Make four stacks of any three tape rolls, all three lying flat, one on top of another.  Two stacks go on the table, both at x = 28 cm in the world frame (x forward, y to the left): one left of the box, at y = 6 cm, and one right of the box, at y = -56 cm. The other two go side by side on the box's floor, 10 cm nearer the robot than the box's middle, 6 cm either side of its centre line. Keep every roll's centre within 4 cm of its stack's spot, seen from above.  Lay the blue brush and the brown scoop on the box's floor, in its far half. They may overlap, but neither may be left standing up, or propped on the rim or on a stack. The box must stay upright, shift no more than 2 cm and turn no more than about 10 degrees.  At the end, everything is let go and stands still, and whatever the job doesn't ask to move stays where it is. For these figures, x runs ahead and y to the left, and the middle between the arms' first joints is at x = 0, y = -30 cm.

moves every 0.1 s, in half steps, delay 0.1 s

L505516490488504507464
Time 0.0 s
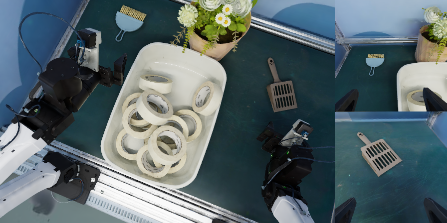C577 R597679278543552573588495452093 L457635326540531586591498458094

L509532479474506515464
L518536469463510521481
L528528463458512523500
L533522459458514523500
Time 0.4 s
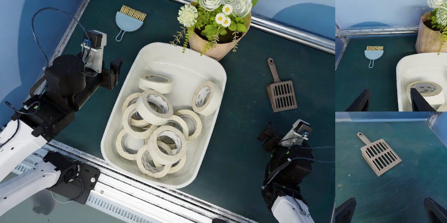C577 R597679278543552573588495452093 L458639324540544581590500456059

L531524458456514524500
L527526455455514526500
L525526454455514526500
L526524451455512528500
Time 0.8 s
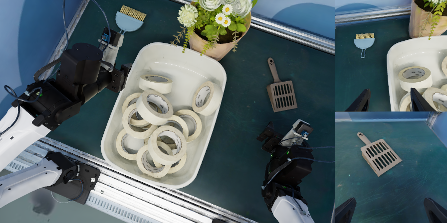C577 R597679278543552573588495452093 L465640320539563567586500449059

L523524450456512530500
L523524450454512531500
L519524450455510533500
L516522448456510535500
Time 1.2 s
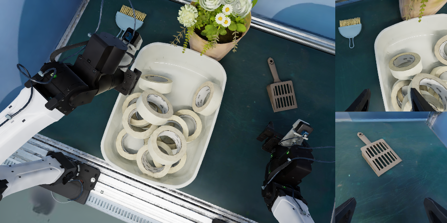C577 R597679278543552573588495452093 L471642315534580549582501442059

L516522447456510535500
L513520445456508537500
L510520444457508538500
L509518447461508537500
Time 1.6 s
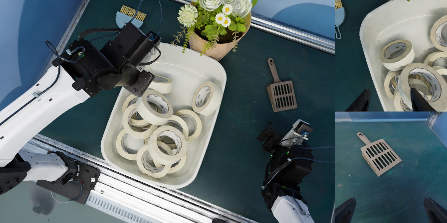C577 R597679278543552573588495452093 L477644311524592531578501437059

L507516452464506534500
L500512457470504529500
L498508467477502524500
L496504474483502517500
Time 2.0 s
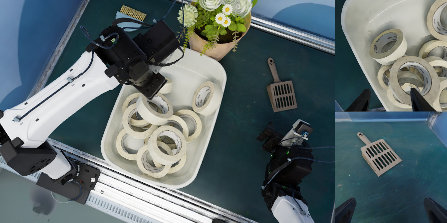C577 R597679278543552573588495452093 L482645307513598517575502433059

L499502481488500513500
L500502485489500511500
L506504487491500510500
L504506488493502509500
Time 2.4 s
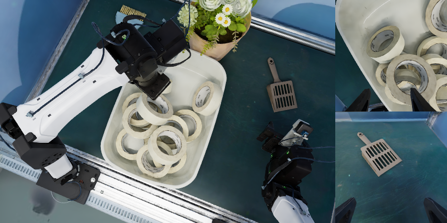C577 R597679278543552573588495452093 L484645306509599513574502432059

L499504487493500509500
L495504487494500507500
L494500490494500507500
L492502490496500506500
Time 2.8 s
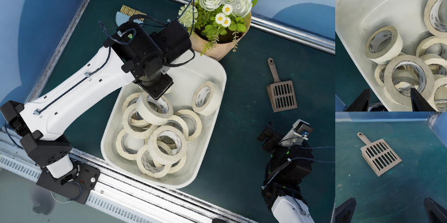C577 R597679278543552573588495452093 L485646306508599512573502432059

L492502490496498506500
L494502490496500506500
L494502490496500506500
L492502490496500506500
L494502490496500506500
L494502490496500506500
L492502490496500506500
L492502490496500506500
L492502490496500506500
L494502490496500506500
L492502490496500506500
L494502491496498506500
L495502493495498504500
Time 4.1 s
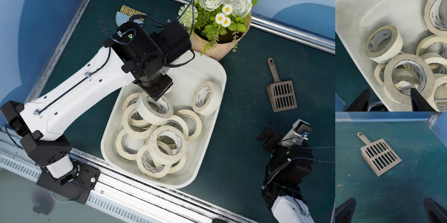C577 R597679278543552573588495452093 L485646306507599512573503432059

L495502493
L495502493
L496502495
L496502495
L496502495
L496502495
L496502495
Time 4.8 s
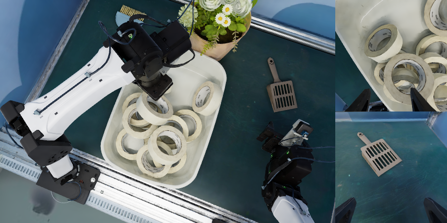C577 R597679278543552573588495452093 L485646305507599511573502432059

L496502495
L497502497
hold
hold
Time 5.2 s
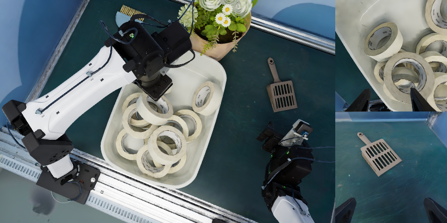C577 R597679278543552573588495452093 L485646305506599510574502432059

hold
L495522498495500509500
L490544495491502514500
L485568495488502520500
L481582497487502520500
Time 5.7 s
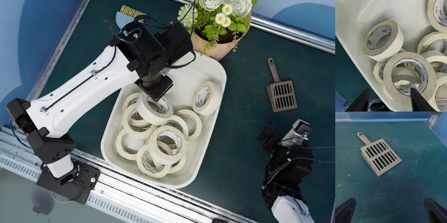C577 R597679278543552573588495452093 L484649305502600507574503432059

L487580501491502516500
L493574509495502509500
L490564506498502505500
L486560503497502508500
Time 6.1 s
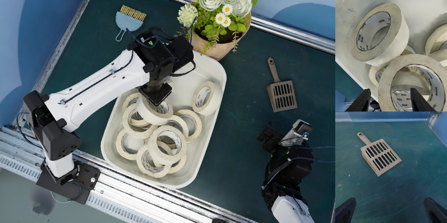C577 R597679278543552573588495452093 L482661303493600500573505432059

L487540505
L492522507
L493512509503500501460
L492510507503500501460
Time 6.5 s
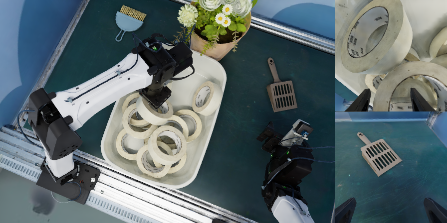C577 R597679278543552573588495452093 L482666303491600499573505432049

L490510506501500502460
L496510500498502501473
L496510500498502501474
L494510500500500500474
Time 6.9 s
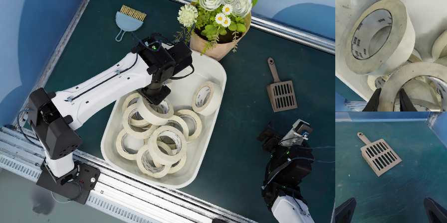C577 R597679278543552573588495452093 L481666304491600500573507432027

L494510500
L494510500
L488484496496502501490
L483460489495502504490
R473508487490496513460 L487436494499500498490
R449514475480492525460 L494414500505500491490
R425504467475490534478 L477424513512496482490
R411490470474488538500 L456434519517492478490
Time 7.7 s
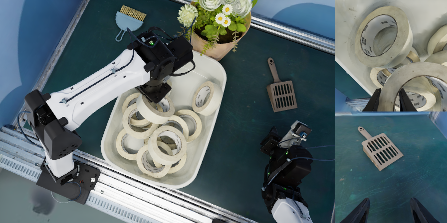C577 R594680276539558571588497453054 L482659304493600501573506432027

R420488476476490533500 L448444520516490476490
R424494470473492534500 L439450526520486475490
R423500464468492534500 L436462529522484474490
R423494462468492534500 L429472528521482477490
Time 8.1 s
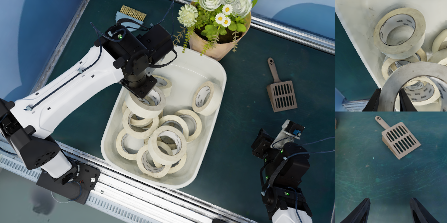C577 R582676274525569568591506460054 L472653306501600507579504438027

R420482465470492533500 L426474531524480478490
R420478465472492533500 L429474532525480477490
R422478466471494531500 L434476530524480480490
R421476464470494529500 L431476532526480479490
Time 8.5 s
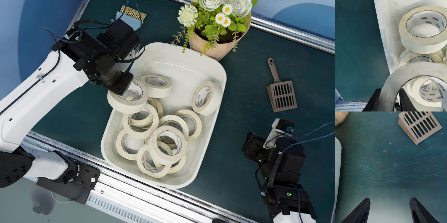C577 R570673271511579560592515464054 L458652309506599514586502450027

R418472466468494528500 L430478534529478480490
R427474467469494525500 L437480531528480483490
R426476465465496525500 L439480537532480483490
R424480459460496524500 L440486543536478482490
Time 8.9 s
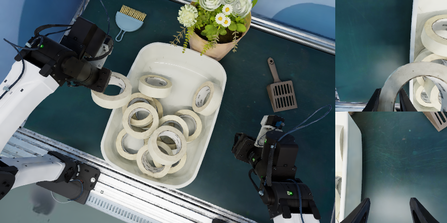C577 R558668269498585552592522467054 L445652311510597524593500463027

R429482461463496521500 L445488541535480484490
R426478458462496519500 L445492545539480485490
R425478456458496519500 L447498551544482485490
R433478460461498515500 L450500548542484486490
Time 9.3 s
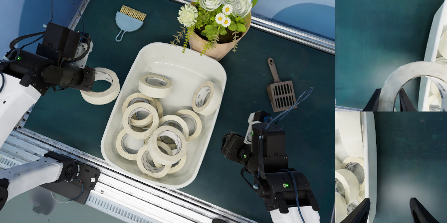C577 R546664267487591539591526468054 L434655314510593535597499476027

R434478457458498514500 L451506551545484489490
R434476453457500511500 L455512556549486489490
R433474455457498511500 L457516555550486491490
R431474456456498509500 L459520555551488493490
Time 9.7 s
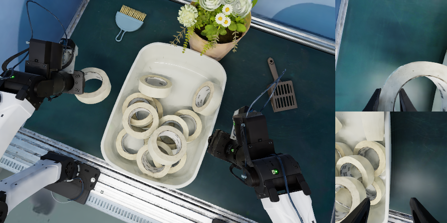C577 R534659265480595524591527468054 L424664315508588546599498487027

R434474457457500506500 L463518560554490494490
R438474456458500503500 L467516558552492495490
R458482459467502502500 L477494556546494497490
R473486465472502500500 L487482550540498497490
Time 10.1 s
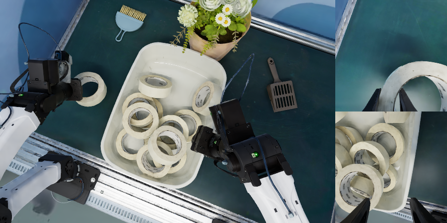C577 R522655264475596511591527467054 L417676316505583556600497494027

R483490472478502498500 L491478542533498498490
R482490481482500498500 L488486530527498498490
R483492483485500500500 L489490521522498500490
R486492482487500499500 L492486523520500501490
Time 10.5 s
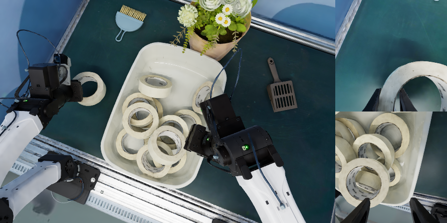C577 R519653263475597505590525466054 L416680317505580560600497496027

R489492483487500499500 L492482524519500499490
R489492483488498498500 L491482525519500499490
R492494484488500498500 L492486523517498500490
R492494484488500498500 L493490520517500500490
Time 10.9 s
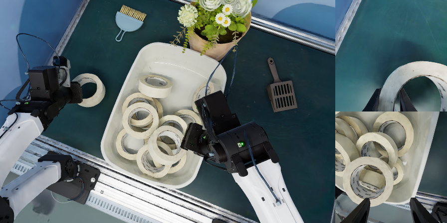C577 R516652263474597503591525466054 L415682316504579561600497497027

R492494484488500498500 L495490519515500500490
R495494483488500498500 L494486522515500500490
R497496482488500498500 L497480525517500500490
R501498480488500498500 L498476527517500500490
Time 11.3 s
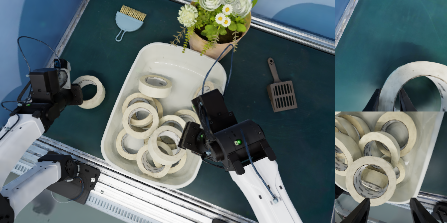C577 R515652264474597503591525466054 L414684315504580560600497498027

R501498480490500497500 L497476525517500500490
R502498482490500497500 L497476525517500500490
R502498482490500497500 L497476525517500500490
R502498482490500497500 L497476525515500500490
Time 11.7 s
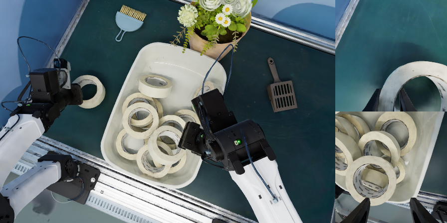C577 R515652264474597502591525466054 L414684316504579561600497498027

R502498482490500497500 L496476523515500500490
R502498482490500497500 L496476523515500500490
R500498485490500497500 L496476523515500500490
R499500487493500498500 L496476523515500500490
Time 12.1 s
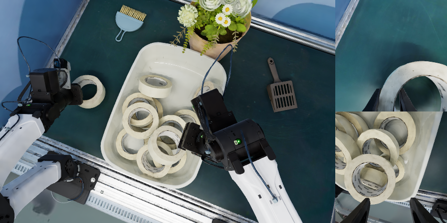C577 R515652263475597501591524466054 L414684316504579561600497498027

R501500491 L497476525515500500490
R502500495 L498478522515500500490
L498482518513502499490
L499484513511502500490
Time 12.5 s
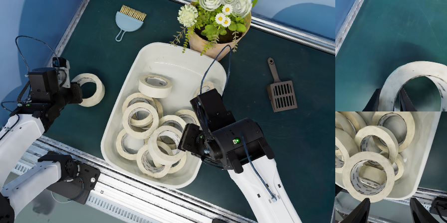C577 R515652262475597499591523465054 L414683317504577563600497498027

L500486511509502501490
L501488508506502500490
L501488508506500500490
L501488508506500500490
L501488508506500500490
L501488508506500500490
L501488508506500500490
L501488508506500500490
L501488508506500500490
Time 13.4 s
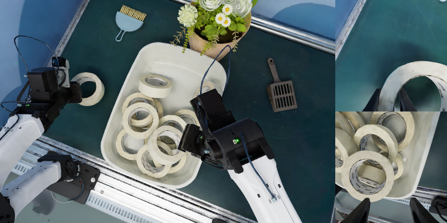C577 R515652261475597498591523465054 L414683318504577564600497498027

L502490506
L501494504
hold
hold
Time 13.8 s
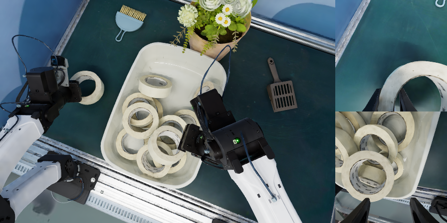C577 R515652261475597498591523465054 L414681318504575566600497498027

hold
R489522511505500502500 L501500502
R478544521510502503500
R474570521508502503500 L502514510506500504490
R472582515 L505528517510500509490
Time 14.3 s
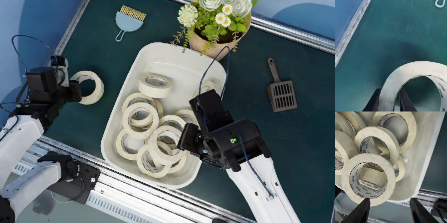C577 R514655262475597499591524465054 L414681319504575566600497498027

R475576514 L503540512507500508490
R477570513504502500500 L502542506502500506490
R483564507502500499500 L496534501501498504490
R488562498499500498500 L497532499500500504490
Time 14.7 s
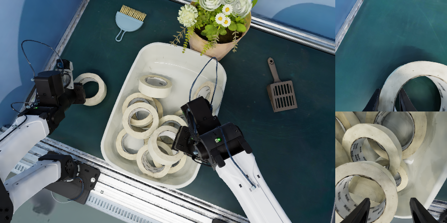C577 R511666262474597499591524465054 L414687319503574567600499497027

R494546496 L499526496
R495528498 L499518496
R496514501502500499460 L499512498499500503520
R498512501502500499460 L499512498497500503520
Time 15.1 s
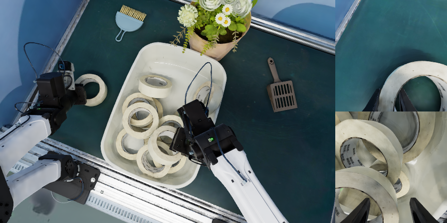C577 R510671262474597498591523465044 L414689319502573568600500497027

R499512498501500497465 L499512498497500503518
R504514499500502496479 L498518490493500503500
R504514499500500496479 L497520488493498503500
R504514499500500496479 L499522486491498504500
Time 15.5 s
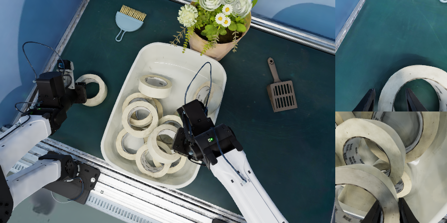C577 R509671262473596498591525465022 L414688321502571570600500497045

R504514499 L499522486490500502500
R504514499 L498524484488500503500
R506490493499500496490 L497516454482498503500
R508466488496500495490 L496510424474498504500
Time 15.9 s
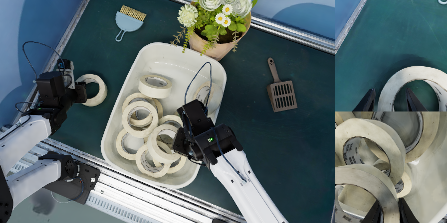C577 R509671262473596498591524465022 L414688321502571570600500497045

R510464487496500495490 L495510422472496505500
R522452496507494495490 L497498415470494501500
R537452502516488496490 L496492409468490500500
R564458505524484495490 L496476424470482495507
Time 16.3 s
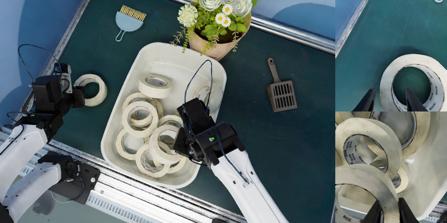C577 R511668261477597496592521466022 L415683314502573568600499498045

R583460508533480496490 L498468445470476490507
R597470507536478492490 L495478455467470487500
R566484504528482493490 L493500455469476493500
R562490506527482492490 L503504447467476493500
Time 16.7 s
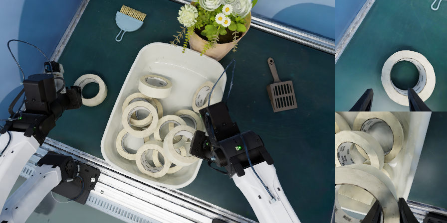C577 R524664261480598505594521473022 L416674310501576565599493507051

R569492505526484490490 L515496445467476492500
R582490502528486489490 L522478446466474490500
R569484507527488492490 L512484454471476492500
R569486507525488488490 L519494443468476495500
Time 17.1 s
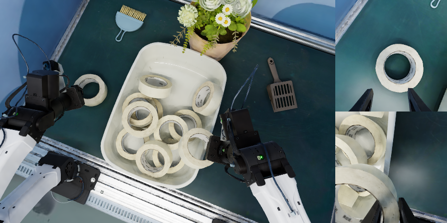C577 R535664260484598511596518479022 L420669307502581559598486516051

R572490508526488485490 L530500434466476496500
R583492504526490483490 L544492431466476496500
R569488505523492487490 L525492443471476498500
R568486510524492484490 L522496442474478504500
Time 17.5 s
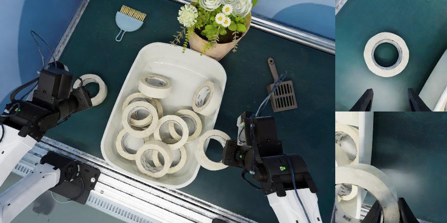C577 R547665260490598518597513482022 L429665302505585552596481522051

R573490512523492482490 L529500437473482508500
R586492507524494480490 L543496434474488510500
R568490510521496483490 L523498448478488511500
R565498513522500485490 L516496448480484514500
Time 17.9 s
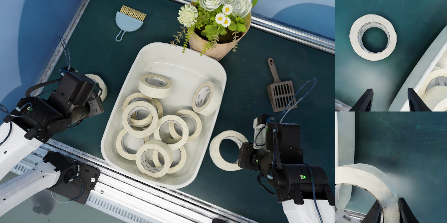C577 R559665259497597524598507482022 L440663295506589545595480526051

R569510518522504485490 L521496444481486518500
R580522518522508485490 L540492439482490520500
R561510519521508487490 L516496453487488520500
R554516522520508490490 L510496455490486523500
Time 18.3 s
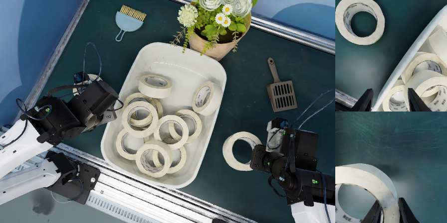C577 R570669258504596527597503477022 L450661289506591540595482527051

R549526521518508491490 L511494457492486524500
R552538516517510493490 L522490453493490526500
R551536514512512493490 L516492459494490524500
R538530515510508494490 L503494469497490525500
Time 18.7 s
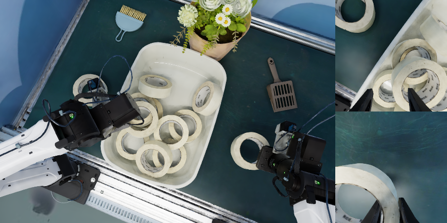C577 R578675258508595529596501471021 L460659283504592538594484529051

R529522512509506496490 L492496475499494524500
R523518508509504496490 L488498481499496524500
R519514505507504497490 L483500483499498524500
R517512506505502496490 L482500486499498524500
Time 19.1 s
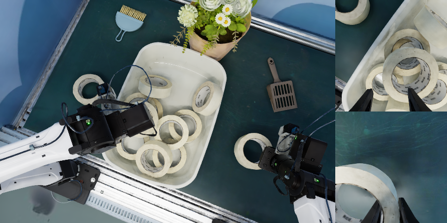C577 R581680257510595528594500467021 L465658280503593538594485530051

R515510505505502496490 L480500488499500524500
R514512503506502498490 L480500488501500523500
R513512501506502498490 L479500489501500523500
R514512503504502499490 L479500489501502523500
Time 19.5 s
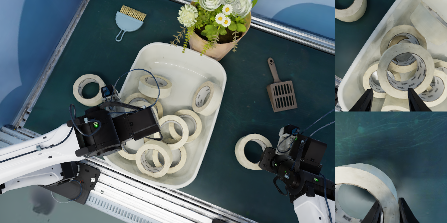C577 R583682257510596527594500465021 L468657279503593538595485529051

R511506506 L474502493499500524500
R509502507506500498490 L468502495499500524500
R507498508507500497490 L464504497499500524500
R507496508507500497490 L464502495501500523500
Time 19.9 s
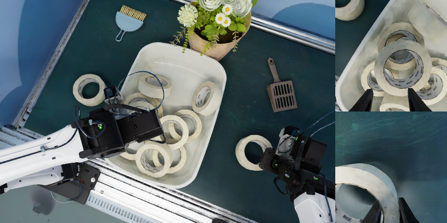C577 R583684256510596526593500464021 L470657278502593538595486529051

R506496509507500497490 L464502497501500523500
R505496507507500497490 L464502497501500523500
R505496507507500497490 L464502497500500522500
R505496507507500497490 L464502497500500522500
R505496507507500497490 L464502497498500522500
R505496507507500497490 L464504497498500522500
R507496506507500497490 L464502497500500522500
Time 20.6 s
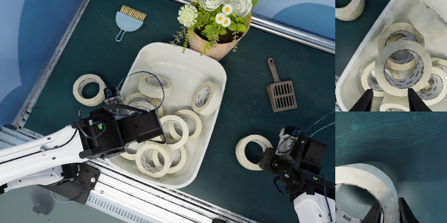C577 R583684256510596526593500464021 L470657278502592538595486529051

R505492507506500498490 L465504494500500522500
R505492507 L466502496500500522500
R502492506 L464502497500500522500
R502492506 L464502497498500522500
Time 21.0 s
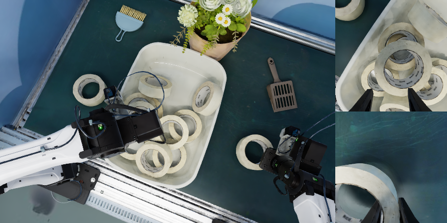C577 R584685256511596528593500464021 L470657278502592538595486529051

R502492506 L464502497498500522500
R501492504 L464502497500500522500
R501492504 L465502494500500522500
R501492504 L466502496498500522500
R501492504 L464504497498500522500
R501492504 L464502497500500522500
R501492504 L465504494498500522500
R501494504 L464504497498500522500
R501496504 L464504497498500522500
R500498504 L464504497498500522500
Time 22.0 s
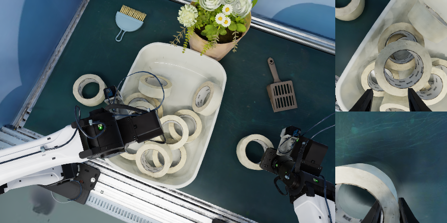C577 R584684257511595528593500464021 L470657278502592538595486529051

R500498504 L464520506501502523493
R500498504 L464538516501504523493
R499512509506500498490 L459554522500504522495
R500528515509500496490 L456562526500502522500
R497540510507500497490 L462560524501502519500
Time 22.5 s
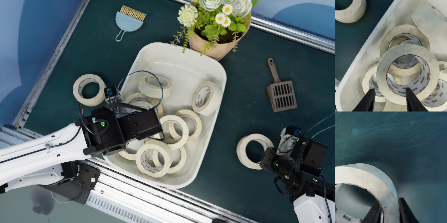C577 R584684257512595530593500464021 L468662280499592538595489529045

R496544500 L467556519500502515500
R497540497498500501490 L465554516498502518500
R495540493 L461552511497500519500
R495532493 L465536505498500518500
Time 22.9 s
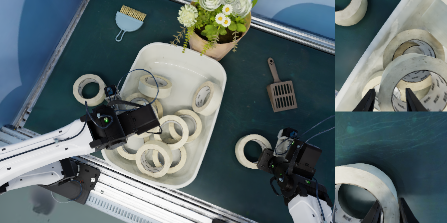C577 R584689257513594532593500464021 L465669283498592538595490529045

R495524493 L468524502498500516500
R497516497496500501520 L472514500498502516460
R497514497496500501520 L470512499498502516460
R496516495494500502518 L471514496498500516476
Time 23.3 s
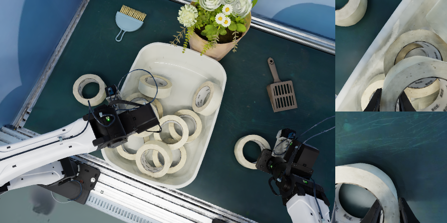C577 R584690257513594533593500464031 L465671284497592538595491529024

R495518493493500503500 L470512495498500516478
R494518491493500503500 L471512496498500516478
R494518491493500503500 L471512496498500516478
R494516491493500503500 L471512496498500516490
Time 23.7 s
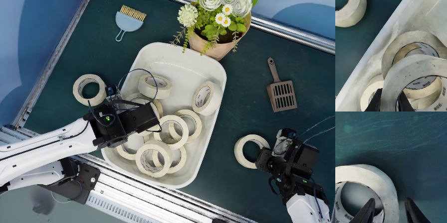C577 R585690258513593533593500464040 L465672284497592538595491529023

R494516491493500503500 L471512496498500516490
R486498471487500505500 L464486490495500521490
R478480450481500507500 L458458486492500524490
R474452439479504506500 L470434488493508520490
R477428440481508505500 L490416495495514510490
R478420449479520506512 L478430511493520505490
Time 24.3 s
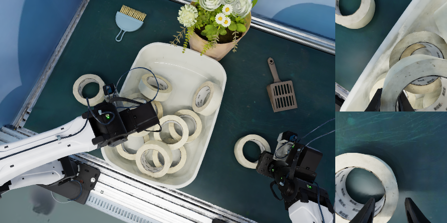C577 R583685254512594531593500464040 L463667283492593536596498528023

R478426450474528506512 L454448520491522506490
R479430452470536505506 L436460527487524505490
R466442457473532502500 L431466532488520503490
R453450463476526499500 L432474535491518499490
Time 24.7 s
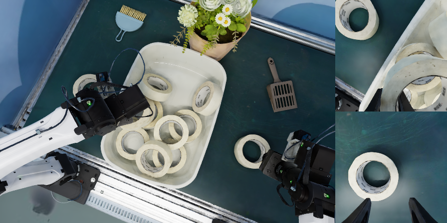C577 R580669252513595527589500455051 L456660289493594534598500522023

R444460466479522495500 L432480540494514496490
R462474468481520495500 L452486525494512496490
R460484470484512493500 L455490526498512494490
R451494474486506492500 L453494534500512494490
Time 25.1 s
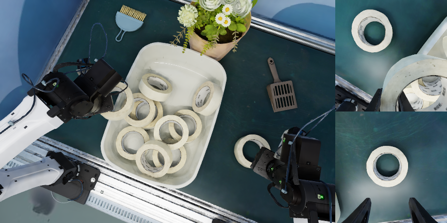C577 R571661252515596523587498451051 L445657295493595532598500520023

R436496478489498489500 L442494544502508493490
R448494484492498490500 L455492539503508492490
R453494484494500490500 L461498537506512493490
R451496485495498487500 L458506540506514493490
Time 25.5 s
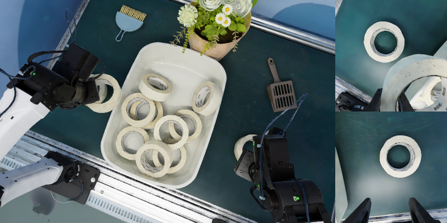C577 R559661251515596522590496456051 L435657302493595531598500521023

R440498485494494485500 L445512545509514494490
R454502486493496488500 L460506541509514494490
R456504487494500485500 L466514544513518495490
R452504487496498484500 L468520549515522494490
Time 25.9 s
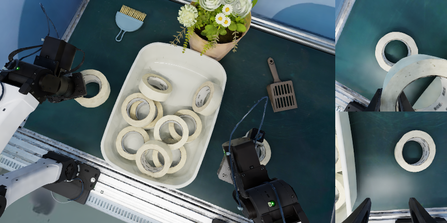C577 R548660250515596524593494463051 L424661307494595531598500520023

R439502487497496482500 L455532554516522496490
R455502490498498484500 L468520549516520496490
R458502491500502483500 L478520543514516497490
R453504490502502482500 L482526535511512496490
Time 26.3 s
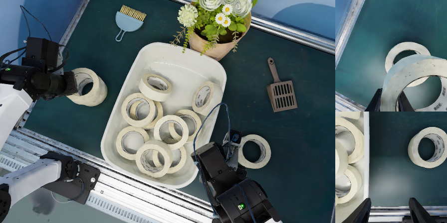C577 R536660249516595526595492469051 L415667311494594534599501515023

R438502490503498481500 L474536527509506494490
R460504492502502482500 L484526524507504495490
R463504493504504483500 L498508522509504494490
R456506492508506482500 L510494524510506494490
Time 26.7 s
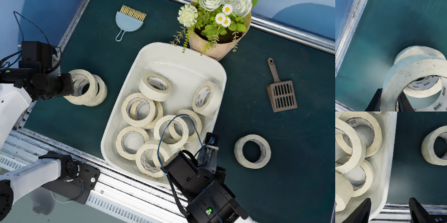C577 R524660248517594529596491474051 L410673313494594533599501514023

R441506491509504479500 L510492520509504494490
R458508493506504483500 L510494515507504495490
R464508495508506482500 L510494513507502495490
R465508494511508483500 L510494513506502493490
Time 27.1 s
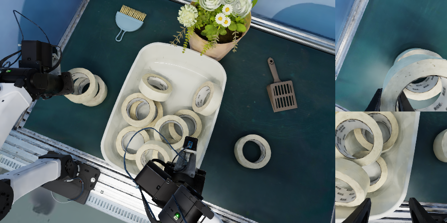C577 R513661247518593532596489476051 L411672314495594535599501513023

R457508495512506482500 L509494512506502493490
R461512494510504481500 L511494511506502493490
R487508499508506482500 L509494512506502493490
R494506500506504483500 L509494512506502493490
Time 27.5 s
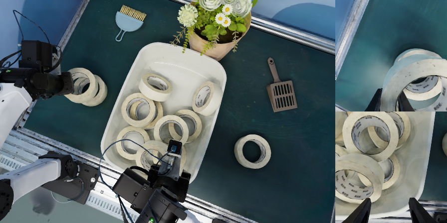C577 R503662246519591536596489475051 L411672314495594535599501513023

R497506499506504483500 L509494512506502493490
R494506496504502483500 L509494512507502495490
R496510495503500481500 L509494512507502495490
R500510496503500481500 L508494510505502496490
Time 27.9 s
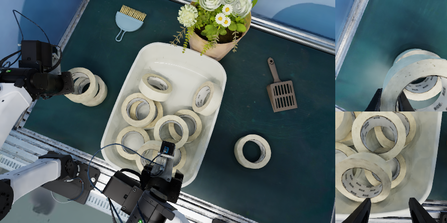C577 R499662246519591537596490474051 L411672314495593536599500513023

R503508497503500481500 L507496508505502496490
R503508497503500481500 L507496508505502496490
R503508497503500481500 L507496506505502496490
R508508499503500481500 L507494506
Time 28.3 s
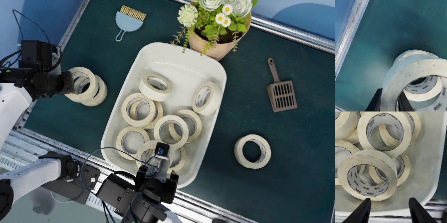C577 R496663246519590538596490475051 L411672314495593536599500513023

R514508499502502482500 L507494506
R517506500502502482500 L507494508
R519506499502502482500 L507494508
R519506499502502482500 L507494506
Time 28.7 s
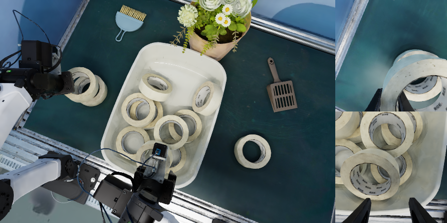C577 R495663246519590538596490475051 L411673314495593536599500513023

R519508499502502482500 L507494506
R519508499502500482500 L507494506
R519508499502500482500 L507494506
R519508499502500482500 L507494508
R519508499502500482500 L507494506
R519508499502500482500 L504494505
R519508499502500482500 L503494503
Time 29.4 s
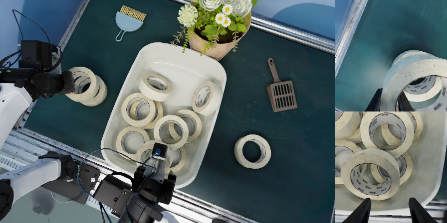C577 R495663246520590538596490475051 L411672315496593537599499512023

R517506500502500484500 L503494503
R513502499502502488500 L503494503
R508498499502502493500 L503494503
R504498500 L501494504
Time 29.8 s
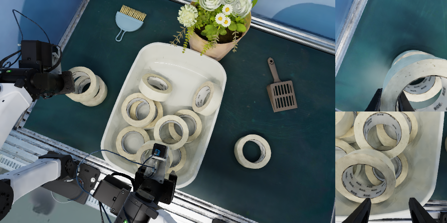C577 R497664245525589539595484475051 L411672315496593537599499512023

L501494504
L501494504
L501494504
L501496502
L501496502
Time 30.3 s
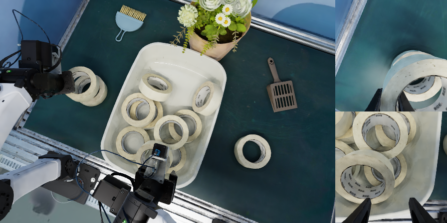C577 R497664245526588539595483475051 L412672315497593537599499512023

hold
hold
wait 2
R498520516500496506500 L503516507
R493542533502494510500 L507534512504500499490
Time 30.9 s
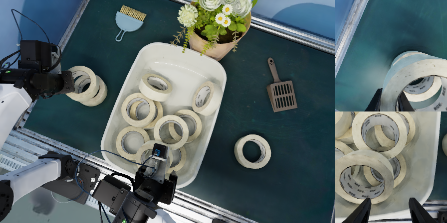C577 R497664246527588539595482474051 L412672315497592538599498512023

R500558539501496508500 L506544510
R506562538500496506500 L504548505
R510558531500498504500 L503542503498500501490
R517558521496498501500 L502538499496500500490
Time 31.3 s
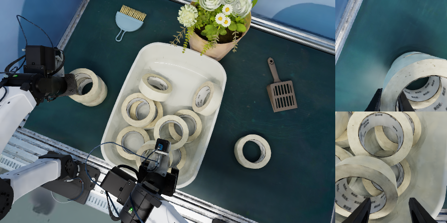C577 R498671250525588540595484475051 L412678315497592539599498512023

R512544515 L503526501
R504528509 L503518501
R498516505499498503460 L503512501498500501520
R498514501499498503460 L502510499498500501520
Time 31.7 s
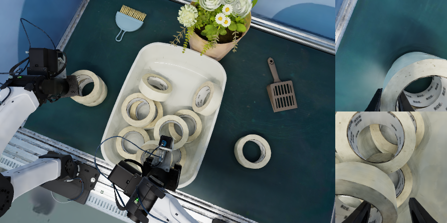C577 R500675252526588539595483474042 L412680315497592539599498512023

R500514500496498501467 L501512497496500500517
R502512499496498501480 L502512493
R502510499496498501480 L501514491494498500500
R502510499498498501480 L501514491494500500500
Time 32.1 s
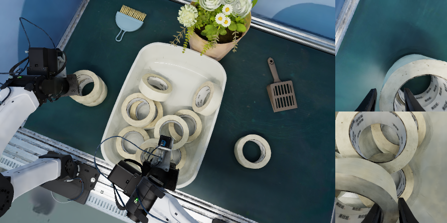C577 R500676252526588539595483475021 L412680316498592540599497512041

R502510499 L501514491494498500500
R502512499 L500514489492500501500
R514486503495496498490 L502494467486498501500
R524462506491496493490 L503474447481498501500
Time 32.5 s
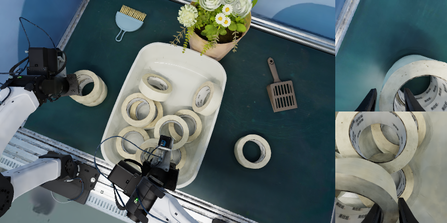C577 R500676252526588539595483475021 L412680316498592540599497512041

R541434505484492491490 L504444440481494501500
R552412506478488494490 L507418446485490500500
R577404498471486498490 L524418452486484497511
R601398488466482501490 L540432450484476493511
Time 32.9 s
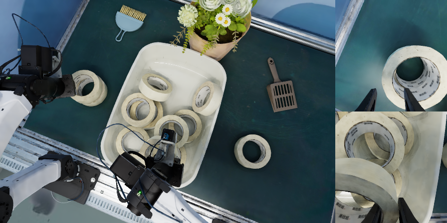C577 R505668254530589534595476478021 L414670312498592539599496513043

R604410485468486506490 L559462442480482493506
R595428484471488507490 L564480438481488495500
R580448484473488508490 L566490439482494498500
R548468485480488510490 L540494454486494501500
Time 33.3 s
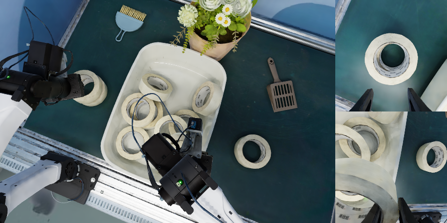C577 R522655255530593522595473483021 L425662306503593536598491515051

R548474490484492513490 L540494461488496503500
R555474493487498516490 L547498460491500504500
R568472497488500520490 L563498454491506504500
R552474497494500517490 L544498465491502506500
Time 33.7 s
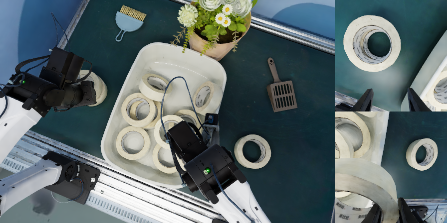C577 R533653255529595512595473485021 L436662301507595532599489511051

R552480495494500517490 L539498468491500506500
R554486494492502518490 L545500467492500507500
R568490497491506521490 L561504459490506508500
R554490496496504517490 L543504468490502508500
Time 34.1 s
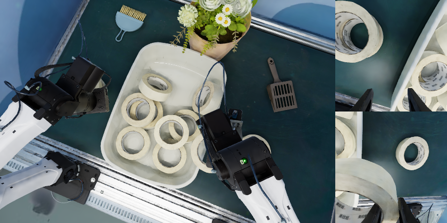C577 R544651256526597506595476480021 L446661295511595530599487504051

R549496498499500520490 L540504469493498509500
R549504500500500522490 L545504467493498509500
R563512503499504524490 L562506461494502511500
R549512504502502521490 L542506471494500511500
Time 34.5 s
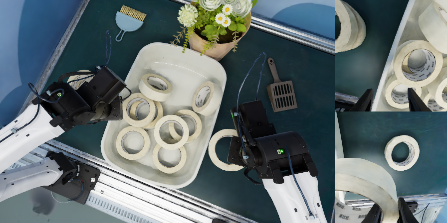C577 R556652256521598500594480474021 L457661290513595527599487499051

R540522510506498521490 L538508472494496511500
R538534515507496523490 L540510471496494512500
R550542517510498524490 L557512465496496512500
R544532519510498520490 L542512471496496512500
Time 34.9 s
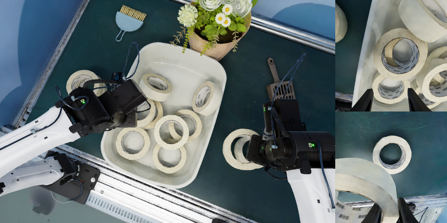C577 R567656256515599496594485469021 L467662285514596524599487496051

R537542522512494519490 L540516476498492512500
R530552522512492519490 L542516475498492512500
R531560520510492520490 L548518475501494513500
R531554520511494517490 L542518475501494513500
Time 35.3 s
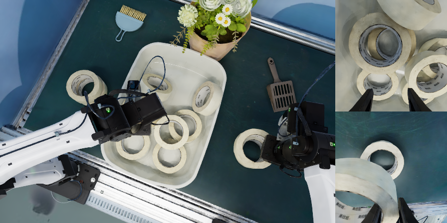C577 R576662256510599496594490467021 L477664280513597522599488495051

R518536523512494515490 L523514487501492513500
R509528518512494515490 L514512492503494512500
R505526513510496513490 L511512496503496512500
R504528505508498514490 L512514491503498512500
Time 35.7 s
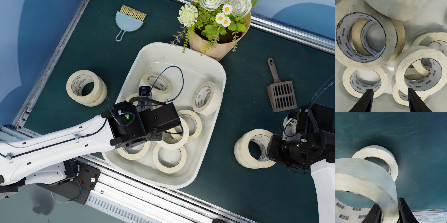C577 R581668257507600497594493466021 L483665277512597521599488496051

R503528503505500513490 L510512494503498512500
R500524504505500513490 L507512495503498512500
R500520506507498512490 L505512496503498512500
R500520504507498512490 L503512497503498512500
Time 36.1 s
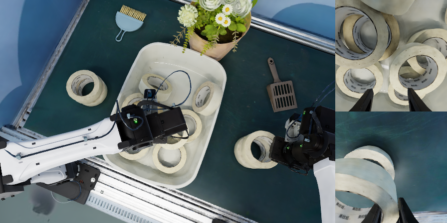C577 R584671256505600495593494465021 L486666275512597521599489495051

R499520503507500512490 L505512496503500514500
R497518503506500510490 L503510497503500512500
R492514507506498510490 L497510499503498512500
R490510508508498510490 L490510502503498512500
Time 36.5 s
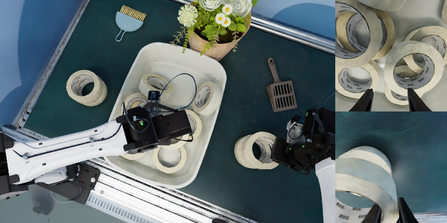C577 R585673255504600494593494464021 L488667274512597521599489494051

R490508508508498510490 L488510503503498512500
R490508506508498510490 L490510502503498512500
R490508506508498510490 L488510503503498514500
R490508506506498510490 L488510503503498514500
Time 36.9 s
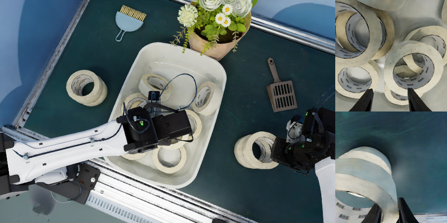C577 R585673255504600495593494464021 L489667274512597521599489495051

R490506506508498510490 L488510503503498514500
R490506506508498510490 L488508503503498512500
R490506506508498510490 L488508503503498512500
R490506506508498510490 L488508503503498512500
R490506506508498510490 L487506501503498512500
R490504506507498508490 L487506501502498510500
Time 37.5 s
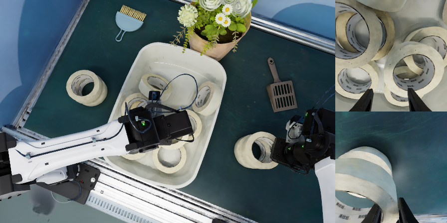C577 R585674255503600495593496464021 L489667274511597521599489495051

R492498507507498506490 L487506501502500510500
R496496506 L487506501502500510500
R497496503 L487506501502500510500
R499494503 L487506501502500510500
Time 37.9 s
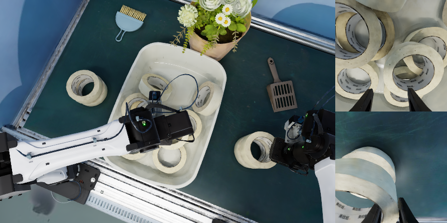C577 R584675256500600496593499465021 L489667274511597521599490495051

R499496503 L487506501502500510500
R498496501 L487506501502500510500
R498494501 L487504499502500510500
R498496501 L489502500500500506500
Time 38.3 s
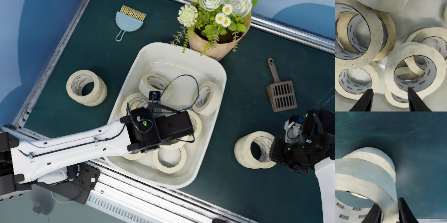C577 R584675256500600497594499465021 L488668274509597522600492495051

R498496501 L494500500
R498496501 L496500500
R498494501
R498496501
R498496501
R501512504508500493490 L507522506500498500500
R503528507514500486490 L518546512500498496500
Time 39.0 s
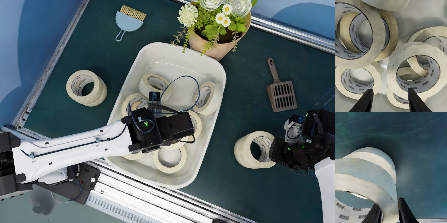C577 R584675256499600497594499465021 L488668274508597522600493495051

R501534504512500487490 L517564515
R503526507513500489490 L510574515
R504516511511500489490 L501568514500500500500
R504514505508502493490 L497562514499498503500
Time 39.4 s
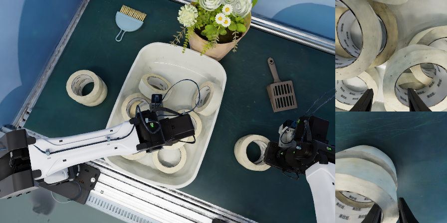C577 R583682254501600499594498465021 L489676275507597522600494495051

R504508505504502494490 L496542512
R504506505502502495490 L497526510
R504506505502502495520 L497512510499500498460
R504506505502502495520 L497510508499500498460
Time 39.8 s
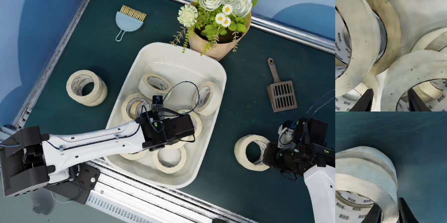C577 R583682254502600501594498465021 L489682275506597522600495496042

R504506505502502495518 L494510507500500500467
R503504503 L493510505500500500479
L491510506500500500479
L491510506500500500479
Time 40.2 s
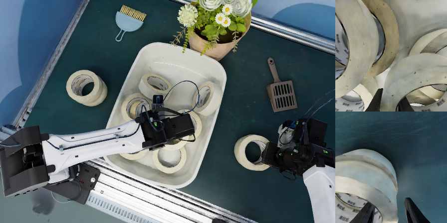C577 R583683255503600502594498465039 L489682276507597522600494495022

L493510505
L493510505
R495476487493502498500 L481484501498500505490
R490452474488502503500 L471460496495500510490
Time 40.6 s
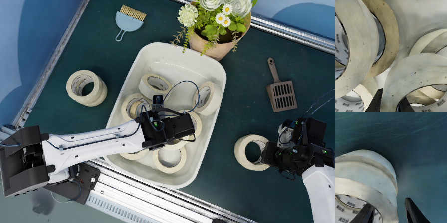C577 R583683255504600502594497465039 L489682276507597522600494495022

R491420478490504502500 L471426496495510510490
R495396487496506500500 L483394500496520506490
R478396504503510497513 L471386518497532497490
R458408514505514496513 L449388533495540493490
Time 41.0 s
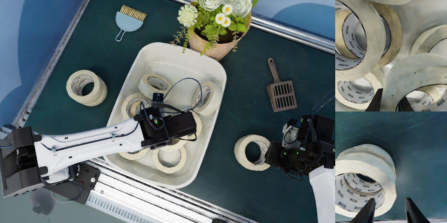C577 R583673254504600500593496463042 L488673276503598520599499490022

R434438517503508497507 L419422540494532496490
R426458520504504499500 L415448540495524498490
R424470519504500499500 L419470534495518498490
R450474515 L442488516493514498490
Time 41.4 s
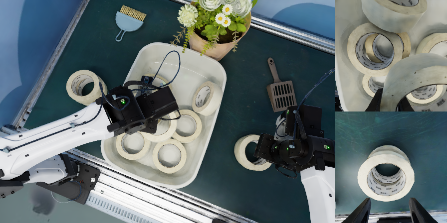C577 R572665258506600502593496464051 L477661284507598520598497479022

R452478519506500498500 L443494518495510498490
R445482524506498498500 L440496522496508495490
R432486529505496496500 L424496532498502494490
R446488526 L444492526499502492490
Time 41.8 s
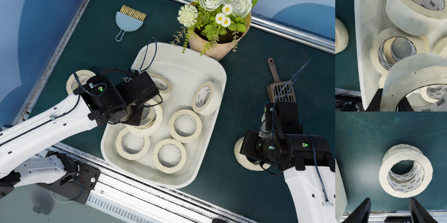C577 R561663261506600505594496467051 L466660288505598517598499478022

R448492527502500499500 L447492525499502492490
R444494528502500499500 L446494526499502492490
R432492535504498499500 L430496534500498494490
R444494526 L447494525500500494490
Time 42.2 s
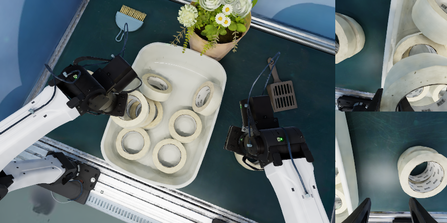C577 R551663265506600506596496471051 L455660294504598517598499482022

R448494527 L450494526501502491490
R445492530504504499500 L446498528501500491490
R432492535506502498500 L432498535503496490490
R443494525 L451496528503500492490
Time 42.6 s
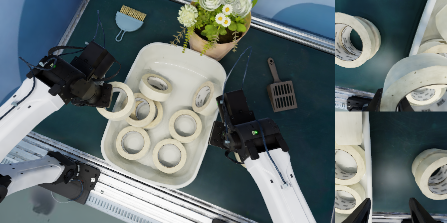C577 R540663269506600508596497473051 L444659299503599516599499487022

R445494524 L455496528505502491490
R444494528504506499500 L450498532507502491490
R434494535504506499500 L435500543507498491490
R447496523 L452500536510500492490
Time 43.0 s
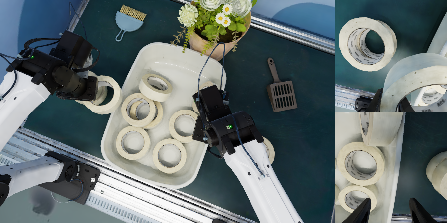C577 R529663273505599510597497474051 L433660304503599516600499491022

R449498522501506497500 L454502537510502492490
R447498523501510497500 L450506543510502492490
R436498527503510497500 L435510549509498494490
R446500521501508497500 L452510542509500494490
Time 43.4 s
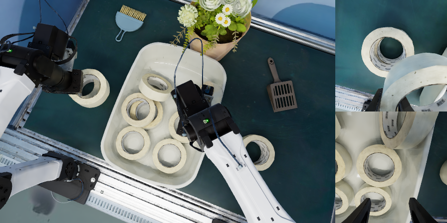C577 R519663277505599512596498473051 L423660309502598518600498496022

R445504519501508497500 L463508538509500494490
R444506522501512497500 L465506535509498494490
R432508529501512497500 L456506535508494493490
R425514527501512497500 L471504531508498493490
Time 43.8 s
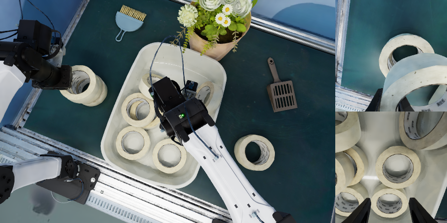C577 R507664281504599513596500471051 L414662312501599517600499500022

R430516523501512497500 L491496527510502492490
R443516520500512496500 L508490525512504493490
R459512516500510496500 L509490522510504494490
R471510514500508496500 L509490522510502494490
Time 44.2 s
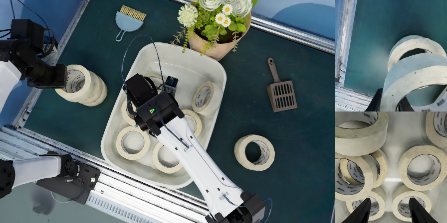C577 R494666285503599515595502467051 L411664313500599516600499501022

R481508512500506496500 L508490520510502494490
R484508513500504496500 L508490520510502494490
R485508512 L506490521510502494490
R488510509 L508490520510502494490
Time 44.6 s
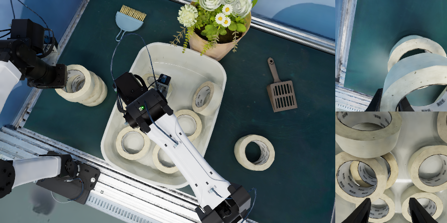C577 R489667287503599516594503465051 L411664313500599516600499501022

R490510506499502496500 L508488520510502494490
R491510506 L508490520510502494490
R491508506 L506488521510502494490
R492508507500500496500 L506490521510502494490
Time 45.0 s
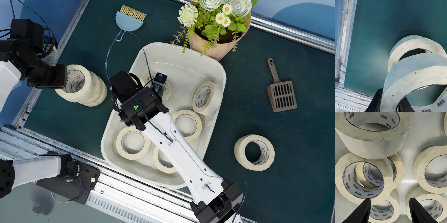C577 R486668288502599517594504465051 L411664313500599516600499501022

R497510503 L509490522510502494490
R504510499 L508490520510502494490
R504508500 L508490520510502494490
R505508502 L506490521510502494490
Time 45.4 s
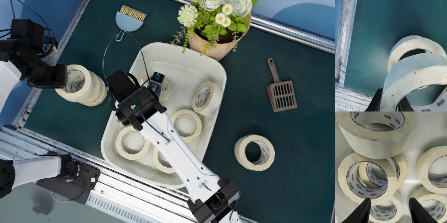C577 R484668289502599517594504465052 L411664313500599516600499501022

R505508502 L508490520510502494490
R505508502 L508490520510502494490
R505508502 L509488522510502494490
R505508502 L508490520510502494490
R505508502 L506490521510502494490
R505508502 L506490521510502494490
R505508502 L508490520510502494490
R505506502 L508490520510502494490
R504504500 L508490520510502494490
R503504501 L508490520510502494490
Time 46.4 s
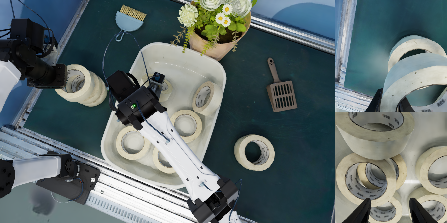C577 R485668289503599517594503465052 L411664313500599516600499501022

R503504501 L508490520510502494490
R503504501 L508490520510502494490
R503504501 L507490519510502494490
R503504503 L506492515509502494490
R503504501 L504494509505502496490
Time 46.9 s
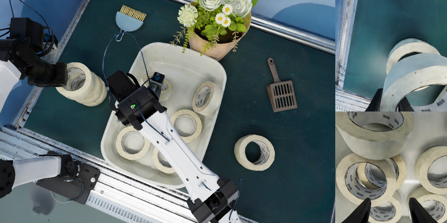C577 R485668289503599517594503465052 L411663315502598518600498501022

R503504503 L501494504
R503504501 L500494504
R503504501 L499496503
R503504501 L499496503
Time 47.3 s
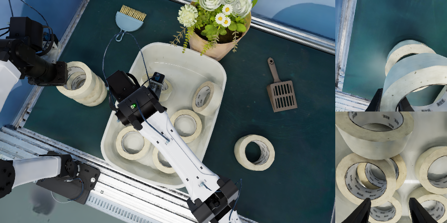C577 R485668289503599517594503465052 L412663315503598519600497500022

R503504501
R503504503
R503526512 L497516510504498505490
R502548523498500494500 L497536519506498510490
R502568527 L495546515506498510490
R501578530 L497554503499498509490
R505572519496500495500 L498550494496498506490
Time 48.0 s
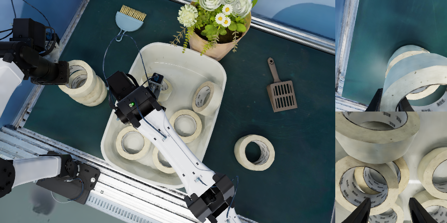C577 R484674290504599515594501465052 L412666317501597523600499499022

R512562515496500495500 L498546490495498504490
R513544512 L498536490495498504490
R511530513 L498526490
R507518512501500497460 L497518493497498503520
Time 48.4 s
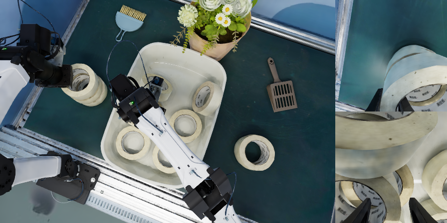C577 R484681291506599513593499464052 L412671317501598522600499499022

R508516510499498498460 L499516492497498503520
R509516507499498498466 L498516490495498504517
R506514509499498498479 L499518486494498502500
R506514509499498498479 L499518486493498503500
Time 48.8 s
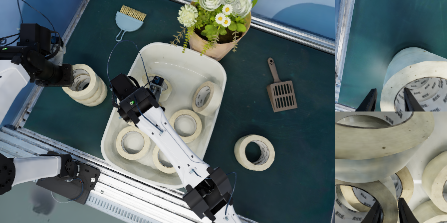C577 R485682291507599513593499464021 L412671318501597523600499499040

R506514509499498498479 L499518486493498503500
R506514509 L498518484493498503500
R506514509 L498518484493498503500
R512496493 L501496470488498503500
R519476477 L501474454484496504500
R528450461494494496490 L503444454486496503500
R536422445491488493490 L505422457491496504500
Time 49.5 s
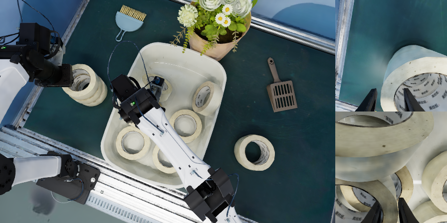C577 R485681290506599513593499464021 L412669317501598521600499500040

R541396456494478496490 L510428460493488505512
R541372469499470503490 L515448456491480504512
R535370484506468509490 L514474454489476504507
R548386492509472512490 L529488441490468506500
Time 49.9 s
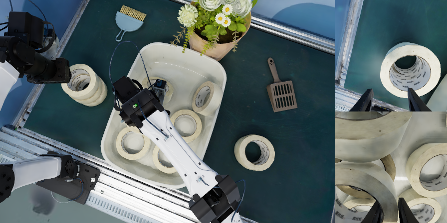C577 R490674284510599508596493474021 L415657315501597523600499503051

R568404493511478513490 L546494430492460507500
R575424488509480512490 L552494430495460509500
R574440486509484512490 L549502427495458509500
R568454486509486512490 L542512427495458510500
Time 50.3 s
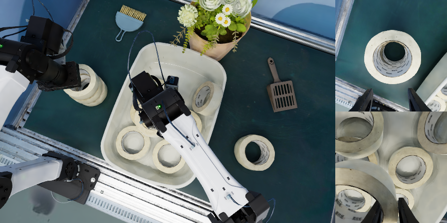C577 R502663283507599510598494482021 L425654309498597523599498515051

R569466479508486510490 L544516427496460512500
R545468489509490512490 L523514444496468512500
R547466488511490511490 L522510446499470513500
R551466488511492511490 L523512444501470514500
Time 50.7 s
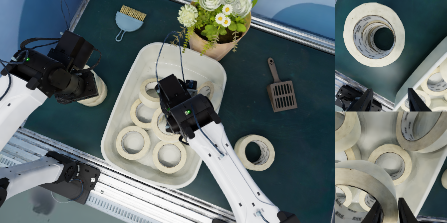C577 R514662279507599509599494486021 L436654302496597523596498527051

R568470476508492510490 L539512435503474514500
R552466486508494510490 L520512447501478514500
R552468486510494509490 L517510450505474513500
R554472485510494509490 L521510451508474514500
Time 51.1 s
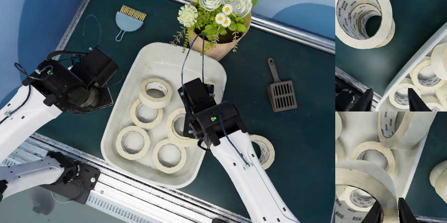C577 R525661276506599509599495486021 L446654295494597525594498533051

R567478474506494509490 L538510444510476513500
R549472483508496510490 L518510459508480514500
R551472487510498509490 L518512463510480513500
R554476483510498509490 L526510462513480512500
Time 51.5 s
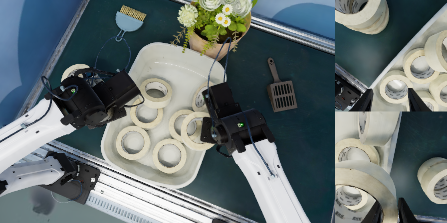C577 R536661273506599509599495485021 L455655288492596528592496538051

R566478476509498507490 L542510453515484511500
R552476484509498507490 L525508466511486511500
R549478487511498506490 L520520475512488508500
R548482485511498506490 L524532478511494506500
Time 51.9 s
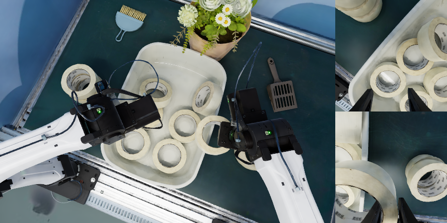C577 R547660269506599509598496483021 L464656281492595531591494541051

R560486478509500507490 L540544471513500506500
R552482484511502506490 L534544476511502506500
R553484488513502506490 L526556479510504509500
R557488486513502506490 L522564480510506509500
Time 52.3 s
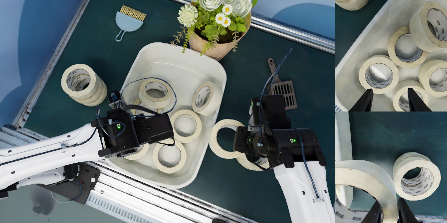C577 R557661266506599509598496479021 L473661276495594534592491538051

R566492483512502504490 L527576475508512510500
R551488488512502504490 L515562483508508510500
R548490490512502504490 L504552488506506510500
R548494492512502504490 L494542490507504512500
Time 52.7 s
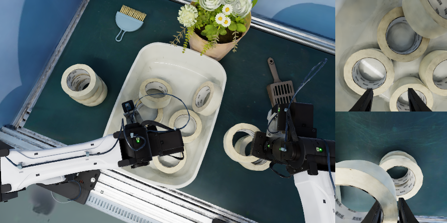C577 R568662262506599510596497474021 L479669271497594535594490533051

R549498489512504504490 L486544486507504517500
R548494490512504502490 L482542488505504519500
R527488498513500501490 L478534494507502517500
R519488499513500501490 L474524499506502515500
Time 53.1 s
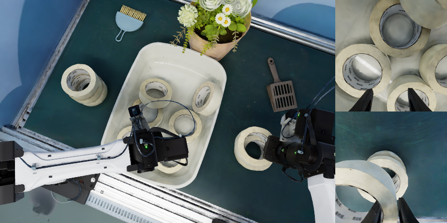C577 R577664259506599509595497469021 L482674269497594535595491530051

R516490496512500502490 L470518501506500515500
R517490495510502503490 L469516504506500515500
R514488497510502503490 L468516502506500515500
R510488498512502502490 L468516502506500515500
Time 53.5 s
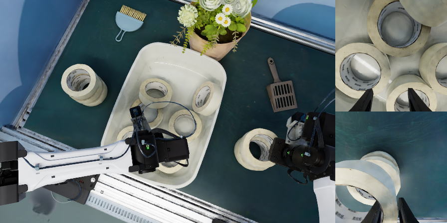C577 R581665258507599510594496467021 L482674269498594535595491530051

R508490499510502503490 L468516502507500517500
R509490496510502503490 L467516502507500517500
R510488498510502503490 L467516502507500517500
R504488500510500503490 L467516502507500517500
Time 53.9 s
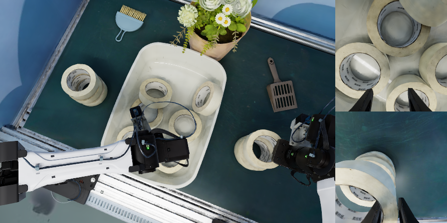C577 R584665257507599509593496465021 L482674269498594535595491530051

R499486503510498503490 L467516502507500517500
R493486505512498502490 L467516502507500517500
R493486505510498505490 L471512503506500515500
R493486505510498505490 L477506502504500511500
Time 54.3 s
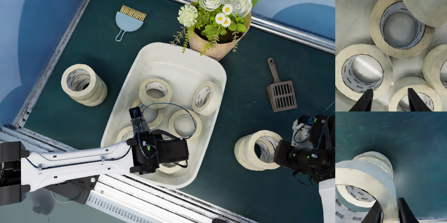C577 R584666256508599509593496464021 L481676269495593537595494529051

R494484507512498504490 L486502501502500506500
R494484507512498502490 L487500501
R493484505510498503490 L489500500
R493484505510498503490 L491498499
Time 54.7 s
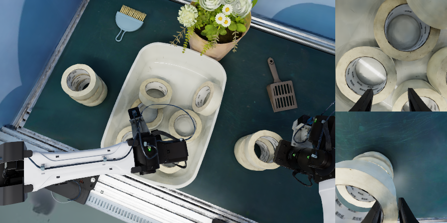C577 R584666256507599509593496464021 L479676269493592538596495529051

R493484505510498503490 L493498498
R495484504510498503490 L492498501
R493484505510498503490 L492498501
R493484505510498503490 L494498500
R493484505510498503490 L494498500
R493484505510498503490 L492498501
R495484504510498503490 L492498501
R495484504510498503490 L492498501
R497490503507500502490 L493498498
R497494503 L491498499
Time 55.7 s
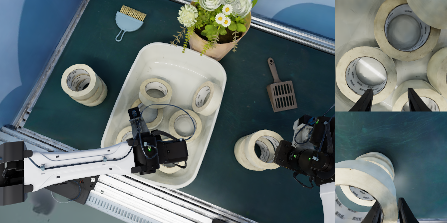C577 R584664256507599512593498465021 L479676269493592538596495529051

R497496503 L494498500
R497496503 L494498500
R499496503 L494498500
R497496503 L494498500
R498496501 L494498500
R498496501 L494498500
R499514503506500498490 L503522507501500497500
R501534504509500494490 L511546517502502495500
R501540502507500495490 L513562521502502495500
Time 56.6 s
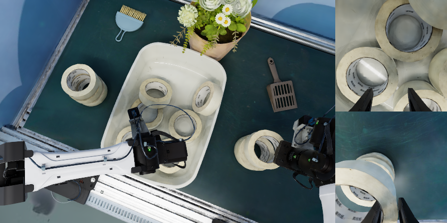C577 R584666256507599513594498465021 L478678269492592538596496529051

R504534505507500495490 L515564526502502493500
R505524507506500498490 L508558527500500496500
R504522505 L499552526499498498500
R503512503 L505534519
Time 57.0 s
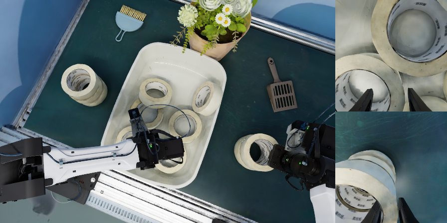C577 R583672255507599513594498465021 L477688271490592538596498529052

R503504503 L508518514
R501504504501500497520 L513506510502502493460
R501504504499500498520 L512502508500502496460
R501504504499500498518 L507502508500502496466
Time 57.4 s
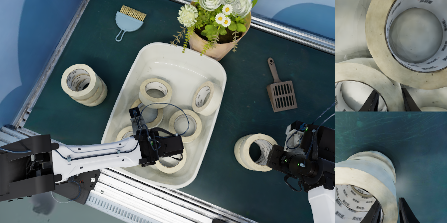C577 R583673255508599514594498465031 L477691273491592538596497530029

R503504501 L502502506499500498477
R502504499 L502502506499500498477
R502504499 L502502506499500498477
R502504499 L502502506
R502504499 L502502506
R496484484494500502500 L503486507
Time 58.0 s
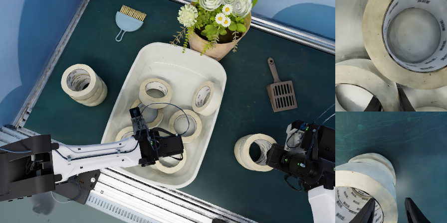C577 R583673255508599515593498465040 L477691273491592538596497529024

R491462471489500504500 L503472512500502500490
R488434468491500504500 L511468523
R488410475 L519464533
R495404487502500499500 L531468540
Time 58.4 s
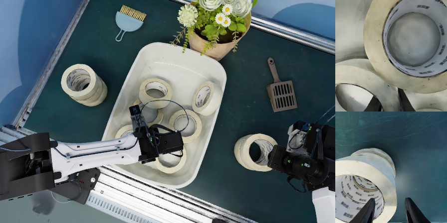C577 R583668254507599513594498465040 L477690274490592537596498530024

R499408496504500499500 L535478544
R498442494 L534492543503502497490
R496472491 L534500538504502494490
R496494484493500503500 L528506528506502493490
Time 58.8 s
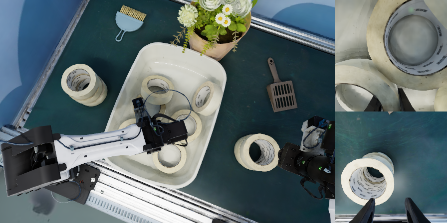C577 R583655255509598517593498465040 L479689279489593535595500530024

R497496488 L526510522506502493490
R498494494 L526506518508502493490
R499494498 L526502516508502493490
R499494498 L523498515506502493490
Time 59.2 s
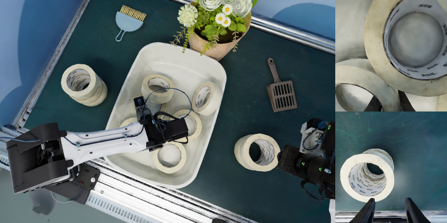C577 R583655253508599515594498465040 L479691280488593535595501530024

R500494500 L523498515506502493490
R500494500 L521496515506502493530
R500494500 L521496515506502493530
R500494500 L521496515506502493524
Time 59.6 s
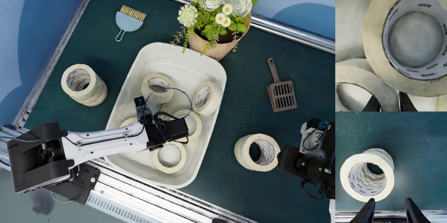C577 R583655253508599515594498465040 L480691281489593536596500530039

R500494500 L516496509504500494500
R500494500 L515496505
R500494500 L513496506
L512496504
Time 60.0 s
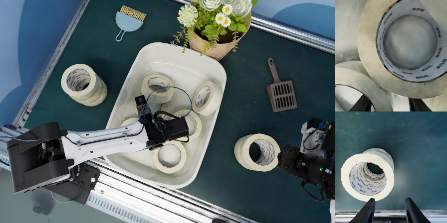C577 R583654253508599515594498465040 L481691282491593537596498529052

L512496504
L504474494501500502500
L497450482500500506500
L508428476499506503500
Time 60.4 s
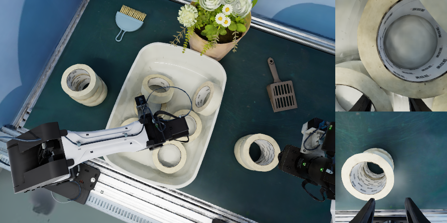C577 R583654253508599515594498465040 L480690282490593536596499529052

L521412470497512499500
L523422472495526498500
L520438475489538500500
L511460474484548504500
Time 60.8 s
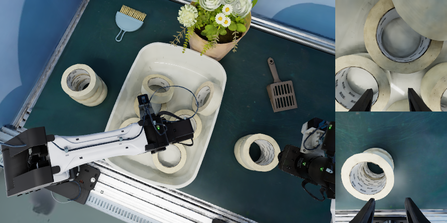C577 R583654253508599514594498465040 L483681280492593537597500523052

L514470475481554505500
L520472475482558503500
L525470477482560498500
L529470476483560496500
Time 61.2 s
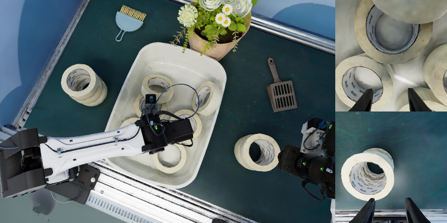C577 R583654253508599514594498465040 L483679277495595531600506499052

L529470476485558495500
L532474477486556492500
L532474477486556492500
L534476478487556490500
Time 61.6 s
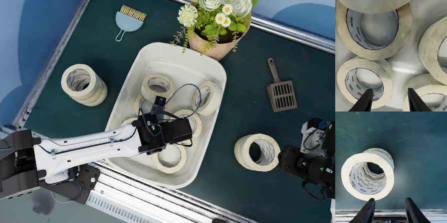C577 R583654253508599514594498465040 L483678275499597525596508472052

L536478477487558490500
L539478478489558487500
L538480476489558487500
L538480476490556487500
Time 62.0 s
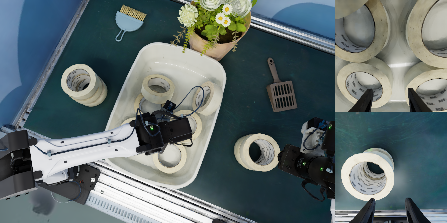C577 R583654253508599514594498465040 L485677273504598518585506447052

L538482476490556487500
L535484475492558486500
L535486473492558486500
L535486473492558484500
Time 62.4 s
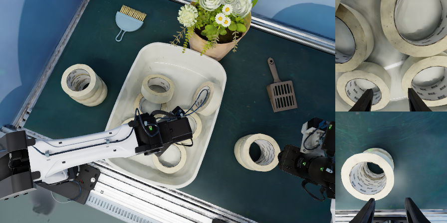C577 R583654253508599514594498465040 L487677272509599512569503427052

L535488473492558484500
L535488473493556483500
L534488472493556483500
L531486475496544484500
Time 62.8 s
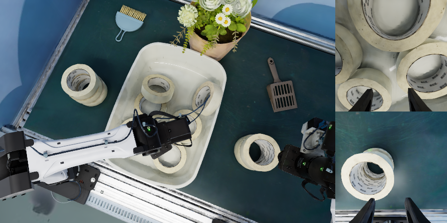C577 R583654253508599514594498465040 L488678270512599506548499412052

L528484478496536484500
L525484482496524484500
L523482482497516486500
L524482484497510486500
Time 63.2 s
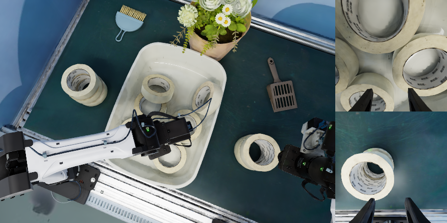C577 R583654253508599514594498465040 L488678269514599503534498406052

L523482487497506486500
L523482487497504486500
L522482485497504486500
L522482485497504486500
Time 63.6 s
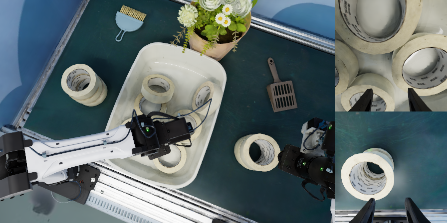C577 R583654253508599514594498465040 L489678269514599503532498405052

L522482485497504486500
L522482485497504488500
L522482485496504489500
L519484488496504489500
L518486491496502491500
L517486493498502490500
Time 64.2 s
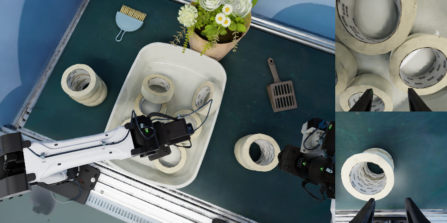C577 R583654253508599514594498465040 L489678268516599502532497405052

L517486493498502490500
L517486493498502490500
L517486493499502492500
L514488492499502492500
L514488492499502492500
L514488492499502492500
L514488492499502492500
L514488492499502492500
L512488493497502493500
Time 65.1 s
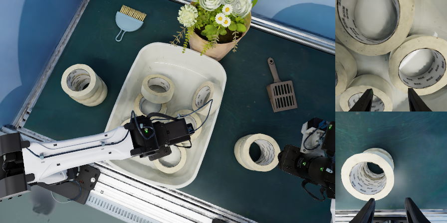C577 R583654253508599514594498465040 L490677268517598502531497405052

L511492496
L507496497
L506498500
L506498500
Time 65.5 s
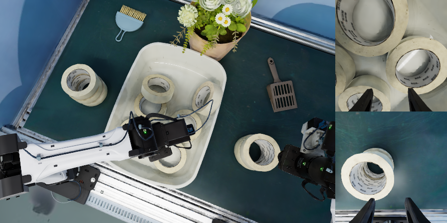C577 R583654253508599514594498465040 L491676267519598501531495405052

L504498500
L519514505500500496500
L533530508502500493500
L534546510502500493500
L526562507
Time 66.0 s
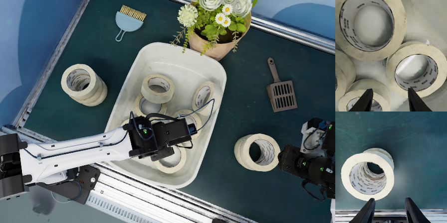C577 R583654253508599514594498465040 L493677268523597502530495405052

L517568504
L515564505
L510558503499500503500
L503556503498500507500
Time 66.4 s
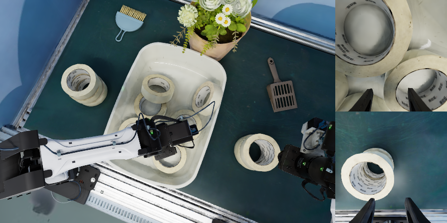C577 R583654253508599514594498465040 L495685268523597502530495405052

L503542501498500505500
L500530500
L498520501500500504460
L498518501500500504460
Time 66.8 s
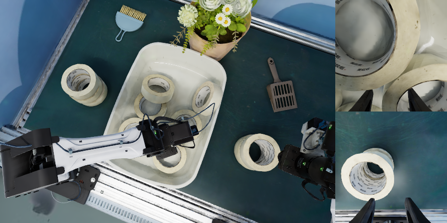C577 R583654253508599514594498465040 L496689269522597502530495405043

L497518499498500505466
L496518501500498504479
L497516503500498504479
L497518503500498504479
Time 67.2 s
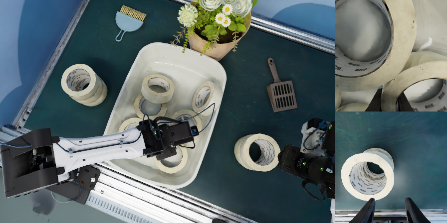C577 R583654253508599514594498465040 L496689268523597501530494405022

L497516503
L497516503
L495504504498498507490
L494490507498498507490
L505484517498500507490
L520480529
L531486541
L532496548500498500490
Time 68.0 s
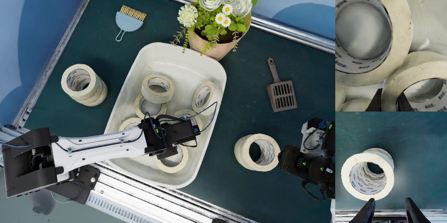C577 R583654253508599514594498465040 L497687269521598500529494404022

L529510547
L532514548503496497490
L526522539503494497490
L521524531505496496490
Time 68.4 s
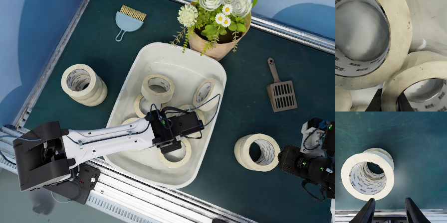C577 R583654253508599514594498465040 L499688273519598498528492404022

L520518529505496496490
L517512528505496496490
L519512527505494496490
L517512528505494496490
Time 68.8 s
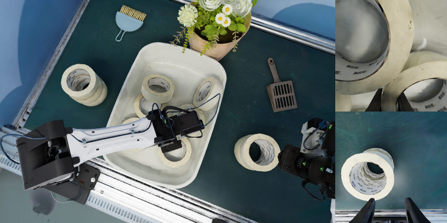C577 R583654253508599514594498465040 L499689273518598498528492404022

L517512528505494496531
L517512528505494496531
L517512528505494496525
L510514520
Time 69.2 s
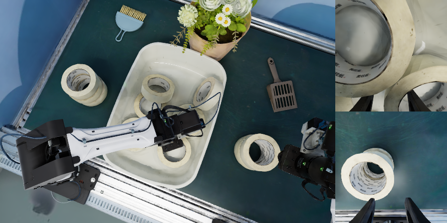C577 R583654253508599514594498465040 L500689274520598499529493404050

L508510516
L511506513
L511504513
L511504513
L497480508501498502500
L482456503500498506500
L474426499496500506500
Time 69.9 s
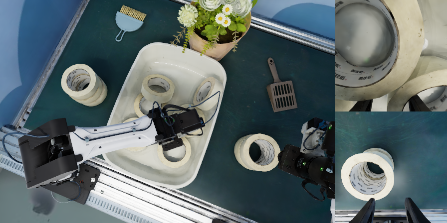C577 R583654253508599514594498465040 L500690275519598499529493405051

L471400498491502504500
L472374507478504494515
L473360513467506487515
L471364535463504478508
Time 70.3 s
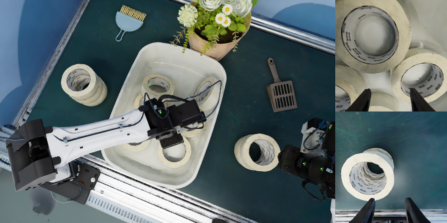C577 R583654253508599514594498465040 L499675277523597496529489405061

L471370548463502472500
L472410554469502471500
L476442553474500472500
L481468550478500472500
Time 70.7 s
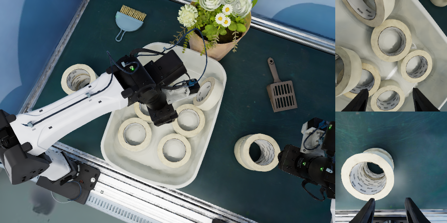C577 R583654253508599514594498465040 L496658291538592485531473409065

L490478536484502476500
L495496541490502474500
L499516546492502473500
L498530555491500471500
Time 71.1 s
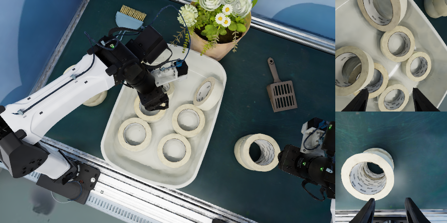C577 R583654253508599514594498465040 L492655299548586482530464412065

L496536551492500475500
L505526530495504481500
L506526515494504485500
L504524509493502488500
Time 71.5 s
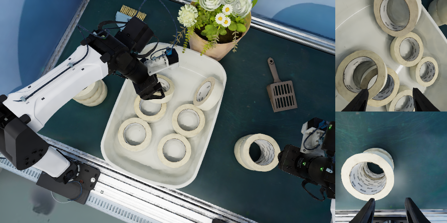C577 R583654253508599514594498465040 L490660307556581482529460413065

L495530510492500490500
L494530511491498495500
L497528508491500495500
L497526503491500495500
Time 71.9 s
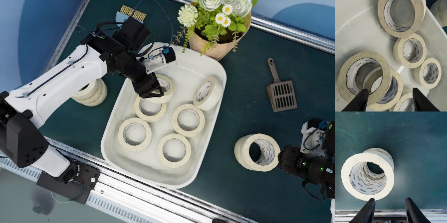C577 R583654253508599514594498465040 L489663310559579482529459414065

L496526501491500495500
L494526502491500495500
L497524503492500497500
L498518501492502497500
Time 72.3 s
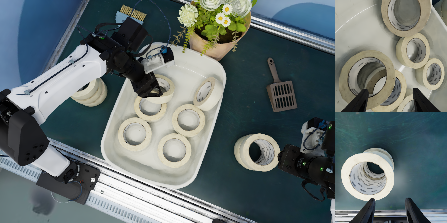C577 R583654253508599514594498465040 L487665311560578483530458414065

L501516497492502497500
L502512495492502497500
L502510495492502497500
L502512493492502497500
L502512493492502497500
L500512494492502497500
L500512494492502497500
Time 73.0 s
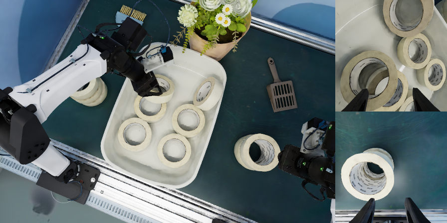C577 R583654253508599514594498465040 L487666312560578483530458414065

L500510494492502497500
L500510494492502497500
L500510494493502498500
L502510493493502498500
L500510494491502499500
L500512494491502499500
L500510494493502498500
L500510494492500497500
L500508494492500497500
L500508494492500497500
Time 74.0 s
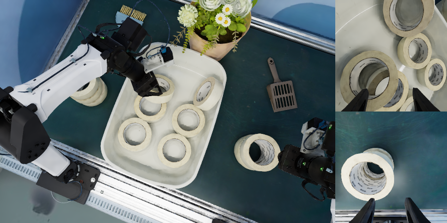C577 R583654253508599514594498465040 L487666312560578482529458414065

L500506494493500498500
L502506493492500497500
L500506494492500497500
L500506494492500497500
L500506494493500498500
L500506494493500498500
L500506494492500497500
L514522497494500496500
L529538502493500494500
L536552499494500496500
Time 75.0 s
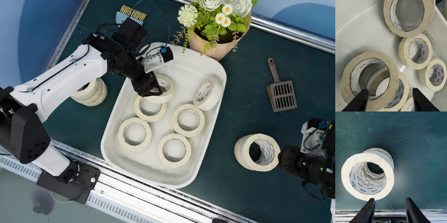C577 R583654253508599514594498465040 L488667312561578483529459414065

L540560493492500497500
L541556484492500497500
L539550485492500497500
L532548483493500498500
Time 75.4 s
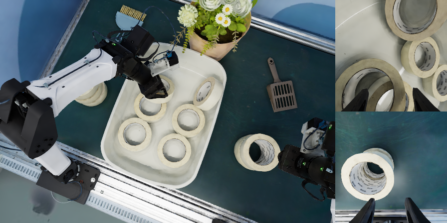C577 R583654253508599514594498465040 L492675312561577482529457414065

L526548479492502501500
L518536480492502501500
L512526487492500501500
L505518491494500500460
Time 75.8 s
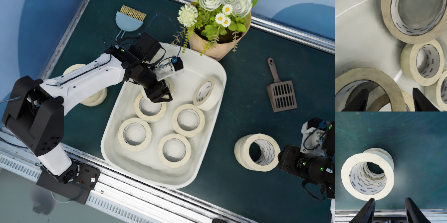C577 R583654253508599514594498465040 L496679310561577481528456415065

L503516490494500500460
L503516490494500500460
L500518496496500501470
L499518496496500501470
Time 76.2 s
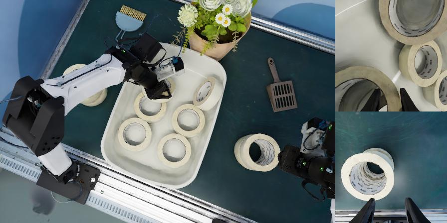C577 R583654253508599514594498465040 L496679310561576480528455415030

L500518496496500501471
L500518496
L500518496
L496494491493500505490
L490468485491500506490
L495444487496502501490
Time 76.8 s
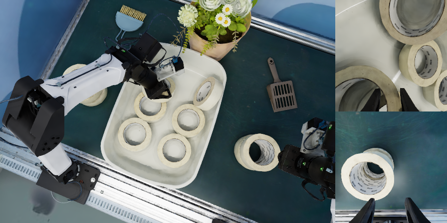C577 R583654253508599514594498465040 L496679310561577480529455416028

L505424490504506494473
L514422464516518485474
L524418441527528475475
L525436415528534474490
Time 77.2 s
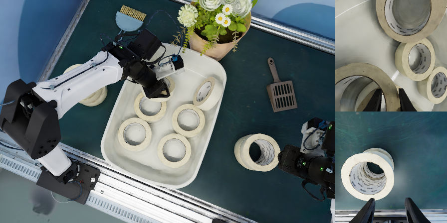C577 R583654253508599514594498465040 L496673308560577480527457414026

L523458405527536475490
L524472420523534476490
L526476425522534474490
L528472424523534472490
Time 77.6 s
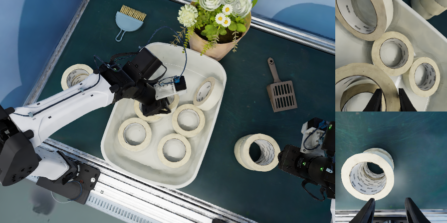C577 R583654253508599514594498465040 L497669293562575478509465407026

L527468427521532472490
L529466422521534470490
L531468421520536469490
L527472427519534471490
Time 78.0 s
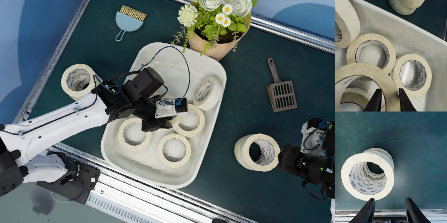C577 R583654253508599514594498465040 L498669280564572474492473404026

L526474423518536469490
L529474420517536467490
L528474429515534468490
L528476429514534469490
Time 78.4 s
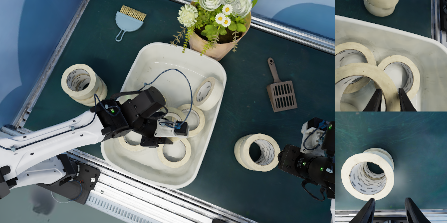C577 R583654253508599514594498465040 L500669268565570469475481405026

L527476438514532469490
L525478437512530470490
L524476446511526472490
L520478458508522476490
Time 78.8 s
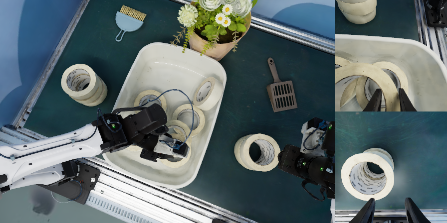C577 R583654253508599514594498465040 L501671258565567463461488409026

L517478466505518479490
L514480469503516481490
L512480470502514482490
L511480472502514482490
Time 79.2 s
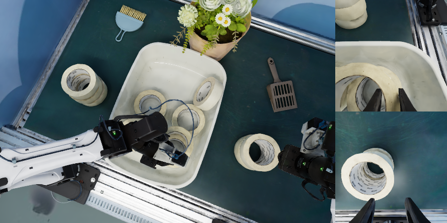C577 R583654253508599514594498465040 L501672254564566461455491411026

L511478474500514485490
L511478474500514485490
L511478474500514485490
L511478479500512485490
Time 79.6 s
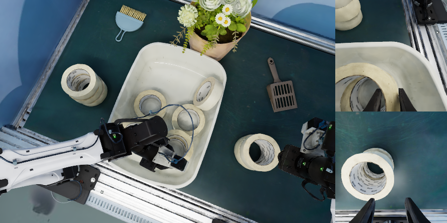C577 R583654253508599514594498465040 L501673252563566459452492412026

L511478483499510486490
L512476487499508486490
L513474489499508486490
L513474489499508486490
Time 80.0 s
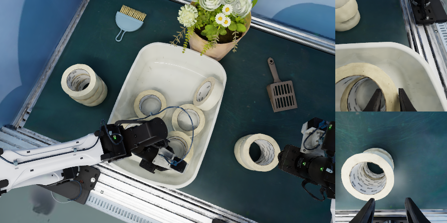C577 R583654253508599514594498465040 L501674251563566459451492413026

L512474487499508486490
L513474489499508486490
L513474489499508486490
L512476487499508486490
L512476487499508487490
L511476489499508487490
L510476487499508487490
L511476489499508487490
L511476489499508487490
L511476489499508487490
L511476489499508487490
L511476489499508487490
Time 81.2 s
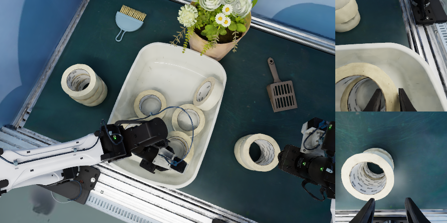C577 R583654253508599514594498465040 L501673251563565458451493413026

L511476489499506487490
L510480492500504489490
L507488495500502494490
L503494497
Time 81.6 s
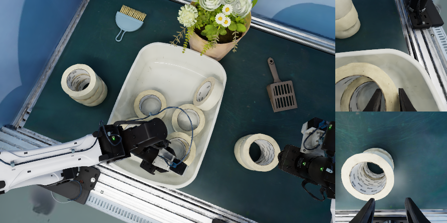C577 R583654253508599514594498465040 L502671250565562457449495414026

hold
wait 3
L492480497498500505490
L483462494495500510490
L481426495494500513490
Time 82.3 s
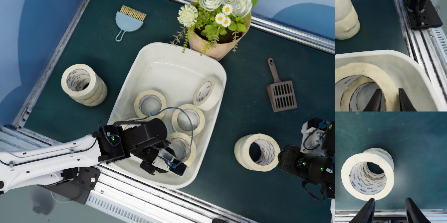C577 R583654253508599514594498465040 L502670249565563457448494415026

L485398495495502510490
L488376496495502510490
L481372497496502512490
L473376496497502510490
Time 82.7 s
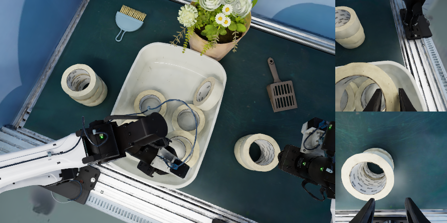C577 R583654253508599514594498465040 L503652249565562456447495415026

L464384495499502509490
L443426497501502508490
L431460504501500508490
L441494536499490509490
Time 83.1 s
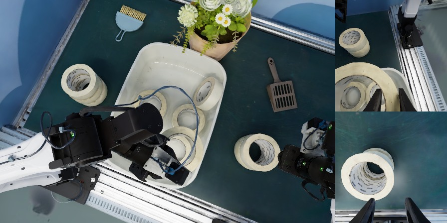C577 R583654253508599514594498465040 L500632248566561456446498416026

L464506568499484509490
L484514575499482509490
L501514579499484509490
L512508579498486507490
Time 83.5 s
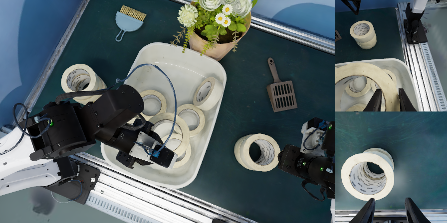C577 R583654253508599514594498465040 L494631258569562462453498412026

L518504590500484506490
L513502572500488504490
L514512568501490504490
L515522571501492502490
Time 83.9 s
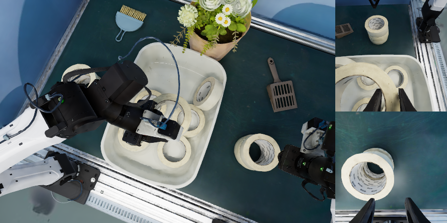C577 R583654253508599514594498465040 L496632270571563468461497408026

L520530584501490502490
L520524574502492499490
L523528568505496496490
L524534568505498496490
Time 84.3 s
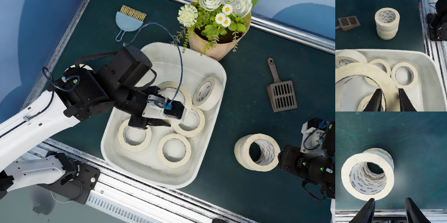C577 R583654253508599514594498465040 L498637280571565472466496406026

L526546576505496496490
L521544565
L518548562
L516556562502498499490
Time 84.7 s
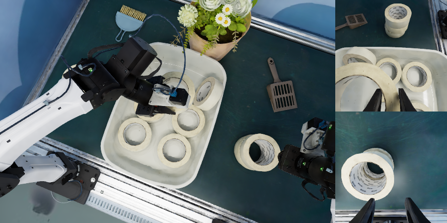C577 R583654253508599514594498465040 L501643289572564474468499405026

L516570569
L511564556
L509564555497498503490
L508560553
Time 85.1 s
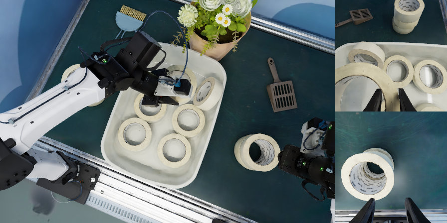C577 R583654253508599514594498465040 L504651297573564476469500405026

L509564555494498502490
L508558553
L507538540
L508522536499498498490
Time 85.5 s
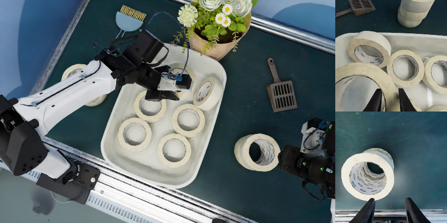C577 R583654253508599514594498465040 L504661304571566475470496405026

L506516532
L506518532498498501490
L504522531
L503524529
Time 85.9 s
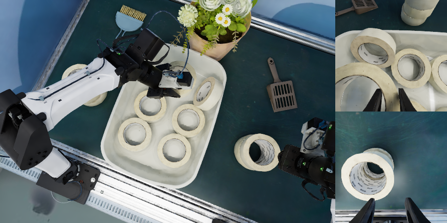C577 R583654253508599514594498465040 L506663307572565476470497405026

L499524526494498502490
L499522524494498502490
L499522526
L500516522
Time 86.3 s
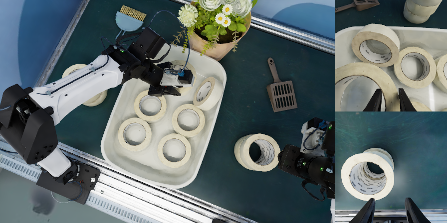C577 R583654253508599514594498465040 L506666309571566475471496404026

L500512517
L499508513
L499508513
L499508513
L499508513
L499508513
L499508513
L498508512
L498508512
L498508512
L498508512
L498508512
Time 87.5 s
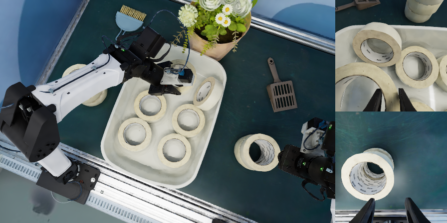C577 R583654253508599514594498465040 L506666310571566476471496404026

L497510510
L498508505
L498504501
hold
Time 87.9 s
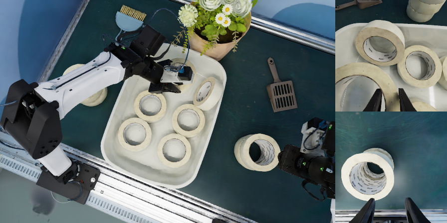C577 R583654253508599514594498465040 L506667311571565475471496404026

hold
L497502497
L497504497
L497504497
L497504497
L497504497
L497504497
L497504497
L497504497
L494494474497500503490
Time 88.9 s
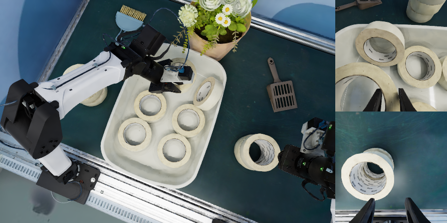C577 R583654253508599514594498465040 L506667311572565475471496404026

L490484452495502504490
L488476425496506506490
L484466405498508505490
L487460402501510502490
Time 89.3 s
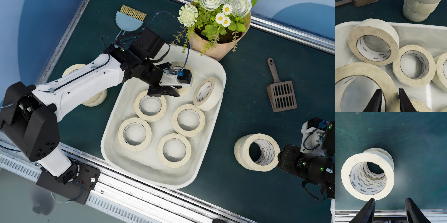C577 R583654253508599514594498465040 L505667306570566472470492405026

L486466404501510502490
L483478408501510504490
L482486410500508504490
L482492406500510506490
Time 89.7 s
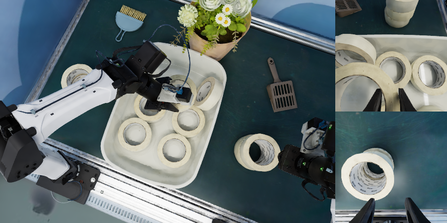C577 R583654253508599514594498465040 L504661292568565467462493408026

L482494406501512504490
L483498412502512506490
L480504411504512505490
L483508412505512502490
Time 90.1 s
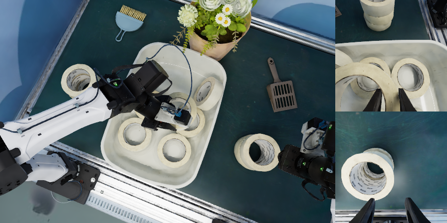C577 R583654253508599514594498465040 L503660278564566461454492412026

L482512417505512502490
L489516423506512500490
L494518436507512497490
L493520443507510497490
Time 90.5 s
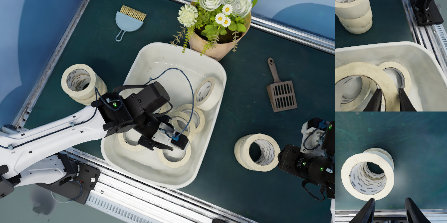C577 R583654253508599514594498465040 L500662264559566454446490417026

L494516453507508497490
L498508473507504497490
L498506479507502497490
L495508483507502497490
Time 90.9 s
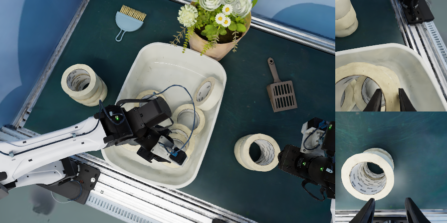C577 R583654253508599514594498465040 L500665256556566450441490420026

L492512480506502500490
L492512480506502500490
L493508483506502500490
L493508483506500500490
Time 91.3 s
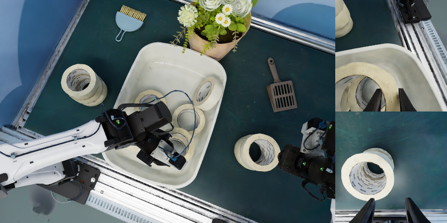C577 R583654253508599514594498465040 L499667253554567448439489422026

L493508483506500500490
L492510484506500500490
L494506490506500498490
L496504495507498497490
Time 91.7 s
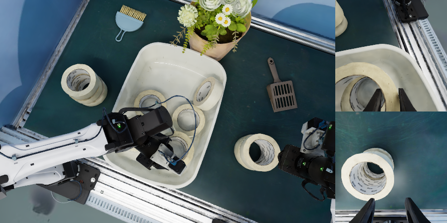C577 R583654253508599514594498465040 L498668251552567447437488423026

L497500499507498497490
L497500499507498497490
L496500500507498497490
L496500500507498497490
L495500498507498497490
L495500498507498497490
L496500500506498498490
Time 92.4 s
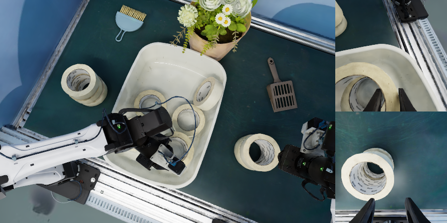C577 R583654253508599514594498465040 L498668251553567447437489423026

L497502499506498498490
L497502499506498500490
L497502499506498500490
L497502499506498500490
L497502499506498500490
L497502499506498498490
L497500499506498498490
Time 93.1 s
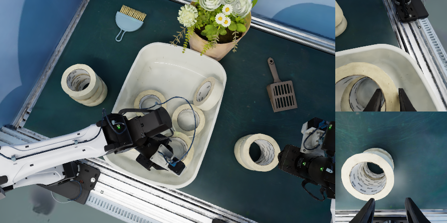C577 R583654253508599514594498465040 L498668250552567448437489423026

hold
hold
hold
hold
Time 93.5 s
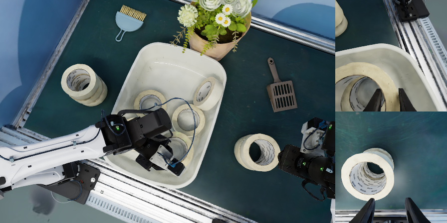C577 R583654253508599514594498465040 L498668250553568449437490423026

hold
hold
hold
hold
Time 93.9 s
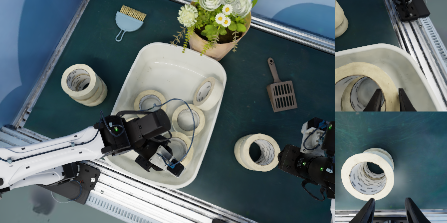C577 R583654253508599514594498465040 L498668250553568450437492422025

hold
L502518499503500497490
L506536500506500493490
L504544499504500494490
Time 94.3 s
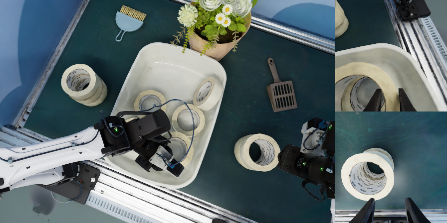C577 R583654253508599514594498465040 L498670250554568450437493422025

L505540502
L506534504501500497490
L503538503501500502490
L501532502
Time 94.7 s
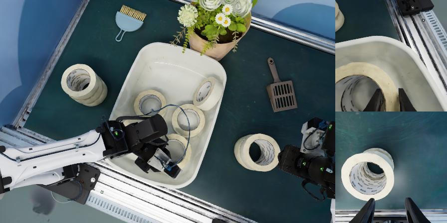C577 R583654253508599514594498465040 L497675249555567451437495422025

L501524502
L503514501499500503520
L503512501499500503520
L500512500497500503518
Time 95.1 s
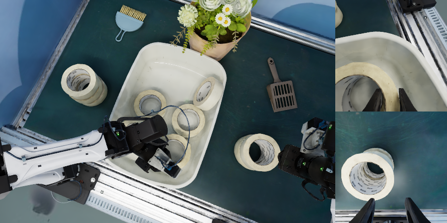C577 R583654253508599514594498465040 L497677250555568451437496422035

L497514499498500505500
L495516498497500508500
L493516498497500508500
L492518497497500508500
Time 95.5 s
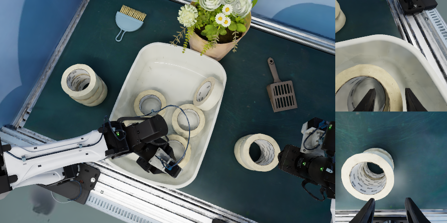C577 R583654253508599514594498465040 L498677250557567452437497422044

L492518497497500508500
L467502502494502513500
L441490508493504520500
L434462513493502520508
L443434520493500516508
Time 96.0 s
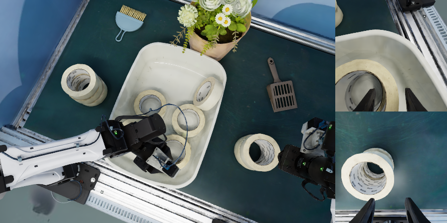C577 R583654253508599514594498465040 L495676251554569452437495422046

L456438537497494514505
L457456554501486519500
L457482555502484523500
L456498562503480525500
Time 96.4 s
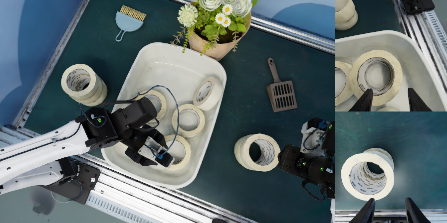C577 R583654253508599514594498465040 L491665259556570456442496419052

L455506571506478526500
L454508585508474525500
L463510564504482522500
L465514563502482523500
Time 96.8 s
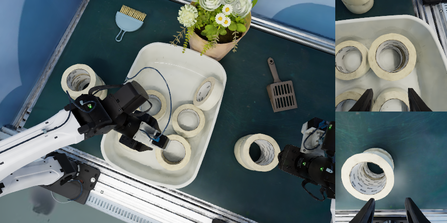C577 R583654253508599514594498465040 L486663270557576467453497412052

L462518568501482525500
L460516584502478527500
L465514570502482523500
L468522566501486523500
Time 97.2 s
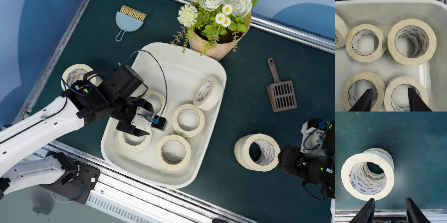C577 R583654253508599514594498465040 L483663282555580476463498407052

L469530568499486526500
L470536583500484528500
L472532567499488524500
L477538563499492524500
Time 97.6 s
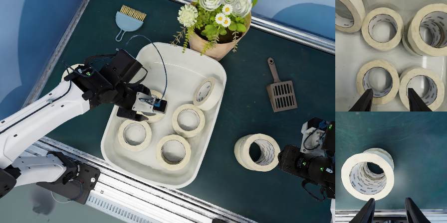C577 R583654253508599514594498465040 L481665293550585483471498404052

L483542560496494523500
L484546562496494523500
L483546554495494521500
L480536538497496519500
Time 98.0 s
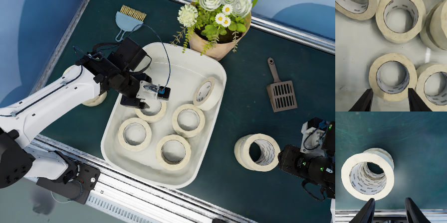C577 R583654253508599514594498465040 L481669303544589486474498403052

L484530530496498517500
L485526527495498515500
L486528525492496514500
L485528521491496514500
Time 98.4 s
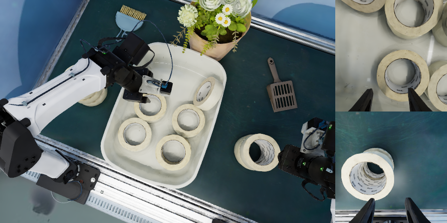C577 R583654253508599514594498465040 L481672308541590488475499403052

L483528517490496513500
L482526515490498513500
L482526514490498513500
L482526514490498513500
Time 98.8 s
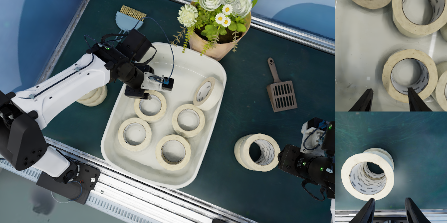C577 R583654253508599514594498465040 L482673312540591489476498403052

L481524507490498513500
L482522503492498512500
L480520499491498510500
L480520499491498510500
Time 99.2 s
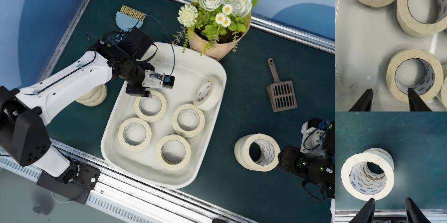C577 R583654253508599514594498465040 L482674313540591489477498403052

L481520497489498511500
L479520495489498511500
L480520497489498511500
L480520497489498511500
L481520497489498511500
L481520497491498510500
L481520497491498510500
L480520497489498511500
L479520495489498511500
L479520495489498511500
L481520497489498511500
L481520497489498511500
L481520497489498511500
L481520497489498511500
L481520497491498510500
L481516497493498509500
L486510497494500507500
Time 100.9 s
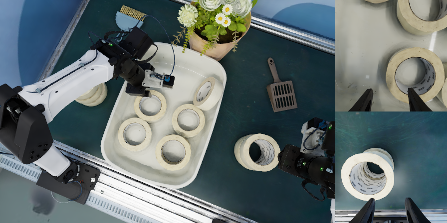C577 R583654253508599514594498465040 L481675314538592488477496403052

L490506497495500504500
L492506497
L493506498
L493506498
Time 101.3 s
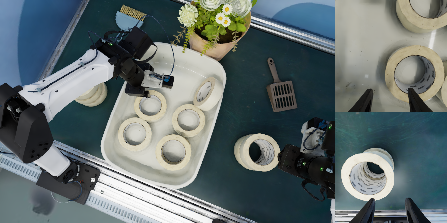C577 R583654253508599514594498465040 L481676313537592487478495403052

L503522503
L511540506498500501500
L517554506
L520558503
L517560495
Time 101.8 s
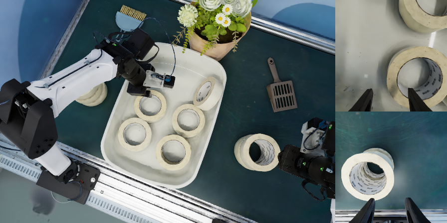C577 R583654253508599514594498465040 L482680315536592487478495403052

L517560489
L515558483497500503500
L512556480495500504500
L507542484495500504500
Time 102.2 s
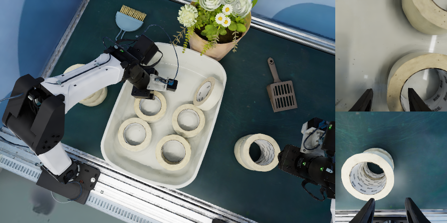C577 R583654253508599514594498465040 L484687314536592486477495403052

L501530487495498504500
L498518490497498503460
L497516488497498503460
L497516486495500504466
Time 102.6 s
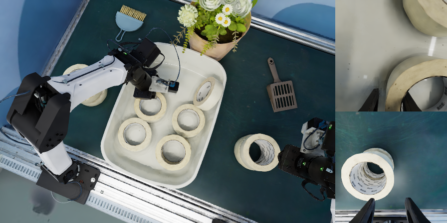C577 R583654253508599514594498465040 L485690314536592486477494403028

L496514491497500503479
L496514491497500503479
L496514491497500503479
L498516490
L496514491
L494494490494500507490
L489472489490500508490
L493440498492498507490
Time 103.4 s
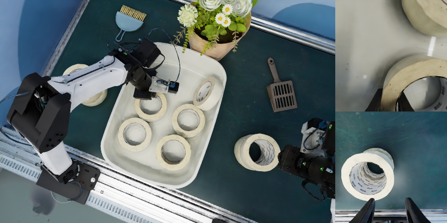C577 R583654253508599514594498465040 L485690314535592485478493403022

L500414506493496505490
L495402487498490501490
L482400464499486498490
L463422433498484501490
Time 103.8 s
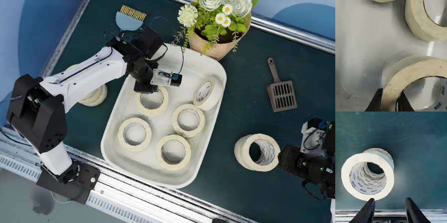C577 R583654253508599514594498465040 L486679316535593486480493402022

L456436414499488498490
L458460409497490499490
L459480413497494499490
L464490426
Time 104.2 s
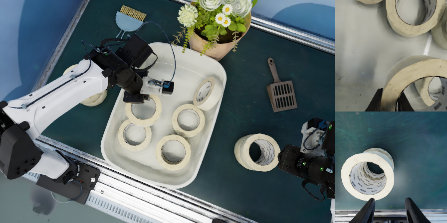C577 R583654253508599514594498465040 L479671304536593489485494401022

L471492436
L480490450
L489488468502496495490
L492494475502496495490
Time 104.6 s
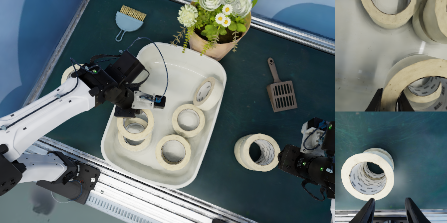C577 R583654253508599514594498465040 L473671294534593488486492401022

L493498477
L493500477
L496498478
L497496482
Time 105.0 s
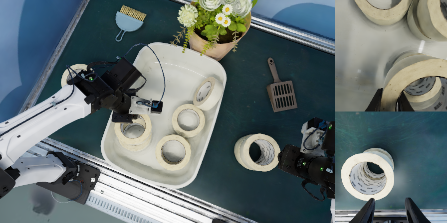C577 R583654253508599514594498465040 L471672291534593488487492401022

L497496482502500495490
L497498482
L498496484
L499494487
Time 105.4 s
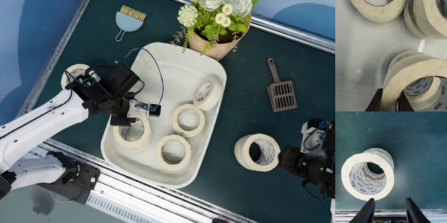C577 R583654253508599514594498465040 L470673288535593488487492401022

L502492493
L504490494
L504490494
L502492495
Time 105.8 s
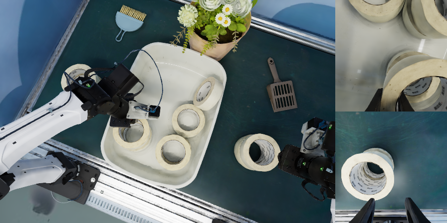C577 R583654253508599514594498465040 L470673288535593488487492401022

L502492495
L502492495
L502492493
L502492493
L502492495
L503494497
L502494495
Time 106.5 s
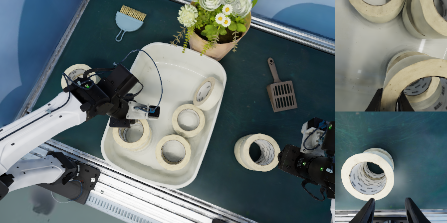C577 R583654253508599514594498465040 L470673288535593488487493401022

L502494495
L502494495
L502494495
L503494497
L503494497
L503496497
L503498497
L503498497
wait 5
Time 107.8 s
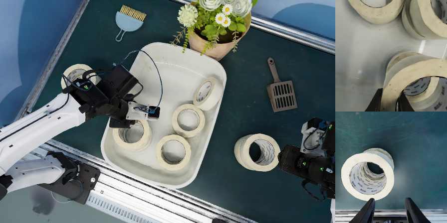C577 R583654253508599514594498465040 L470672287536593489487493401022

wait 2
L505516502503502497490
L509534505507502495490
L508540503505502496490
L509536505
L507528508504500499490
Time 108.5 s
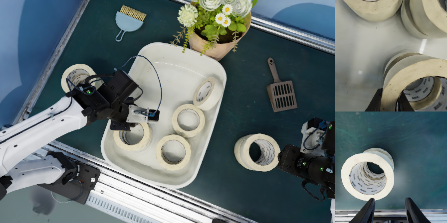C577 R583654253508599514594498465040 L470677286537592489486494401022

L501530504500500500490
L499524503
L499520503
L501512504499500503520
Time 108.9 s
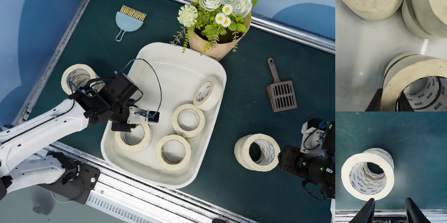C577 R583654253508599514594498465040 L470680286538592490486495401022

L501510504499500503520
L499512503497500503517
L499512503
L499512503
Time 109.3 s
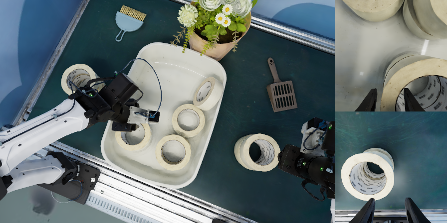C577 R583654253508599514594498465040 L471680286538592491486496401040

L499512503
L497512503
L499510503
L483486494494500507500
L467462487493502509500
L464432490491500506500
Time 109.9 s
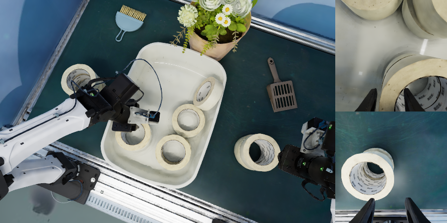C577 R583654253508599514594498465040 L470681286537592489486494401040

L469408497495498498500
L488394503492490484512
L507390502485484474512
L535410506479486469506
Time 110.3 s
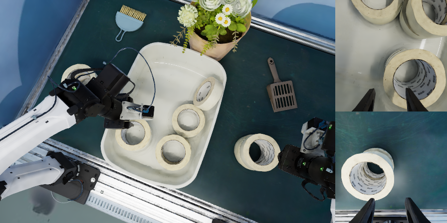C577 R583654253508599514594498465040 L468667287542590489489493401048

L554430511479490468500
L563450514478494470500
L573470521478496472500
L583476532482498471500
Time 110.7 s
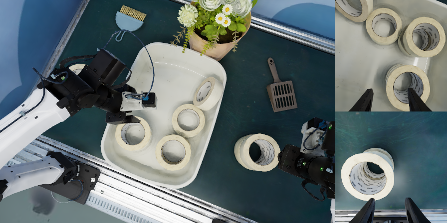C577 R583654253508599514594498465040 L476656288556581484491486401051

L593478539486500469500
L573480532492502473500
L577480532494504474500
L583478532493506472500
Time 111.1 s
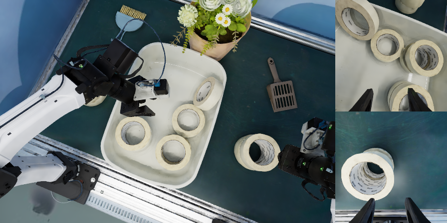C577 R583654253508599514594498465040 L486656293565573478491479403051

L596478537493508471500
L577484532492506475500
L576486530493506472500
L582488532493506471500
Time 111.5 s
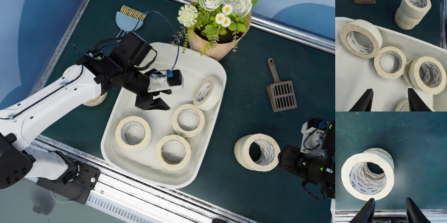C577 R583654253508599514594498465040 L498655297572564473486476404051

L594488538492508464500
L580490533493508471500
L570508531493508471500
L565520528492508469500
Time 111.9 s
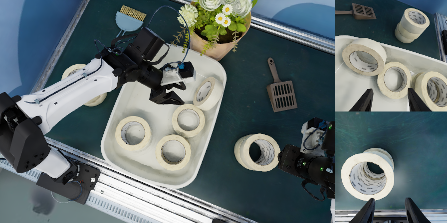C577 R583654253508599514594498465040 L509657301578553468480473406051

L562532527492510469500
L549528520495508476500
L528528511495506483500
L514526503496504489500
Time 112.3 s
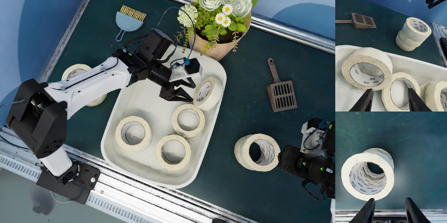C577 R583654253508599514594498465040 L516662305583542463475470408051

L506534500493504494500
L503542501493502498500
L501542502494502500500
L499536503
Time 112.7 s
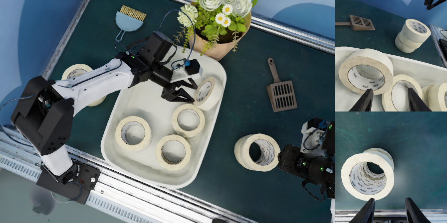C577 R583654253508599514594498465040 L517665305584539461472469409051

L499534503496500500500
L499534503
L498536501494500500500
L499532503
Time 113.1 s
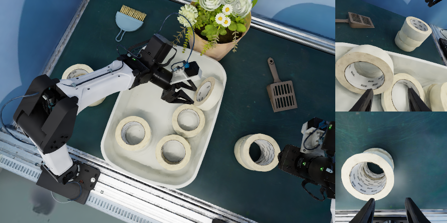C577 R583654253508599514594498465040 L517668304584538461472468409051

L499526503
L500520504
L500518504
L498518505
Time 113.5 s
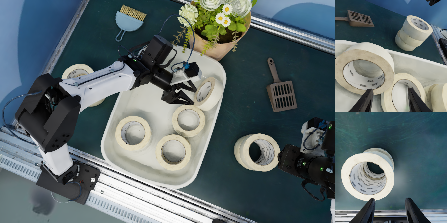C577 R583654253508599514594498465040 L517669304584538460472467410051

L499520503
L499520503
L499520503
L497520503
L497520503
L499520503
L499520503
L499520503
L497520503
L497520503
L499518503
L498512501
L499512503
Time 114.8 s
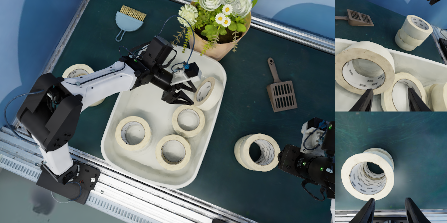C577 R583654253508599514594498465040 L517670304584538460472467410051

L499512503
L498512501
L499512503
L499512503
L498512501
L498512501
L499512503
L498512501
L521520498500498500500
L545530495
L556540489
L560542483
L553534488
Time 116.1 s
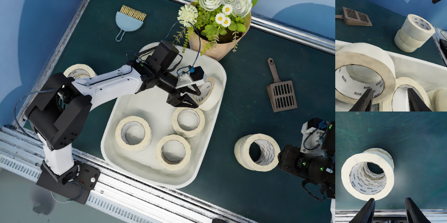C577 R583654253508599514594498465040 L523674301583537458471464411051

L547526494504496500500
L532520505504496500500
L519516510504494500500
L514506518506494500460
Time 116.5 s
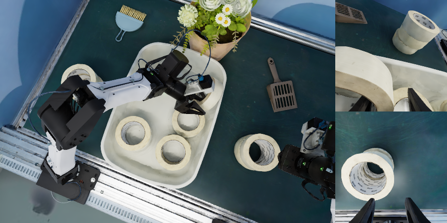C577 R583654253508599514594498465040 L528678297582537457470463412051

L511500517508494499460
L510502513506496500467
L503508507501498502478
L503508507503498501479
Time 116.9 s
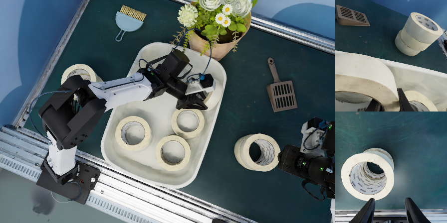C577 R583654253508599514594498465040 L529677299583537459471465411022

L503508507503498501479
L505508507
L505508507
L499488503498498507490
L493468498495498510490
L488444498492492523490
L485422500492488529490
L481398495494484539490
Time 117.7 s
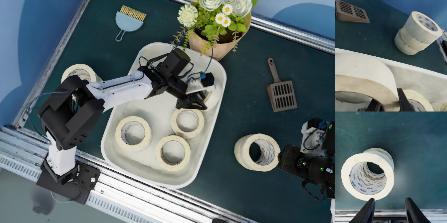C577 R583654253508599514594498465040 L528676298581541458475460412022

L480382488497482542490
L473386476504482548490
L461404466503480552490
L446428450505482556490
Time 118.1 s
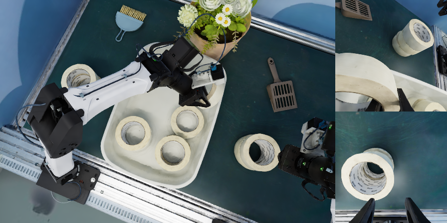C577 R583654253508599514594498465040 L527660296575555463490454412022

L436444441507484557490
L431458433510490554490
L430462431515494550490
L440466446515496537490
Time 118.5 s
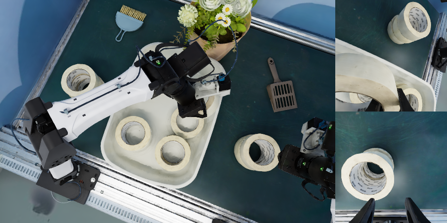C577 R583654253508599514594498465040 L521654285558574466506454412022

L442470450519498533490
L443472447521500532490
L451472457522502528490
L452478450524506527490
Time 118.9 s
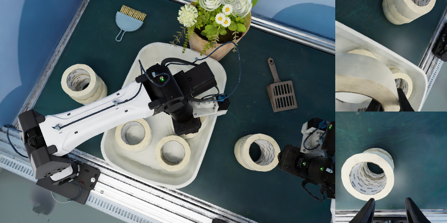C577 R583654253508599514594498465040 L515653274542585468512460409022

L450484449529506530490
L457484467526504522490
L458494463528506523490
L456506466531508524490
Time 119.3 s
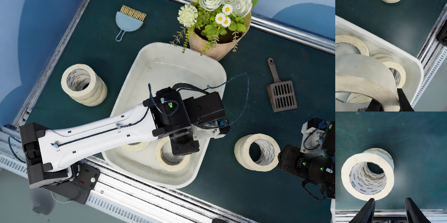C577 R583654253508599514594498465040 L510654263527592473511469406022

L462504480527504519490
L462512479525508520490
L462514485524506518490
L463518487526506518490
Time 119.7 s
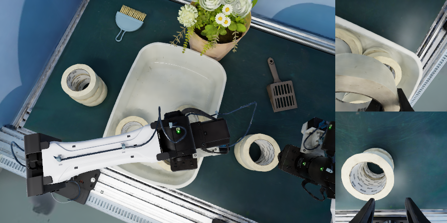C577 R583654253508599514594498465040 L508657256517596480507478403022

L466514490524506516490
L474508493520506512490
L477504501517504511490
L478506504516504509490
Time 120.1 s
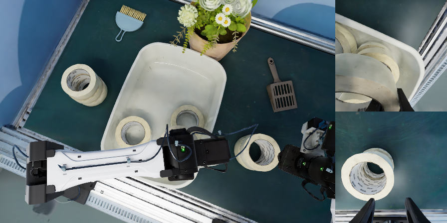C577 R583654253508599514594498465040 L505661252510598485504485401022

L480504504514504509490
L480506504514504508490
L482506503514504508490
L482508503512504508490
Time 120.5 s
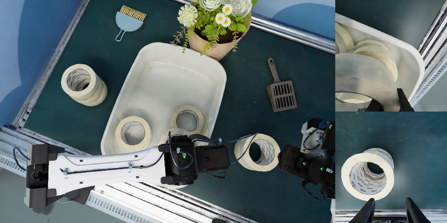C577 R583654253508599514594498465040 L504663250507599487502487401022

L488502507511502506490
L489500511510500505490
L489498515510500505490
L489498515510500505490
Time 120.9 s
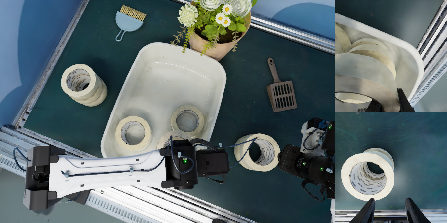C577 R583654253508599514594498465040 L503664248505599488501488401022

L489498515510500505490
L489498515510500505490
L489498515510500505490
L490498513509500505490
L490498508506500504490
L491498504
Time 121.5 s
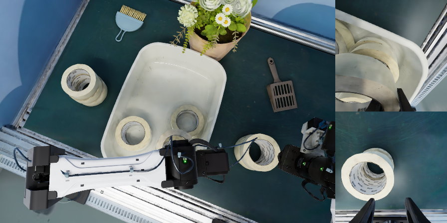C577 R583654253508599514594498465040 L503664250505600491501491400022

L494498502
L494498500
L496498500
L496498500
L496498500
L496498500
L494498500
L496498500
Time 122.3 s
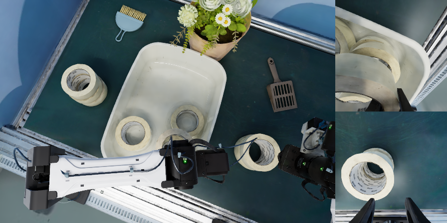C577 R583654253508599514594498465040 L502664250504600492501492400022

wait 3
L499502498497500499490
L502504495495500498490
L504506494493500498490
L506508493490500497490
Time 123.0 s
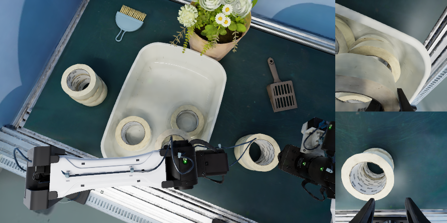C577 R583654253508599514594498465040 L502664250503600492501492400022

L509508494488500496490
L508510493488500496490
L509512494488500496490
L509514496488500496490
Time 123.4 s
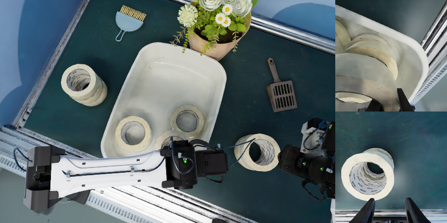C577 R583654253508599514594498465040 L501665249503599489501489401022

L510514498487502494490
L511516500487502494490
L509518501487500494490
L511518500489500494490
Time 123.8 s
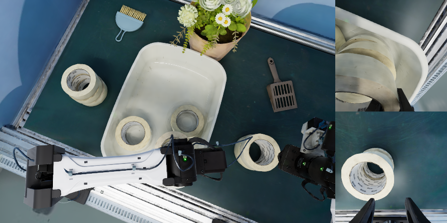C577 R583654253508599514594498465040 L501667248503599485501485401022

L511520500491500493490
L511520500493500494490
L509520501493500494490
L505520502494500496490
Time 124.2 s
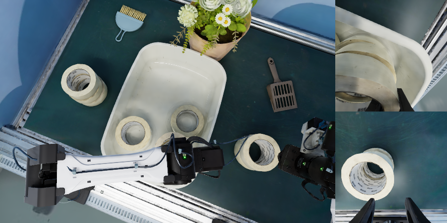C577 R583654253508599514594498465040 L501670248502599483502483401022

L507514502494500496490
L508508503494500496490
L506508504494500496520
L505508502494500496520
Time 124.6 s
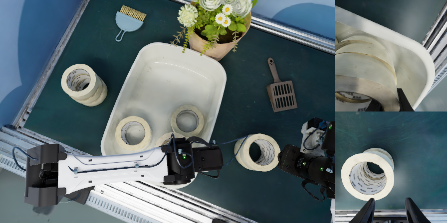C577 R583654253508599514594498465040 L501671248502599483502483401022

L505508502494500496517
L507504502494500496500
L507502502494500496500
L507502502494502496500
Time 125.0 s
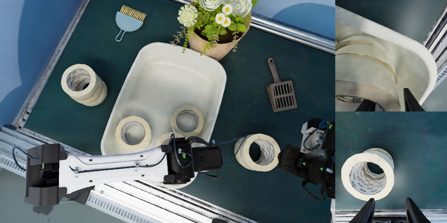C577 R583654253508599514594498465040 L500672248502599483502483401040

L507502502494500496500
L507502502494500496500
L497480503494500500500
L487456505493502505500
L493430509494500502500
L503412512494500496500
L506424532497492493512
L505440550502486493512
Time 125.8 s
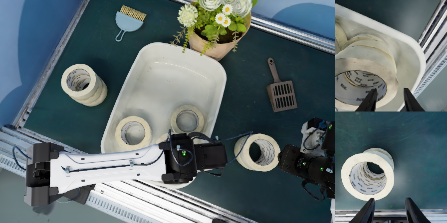C577 R583654253508599514594498465040 L501663250504599483502483401043

L504464569503478492506
L507474583505474491500
L510482591507472491500
L518488594508472488500
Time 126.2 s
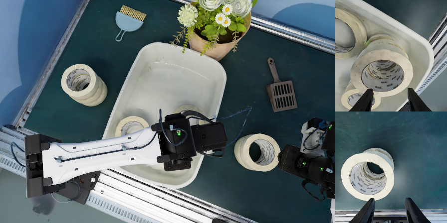C577 R583654253508599514594498465040 L502657260508599486512485402051

L522496594508472488500
L527504597508472488500
L528508571506480489500
L532520571508482488500
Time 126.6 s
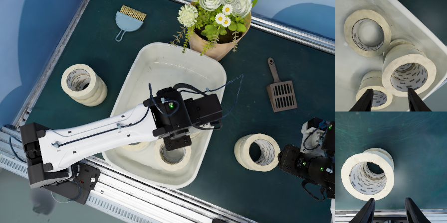C577 R583654253508599514594498465040 L502656273513599492526489404051

L535530572509482486500
L537540589511478483500
L529538574508480488500
L524550568507482491500
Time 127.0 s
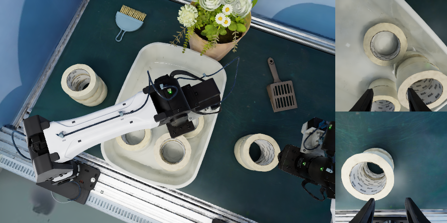C577 R583654253508599514594498465040 L505659283519598498534491406051

L525556557507486491500
L519562555505486491500
L519558555505488491500
L519540544505490491500
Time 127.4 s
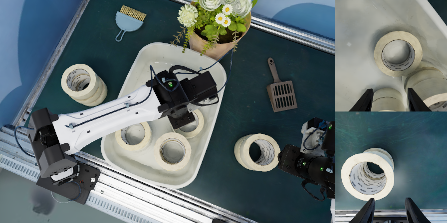C577 R583654253508599514594498465040 L506666290520598502540493409051

L515536533504492494500
L510534524503494497500
L502538523
L500538522500494500500
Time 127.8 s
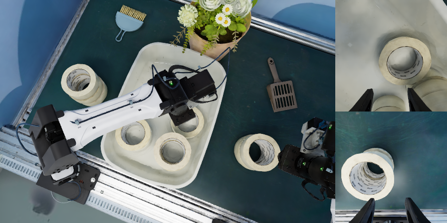C577 R583654253508599514594498465040 L507670292521598504543495410051

L500536522
L502534521
L501534519498496501500
L501530519
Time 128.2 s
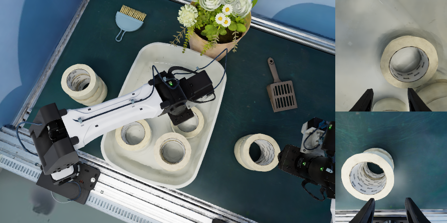C577 R583654253508599514594498465040 L506673293520598505544495410051

L503526518
L504520516
L503518514
L503518514
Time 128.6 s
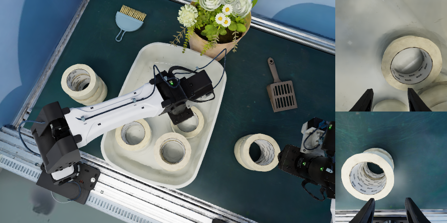C577 R583654253508599514594498465040 L505674294520598504544495411051

L503518514
L503518514
L503518512
L503518512
L502516510
L503512507
L503512507
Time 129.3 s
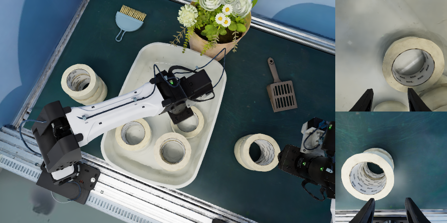C577 R583654253508599514594498465040 L506675295520598505545495411051

L503512507
L503512507
L502510506
L501506502
hold
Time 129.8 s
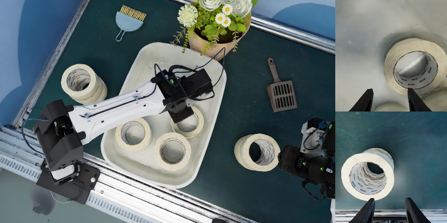C577 R583654253508599514594498465040 L506676296520598505546495411051

hold
hold
hold
R507506529506494500527 L511516506499500496500
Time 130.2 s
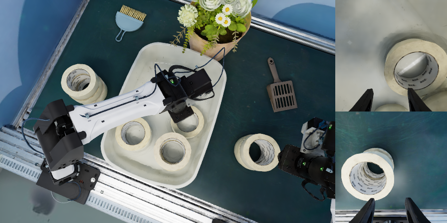C577 R583654253508599514594498465040 L506677296520598505546495411051

R514512559513488499527 L522536513500498494500
R516514567513486499515 L525540514
R520516583517482500500 L521544511
R521510593519480499500 L520536507
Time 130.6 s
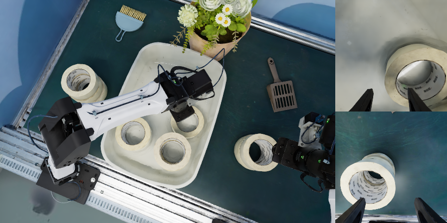C577 R584657258506599516595499468067 L508682297520598505546495411051

R525512602522478500500 L517534504
R520508583519484499500 L514524503
R521510580517484500500 L509526501499500498500
R520510584517482500500 L506528498498500501500
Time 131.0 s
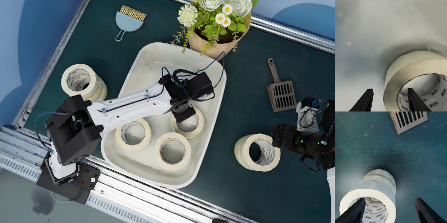C577 R587661270504598522597501476067 L509687298521598505546495411051

R525516596517480500500 L501534497
R526522599517478500500 L500526496
R526522599517478500500 L501516497
R527520601519478499500 L506502500
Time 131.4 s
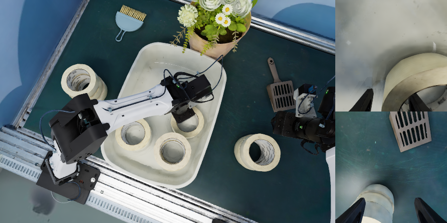C577 R590666282501597526599503485067 L508691298520598504546495411051

R527520601519476499500 L506500500499500498460
R524522600519476499500 L504500499497500499460
R524522598519476499500 L504500499497500499467
R523522596519476499500 L503500501500500500478
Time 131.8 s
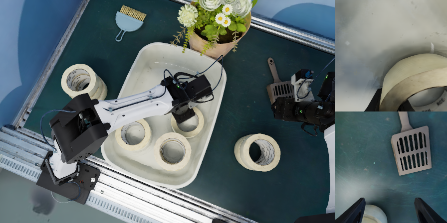C577 R594671296499595532600503495067 L509692297521598503546493411023

R523524596517476500500 L503500501500500500478
R524524594517476500500 L503500501500500500478
R524526594517478500500 L492486507499502503490
R523528592517478500500 L484474513498502505490
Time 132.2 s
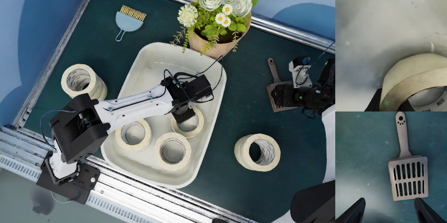C577 R597676310496593537600503506067 L509692297521598503546493411023

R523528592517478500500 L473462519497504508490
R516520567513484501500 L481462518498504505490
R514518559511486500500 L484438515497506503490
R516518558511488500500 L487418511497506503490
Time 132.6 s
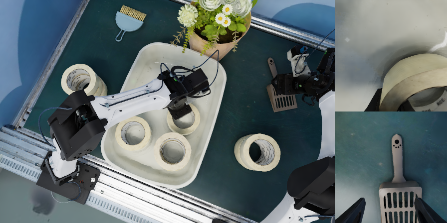C577 R601680323493590542599501514067 L505690300517599502546493412023

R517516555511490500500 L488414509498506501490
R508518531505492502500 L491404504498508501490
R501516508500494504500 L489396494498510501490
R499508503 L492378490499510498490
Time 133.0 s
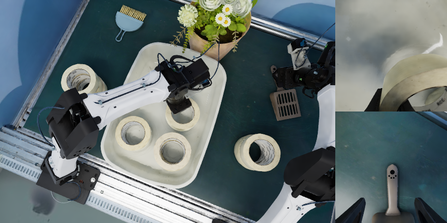C577 R603682330493589546598499517067 L504681303515599500545494411023

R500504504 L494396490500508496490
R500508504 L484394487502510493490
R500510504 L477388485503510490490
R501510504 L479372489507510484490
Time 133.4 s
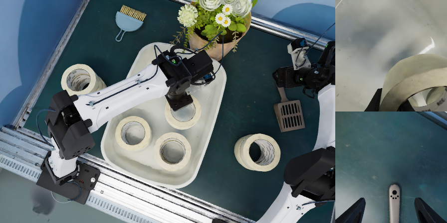C577 R603681330492589546598499518067 L503671303514599500542494409023

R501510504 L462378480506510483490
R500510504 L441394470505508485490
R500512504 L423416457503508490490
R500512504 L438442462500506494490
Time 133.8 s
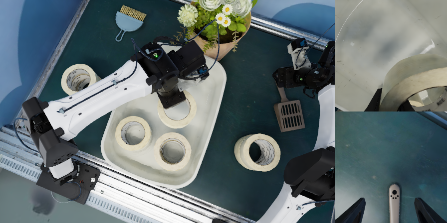C577 R603681330492589546598499518067 L497658301519598503539495408023

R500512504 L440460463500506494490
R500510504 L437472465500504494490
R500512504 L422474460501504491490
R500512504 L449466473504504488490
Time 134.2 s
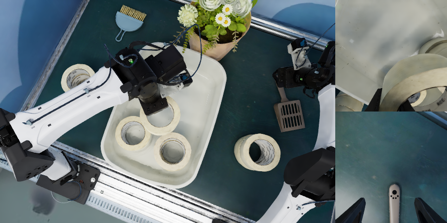C577 R603681330492589546598499518067 L485656295516599500538494408023

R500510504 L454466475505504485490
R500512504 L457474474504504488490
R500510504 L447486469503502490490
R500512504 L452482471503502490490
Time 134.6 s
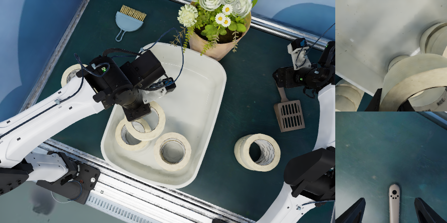C577 R603681330492589546598499518067 L475655291517598501538494408023

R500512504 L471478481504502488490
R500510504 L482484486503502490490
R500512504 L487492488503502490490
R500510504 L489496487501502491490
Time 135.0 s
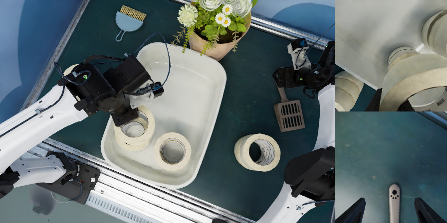C577 R603681330492589546598499518067 L468656289518598501539494408023

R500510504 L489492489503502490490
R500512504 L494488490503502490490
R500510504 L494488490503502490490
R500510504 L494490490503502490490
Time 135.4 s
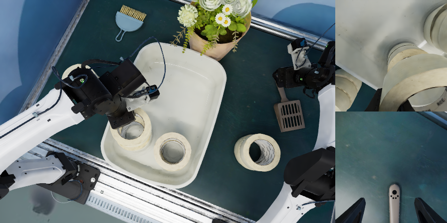C577 R603681330492589546598499518067 L466658287517599501539494408023

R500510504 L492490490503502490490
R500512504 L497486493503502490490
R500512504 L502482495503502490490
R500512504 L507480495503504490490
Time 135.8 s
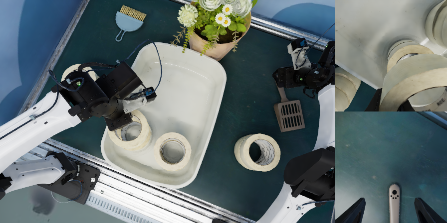C577 R603681330492589546598499518067 L464659287517599501540494408023

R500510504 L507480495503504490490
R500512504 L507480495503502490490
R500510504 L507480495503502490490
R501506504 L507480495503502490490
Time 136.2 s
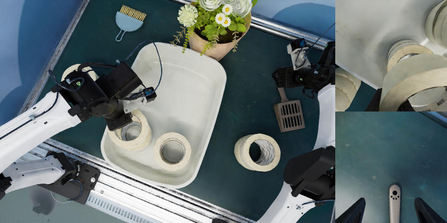C577 R603682330492589546598500518067 L464659287517599501539494408023

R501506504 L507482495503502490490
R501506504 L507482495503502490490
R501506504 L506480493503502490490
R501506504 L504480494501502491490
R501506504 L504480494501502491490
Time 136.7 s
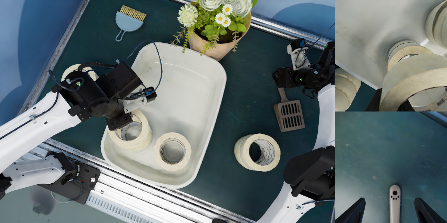C577 R603682330491589546598500519067 L464659287517598501539494408023

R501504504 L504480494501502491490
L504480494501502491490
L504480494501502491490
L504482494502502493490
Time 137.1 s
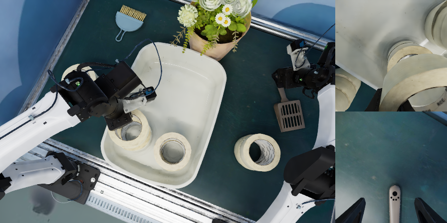C577 R603683330491589546598501519067 L464659287518598501539494408023

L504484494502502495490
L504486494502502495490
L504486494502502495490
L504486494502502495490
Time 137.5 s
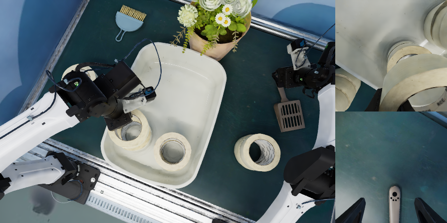C577 R603683331490588546598501519067 L464659287519598501539494408023

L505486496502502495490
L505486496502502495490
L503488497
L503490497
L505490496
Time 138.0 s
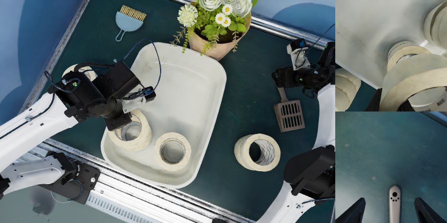C577 R603683331490588546598501519067 L464658287519598502539494408023

R508502477499502496500 L506490498
R517502457496504495500 L508490499
R525504428491506495500 L509490501
R533478420494508491500 L512490502
R530452450504506488500 L512490502
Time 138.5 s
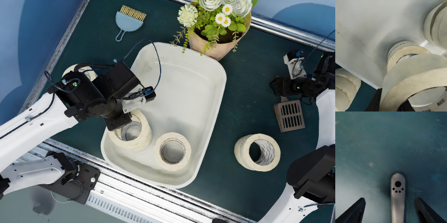C577 R604691322488592538598505517067 L464658287519598502539494408023

R524458473508504486500 L512490502
R518484486506504489500 L512490502
R509516494502502493500 L512490502
R502532506500502494500 L510490503
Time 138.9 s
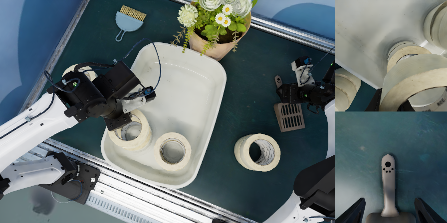C577 R608689316492592539599503514067 L464658287520598502539494408023

R498526512502500493500 L507492502
R498534505 L504498500
R497540497 L508518503503500497490
R493540492 L514534508508502493490
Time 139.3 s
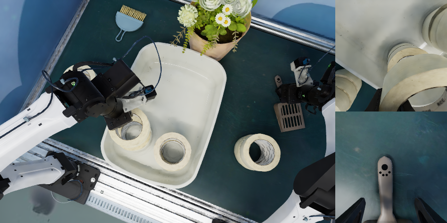C577 R609692318493591541599501514067 L465657287521598503539494408023

R493540492 L510552505508502493490
R491538493 L504560499505502496490
R491538493 L504550499505500496490
R491538493 L504544500505500496490
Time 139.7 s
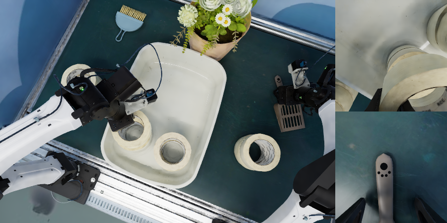C577 R609695318494591541599501514067 L465665287521598503539494408023

R490542491 L503536501505500496490
R486548486493500498500 L502534499
R484556481489502500500 L499530496
R482564475487502501500 L495530493502500499490
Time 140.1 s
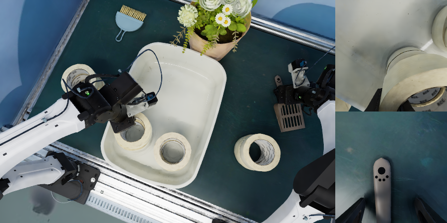C577 R610695319494589545599499515067 L465671287522597503538494408023

R481562473486502501500 L495520493
R481562469483502500500 L497510497
R481562467481502501460 L499508496502500499520
R481562467479502502460 L499508496502500499520
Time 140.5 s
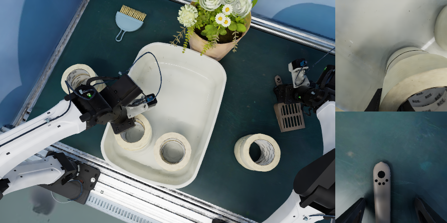C577 R609695321494588547599499515058 L465673287522597503538494408023

R484562465478502500460 L497508497502500499517
R488560464478502500469 L493508494
R488560464478502500470 L493508492
R488560464478504500470 L493508492
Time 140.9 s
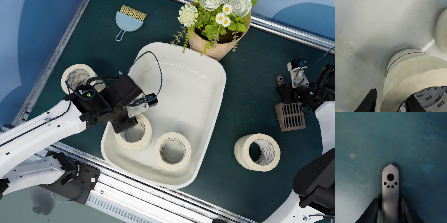C577 R609695321493587548599499515030 L466673287523597504538495408041

R488560464478504500470 L491510493
R488560464478504500490 L491510493
R488560464478502500490 L493508492
R489534466475502501490 L478486483496500506500
R488508470471502503490 L466464473492500512500
R488482470472502505490 L464434473495500509500
R488460468477502502490 L469416480498500505500
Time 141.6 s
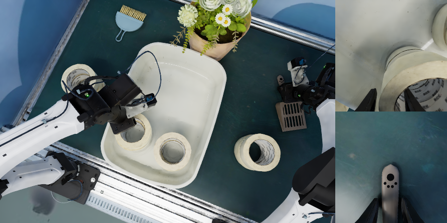C577 R609695321493589544599500515030 L464670286522597503538494408041

R477440468481500501490 L476428492499496503516
R467424472486500501490 L477446502499494503516
R466420479489498500490 L480470508498492505509
R459406482493496498490 L474484527498484505500
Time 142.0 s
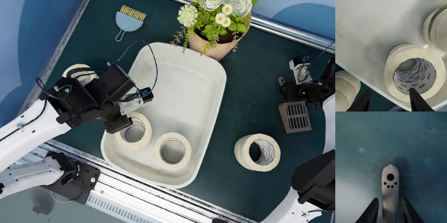C577 R607690318491593536599504515030 L464657287525597505539495408056

R454392482497496497490 L473492547498476505500
R452378482499496496490 L471498563496470506500
R464394484 L477504546496478506500
R468392491504498494490 L479504549497478503500
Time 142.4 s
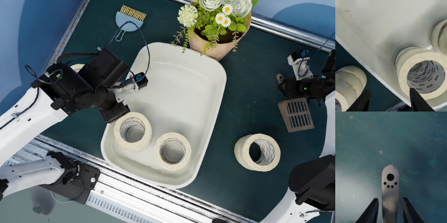C577 R601680318488593534598505519030 L461654294525597508549495413057

R468394491506498493490 L478504560499476503500
R464386497508496493490 L478504580499470503500
R468400495508498493490 L484506564499476503500
R462396491510498492490 L484508564499478503500
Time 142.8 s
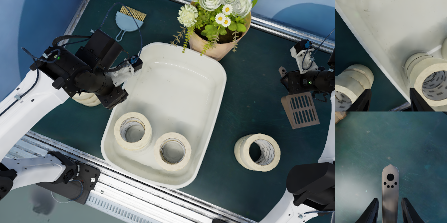C577 R598668320489592537598503522030 L459654304523597510559494420057

R459398484510498492490 L482506569501478502500
R457384485513496490490 L478506586501472502500
R465394488514498492490 L482508563501478502500
R460394481514498492490 L482508563499480503500
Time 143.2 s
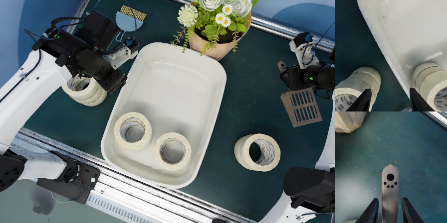C577 R592659320489591539597501525030 L457654315523597513568494427057

R452398471510496494490 L481508567499480503500
R442396467510494494490 L478506586499476503500
R453412473509496494490 L478512558497482503500
R447418463507496495490 L479514556497484503500
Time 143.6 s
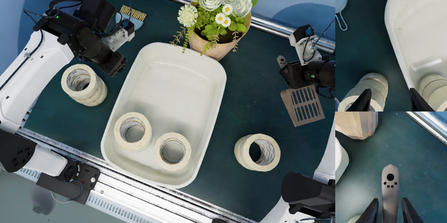C577 R586648319489590543596498529030 L456654327522596516574494433057

R443424454503496497490 L478514560497484503500
R431426445499494498490 L476512582499480503500
R442440452 L476518559495482504500
R442454450497494497490 L476528553495484504500
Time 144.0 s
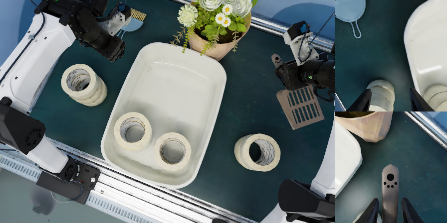C577 R577640315487589543594498534030 L454654339522596520579494439057

R440460446495492498490 L476532554493484503500
R431462439495490498490 L475536574496482501500
R445466448497494497490 L479534556494484502500
R446472444495492498490 L479544549494486502500
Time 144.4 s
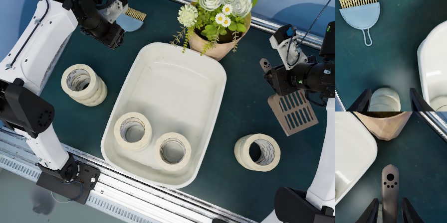C577 R568637310483590539592499540030 L452657349521595521583494444057

R446476440495492498490 L484546553499488503500
R436482431492490497490 L482552569501486502500
R444480440495492498490 L482548559501486502500
R441476444501490497490 L481558557501486502500
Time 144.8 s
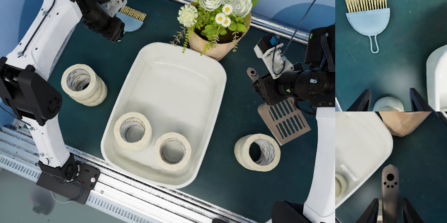C577 R559636303481592534589502546030 L451662358521595522585494448057

R441480442503488497490 L481564557501488502500
R430482437503486497490 L481572567503488501500
R445476457507490497490 L482560552501488502500
R444476466507488497490 L483556539499490503500
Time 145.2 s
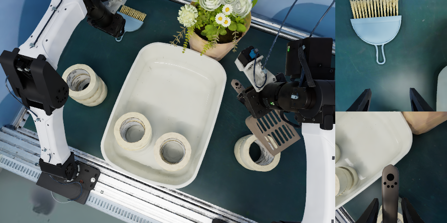C577 R548636296477593530584503554030 L450671366520595523587493451057

R440482468507486497490 L485546532499492503500
R427488462503482497490 L485548534499492503500
R441488465503486497490 L482544526499492503500
R439484475506486498490 L482538515497492503500
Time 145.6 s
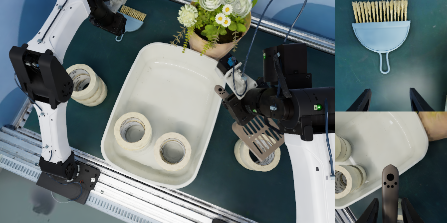C577 R537636292474592528578502563030 L449676371520595523588493453057

R437484477504486499490 L486524508497494503500
R423484479503482497490 L490518506499494503500
R440484483503488497490 L489520504499494503500
R440490496503488497490 L488522503497494503500
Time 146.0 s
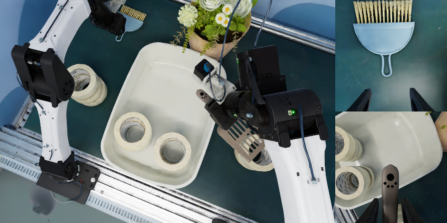C577 R525634290471592527571502571030 L448677372520595524589493454057

R441500504501490497490 L488522503497496503500
R428502513500486496490 L487522501495496504500
R440502506499490496490 L487522501497496503500
R439500503501490497490 L487522501497496503500
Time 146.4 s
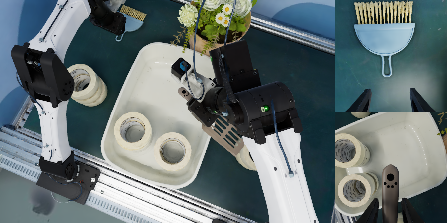C577 R513634293468591526564500577030 L449677372520595524589493454057

R440500500504490499490 L487524501495496504500
R425498506506488500490 L487524499495496504500
R439498504506490500490 L487524499495496504500
R440510513506492500490 L487524499495496504500
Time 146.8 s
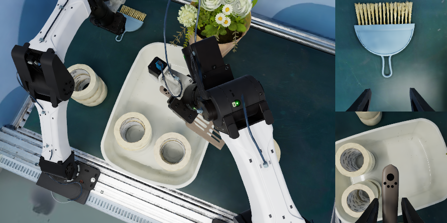C577 R502634294465590525557499582030 L449677372520595524589493454057

R444520522506494500490 L487524499495496504500
R432522535510494503490 L487524499495496504500
R444518533510496503490 L488522498495496504500
R456532530507500502490 L489518500
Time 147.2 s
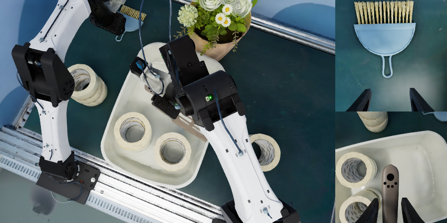C577 R492638298463590524552498585030 L448678372520595524589493455057

R469544536506502500490 L493510498
R474558544506504500490 L496504500
R480554536
R490566534499506496490 L496500500
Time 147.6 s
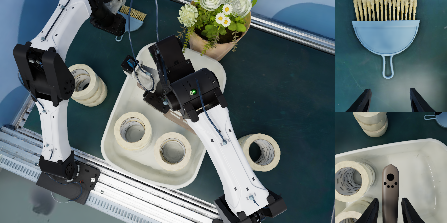C577 R488645303462589525551497586030 L448680372519595523589493455057

R499568535499508496490
R506578538499510496490
R505564530499510496490
R509566535501510497490
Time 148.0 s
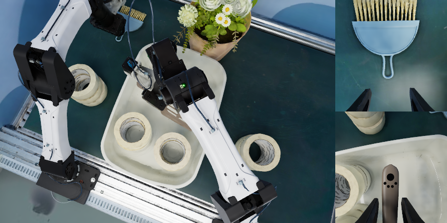C577 R486655306463590523552499586030 L448680372519596523589493455057

R512566541506512498490
R513578544506512500490
R510558537506510500490
R512560536504510499490
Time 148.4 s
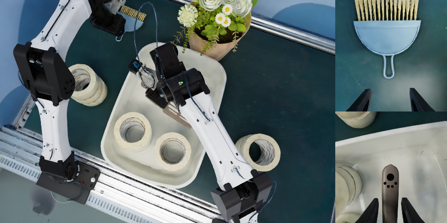C577 R488667310465591523554500584030 L447680372518596523589493456057

R513560534504510499490
R515568526501510497490
R517570521499510496490
R513552516500508496490
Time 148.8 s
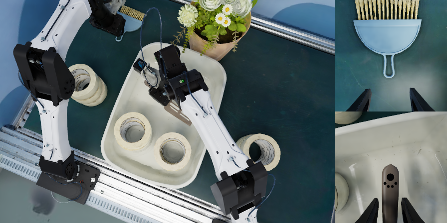C577 R490675315465590524556499583030 L447680372518596523590493456057

R511540513500508496490
R510534509500506496490
R511534506499506496490
R514538503496506495490
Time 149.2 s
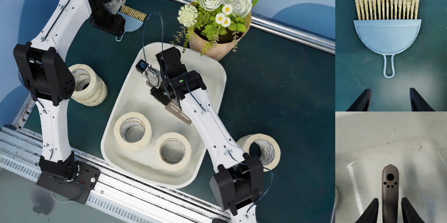C577 R490680316466591525557499582030 L447680372518596523590493456057

R515538500496508495490
R514534499496506495490
R513532499496506495490
R513530499496506495490
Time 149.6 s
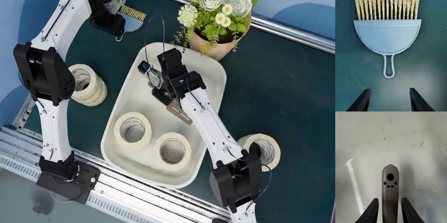C577 R491684317466591524558500581030 L447680372518596523590493456057

R511528500496506495490
R510520498499506496490
R508514499499506496490
R508510499500506496490
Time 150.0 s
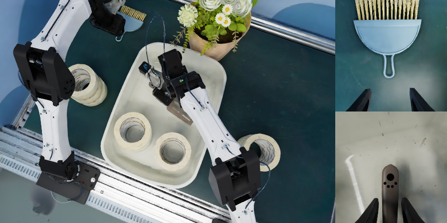C577 R492687317467592523558501581030 L447680372518596523590493456057

R508508499499506496490
R508508499
R508508499
R507508497
R507508497
R507508497
R507508497
R508508499
R507508497
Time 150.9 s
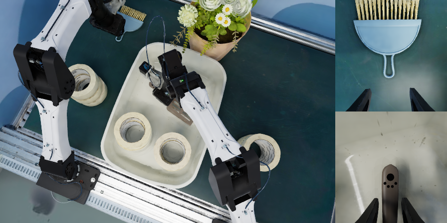C577 R492687317467592523559501581030 L447680372518596523590493456057

R506508498
R505508496
R503506497
R503506497
R503506497
R503506497
R503504497
R504504499
R503504497
R504504499
R504504499
R504504499
R503504497
R504504499 L504522511504500499500
R504504499 L508544525506502498500
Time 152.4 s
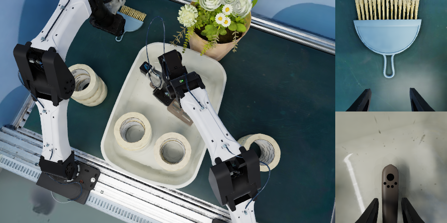C577 R493688317468592523560501580030 L447680372518596523590494456057

L508566527
L506580521
L504568509498500501500
L502548506
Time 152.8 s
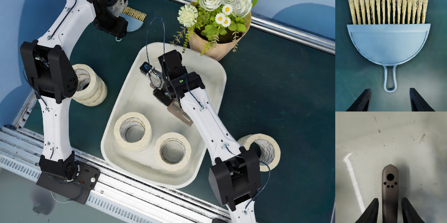C577 R493688317469592523560500580030 L448688375518595524590494456057

R497508499502492499490 L501532504
R493512498503482501490 L502528499
R492518501503480501490 L501530497
R491526499500478500490 L501528497
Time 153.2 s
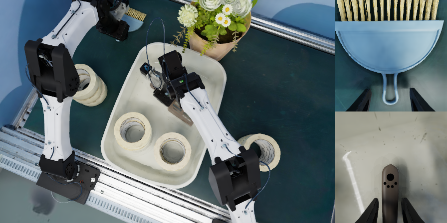C577 R493689317469592523558500581030 L448693375518595524590494456057

R492530501501482502490 L500532496
R489526504501486504490 L499538492
R489518504504490505490 L501546491
R490518502504492505490 L500552489
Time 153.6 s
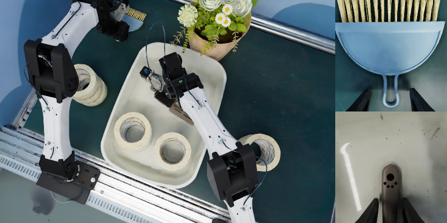C577 R493694317469593521554499584030 L448694376519595525590494456057

R493526494500494504490 L499560486
R494530491499494503490 L498566479492502501500
R494526491 L498566479490502502500
R494524491 L498566479488502503500
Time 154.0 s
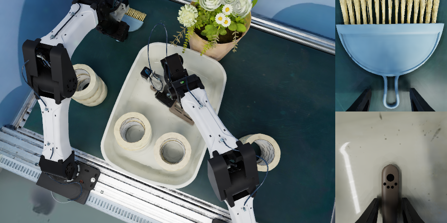C577 R493695317467592521553500585030 L448694376519594528590495456057

R494524491497494499520 L498566479488502503460
R494526491497494499520 L498566477488500503460
R494524491497494499518 L502566473486502501461
R499526496 L503562469485502500474
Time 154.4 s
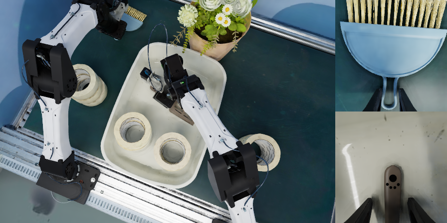C577 R492695317465592520552501585048 L447694377518594530590496456026

R499526496 L503560469486502501475
R499526496 L503560469486502501475
R499526498 L503560469486502501490
R501526497 L503560469486502501490
R506504489496496495500 L503534469479502502490
R513484478493496494500 L504506471474502504490
R519456471491496493500 L505480474477502502490
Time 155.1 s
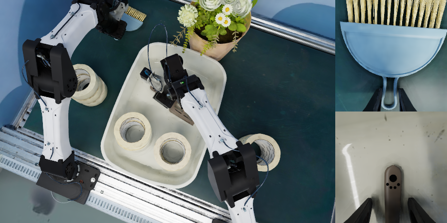C577 R492695317465592520552501585048 L447693378518594528590496456026

R524426469490498491500 L505458474484502502490
R523384472494498490500 L511430457487504501490
R514342486503498490500 L520408451494506500490
R507316495516498496500 L531388436497506499490
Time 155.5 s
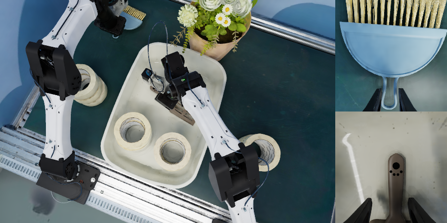C577 R495690314470594515553504585048 L447689376516596521590494457026

R505356490514496497500 L532396449501506497490
R510370481514496497500 L543372445507508495490
R527374470511500496500 L541376428507504497490
R540356465515502494500 L539378407
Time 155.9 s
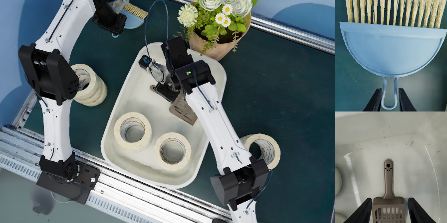C577 R496670316471593522554497584048 L451676370517596520589494454026

R556362457512506493500 L534400394506496498490
R569372456510508494500 L526424397509490494490
R573400461508508493500 L517452412509486496490
R576436457503510492500 L511468425511486496490
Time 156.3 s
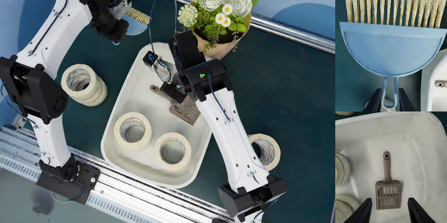C577 R503654311475593527556491582048 L455664353517597519589493455026

R574466454499510492500 L511474429511486496490
R571474451502508493500 L510478421509488496490
R552466469507506497500 L511474440509490496490
R552460473513506499500 L511472440511492496490
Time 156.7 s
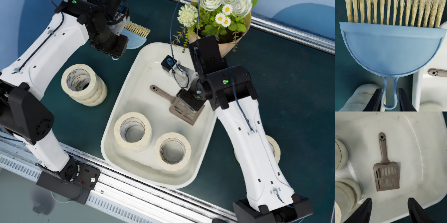C577 R516653304481595524562492578048 L455664340515597519592493461026

R555458470514508499500 L510478432509492496490
R566466459512510497500 L507484414506492500490
R553464471512508497500 L510480432507494497490
R553464471512508497500 L526480440509498496490
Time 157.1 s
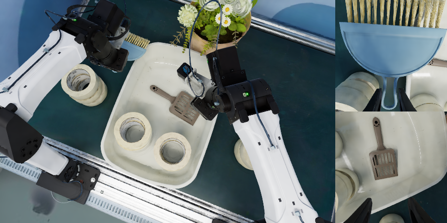C577 R525652298484595526567491574048 L456663328514597520593494463026

R558470467511510496500 L540484443509500496490
R570478453507512495500 L553488432508504499490
R553472466509510496500 L540486450507502497490
R552468469511510496500 L545484461507502497490
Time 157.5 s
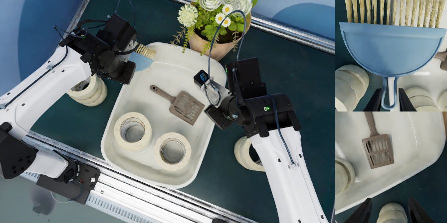C577 R536651292489596527572489568048 L463662318515597520592494461026

R555474465509510496500 L556486467507502497490
R568478454507514495500 L572488463507504497490
R553476466507510495500 L562488471507506497490
R553474466509512494500 L558500484507504495490
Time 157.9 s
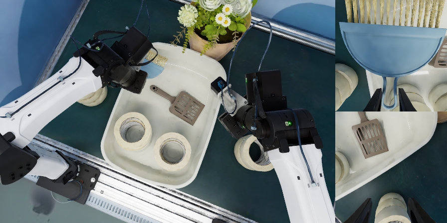C577 R546651286493596529578487562048 L472661312517596521590494457026

R556478461507514495500 L558514490509502494490
R568484450504516494500 L572522491512504493490
R553480464507512495500 L560514494510504492490
R553480464507514495500 L540532499510502492490
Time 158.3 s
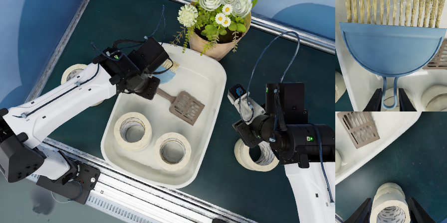C577 R556650281498595530583485554048 L481664309518596522589494454026

R550482463507514495500 L524550506508498493490
R555484459504516494500 L517566504507498495490
R551480465506514493500 L514562503507498495490
R537482473505510496500 L510548503507500497490
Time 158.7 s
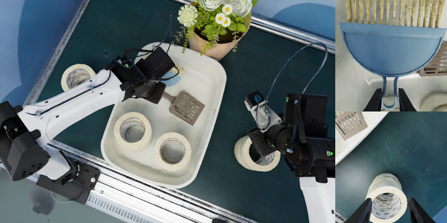C577 R565650275503595530588483545048 L484672309520595523589493454026

R525486475503506497500 L506534500506500498490
R520486479 L503528497
R515486479503502497500 L502526493503500501490
R512484480 L498526490
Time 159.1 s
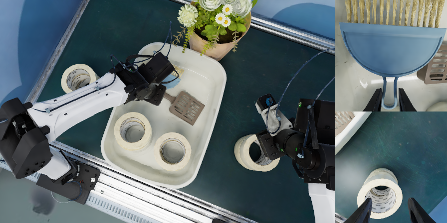C577 R570650273505595530590482540048 L484678309520595524589492455026

R510486481504502499500 L498524490501502504490
R511486483 L496524489
R511486483503502497500 L496524489500502504490
R507486484 L494522490
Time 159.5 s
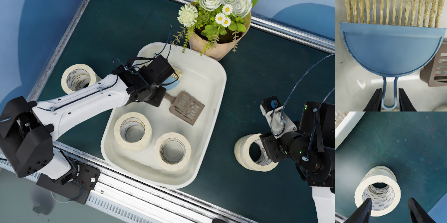C577 R572650271506595530591482537048 L484681309519595523589493455026

R503484486 L496516491
R502484488 L496512491
R500486489 L499508492
R498486490 L499508492
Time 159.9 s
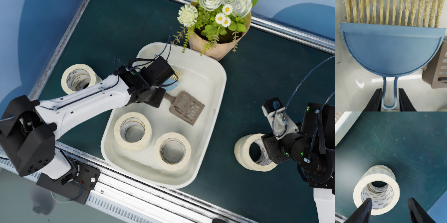C577 R573649271507595530591482536048 L484682309519596522589493455026

R498486490 L499508492
R498484490 L498506490
R498484490 L498508490
R498484490 L496508491
R498484490 L496508491
R498484490 L496506491
R499488492 L499506492
R498494494 L499506492
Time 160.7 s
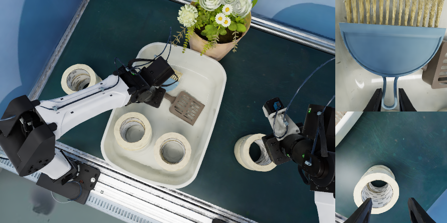C577 R573648270507594532591481537048 L484682309519596522589493455026

L499506492
L499506492
L499506492
L497506493
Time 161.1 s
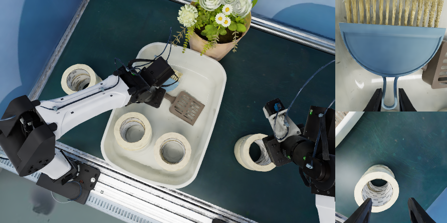C577 R573647270507594532591480537048 L484682308518596522589493455026

L499502496
hold
L500496500
L500496500
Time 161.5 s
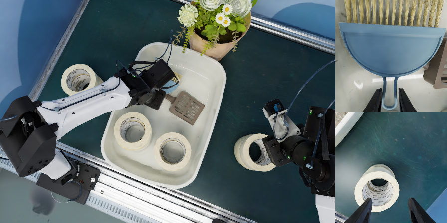C577 R573647269507594532591480537048 L483683308518596522589494454026

L500496500
L500496500
L500496500
L500496500
L500496500
L496510501504494499490
L493524505505488496490
L493530503503488497490
L498526505503490497490
L503520507503494497490
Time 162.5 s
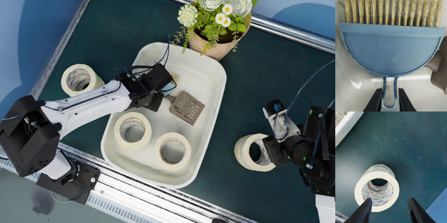C577 R573647269507594532591480537048 L482688307516596524591495458026

L502524506
L498528501
L495532498499498503490
L496524500
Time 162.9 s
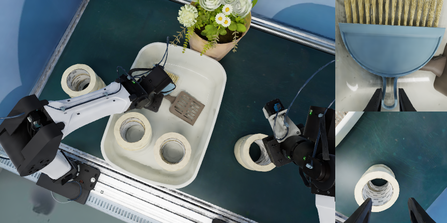C577 R573647269507595532591480537048 L482690307517595525591494459025

L496518501
L496518501496500501515
L496518501496500501515
L496518500496500501513
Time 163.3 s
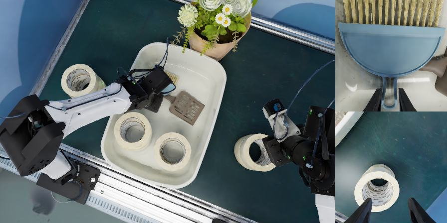C577 R573648269507595532591480537048 L482691307517595526591494459032

L497514497
L497510499
L497510499
L497510499
L497510499
L489492489495500504500
L480472482492498507500
L477448479491498510500
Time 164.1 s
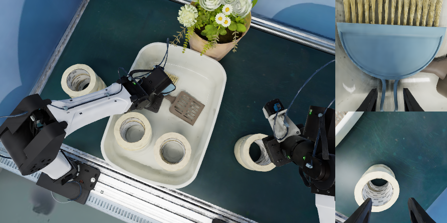C577 R573648269507595532591480537048 L481692307517595525591495459039

L482420481494500507500
L489390487497500503500
L489376487
L489370489
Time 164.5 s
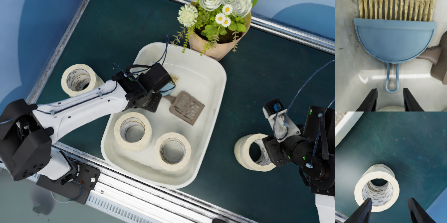C577 R573648269507595532591480537048 L480681305514596523591496459039

L487372490495500504500
L493388494498500501500
L497402497501500497500
L493438494
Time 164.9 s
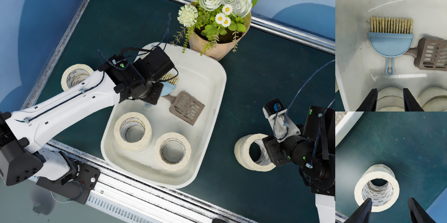C577 R573648269507595532591480537048 L482663307516595525591495459039

L491462493
L488480492
L491482493
L494480496
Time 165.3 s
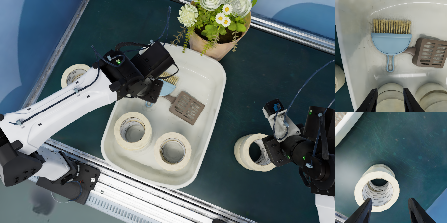C577 R573648269507595532591480537048 L481659307516596524591495459039

L496480495
L497480497
L497480497
L497480497
L497480497
L497480497
L497480497
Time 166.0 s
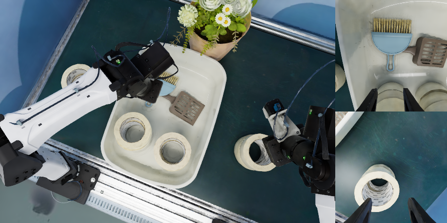C577 R573648269507595532591481537048 L481659306515596524591495459039

L499480498
L500484500
L500490500
hold
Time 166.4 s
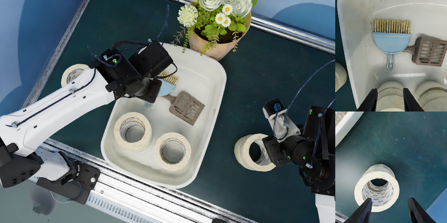C577 R573648269507595532591481537048 L481657306516595525591495459039

hold
hold
hold
hold
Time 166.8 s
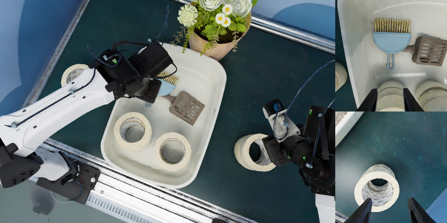C577 R573648269507595532591481537049 L481657306516596525591495459039

hold
hold
hold
hold
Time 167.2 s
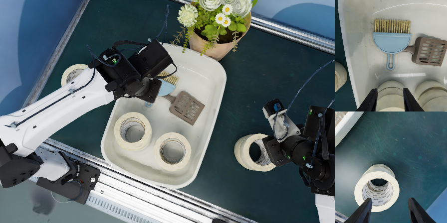C577 R573648269507595532591481537049 L481657306516595525591495459039

hold
hold
hold
hold
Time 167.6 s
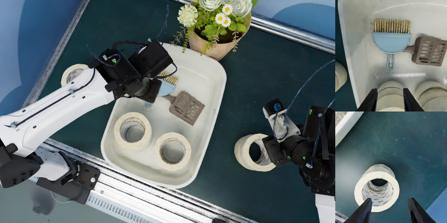C577 R573648269507595532591480537049 L481657306516595525591495459039

done
